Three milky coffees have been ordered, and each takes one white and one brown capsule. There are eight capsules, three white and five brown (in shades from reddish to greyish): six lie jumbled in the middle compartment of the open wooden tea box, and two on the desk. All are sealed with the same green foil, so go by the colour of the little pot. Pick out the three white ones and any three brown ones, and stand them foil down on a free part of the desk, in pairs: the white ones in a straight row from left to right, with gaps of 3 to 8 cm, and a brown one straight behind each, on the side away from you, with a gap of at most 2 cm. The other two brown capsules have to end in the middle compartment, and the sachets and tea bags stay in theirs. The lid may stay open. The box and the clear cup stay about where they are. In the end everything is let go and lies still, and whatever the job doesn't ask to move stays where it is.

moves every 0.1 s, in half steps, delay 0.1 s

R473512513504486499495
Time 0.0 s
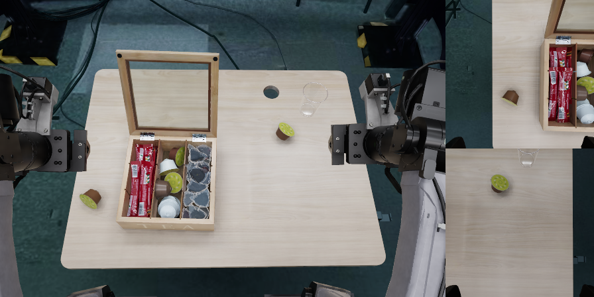C564 R563642322498588547600500503092 L427641319503589546600498498092

R447524528508474500495
R403544536512454500492
R372544540518440500493
R352542538522432502495
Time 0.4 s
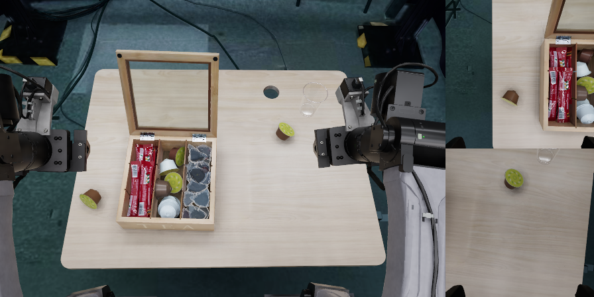C564 R554651325492590544598501517084 L427641319503589546600498498092

R346534539526428505500
R346534539525428507492
R342538538523428509495
R340546537519426508492
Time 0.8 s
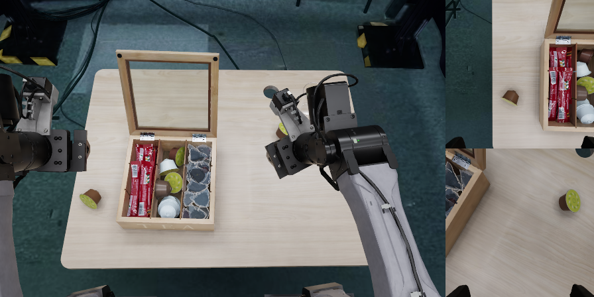C564 R531661328476587542585499552076 L427641319503589546600498498092

R338558537513426509494
R340560534511426508492
R339558529511424508492
R340556523511424508492
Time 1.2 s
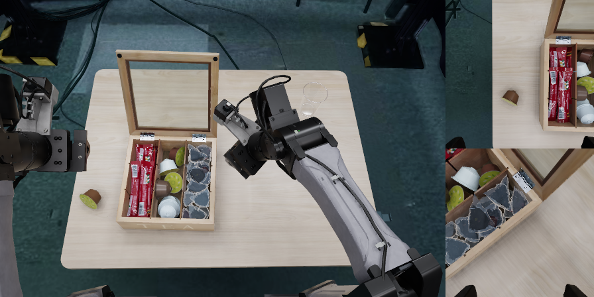C564 R508673332462587531560499580066 L427641319503589546600498498092

R338550523510422510494
R340540527512424513500
R340538527511426514500
R368534519508440512500
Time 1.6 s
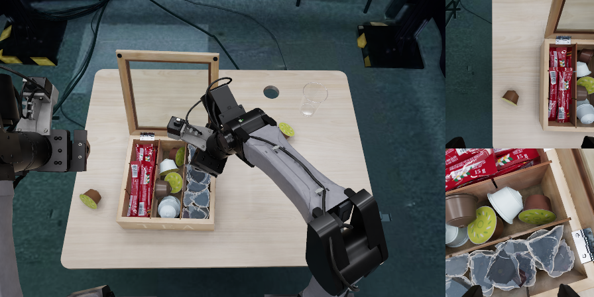C564 R486687335454588514528499596059 L427641319503589546600498498092

R396532510502454511500
R438510502502470511500
R463492501500482510500
R476482497500488510500
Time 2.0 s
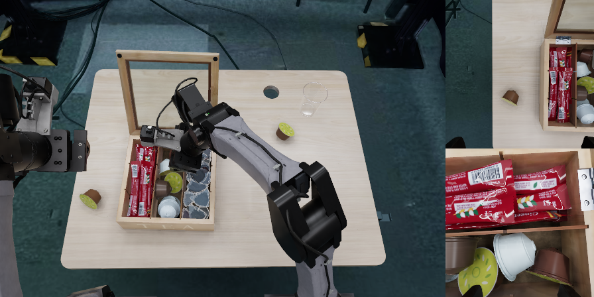C564 R473695337452587505508498600059 L427641319503589546600498498092

R478482498500492508500
R481488494498492508500
R483488495498494508500
R485490495497494505500
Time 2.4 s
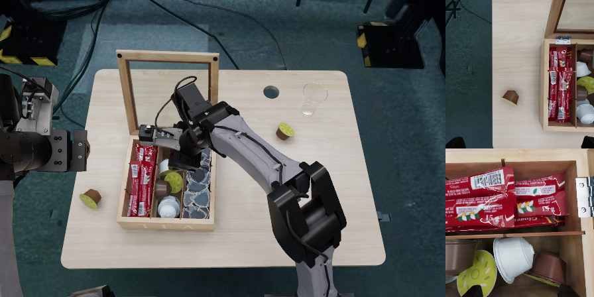C564 R472693338450586505505497600059 L427641319503589546600498498092

R489494494497496504500
R495500495
R502506492
R503506495
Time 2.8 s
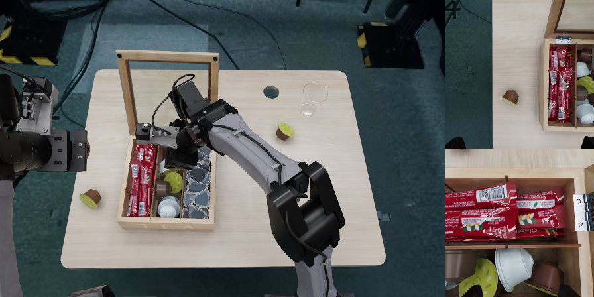C564 R470692338447585504503497600059 L427641319503589546600498498092

R505506495
R505506495
R505504497
R505504497
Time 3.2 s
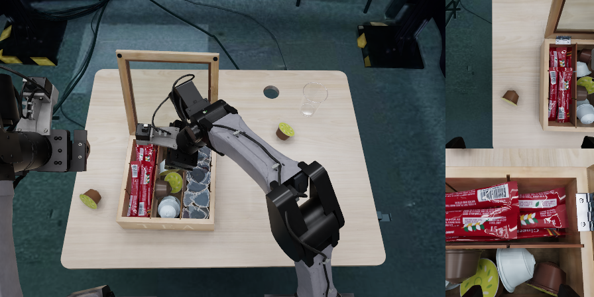C564 R470692338447585504503498600059 L427641319503589546600498498092

R503504496
hold
hold
R504500491485494501500
R508498481471490502500
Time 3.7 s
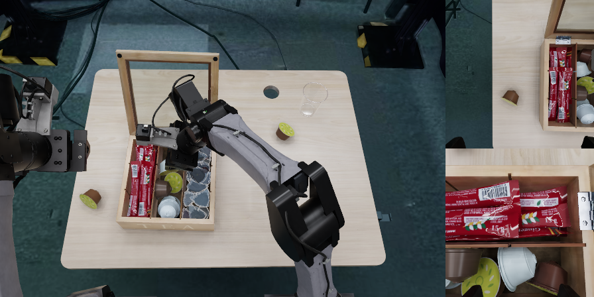C564 R470692337448585503503499600059 L427641319503589546600498498092

R505498497472490507500
R504498509478492510500
R508496510486496507500
R507494507493498507500
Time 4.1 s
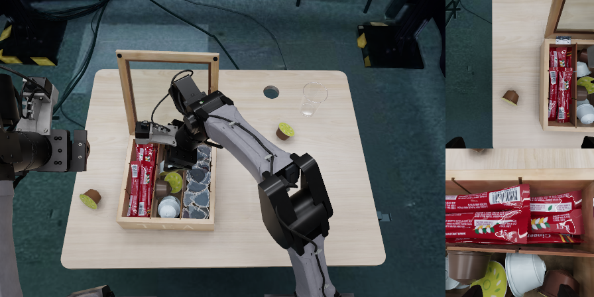C564 R469693337446584491498510599059 L427641319503589546600498498092

R497504505499498506500
R486518511503500507500
R482534511503500507500
R480546510
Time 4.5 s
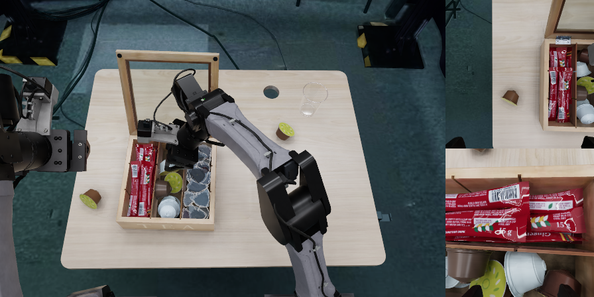C564 R469694337445583489497512599059 L427641319503589546600498498092

R480552506
R476550506501500504500
R477540502499500504500
R484532501500502502500
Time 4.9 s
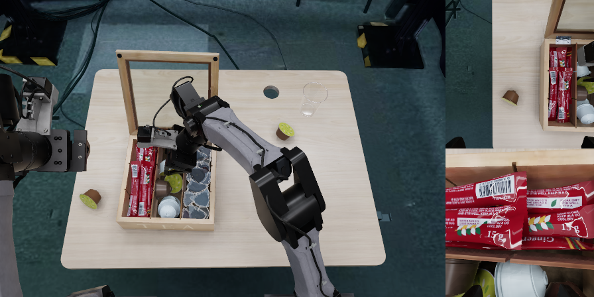C564 R467702337446583487496512599059 L427641319503589546600498498092

R489520502
R493512503
R495510505
R495510503
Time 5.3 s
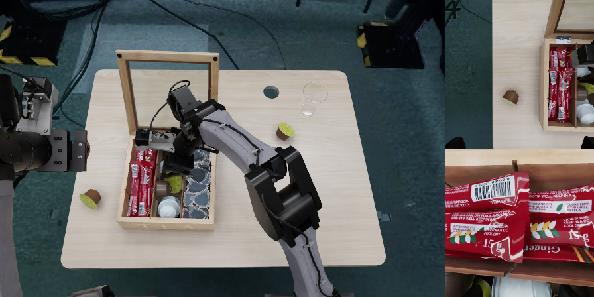C564 R466704337446583487496513599059 L427641319503589546600498498092

R497510504500504502495
R497510504500502502495
R497506504500502502492
R498504502500502502492
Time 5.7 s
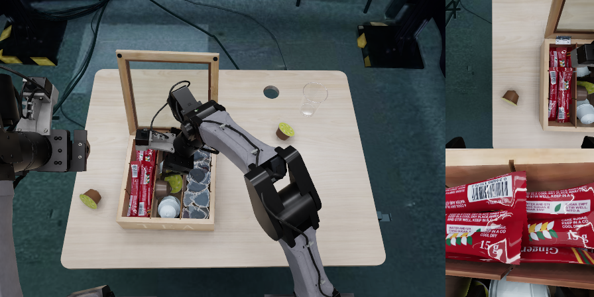C564 R466704337445583488497513599053 L427641319503589546600498498092

R498504502500502502492
R500504500498500500492
R503502496498500500492
R503502496498500500492
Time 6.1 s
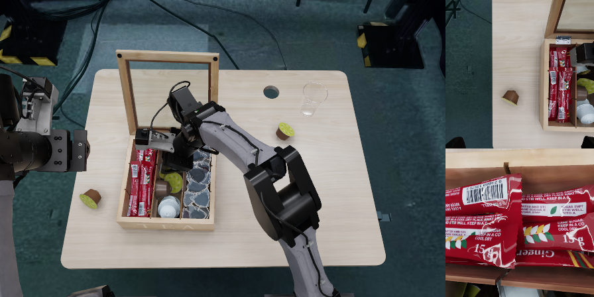C564 R465705338444582489497512599041 L427641319503589546600498498092

R503502496498500500492
R503502496498500500492
R503502496498500498492
R502500498498500498492
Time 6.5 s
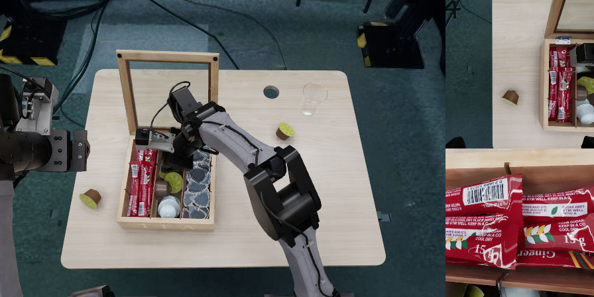C564 R465705337444582488497512599032 L427641319503589546600498498092

R502500498498500498495
R502500498500500500495
R509488496496500497506
R518474489495498495500
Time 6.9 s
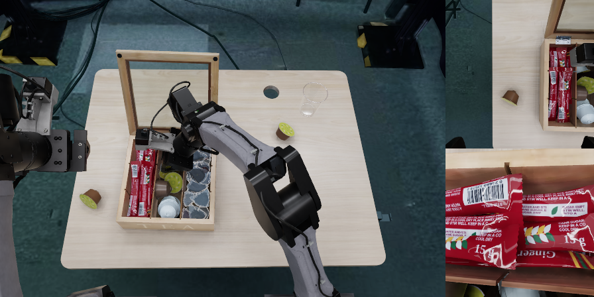C564 R465705337444582488497512599032 L427641319503589546600498498092

R527450489493498495500
R533428486493498495500
R532402492
R530380502
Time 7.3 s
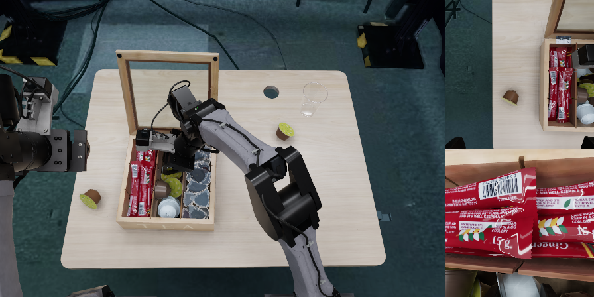C564 R467703335447583484497518598032 L427641319503589546600498498092

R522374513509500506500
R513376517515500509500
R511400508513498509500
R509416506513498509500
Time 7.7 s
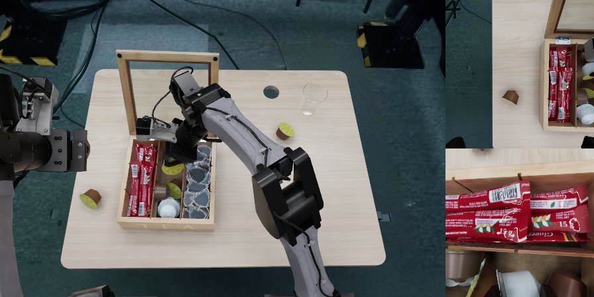C564 R469693337447583484498518598031 L427641319503589546600498498092

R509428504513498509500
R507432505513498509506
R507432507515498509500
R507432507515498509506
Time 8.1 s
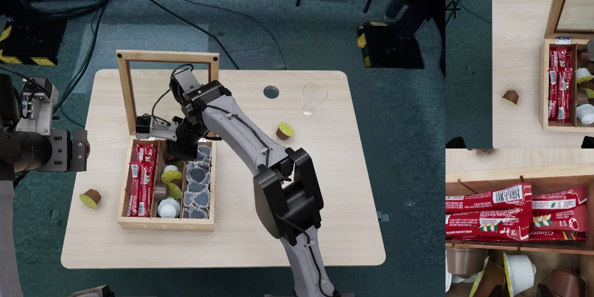C564 R469692337448584483498519598025 L427641319503589546600498498092

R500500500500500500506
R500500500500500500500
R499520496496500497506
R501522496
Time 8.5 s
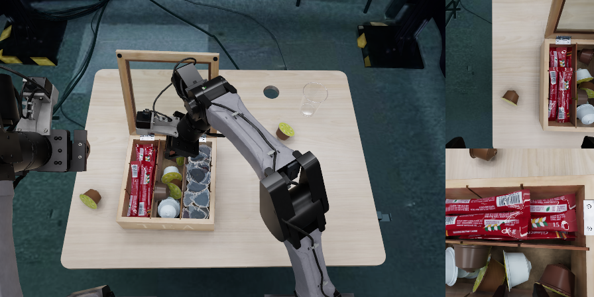C564 R470687337446583486498515599020 L427641319503589546600498498092

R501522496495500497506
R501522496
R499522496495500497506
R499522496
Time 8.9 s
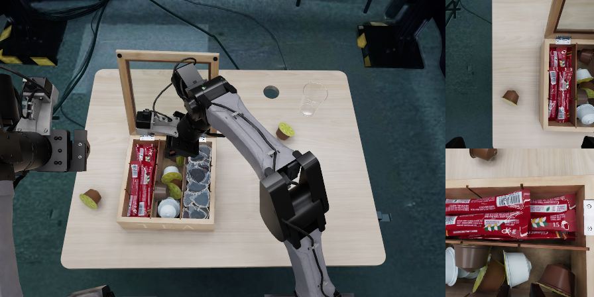C564 R470687337446583486498515599016 L427641319503589546600498498092

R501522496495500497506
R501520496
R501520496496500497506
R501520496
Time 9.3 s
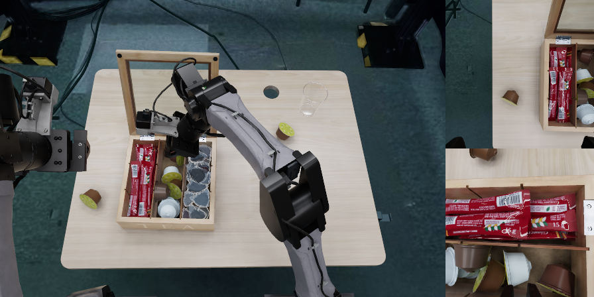C564 R470687337446583486498515599011 L427641319503589546600498498092

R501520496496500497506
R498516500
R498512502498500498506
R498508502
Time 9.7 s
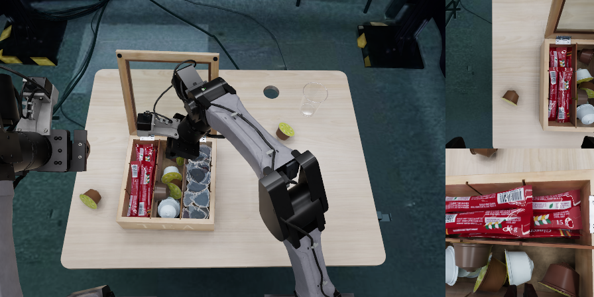C564 R470689337447583484498517599007 L427641319503589546600498498092

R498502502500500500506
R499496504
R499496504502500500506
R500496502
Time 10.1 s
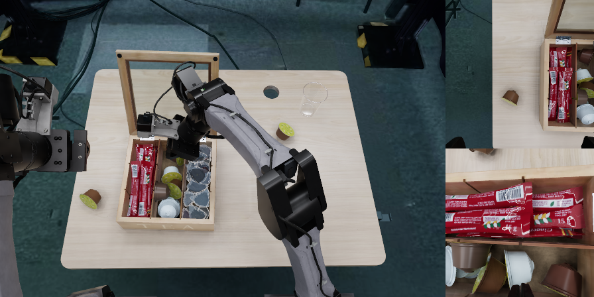C564 R470690337447583484498518598002 L427641319503589546600498498092

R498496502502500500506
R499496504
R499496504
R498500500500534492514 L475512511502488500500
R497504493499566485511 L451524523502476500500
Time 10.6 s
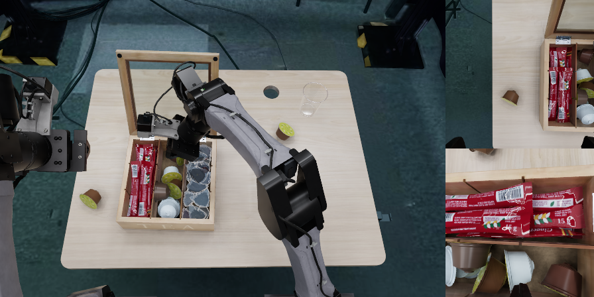C564 R470690337447583484499519598002 L426642319503589546600498498092

R504498470497592475506 L431536529502466500500
R500464459503604472500 L418540533502460500500
R499442465509602473511 L414542534500458500500
R508444471509600473511 L411542535500456500500
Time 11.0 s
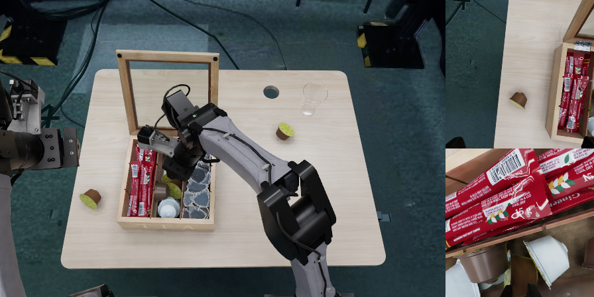C564 R471695326458591492537525590014 L418647321497589545599497511092

R518462471506604471507 L410544533500456500500
R528476463503610466500 L411548529500454500500
R536476452501606464512 L420546521498460500500
R543470447502602462512 L432542515496464499500
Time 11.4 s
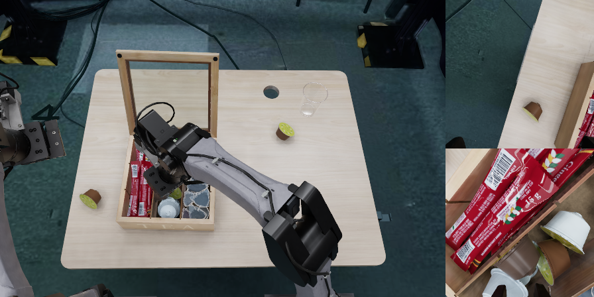C564 R467692317472596506574517565025 L407654325490591541595497530092

R543458449505606462506 L453528511496476501500
R538452452508610461500 L468516506498484502500
R520466463509592467500 L479508504500490502500
R509492473507574473500 L483506503500490502500
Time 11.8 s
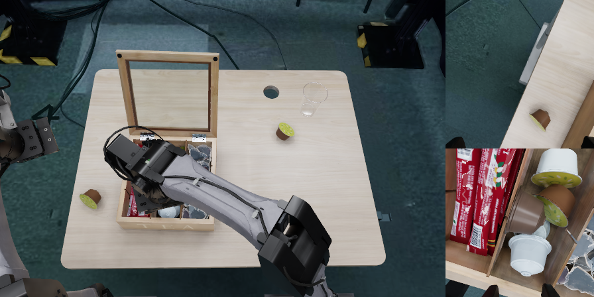C564 R466687307490599511597507525034 L402658326487591538592497539092

R518506489507548477500 L484506501500490502500
R526500503510532482500 L484506501500492502500
R528490512511518486500 L485506501500494502500
R524486513513510488500 L490506500
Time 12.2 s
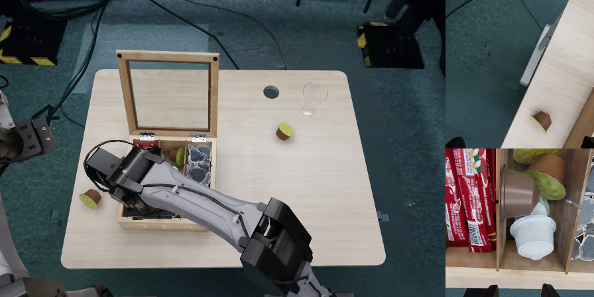C564 R465689303500599510600500503034 L400658327485591538591497541092

R522488514510506490500 L496506501
R520488514510506490500
R516490511510504492500
R513494509507502493500
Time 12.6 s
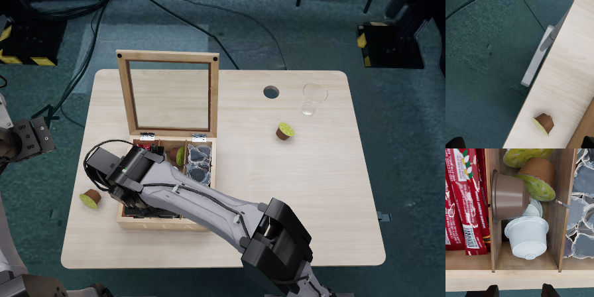C564 R466688304502599512600498499034 L399659327484591538590498543092

R509498506505500495500
R504498501
hold
hold
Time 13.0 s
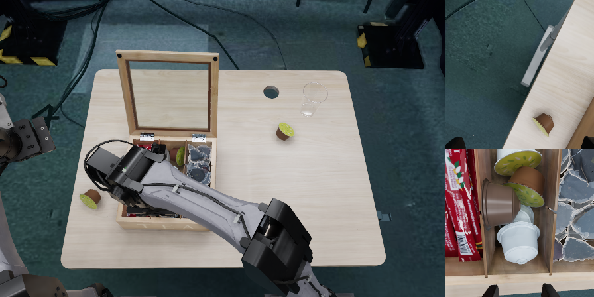C564 R468687305506599515600495498034 L399659327484591538590498543092

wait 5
R493514505499498504500
R486528509497496505500
R486540511497496505500
R486552511497496505500
R490564508
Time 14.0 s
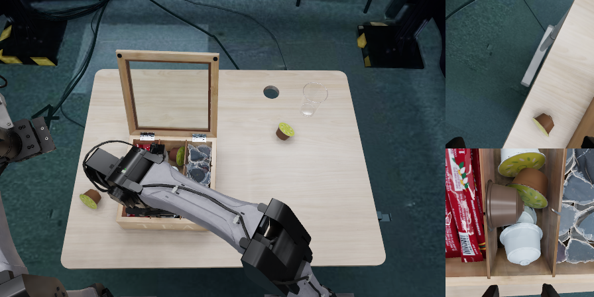C564 R467688306505599516600495499034 L399659327484591538590498543092

R490566510
R492564511497498504507
R494560509497498505507
R500556508497498504508
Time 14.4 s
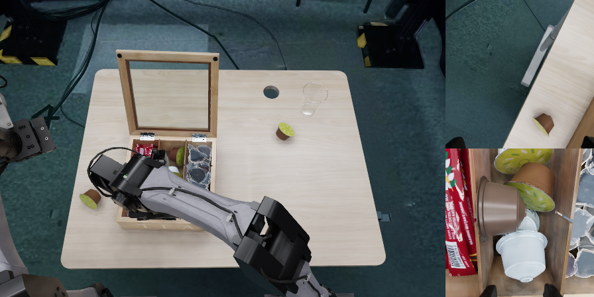C564 R467695305506599515600494500039 L399659327484591538590498543092

R505550507496500501505
R500534510
R498526510
R498526508
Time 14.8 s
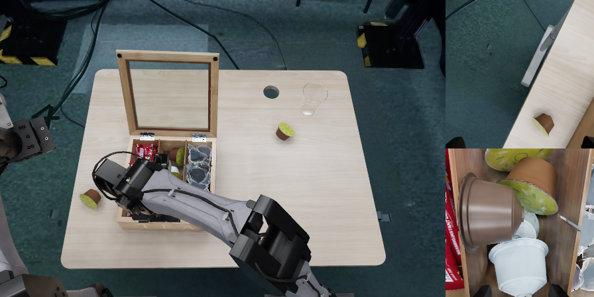C564 R468699305506599515600493500045 L399659327484591538590498543092

R498524508
R499524506
R501524506
R499522504
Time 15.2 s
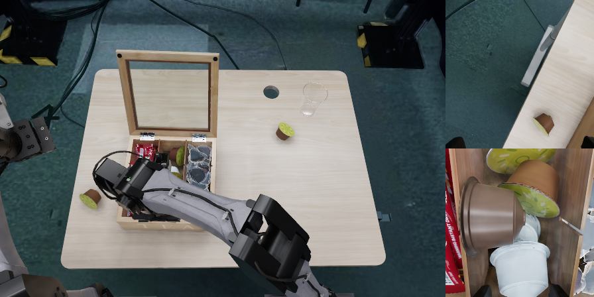C564 R468700306506599515600494500045 L399659327484591538590498543092

R498514500
R494506499
R496500497
hold
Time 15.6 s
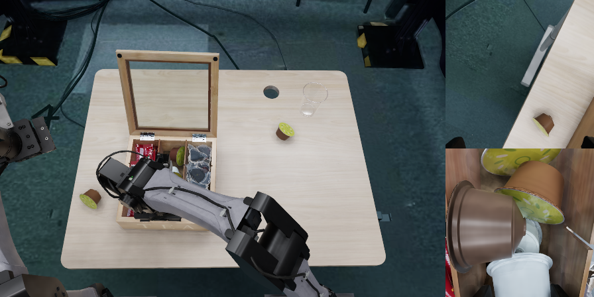C564 R468702306506599514600494500045 L399659327484591538590498543092

hold
hold
R500498500500500500495
R500500500500500500495
R500498500500500500492
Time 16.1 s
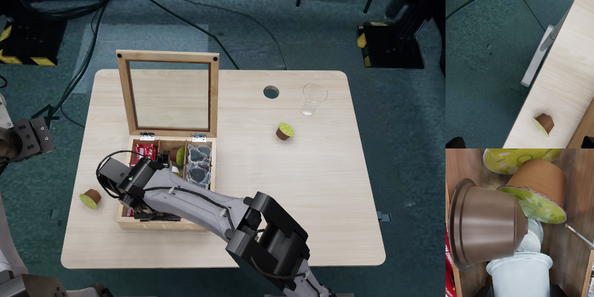C564 R468702306505599513600495500042 L399659327484591538590498543092

R500498500500500500492
R502500500500500500495
R502500500500500500495
R502500500500500500506
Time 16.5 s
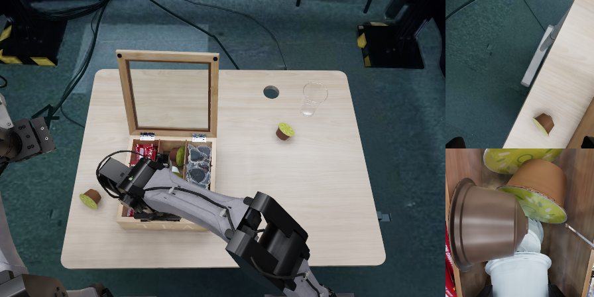C564 R468702306505599513600495500040 L399659327484591538590498543092

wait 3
R509478498499500496500
R517458495495498493500
R521428498494498491500
R520402500494498491500
R541394500491494492500
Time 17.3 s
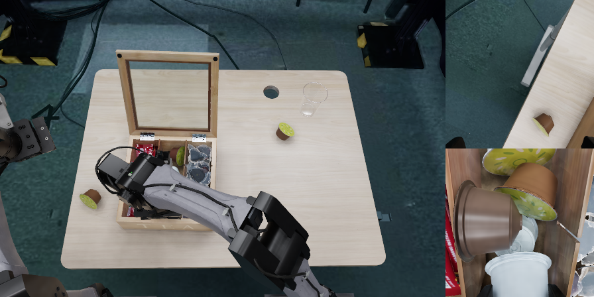C564 R468697307506599513600494501040 L399659327484591538590498543092

R569404493485490491500
R619428487478486489500
R647424486476484495500
R646432482480482500500
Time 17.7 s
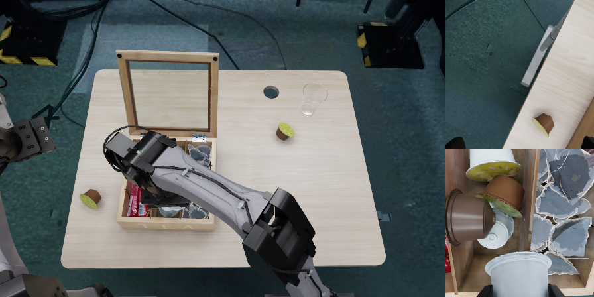C564 R477689310509599506600491504040 L399659327484591538590498543092

R631446479482482500500
R619474477480478498500
R623492476476476495500
R641506479476476495500
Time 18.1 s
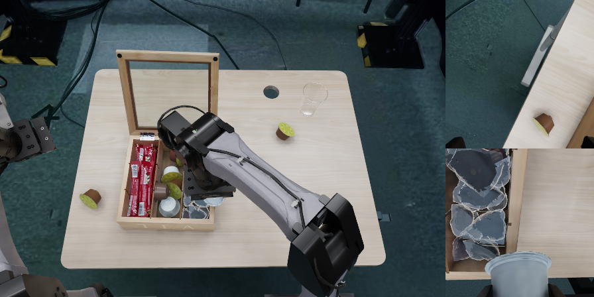C564 R499684310509600497599491509040 L399659327484591538590498543092

R652512485478476498500
R653526490480476498500
R643538500484474501500
R619556507491478502500
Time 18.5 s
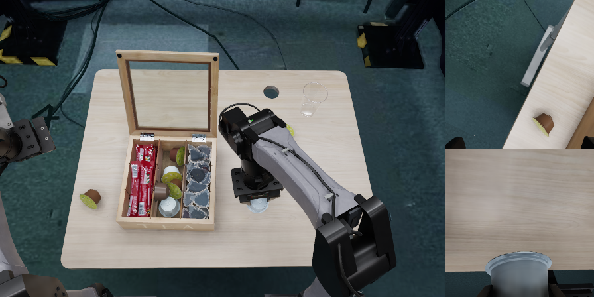C564 R525690309513598482598490515040 L399659327484591538590498543092

R601564516498480502500
R560564518504484499500
R529560520509488498500
R509550516507492495500
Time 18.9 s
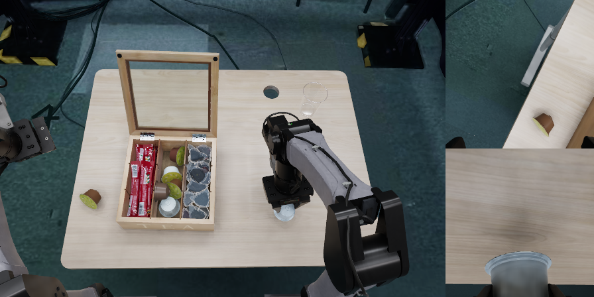C564 R540701308511596475598494518040 L399659327484591538590498543092

R504544509503494495500
R505530503499494494500
R507520497499496494500
R507510497499496494500
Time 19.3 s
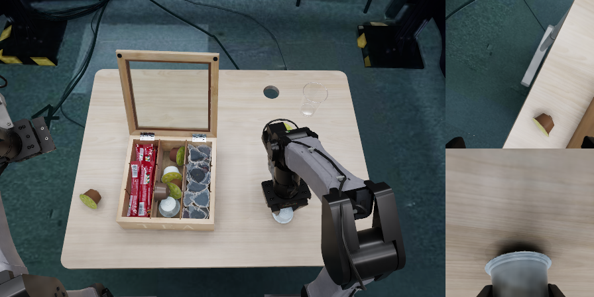C564 R541708308511596476598494520040 L399659327484591538590498543092

R506504499499496494500
R506500501499496494500
R506498499499496494500
R506498499499496494500
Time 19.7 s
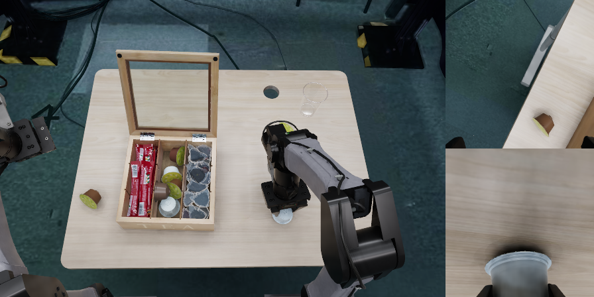C564 R541710308511597476598494520040 L399659327484591538590498543092

R506498499499496494500
R506498499499498494500
R504498499
R502496498
R500496498
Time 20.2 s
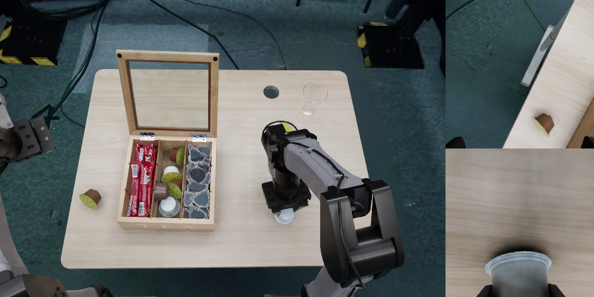C564 R542710308513596476597492521040 L399659327484591538590498543092

R500496498
R500496498
R500496498
R500496498
hold
R500496498
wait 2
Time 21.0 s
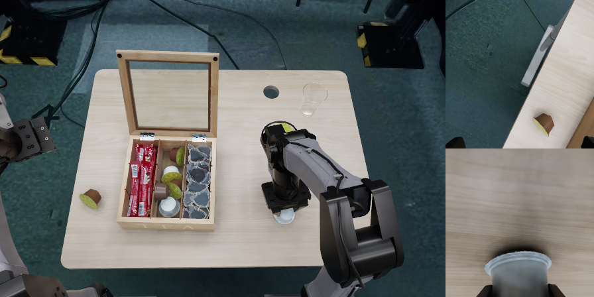C564 R542710308514596476597491522040 L399659327484591538590498543092

hold
hold
hold
hold
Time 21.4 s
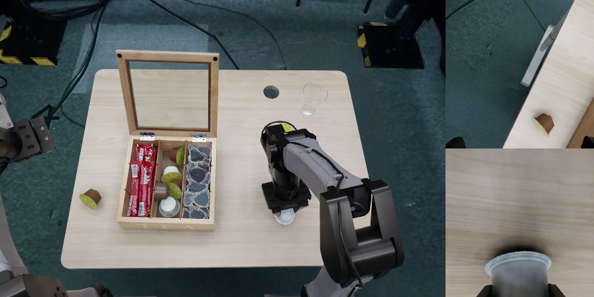C564 R542709308514596476597491522040 L399659327484591538590498543092

hold
hold
R498500500500500500514
R498500500500500500514
R498500500500500500509
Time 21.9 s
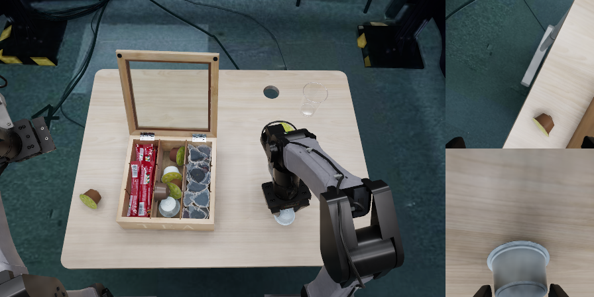C564 R542709308514596476597491522049 L399659327484591538590498543092

hold
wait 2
R502472490496500499500
R506444481491502496500
R503420507507508497500
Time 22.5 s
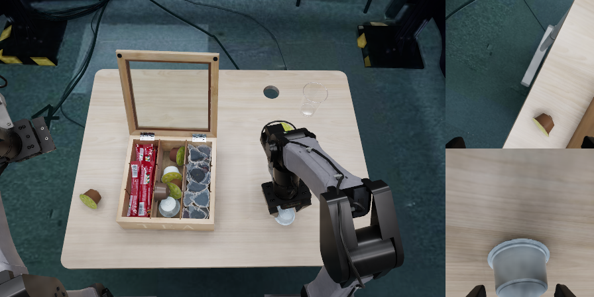C564 R542708308514596475597491522054 L399659327484591538590498543092

R498406530525512497500
R491436576560528496505
R486468609589540493505
R486496620598548491500
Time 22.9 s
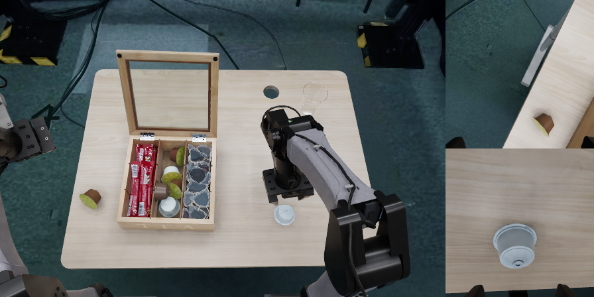C564 R540697314515598487598487513057 L399659327484591538590498543092

R488508622600550491500
R490504622597550493500
R492492623597548495500
R492482625603550496500
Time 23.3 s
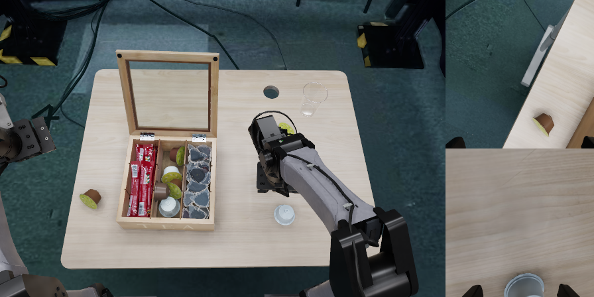C564 R538702325523596519597479488058 L399659327484591538590498543092

R491476629607550497500
R491470627608550499508
R493468625608552499509
R497480620606554499505
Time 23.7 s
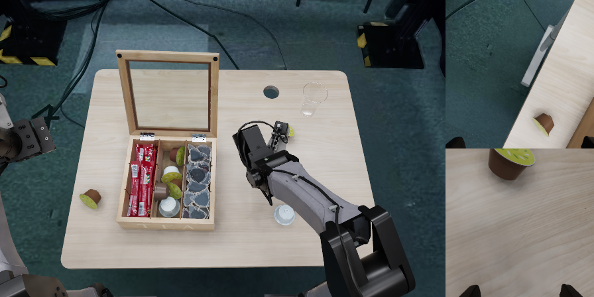C564 R536703338534580549591484463064 L399659327484591538590498543092

R496486611607556497500
R501500586585546492500
R506508560565536489500
R511492539548526493500
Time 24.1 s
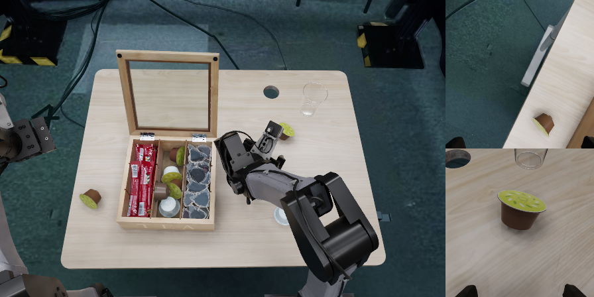C564 R534709351550557565582494443066 L399659327484591538590498543092

R508476530539518500500
R503464525534512505500
R502466521528508503500
R502472519524508505500
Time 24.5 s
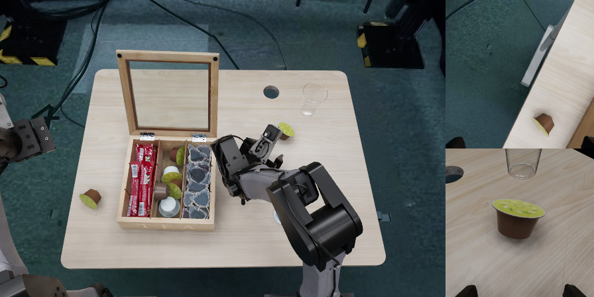C564 R535710353556549567578497437066 L399659327484591538590498543092

R501476516522506504500
R499480514518506504500
R500484510514504503500
R498490508509502504500
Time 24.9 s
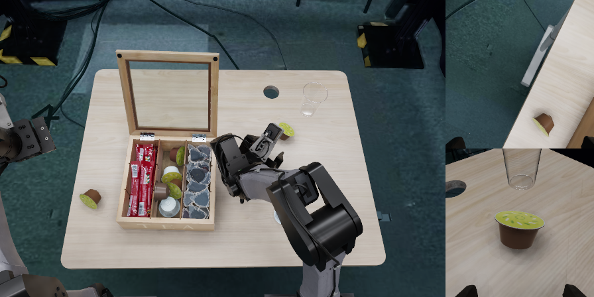C564 R535708355557545568576501435066 L399659327484591538590498543092

R497496504505500503500
R500500502
hold
R501504496
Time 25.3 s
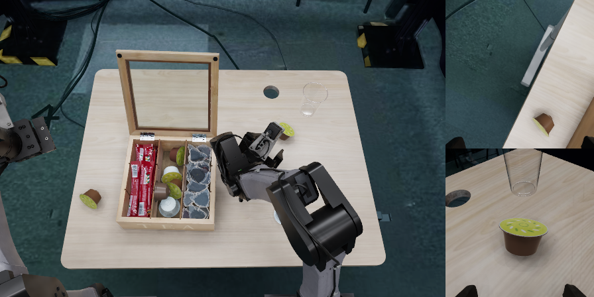C564 R535706356557543570576505435066 L399659327484591538590498543092

R503504496
R503506495
R501504496
R500504498
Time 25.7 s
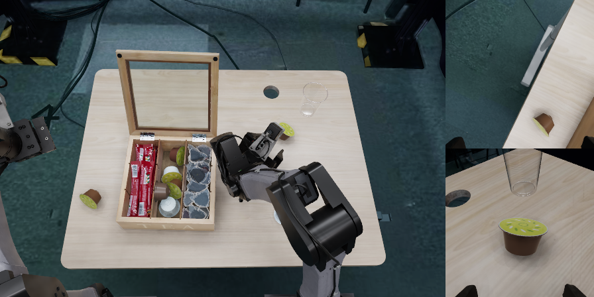C564 R535707356557543570576505435066 L399659327484591538590498543092

hold
hold
R509506526504496501500
R518510553508494502500
R532526565506494501500
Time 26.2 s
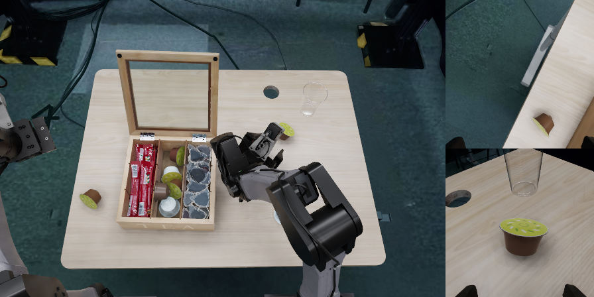C564 R535706357557542571576506435066 L399659327484591538590498543092

R546540568
R538540554496494501500
R526530546496494501500
R505514538500494502500
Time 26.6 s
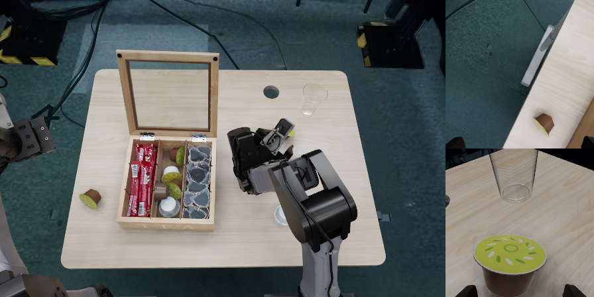C564 R544713363559542568575502434066 L399659327484591538590498543092

R493502533501494504500
R488496528503494505495
R489496526503494505495
R491498523503494505492
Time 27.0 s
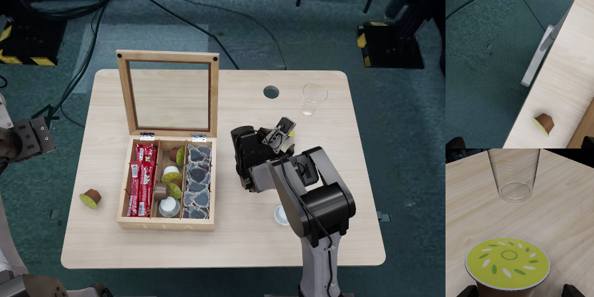C564 R545715364559543568575501434063 L399659327484591538590498543092

R491498523503494505492
R494498519503496505492
R497500514502498502492
R499502506502498502492
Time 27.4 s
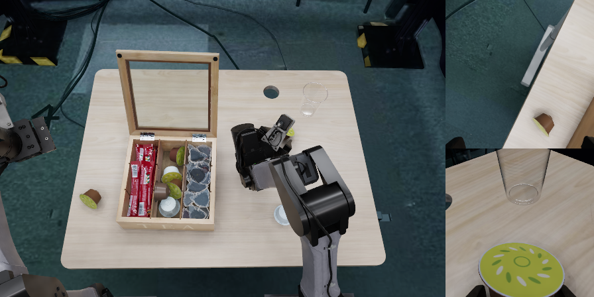C564 R544714366557543570576503436052 L399659327484591538590498543092

R500502502500500500492
R500500500500500500492
R500502498500500500492
R500500498500500500492
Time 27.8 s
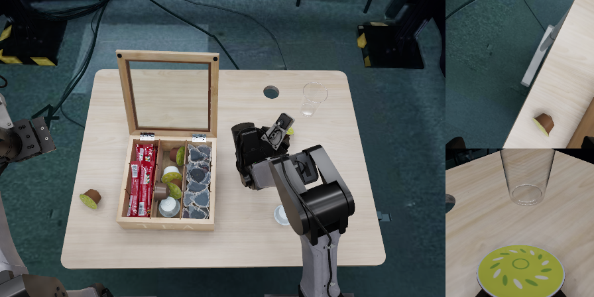C564 R544714367556543570577504436041 L399659327484591538590498543092

R500500498500500500492
R502500498500500500495
R502502498500500500495
R500502498500500500506
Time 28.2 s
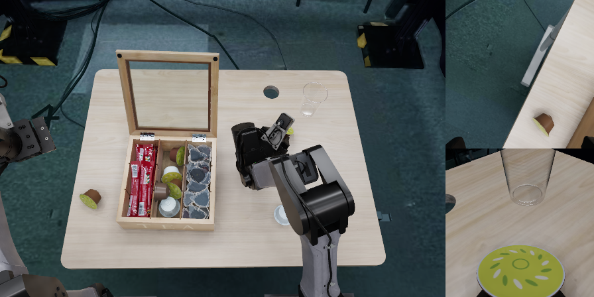C564 R544714367556543570577504436040 L399659327484591538590498543092

R501502496
hold
R502486490491498496500
R504470482481496492500
R511460464457476481500
R516450450436456473500
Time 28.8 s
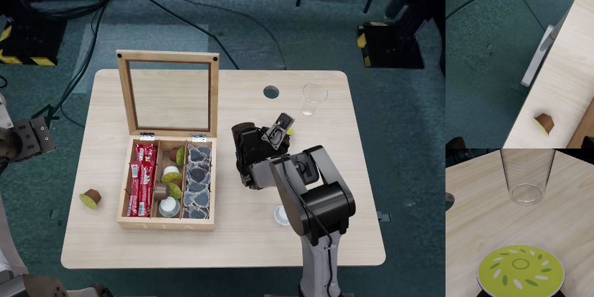C564 R544714366556545570578500437040 L399659327484591538590498543092

R527454434419440468500
R533474417406428461500
R534494403396422459500
R534504392390418458500
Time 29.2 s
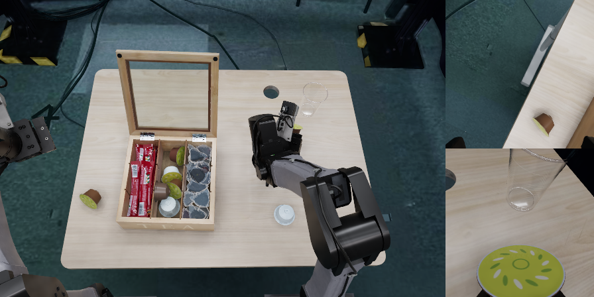C564 R550705360547559566588472462040 L399659327484591538590498543092

R532500392392416460500
R531488396394416461500
R529470408399416464500
R530460412403418464500
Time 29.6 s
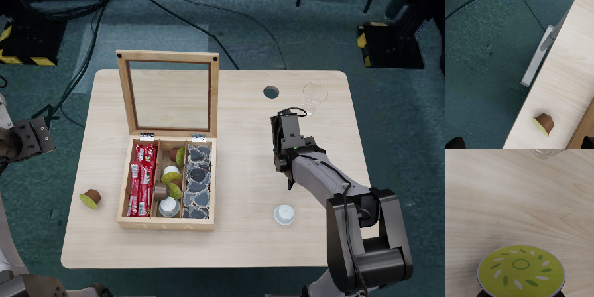C564 R557705347540579546584448516040 L399659327484591538590498543092

R532458409403418464500
R535458405403420464500
R539458406401420464500
R543460407402422462500
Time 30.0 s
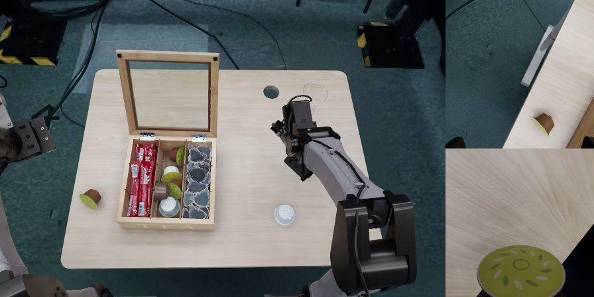C564 R563700340541587526559453565040 L399659327484591538590498543092

R547468407400422460500
R551474408399424455500
R550490422409432455500
R547498436421438458500
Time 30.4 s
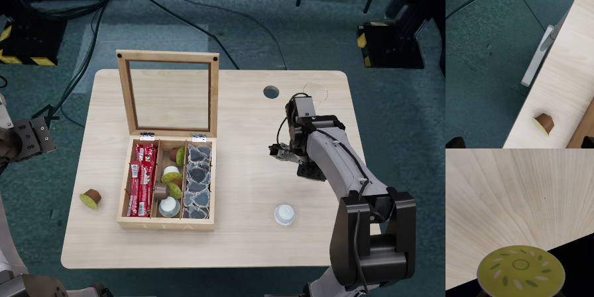C564 R568696332550586508523478595040 L399659327484591538590498543092

R533522456447460469500
R519546467467478481500
R513552468476490487500
R509542473484494491500
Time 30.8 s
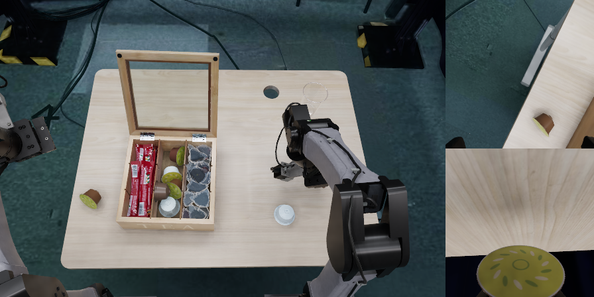C564 R572701328558581500503498600040 L399659327484591538590498543092

R509524477487496491500
R507514473487496491500
R507508473485496491500
R507504473485498491500
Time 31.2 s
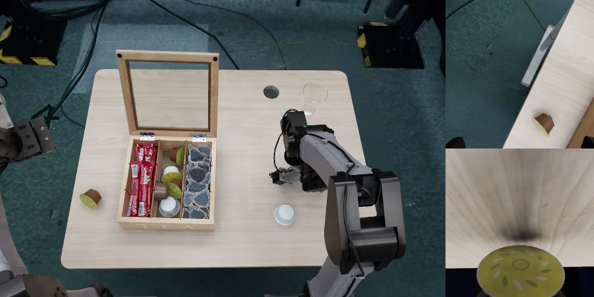C564 R572706328559581499502500600040 L399659327484591538590498543092

R509500473487498491500
R509496473487498491500
R507496475487498491500
R507496473487498491500
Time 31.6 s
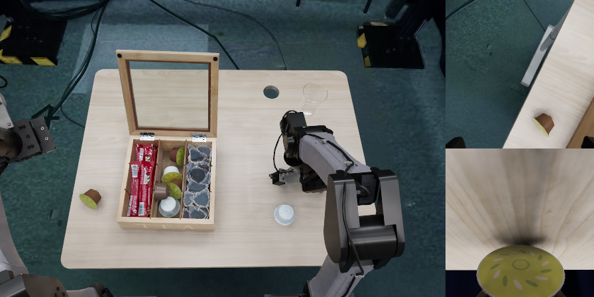C564 R572707328559581499502500600040 L399659327484591538590498543092

R507496475487498491500
R507496475489498494500
R504496478491500496500
R501496484492500498500
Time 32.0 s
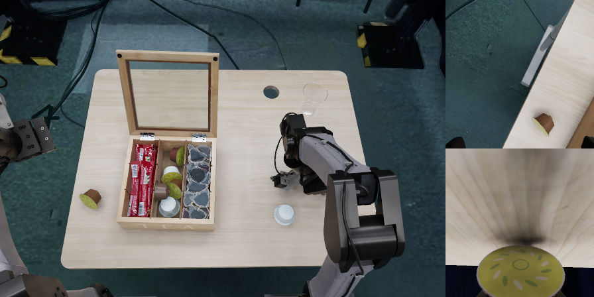C564 R574707326561579497502503600040 L399659327484591538590498543092

R500496492
R498496498
hold
R499498504
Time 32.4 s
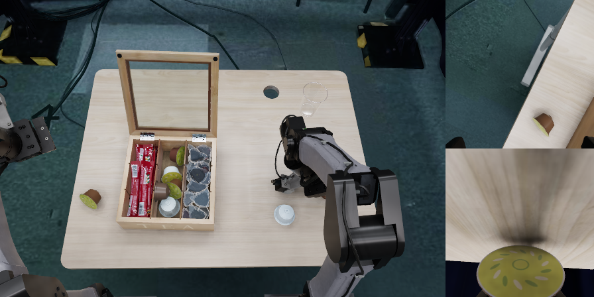C564 R574706324562578494501506600040 L399659327484591538590498543092

R499498506
R499498506
R499498506
R499498506
R499498506
R499498506
R499498506
R499498506502500500514
R499498506502500500514
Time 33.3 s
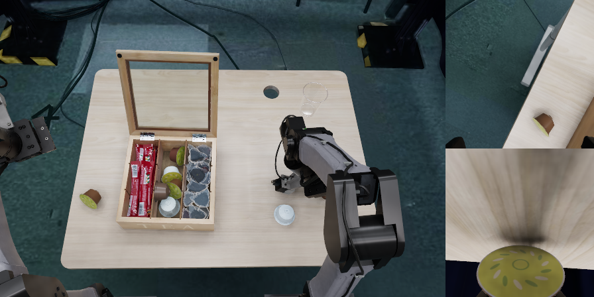C564 R574706324562578494501507600043 L399659327484591538590498543092

R499498506502500500509
R499500504
hold
hold
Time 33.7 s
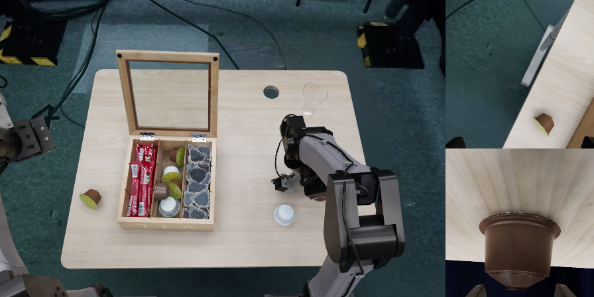C564 R574706325562578494501506600053 L399659327484591538590498543092

R500474490494500499500
R500448478488500500500
R489418475491502506500
R475398473495504513500
R417418475503506535500
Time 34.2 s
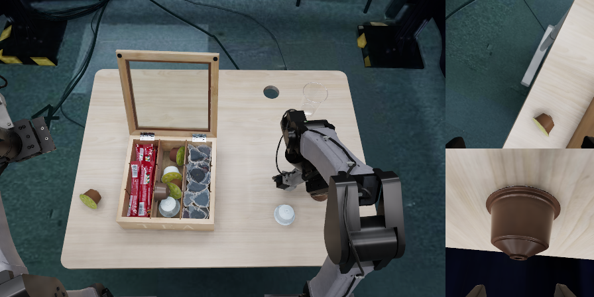C564 R574699325562578492501509600053 L399659327484591538590498543092

R366452475509510557500
R328484472508510571500
R316496472507512577500
R313492477509512579507
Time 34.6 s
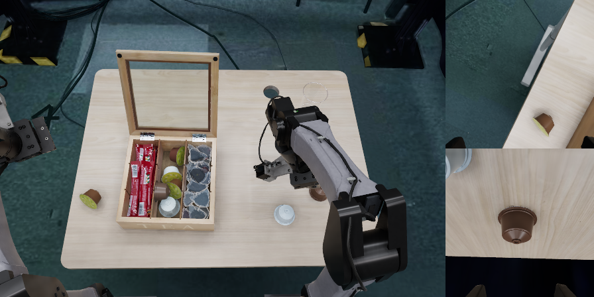C564 R556692325544590498499503600053 L399659327484591538590498543092

R310486483512512582507
R307480488514512584500
R301476497517512587500
R294472508519512591500
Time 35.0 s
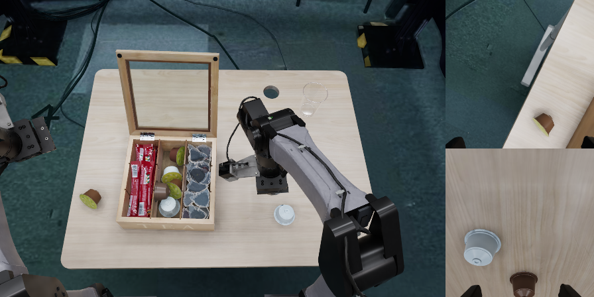C564 R530692322513599501500499600060 L399659327484591538590498543092

R289468513520512594505
R290462511520510594505
R289460507518508595500
R296458500514506593500
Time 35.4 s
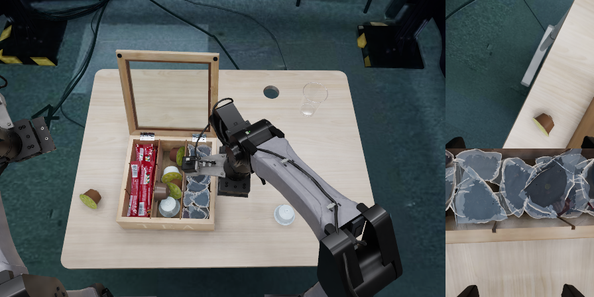C564 R502691322478597509504492600064 L399659327484591538590498543092

R303454497513504590500
R347464488506502571500
R388474480500500553500
R429476488498500538500
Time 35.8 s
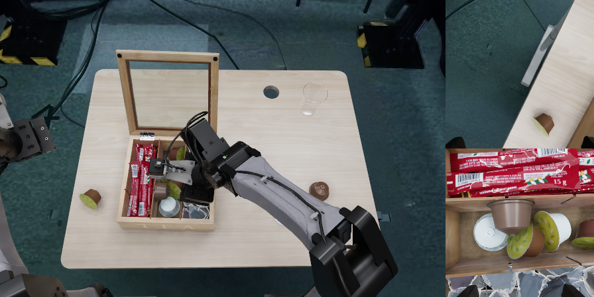C564 R479691319451587512508490599064 L399659327484591538590498543092

R454478495500500531500
R465480499501498525500
R472480498502498523500
R472480497502496521500
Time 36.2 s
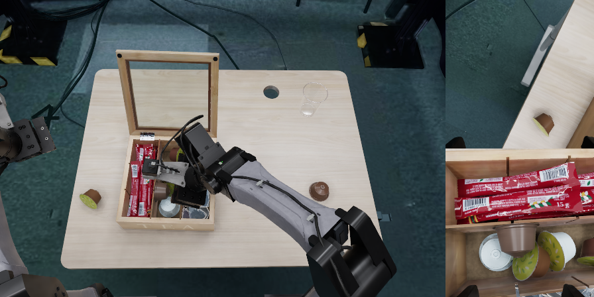C564 R475691318447584513510492599064 L399659327484591538590498543092

R474480497500496520500
R476480497502496519500
R479478502503498515500
R485480503504498511500
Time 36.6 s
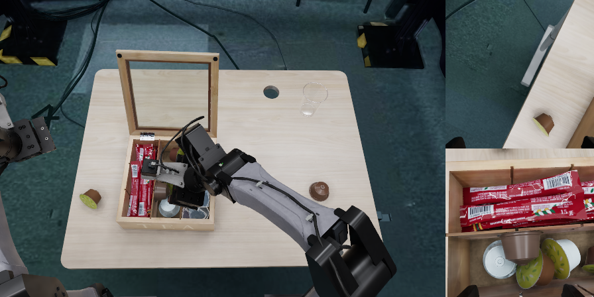C564 R473691317442581511510494599064 L399659327484591538590498543092

R491482504505498507500
R495488503
R500494502
hold
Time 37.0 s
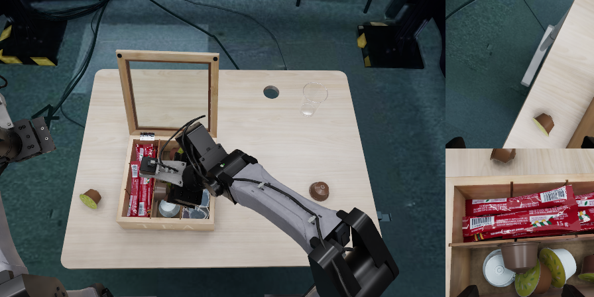C564 R472688317439578512510493599064 L399659327484591538590498543092

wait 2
R490514510504502501500
R476526518509502504500
R472548517507502504500
R477570514
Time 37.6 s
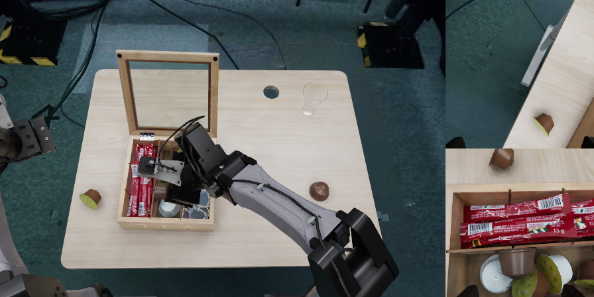C564 R469688318436576514509490599064 L399659327484591538590498543092

R485580513497506493500
R489580512496506491500
R494570511496506491500
R498566508494506491500
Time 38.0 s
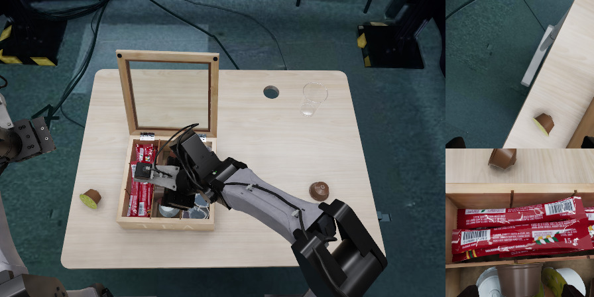C564 R466695318435575513508490599064 L399659327484591538590498543092

R505558507494506489500
R507548505496506489500
R507542505496506491495
R507540505498506491495
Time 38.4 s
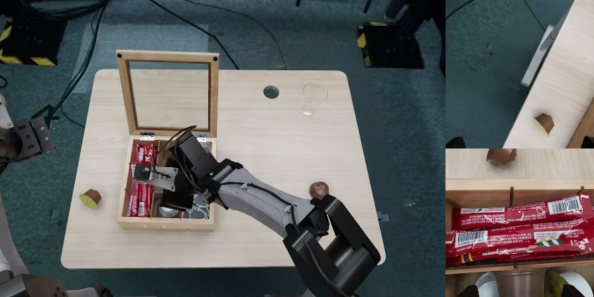C564 R465697318436575513508490599064 L399659327484591538590498543092

R509542506496506491492
R509542504496506489492
R509536504496504491492
R507522504499504494492
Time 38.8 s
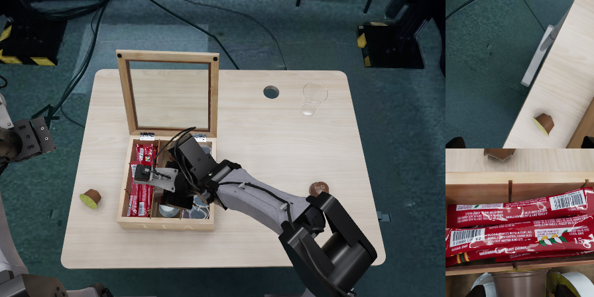C564 R466700319437577512509491599053 L399659327484591538590498543092

R504508503501502496492
R501502504500502498492
R500500502500500500492
R498500500500500500492
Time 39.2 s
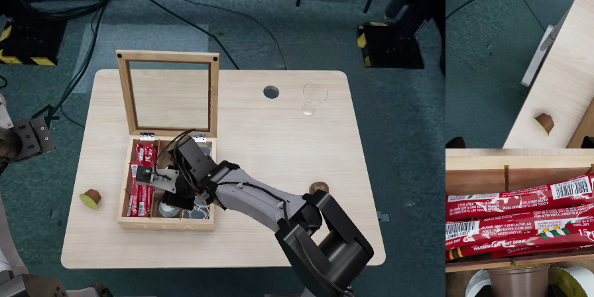C564 R467702319439578513510491599042 L399659327484591538590498543092

R498500500500500500492
R498500500500500500495
R514492491496498497495
R530484482493498495506
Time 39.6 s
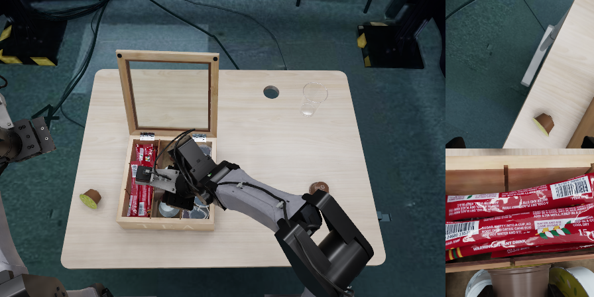C564 R467702319439578513511491599040 L399659327484591538590498543092

R552464474491498492500
R571442463490496490500
R588414456489496484500
R599398454487494481500
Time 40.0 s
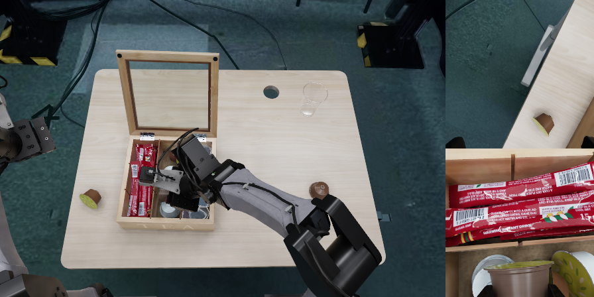C564 R471699317442581511511494599040 L399659327484591538590498543092

R625400464490490457500
R656408472492486435500
R670432487499486424500
R673454492502484419500
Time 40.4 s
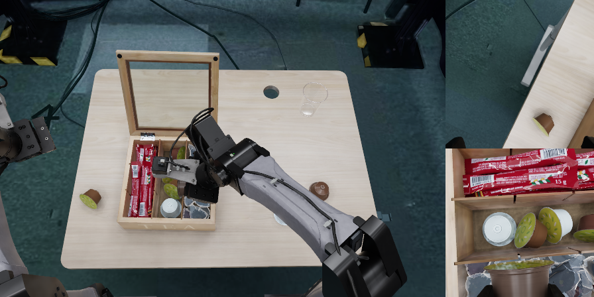C564 R485685317456589510508492599040 L399659327484591538590498543092

R656478492501486425500
R641490497501488431500
R640506501500490429500
R646514506499490424500
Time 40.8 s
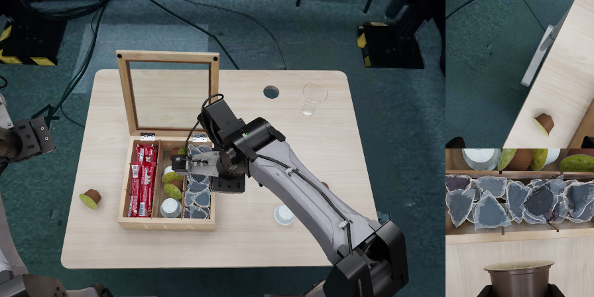C564 R504681320485598514501486599040 L399659327484591538590498543092

R640516512501490425500
R634518514502492429500
R644536514503492425500
R658560513500494416500
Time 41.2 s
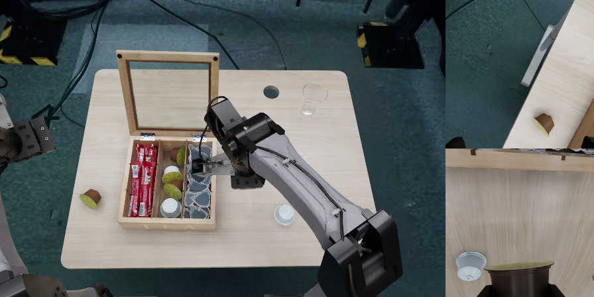C564 R520684324516597518494482598040 L399659327484591538590498543092

R644578512501494425500
R617580517502494437500
R573568512502494462500
R543558511500496478500
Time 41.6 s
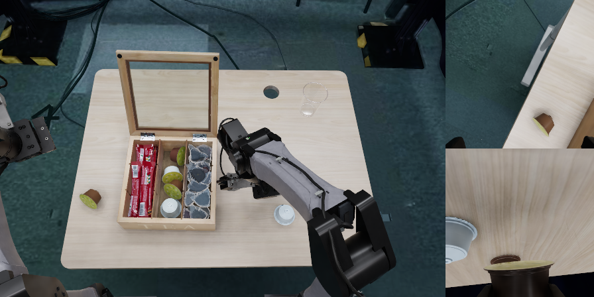C564 R538699325546587517488487598040 L399659327484591538590498543092

R526542503499498485500
R523534496496498489500
R525522489494498489500
R527516485492498488500
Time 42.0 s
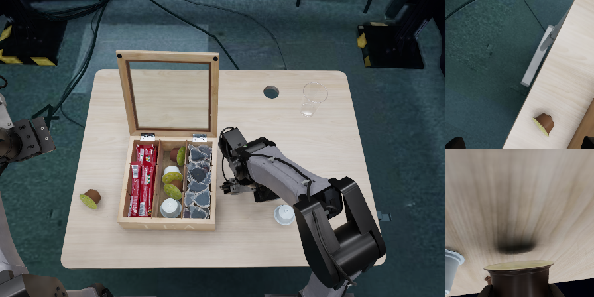C564 R540707326549585518487487598040 L399659327484591538590498543092

R525506485492498488500
R525502485490498488500
R524502484490498490500
R524502484490498490500
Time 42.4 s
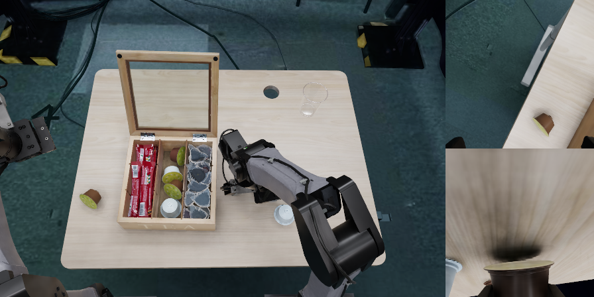C564 R540708326550585519487486598040 L399659327484591538590498543092

R524502482490498490500
R524502482490498490500
R522502484489500492500
R517500485491500494500
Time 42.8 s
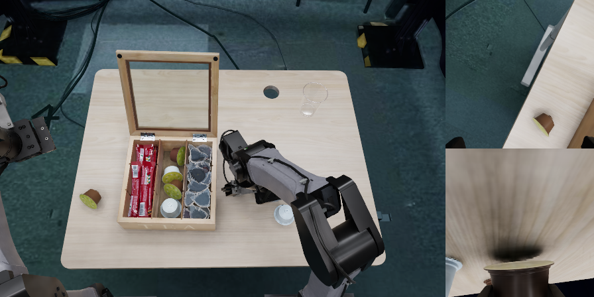C564 R541708326551584519486487598040 L399659327484591538590498543092

R513500486491500494500
R507500485493500496500
R505500487493500496500
R502498488
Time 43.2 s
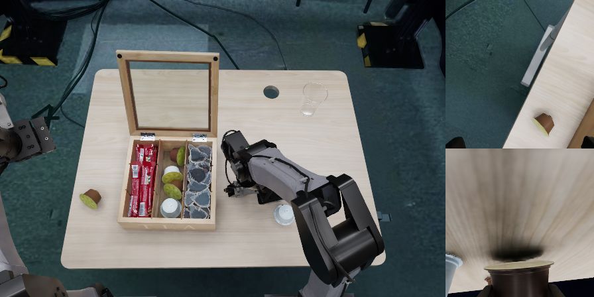C564 R543708325553583517485489598040 L399659327484591538590498543092

R502498492
hold
R496498501
R495498503
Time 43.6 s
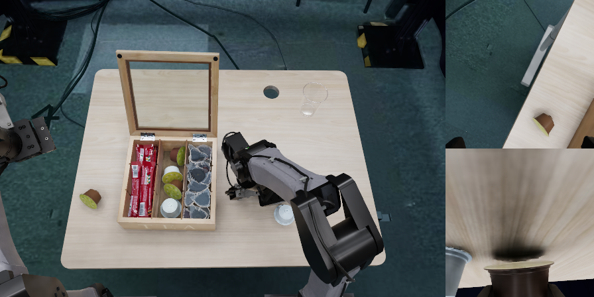C564 R544708324555582515485492599040 L399659327484591538590498543092

R495498503
R495498503
R495498505
R495498503
R495498503
R495498503
R495498503504500503514
R497498505504500503514
R497498504504500503509
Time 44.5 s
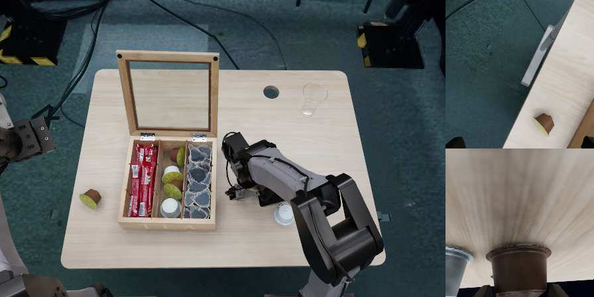C564 R544709324554583514485493599049 L399659327484591538590498543092

R497498505
R497498505
R497498505
R503472495498500500500
R507448483491500496500
R500412480490502500500
R490384480493502505500
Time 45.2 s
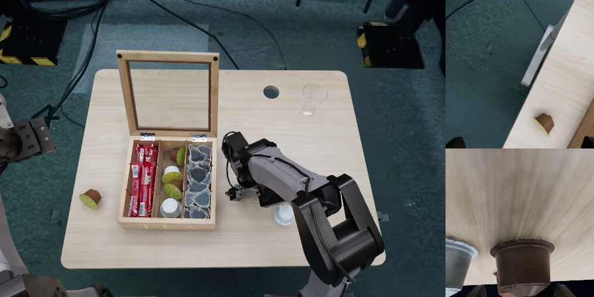C564 R544706323554583513485495599053 L399659327484591538590498543092

R442394476494504521500
R397418465491506535500
R357448459487504546500
R343468457484506550500
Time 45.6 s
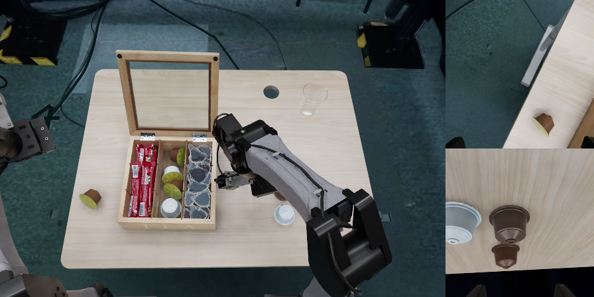C564 R533691324543589515486491599053 L399659327484591538590498543092

R343484459480506551500
R340498462478506549500
R358508464479506543500
R372508468480506539500
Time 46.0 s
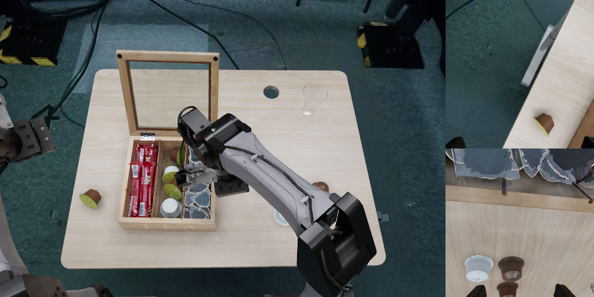C564 R508687320518598512486491599053 L399659327484591538590498543092

R374510475484506540500
R365510483487506544500
R346516484488504549500
R330520485488502553500
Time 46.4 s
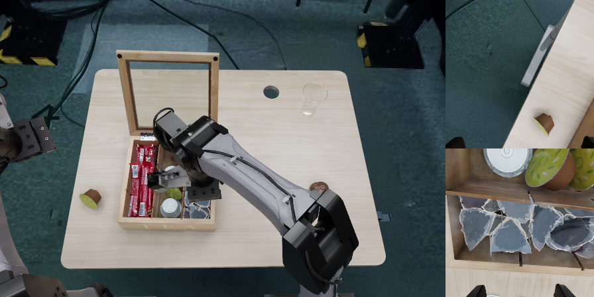C564 R491688316501600504488496599053 L399659327484591538590498543092

R356522486487502542500
R391522486489502533500
R429512496493504523500
R453504503497504516500
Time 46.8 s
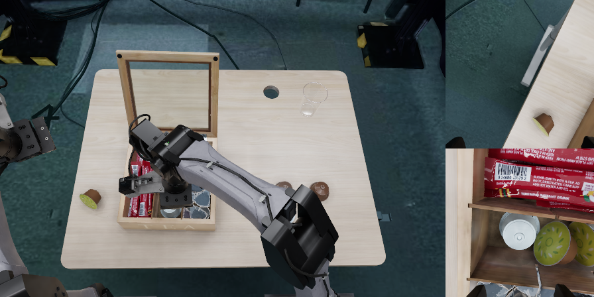C564 R475692312486599498488500599053 L399659327484591538590498543092

R464504507498502512500
R468504508498502510500
R468504508500502510500
R470504508500502510500
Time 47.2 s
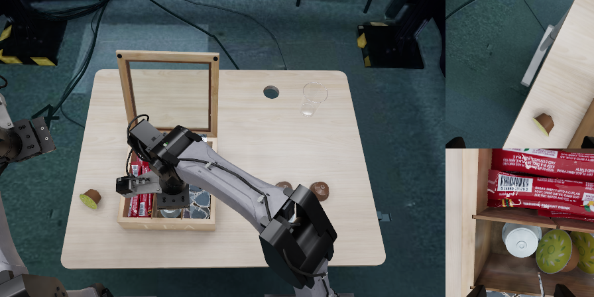C564 R473692312484599497489501599053 L399659327484591538590498543092

R475504505500500508500
R481502504
R489500502
R496498501
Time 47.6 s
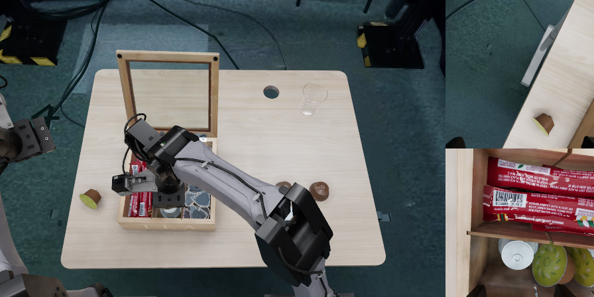C564 R470692312480598497489501599053 L399659327484591538590498543092

hold
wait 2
R502506498500510498500
R501512496501520496500
R503512496501518496500
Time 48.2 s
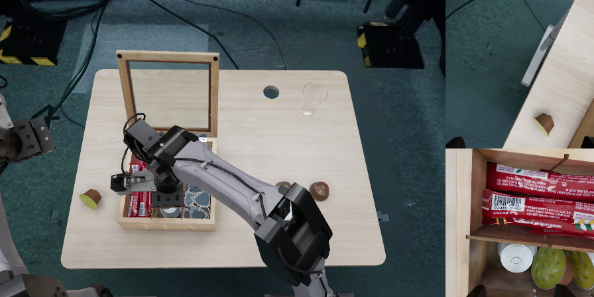C564 R469692312479598497491501600053 L399659327484591538590498543092

R507512497501512496500
R507532505503508496500
R504552511506506499500
R507570507505504497500
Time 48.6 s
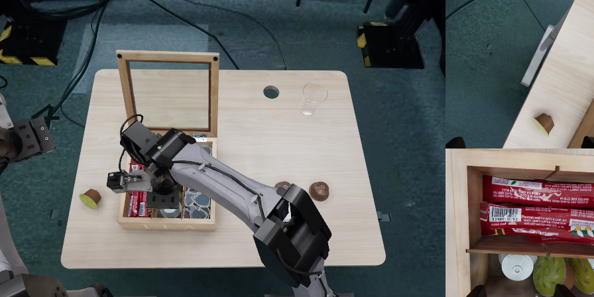C564 R467693312477597499496501600053 L399659327484591538590498543092

R511576506505502497500
R511568504503502495500
R514562503503502495500
R516554501502502492500
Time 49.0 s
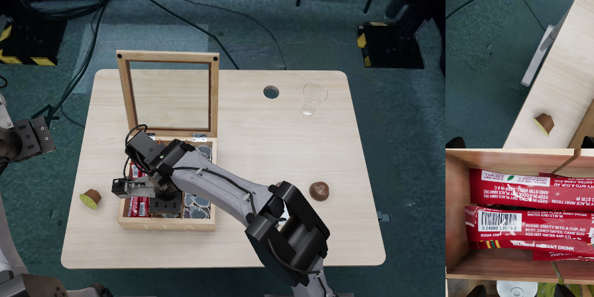C564 R467702312477597499497500600053 L399659327484591538590498543092

R521548498500502490500
R521538498500502490500
R521530498500502490500
R521524498500502492500
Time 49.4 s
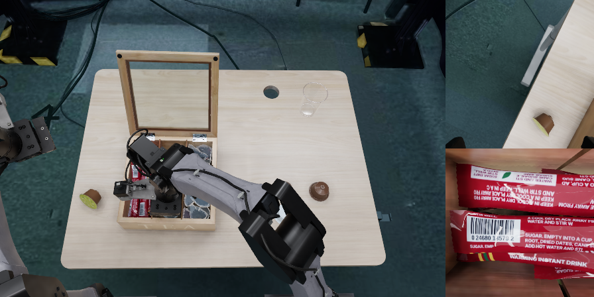C564 R467706312477597499497501600053 L399659327484591538590498543092

R521524498500502492500
R521524496500502492495
R523524496500502490495
R521520498500502492492
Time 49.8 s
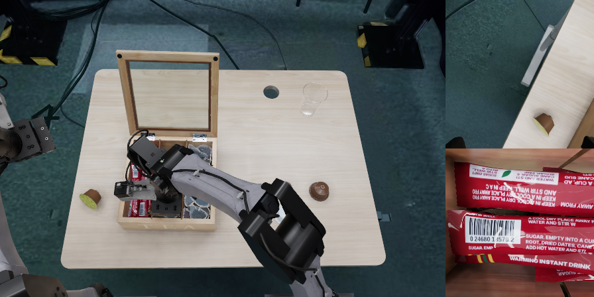C564 R467707312478597498497501600050 L399659327484591538590498543092

R514512503501502494492
R509506504503500496492
R505502503502500498492
R504500503502500498492
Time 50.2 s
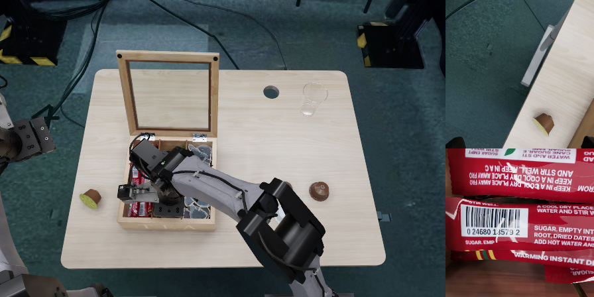C564 R469709311480598498498501600040 L399659327484591538590498543092

R502500500502500498495
R502500500500500498495
R511482496499500496506
R518464489496500491500
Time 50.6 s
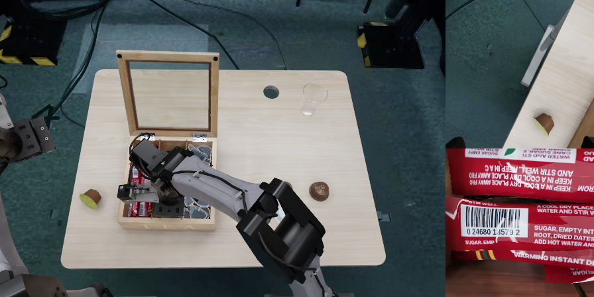C564 R469709311480598498498501600040 L399659327484591538590498543092

R521434486494500491500
R522402484494500491500
R513372488
R511358488498500500500
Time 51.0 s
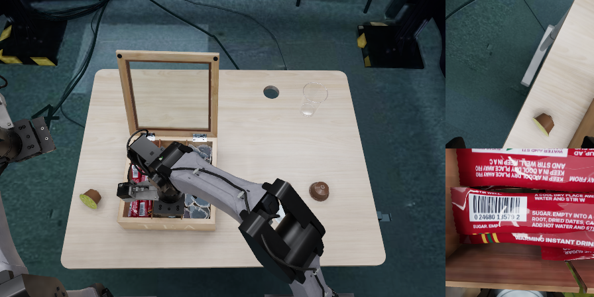C564 R470704312484599497498502600040 L399659327484591538590498543092

R553378490501508504500
R598406489503514507500
R648432483501520504500
R674452486498524502500
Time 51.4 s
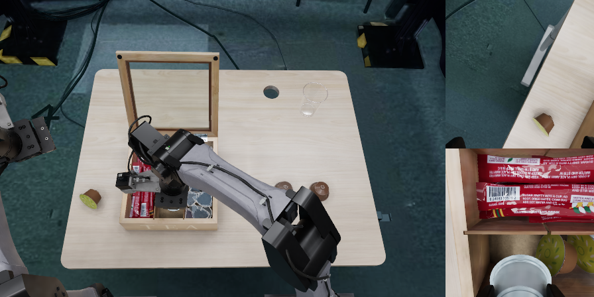C564 R476691312481598500502501600040 L399659327484591538590498543092

R672466487500524502500
R664472484500520502500
R656476482501520504500
R654476484503518507500
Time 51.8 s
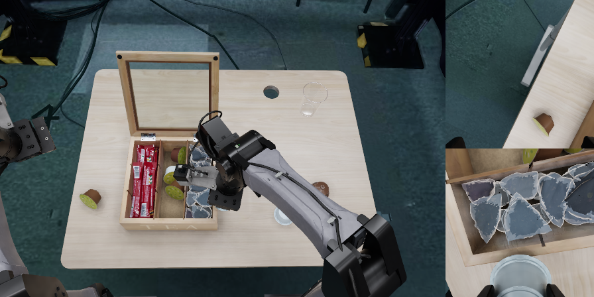C564 R506689311484599502521501598040 L399659327484591538590498543092

R653480479503520507500
R649484479503518507500
R644490474502520509500
R642494473502522509500
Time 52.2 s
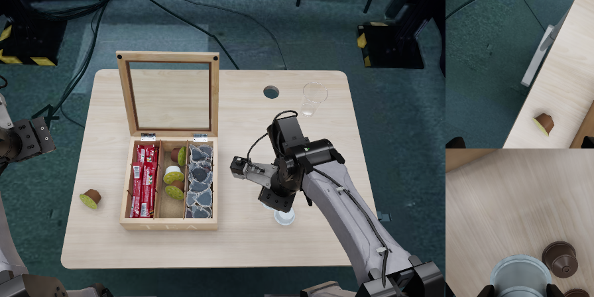C564 R534690312486599508540498592040 L399659327484591538590498543092

R639500479506530509500
R637504488511536508500
R613526506515544509500
R593544527521548508500
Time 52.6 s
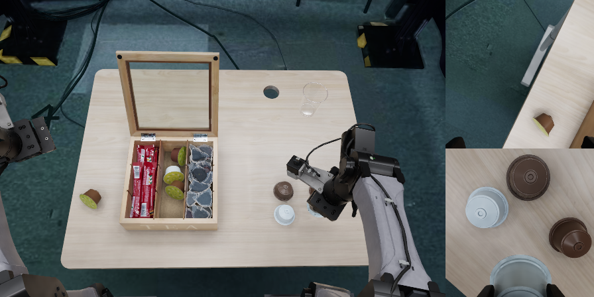C564 R561693308489599511564499577040 L399659327484591538590498543092

R545556529516528509500
R511560525512510511500
R492544521510502510500
R487530516510500510500
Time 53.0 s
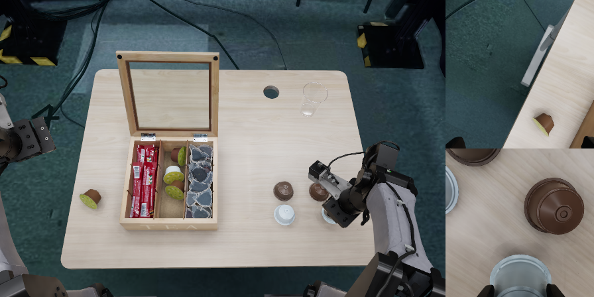C564 R570705308491599513575498566040 L399659327484591538590498543092

R487516514508500510500
R486512509506500509500
R486502509506500511500
R486496509506500509500
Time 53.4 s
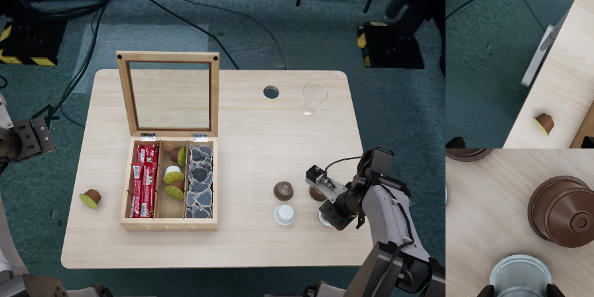C564 R570710308490599513575499566040 L399659327484591538590498543092

R487490512506500509500
R486490509506500509500
R486490507506500509500
R486490507506500509500
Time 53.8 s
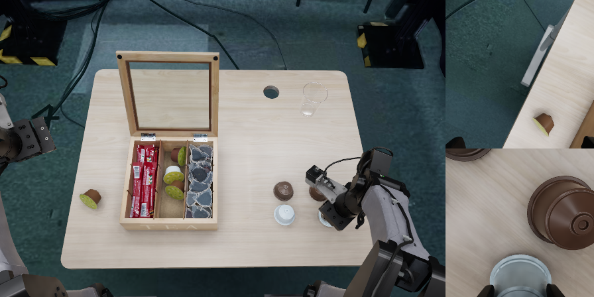C564 R570710308490599513575498566040 L399659327484591538590498543092

R488490508506500509500
R491492506505500507500
R495492505
R499494504
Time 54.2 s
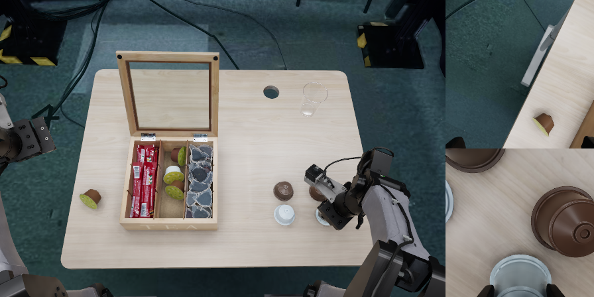C564 R568710309486598515575500566040 L399659327484591538590498543092

R501494504
R503494505
R503494505
R504494503
R504494503
R504494503
R504496503
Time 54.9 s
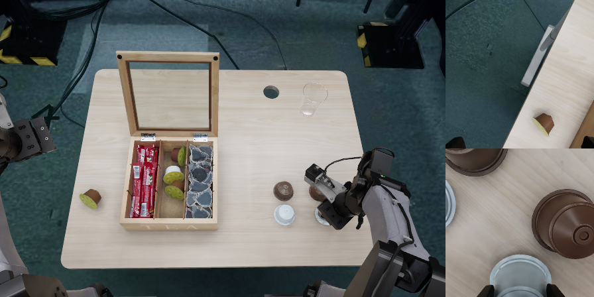C564 R568710309486598516575500566040 L399659327484591538590498543092

R502496502
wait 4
R498500502
R494500501
R490500500
R490500500
R490502498
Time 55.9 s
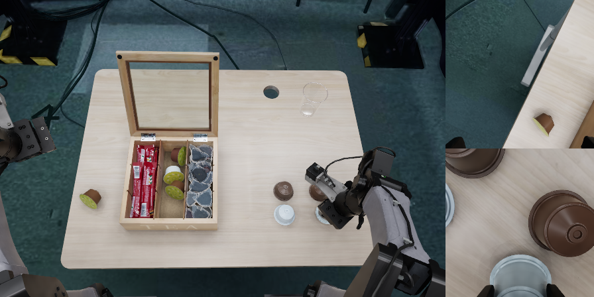C564 R568709309486598517575499566040 L399659327484591538590498543092

R492504498
R495504497498500500514
R495504497498498500514
R495504497498498500509
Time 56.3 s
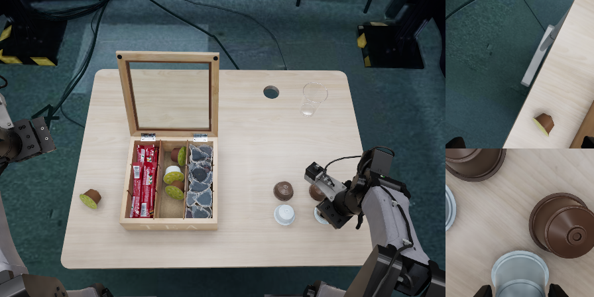C564 R568709310486598517576499565049 L399659327484591538590498543092

R495504497
R497504495
R499504496
R497486485494500501500 L513524486481514502495
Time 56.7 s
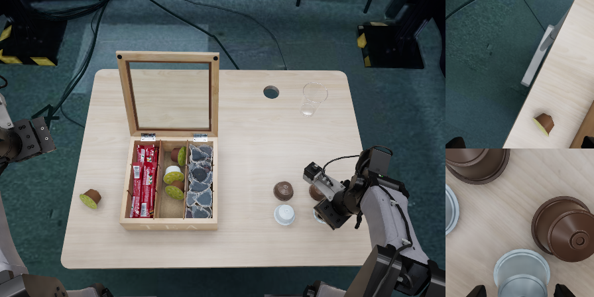C564 R567709310486598517575499566053 L399659327484591538590498543092

R493468474489500504500 L528550473461530502495
R493442474489500502500 L540576465442544505493
R494424480489500502500 L548594463431554507500
R498428489494500501500 L544592464431556509492
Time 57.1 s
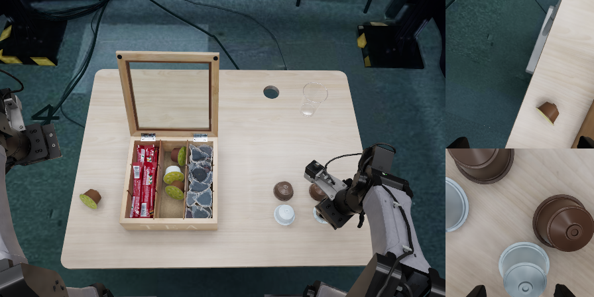C564 R567703309486598517575499566053 L403665326488596526595504530085

R499442494496500499500 L538588461435552509492
R496470487 L533584456435550509492
R497486483494500501500 L532582453435548509492
R497496483491500502500 L536586452431552509492
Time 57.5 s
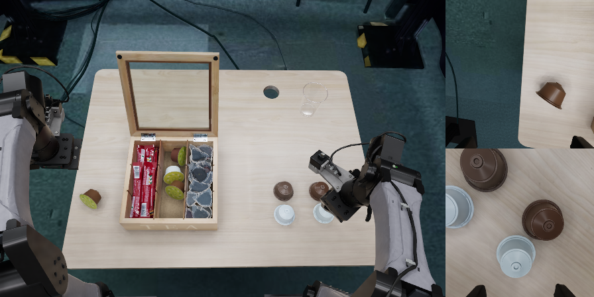C564 R567695311487597519575497566053 L410677326488599503599512503073

R499496485494500501500 L540592451425556510495
R500496488494500501500 L538586452431550509500
R500496490 L533574456440544506500
R502496492 L515540456458528506500
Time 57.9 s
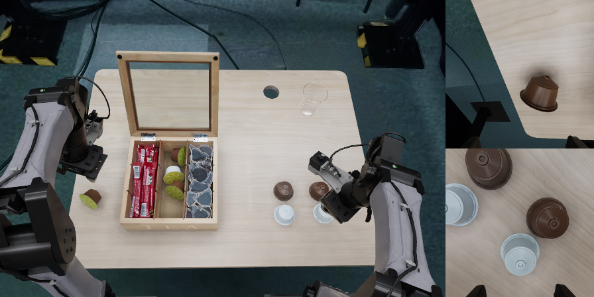C564 R567694310486597518575499566053 L418691325483596480596512474068

R501498494 L502516460468516506500
R503500496 L496504460476508506500
L496502460477506504500
L496504460477506504500
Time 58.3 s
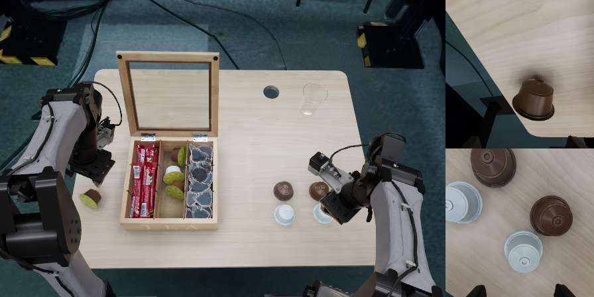C564 R566694309486598516575500566053 L419694324480595475594511467068

L498504461477506504500
L499504465479504502500
L500502471484504501500
L502500482490502500500
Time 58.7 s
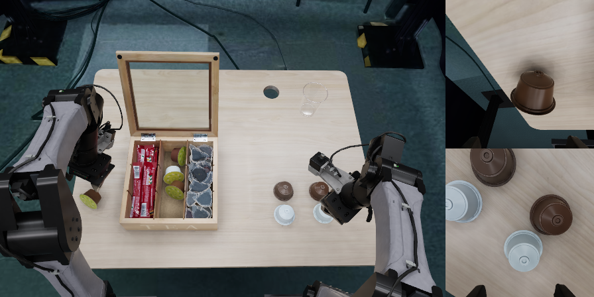C564 R567694309486598516575500566053 L418695321478593469593510464068

L500498490
L501500496
hold
hold
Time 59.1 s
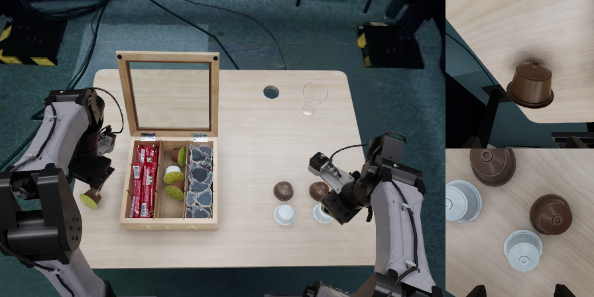C564 R567694309486598516575500566053 L418695320478591466593509463068

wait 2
L500532510506500501500
L500564520510500500500
L500586522512500500500
L498592532514500501500
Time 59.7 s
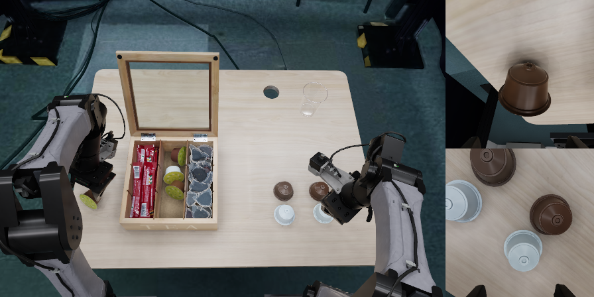C564 R567694309486598516575500566053 L419700317478590463592507463068

L498572528514500501500
L499554524510500500500
L499532524512500500500
L499518526512500500500
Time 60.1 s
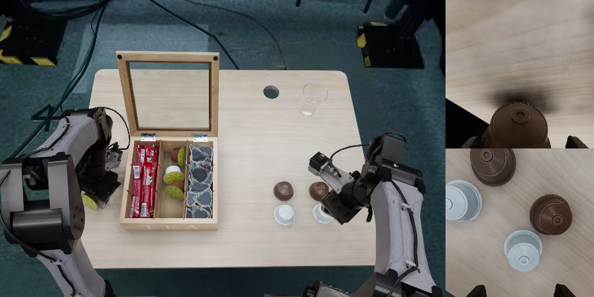C564 R567694309486598516575500566053 L419710316478590461592506462068

L499510526512500500495
L499508526512500500495
L499508524512500500492
L499508524512500500492
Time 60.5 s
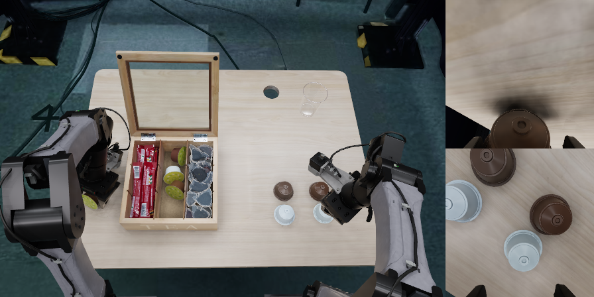C564 R567694309486598516575500566053 L419711317478590462592507462062

L500506520510500500492
L499504514506500501492
L500502508504500501492
L501500504502500500492
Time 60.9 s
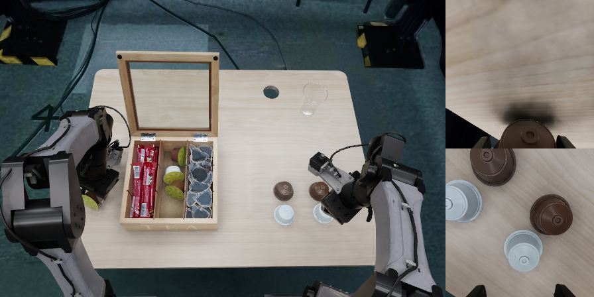C564 R567694309486598516575500566053 L419712319478591466592509463050

L500500502500500500492
L500500500500500500492
L500498500500498500492
L500498498500498500495
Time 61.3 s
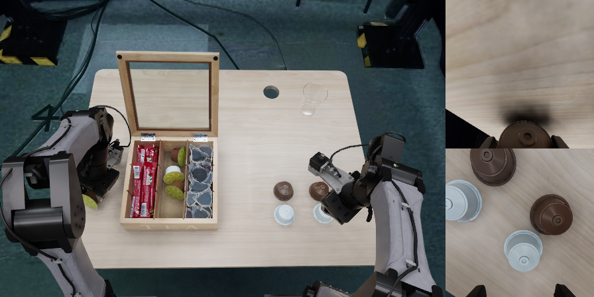C564 R567694309486598516575500566053 L419712319477591466592509462043

L500498500500500500495
L500498500500500500506
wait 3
L501470494496498499500
L504442489494496499500
L532412494509492494500
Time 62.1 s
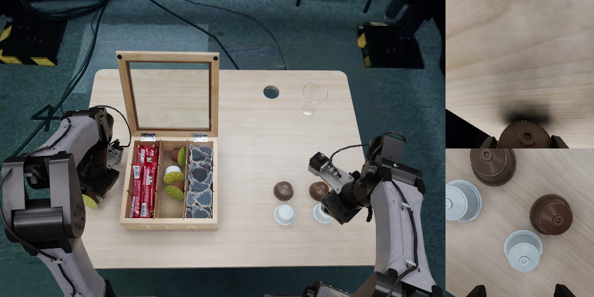C564 R567694309486598516575500566053 L419711319477591466592509462043

L559388500524488491500
L596370507544484484500
L620364514557482479500
L635374521568478475500
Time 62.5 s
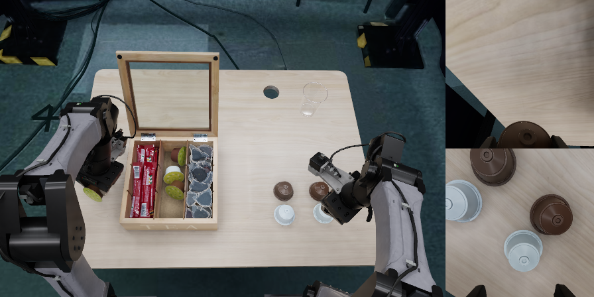C564 R567694309486598516575500566053 L427698321479595478593512464043

L640384524571474471500
L651402530578472467500
L657418541585470462500
L665438541588470458500
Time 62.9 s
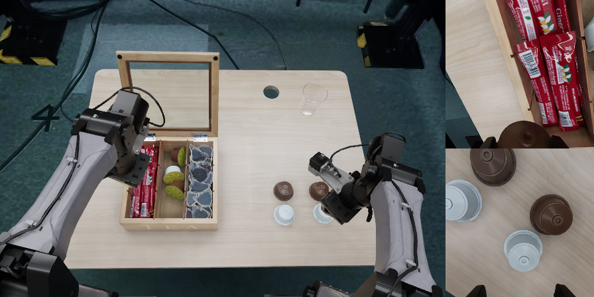C564 R567694309486598516575500566053 L449681322489599512595514472043

L669444544591470455500
L650452546586470458500
L628452552582470459500
L619450560582468455500
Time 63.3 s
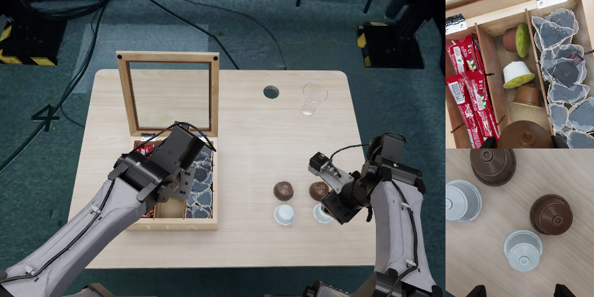C564 R567694309486598516575500566053 L475679321502590543597509478043

L622444563585468450500
L637454558591468443500
L650466554594468437500
L646500543587470442500
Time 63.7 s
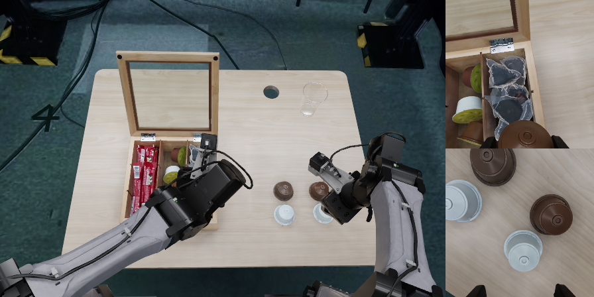C564 R567694309486598516575500566053 L495681324510570570599501485043

L638514536583472443500
L608524532569476452500
L583532525555480458500
L545528521537484467500
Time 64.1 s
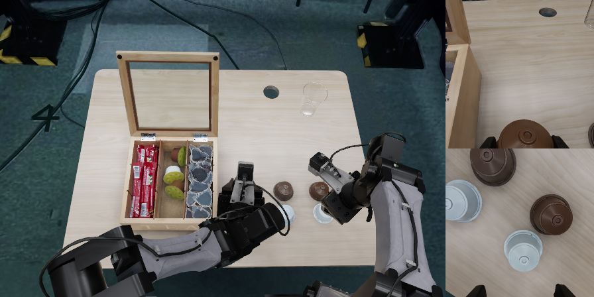C564 R567694309486598516575500566053 L515698324512547587599498487043

L517530516523488476500
L504516513516490481500
L502510511514492482500
L502506509511492486500
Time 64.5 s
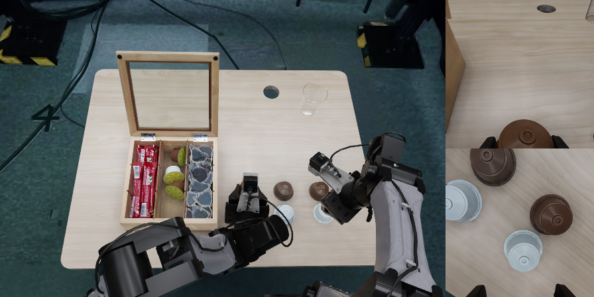C564 R567694309486598516575500566053 L518708325511541591599497490043

L498504508509492487500
L500494508509494487500
L501492506507494487500
L501492504506496489500
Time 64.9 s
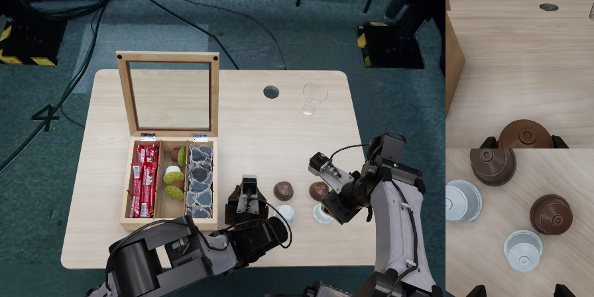C564 R567694309486598516575500566053 L517710325510539592600496491043

L501492504506496489500
L501492504506496489500
L501492504506496489500
L499492504504496491500
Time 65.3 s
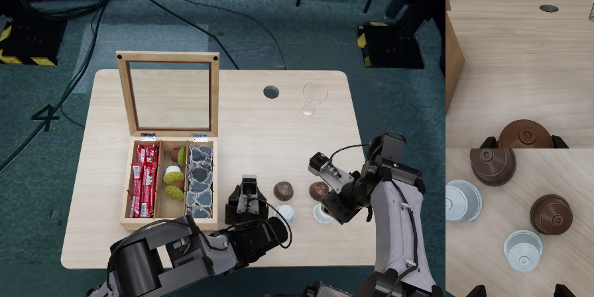C564 R567694309486598516575500566053 L518710326510538592600495491043

L499492504504498493500
L500492502503498495500
L500492502
L502494502
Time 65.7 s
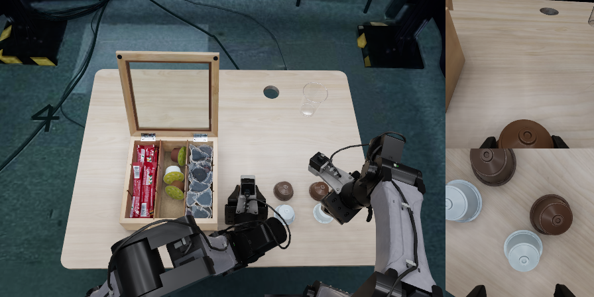C564 R567694309486598516575500566053 L517710326510537592599492492043

L502496502
L502496502
hold
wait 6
L502498500500500500514
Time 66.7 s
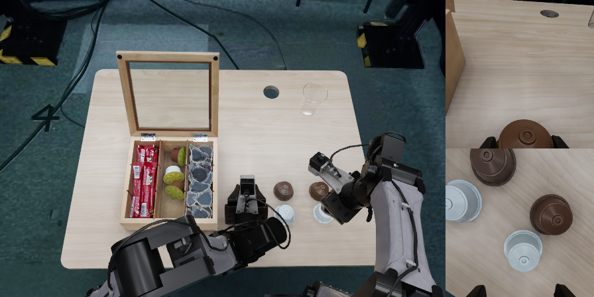C564 R567694309486598516575500566053 L517710326510536593599492492043

L502498500500500500514
L502498500500500500509
hold
hold
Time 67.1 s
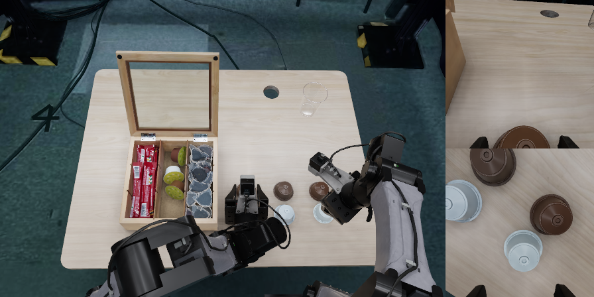C564 R567694309486598516575500566053 L517710326510536593599492492056

hold
L495484497496500507500
L489472494493502515500
L486442489485512524500
L486412487481522525500
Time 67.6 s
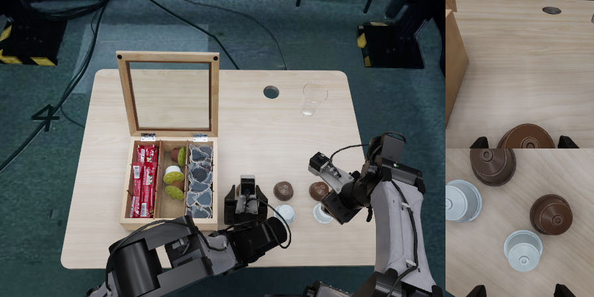C564 R567694309486598516575500566053 L516709325508538592600496493056

L469416484462550535500
L444442483447574551500
L418472482437588561500
L407500465429596568500
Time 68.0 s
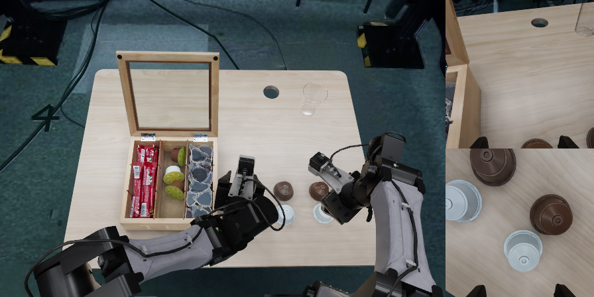C564 R567694309486598516575500566053 L511689328519549585597503476056

L412522450428602567495
L425514446427606559495
L429502447431606550500
L429494447432606544500
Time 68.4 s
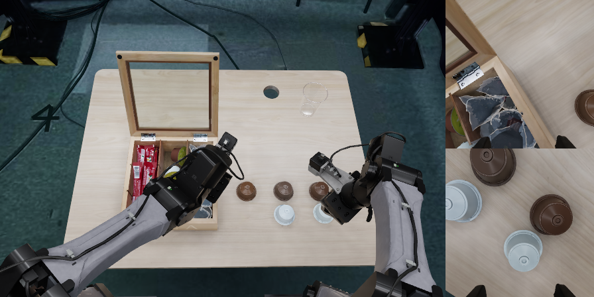C564 R567694309486598516575500566053 L493686331525578558579518442052

L427506449432606544500
L425526448430604545500
L422546450430600545500
L421548456433596542500
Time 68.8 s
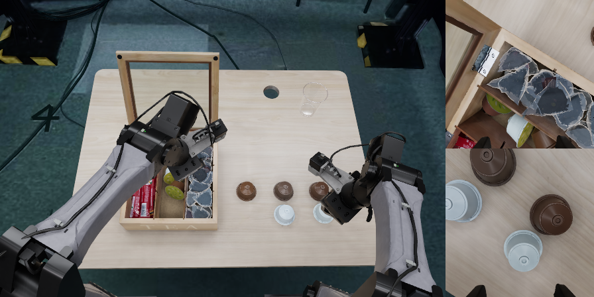C564 R567694309486598516575500566053 L480683335519594527545516412052

L438548471443578531500
L454546485455562522500
L474530476467542512500
L483516470476526506500
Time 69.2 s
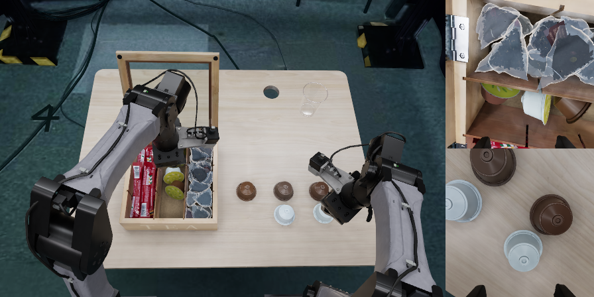C564 R567694309486598516575500566053 L472690339506600503513502401052

L491502465482516500500
L494500468484510499500
L496500471484508499500
L496500471484506499500
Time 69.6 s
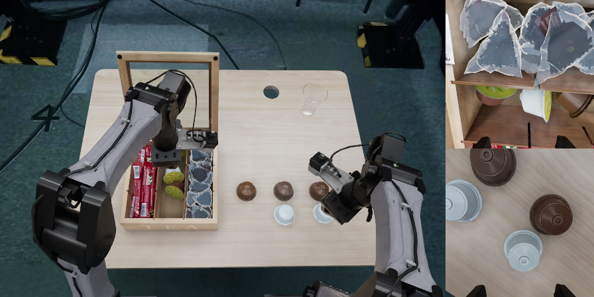C564 R567694309486598516575500566053 L471691338504600500506499400052

L497500473486504497500
L498504477488502498500
L503504484491500496500
L506504489493500496500
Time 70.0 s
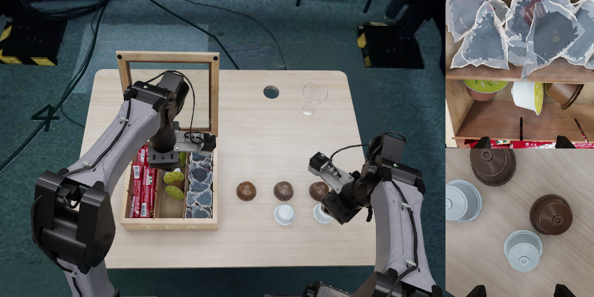C564 R567694309486598516575500566053 L469691336502600496503496400052

L505504493495498497500
L504502499
hold
L501498504
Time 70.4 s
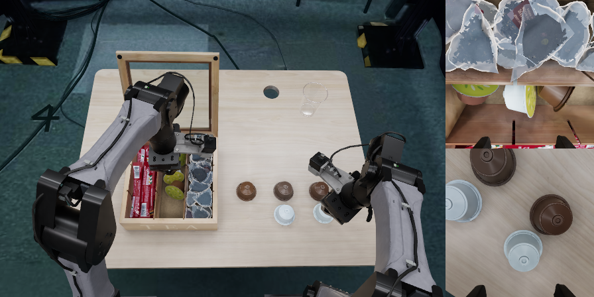C564 R567694309486598516575500566053 L470691335504600492503492400052

hold
hold
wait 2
L501518515519502496495
L504536529536504491495
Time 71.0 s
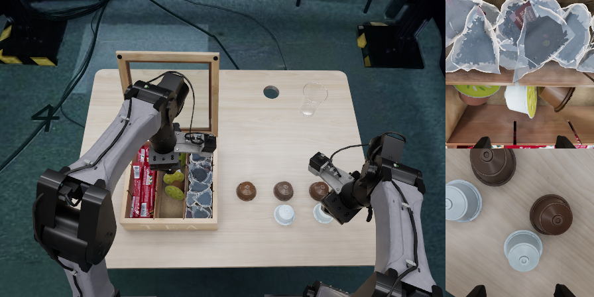C564 R567694309486598516575500566053 L470691335504600493503492400051

L502550523532504492492
L502538521528504493493
L506522530526504493500
L504518523521504496500
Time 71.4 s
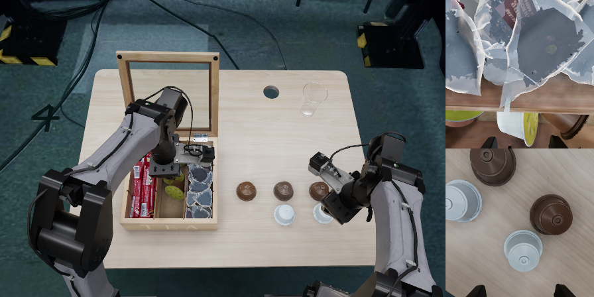C564 R567694309486598516575500566053 L469701334505600496503496400041

L501514515517504497500
L500514510513504498500
L498508508513504498500
L498502508513504498500
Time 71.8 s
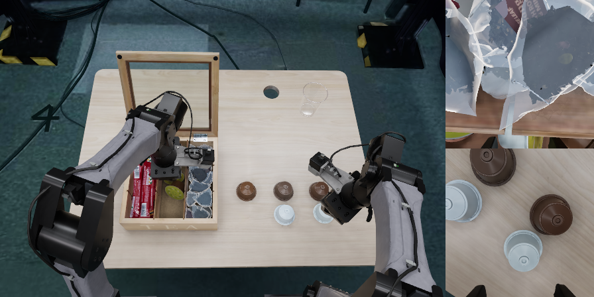C564 R567694309486598516575500566053 L470705334506600498503498400041

L499500504511502498511
L500498500511502498511
L499498496511502498517
L499494494513502498512
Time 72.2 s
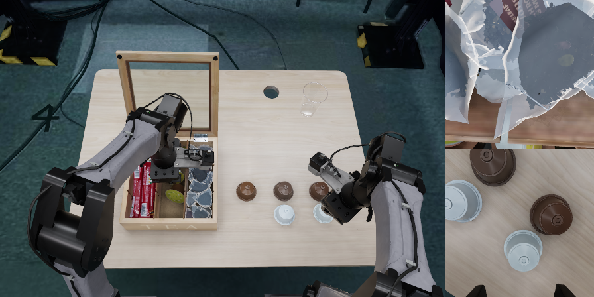C564 R567694309486598516575500566053 L469706334506600498503498400054

L501488496513502498512
L504484501515502497506
L505484505515504497500
L505486505513504498500
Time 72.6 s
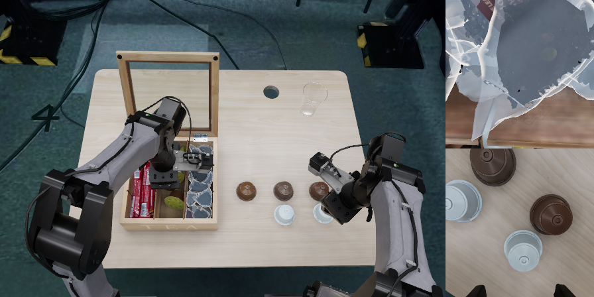C564 R567694309486598516575500566053 L469706332506600498503497400068

L506486511513504498495
L507486518513504498495
L506490522515504499492
L507492528515504497492
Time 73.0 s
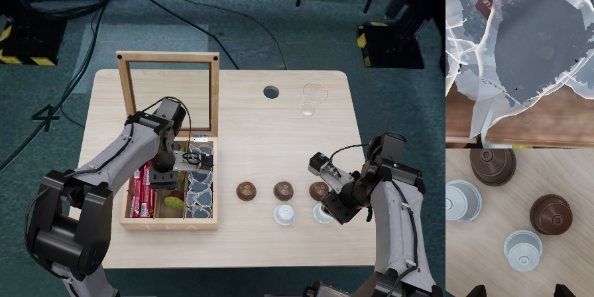C564 R567694309486598516575500566053 L469706332506600498503498400062

L507498528515504497492
L507504528515502497492
L506508524513502498492
L505512517510502500492
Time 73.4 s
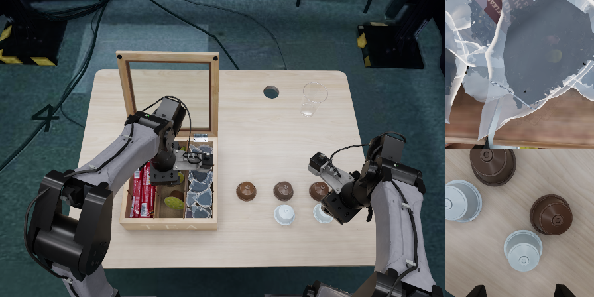C564 R567694309486598516575500566053 L469706333507600499503499400050

L504512513508502500494
L502512513508502500500
L502512511508502500500
L502512511508502500500
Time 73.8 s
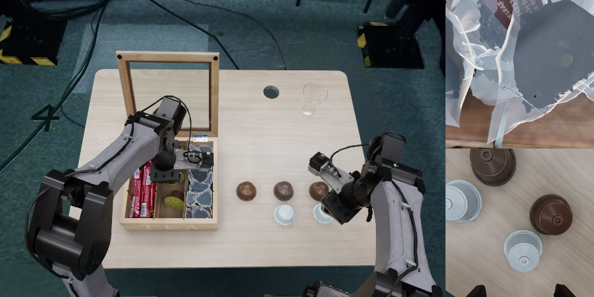C564 R567694309486598516575500566053 L469706334507600501503500400044

L500512508506502501500
L501512506506502501500
L499510504
L500508502
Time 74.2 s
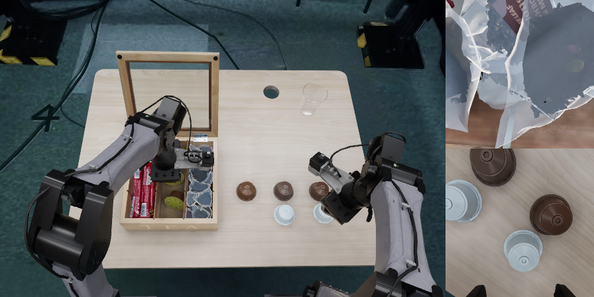C564 R567694309486598516575500566053 L470707335508600502503502400044

L499502504
L500500502
hold
hold
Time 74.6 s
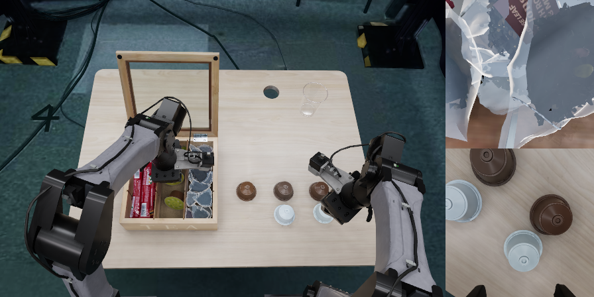C564 R567694309486598516575500566053 L470708335508600503503503400044

hold
hold
hold
hold
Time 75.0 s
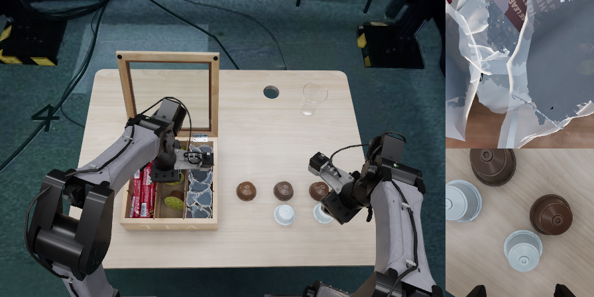C564 R567694309486598516575500566053 L469708335507600504503503400044

hold
L498500498500500500495
L498500500500500500495
L500498500500500500492
L502496502500500500492
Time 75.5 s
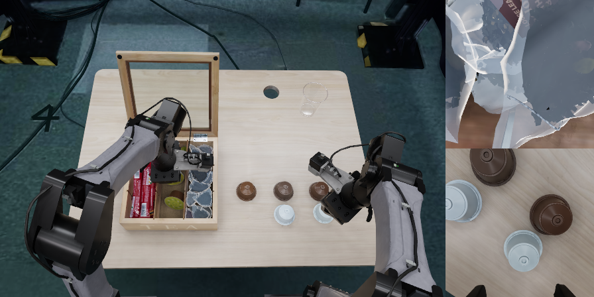C564 R567694309486598516575500566053 L469708335506600503503503400039

L502496502500500500492
L500496502500500500495
L500496502500500500495
L499482494496500501506
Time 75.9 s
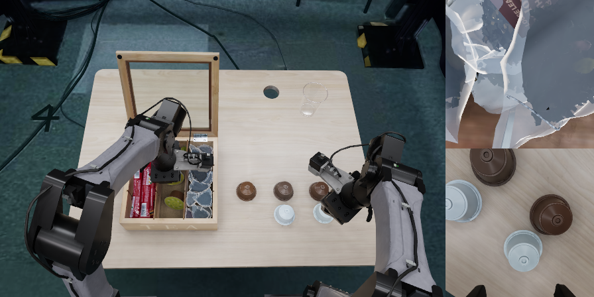C564 R567694309486598516575500566053 L469708335506600503503503400038

L497466485494500501500
L495442483491500502500
L493420482491500502500
L496394487
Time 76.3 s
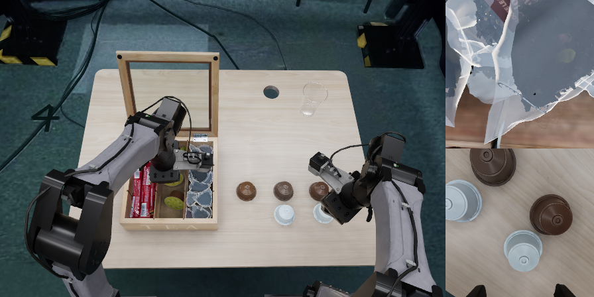C564 R567694309486598516575500566053 L469706334505600500502500400038

L495380485
L500384492504500499500
L500396498509500496500
L499430494
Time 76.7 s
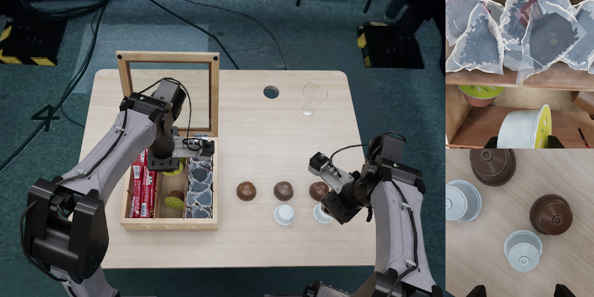C564 R567694309486598516575500566053 L470692336506600502502502400038

L498454491
L498470489
L498472491
L499472494
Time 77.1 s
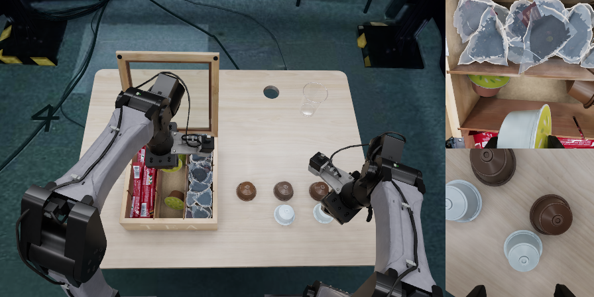C564 R567694309486598516575500566053 L469688335506600502502502400038

L501472496
L501474496
L500480498
L500490498
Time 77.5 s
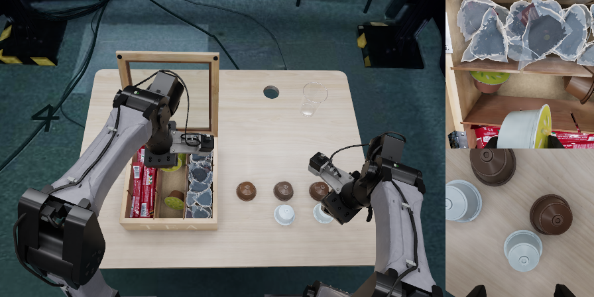C564 R567694309486598516575500566053 L469685335507600504502503400038

hold
hold
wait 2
R465486483480524510500 L493486474503512505500
R429472466457548520500 L486472448509522508500
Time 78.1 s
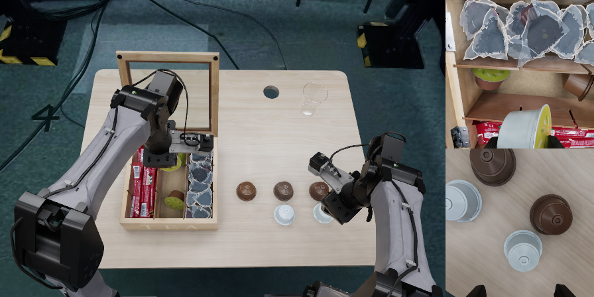C564 R567694309486598516575500566053 L469684335507600504502504400038

R387456463439566529500 L475440409520536512500
R363448461426578532500 L468422382527546518500
R367454459430574533505 L474416375541554520500
R383460462436570532505 L479420382549558522500
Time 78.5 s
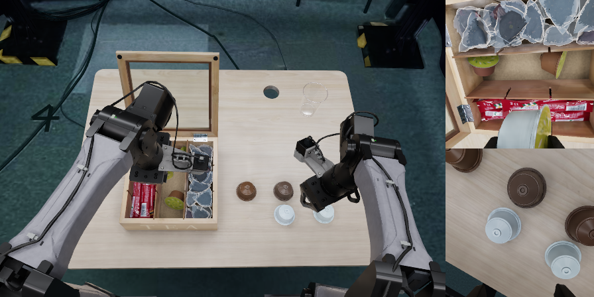C564 R551688310478597500587520546054 L467671322507598518485519403038

R383458461435572532500 L498446400559560522500
R372450464430572533500 L516462422569560522500
R371450472432568533500 L540488455572554516500
R381452474436566532500 L563494492578546505500
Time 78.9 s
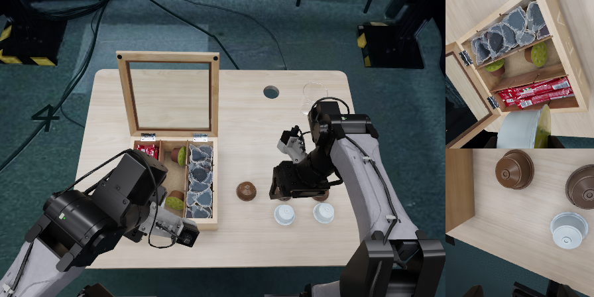C564 R533682310462591486591540511058 L468659299513589544451544425038

R372446475430570535500 L594510529583540494500
R356438477423576540500 L620520544587538483500
R373444473430562533500 L621542557580532479500
R399456474442546525500 L618548562572528476500
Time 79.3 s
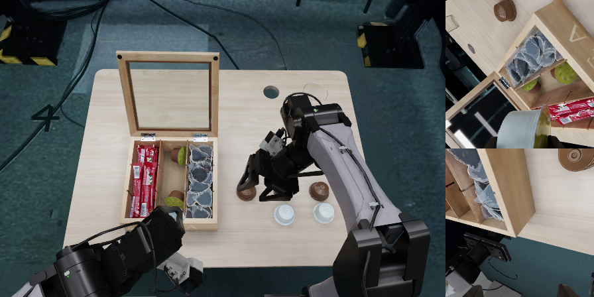C564 R513676309443579477581551472058 L479668295528572563431561461038

R440470486462530517500 L587550554552518486500
R464480495475520511500 L561552541536514495500
R480486500484512509500 L545520529526508493500
R486490499488508508500 L530500522520502490500
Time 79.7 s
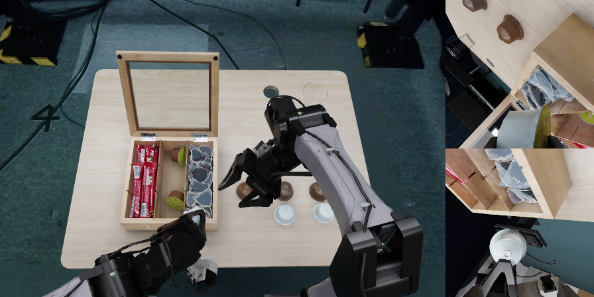C564 R505672307434571473573550453058 L488683299535562570425563481038

R488492498493504507500 L523482519517498487500
R490492498493504507500 L519480516515496487500
R492494498495502505500 L514486513513496488500
R494496499 L512490513510496490500
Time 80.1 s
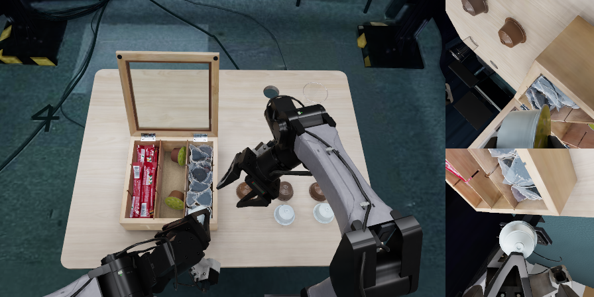C564 R504671307432568473570550449058 L490683300536559572425564485038

R496496499 L510492512508496491500
L510492510508498491500
L511490506506498491500
L507490504504500493500
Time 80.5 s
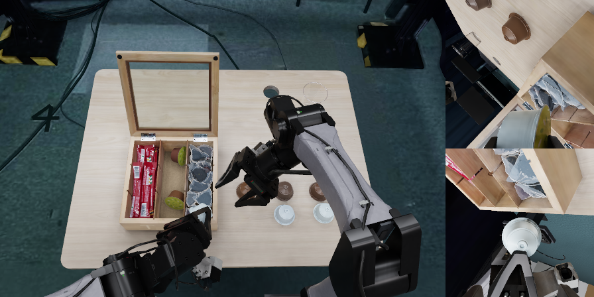C564 R503671307431567473569550449058 L491683301536556574426566486038

L506492501
L502496500
hold
hold
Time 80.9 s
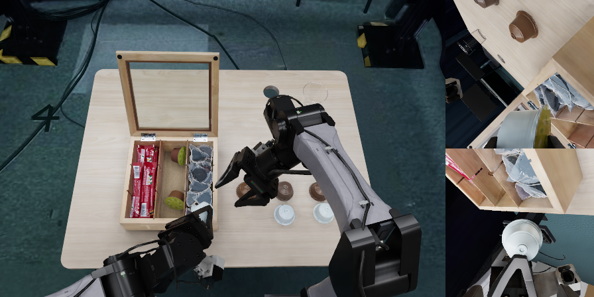C564 R503671307431567473569550449058 L492682302538554575428568487038

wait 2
R485520501502500498500
R466538506507500497500
R457550500
R457558491502502498500
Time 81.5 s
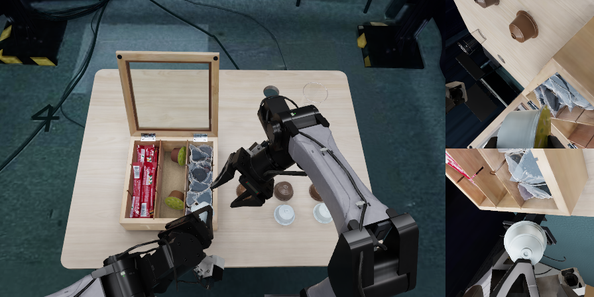C564 R500672306432567472570551450058 L492682302538554575428568487038

R469550492
R474540495502504498500
R483530495
R485524491502502498500
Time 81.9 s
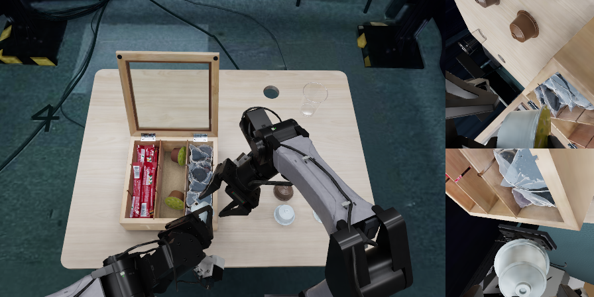C564 R494679304433568470572549450058 L492682302538554575428568487038

R493520493
R498512498
R502510500504504499495
R504510499502502498495
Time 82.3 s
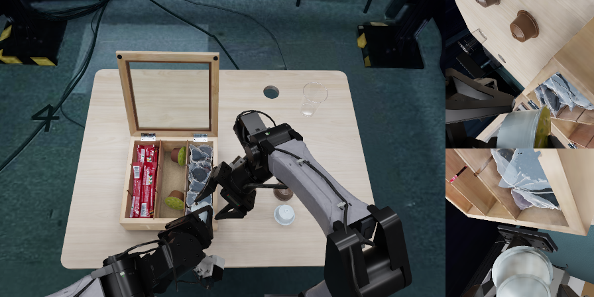C564 R492681303433568469572548449057 L492682302538554575428568487038

R504510499502502500492
R504510499504502501492
R504506499504502501492
R504500503504502501492
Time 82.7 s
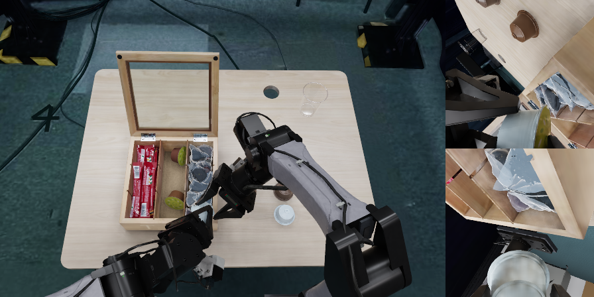C564 R493682302433568469572547449046 L492682302538554575428568487038

R504494503504500501492
R504496501504500499492
R502496500504500499492
R502496500502500498495
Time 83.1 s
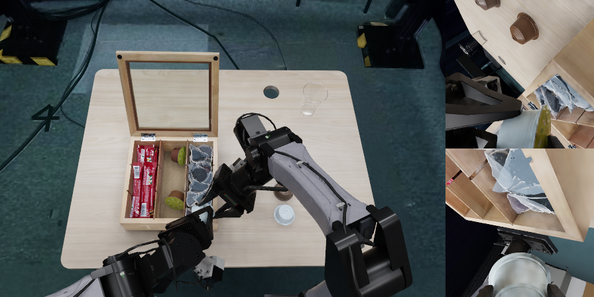C564 R492682302433568470571548449041 L492682301539554574428568488038

R502498500502500498506
L498502502
L498502502
L498504502
L498504502
L498504502
L498504502
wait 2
L498502500500498502514
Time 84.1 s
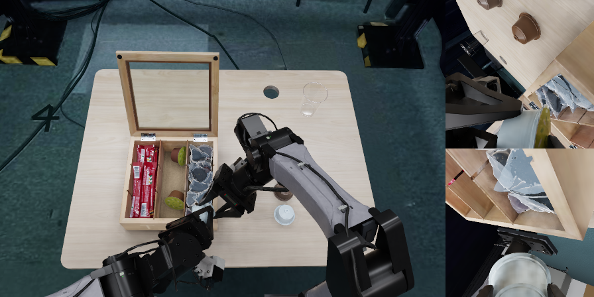C564 R493682302433568471571548449041 L492682301539554574428569488038

L498502500500498502514
L498500502500498500509
L502494502
L502494502
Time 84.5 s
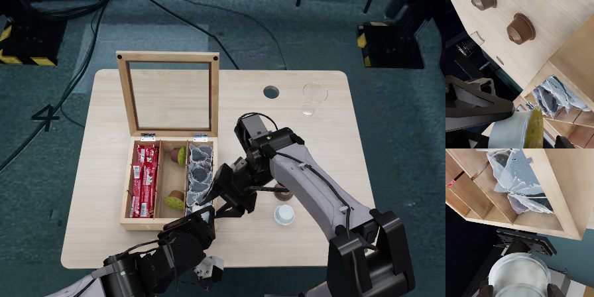C564 R493682302433569472572548450041 L491683301538555574427567487051

L502494500
L478498486499496506500
L455502469495492515500
L441482449497492516500
L435468438497492514500
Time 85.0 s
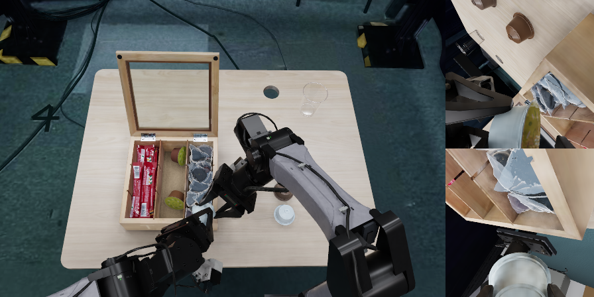C564 R493682302433569471572548450041 L490682299537556574427567486051

L454454442501498504500
L478442455504500493500
R524504503513490484500 L488456477504498491500
R548508505527480467500 L491472492501496494500
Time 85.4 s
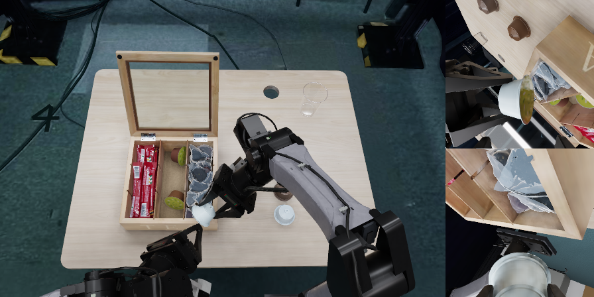C564 R493682302434569471572548450041 L485675289539555574427567488051

R564510515544472452500 L492484500
R573508523556468446500 L496484501
R573512525560466447500 L500480500
R570514526559468449500 L502480500503500495500
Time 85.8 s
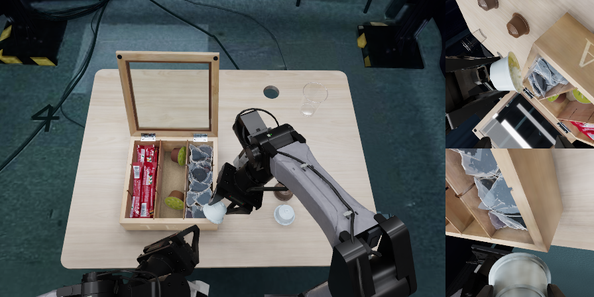C564 R500684304451585479585542468041 L484675289537556574427567487051

R567520532559470449500 L502482500503500495500
R566528536559472449500 L502490498
R567546542565472448500 L502494498
R567554554572470447500 L502496498
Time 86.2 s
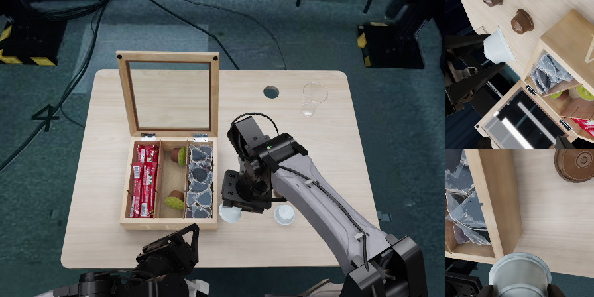C564 R508687305473596495596526491041 L484673289538554575428568487051

R555566552566474454500
R542570553558478463500
R524566544543488478500
R511558539529494487500
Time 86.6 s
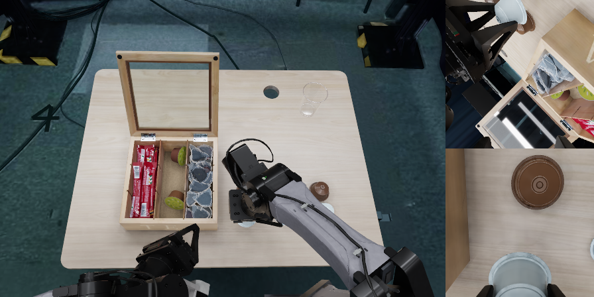C564 R517701305493599513599505509041 L484673289538554575428569487051

R503540535524498494500
R500534531517498495500
R506534520512500492500
R509532514508500491500
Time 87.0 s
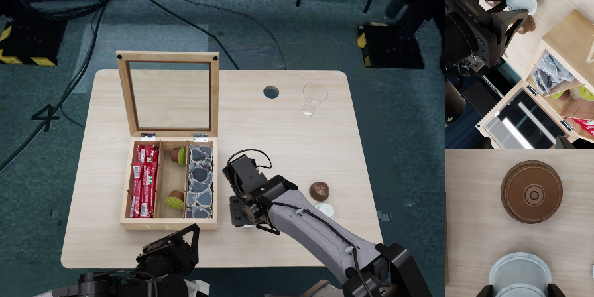C564 R517707306495598519599503511041 L484672289538554575428569488051

R507524514508500491500
R507516516507500493500
R507512516509500494500
R507512514509500494500
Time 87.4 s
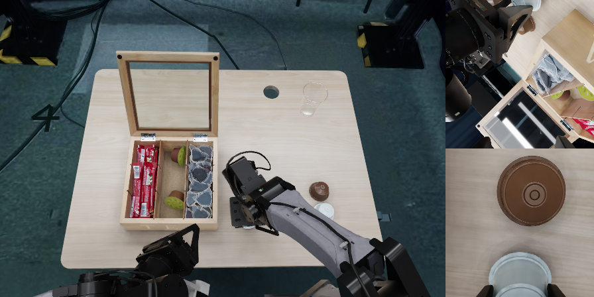C564 R518709306495598518599503511041 L484672289538554575428569488051

R507512514507500493500
R507510514507500493500
R506508513507500493500
R504506509505500495500
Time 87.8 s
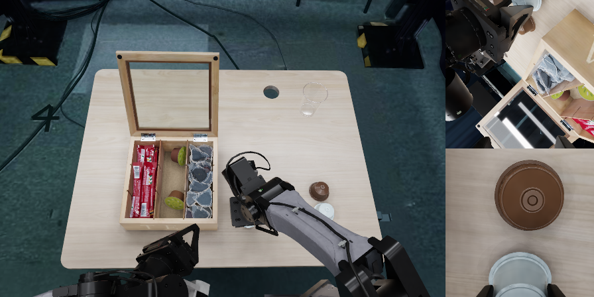C564 R518710307497598520599501511041 L484672289538554575428569488051

R503504505
hold
hold
hold
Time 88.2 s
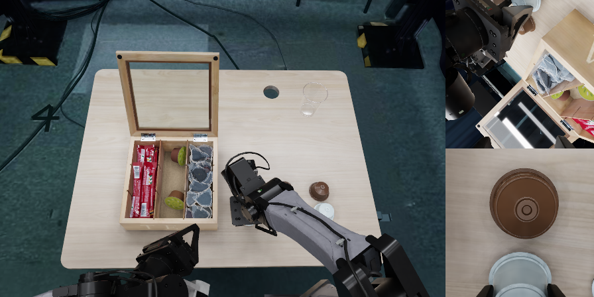C564 R519710308498597522599499511041 L484672289538554575428569488051

hold
R500500498498500500514
R500500498500500500514
R498500498500500500509
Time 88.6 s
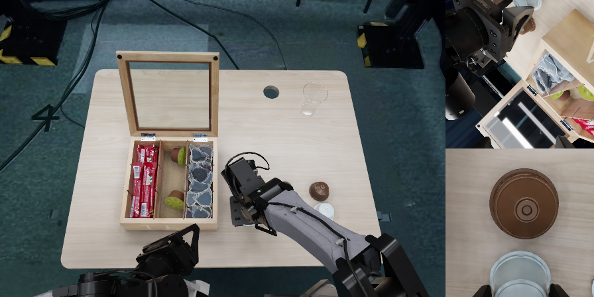C564 R519711308498597522599499511049 L484672289538554575428569488051

hold
hold
hold
R511476488493502496500
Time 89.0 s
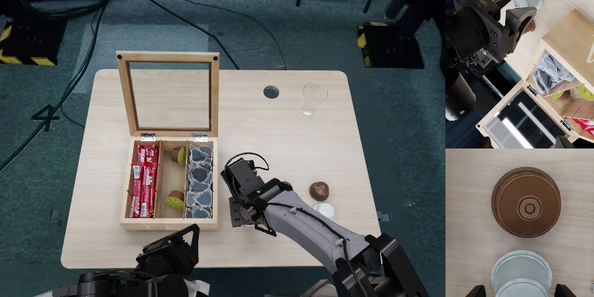C564 R518711308498598522599499512054 L484672289538554575428569488051

R520452473487502491500
R523412478489500494500
R521378486
R536378495502502502513
R557400491502502502513
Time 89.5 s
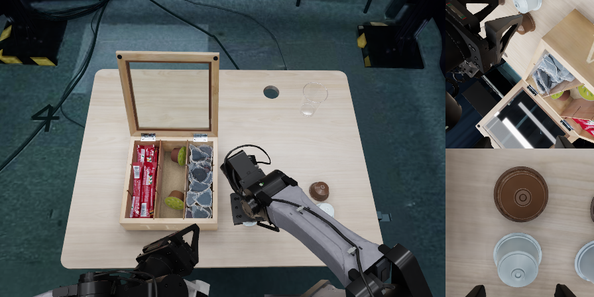C564 R519700308500598520599498512057 L484672289538554575428569488051

R576422485498504502520
R577428483496502501513
R568422485499500504519
R564420486500500508513
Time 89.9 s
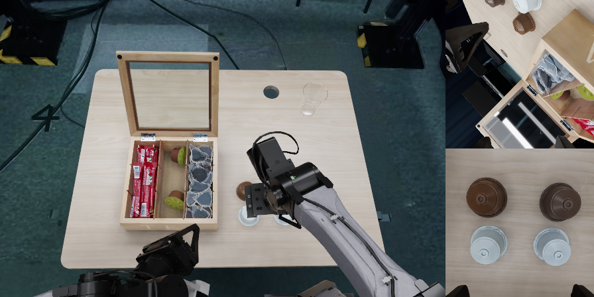C564 R531689309502597523600496507082 L484672289538554575428569488051

R559422491502502509507
R553426498506504511500
R529446496504500509500
R508462489502496509500
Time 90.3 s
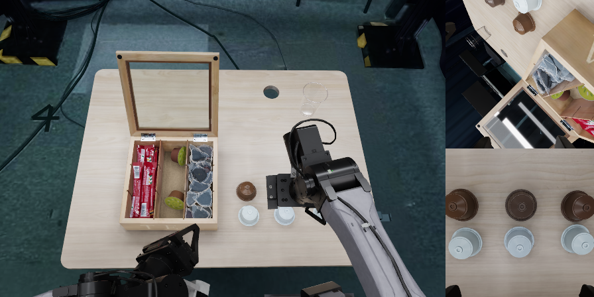C564 R542681310503597525600497501091 L484672289538554575428569488051

R493472486500494508500
R490474488500496510500
R489474492502496511500
R489474494504498511500
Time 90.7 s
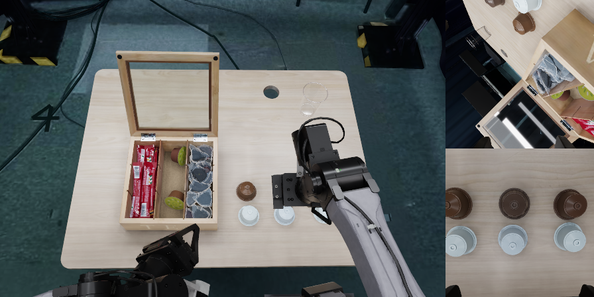C564 R544680310503597524600497502091 L484672289538554575428569488051

R491478494504498509500
R495486495
R499494496
hold
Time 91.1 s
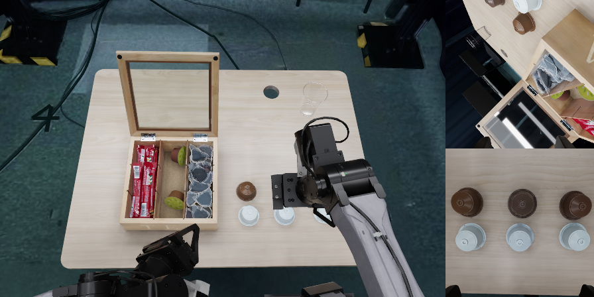C564 R542676309498596526600501504091 L484672289538554575428569488051

hold
hold
hold
hold
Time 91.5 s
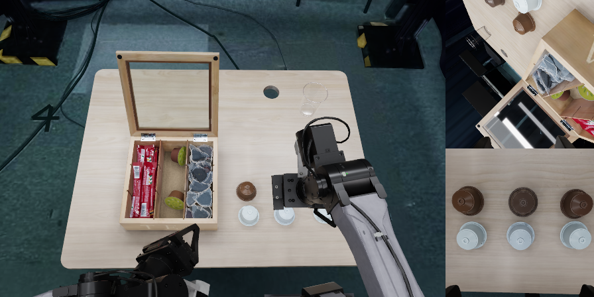C564 R542676309498597526600501503091 L484672289538554575428569488051

hold
hold
hold
hold
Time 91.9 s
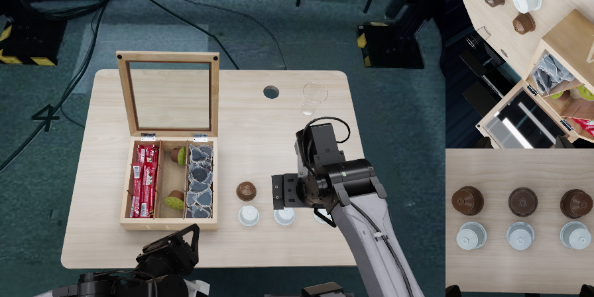C564 R542676309498597526600501503091 L484672289538554575428569488051

hold
hold
hold
hold
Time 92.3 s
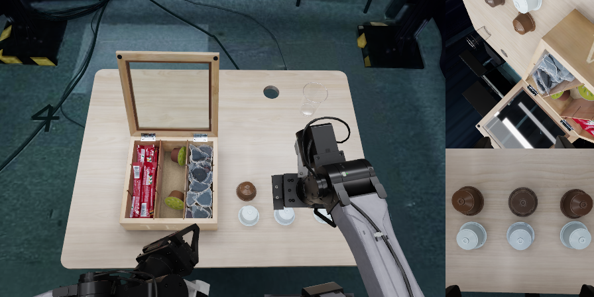C564 R542676309498597526600501503091 L484672289538554575428569488051

hold
hold
hold
hold
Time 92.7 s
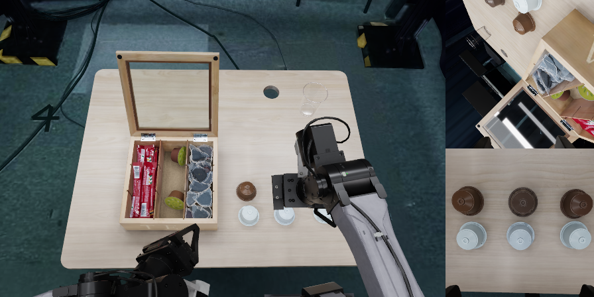C564 R542676309498597526600501503091 L484672289538554575428569488051

done
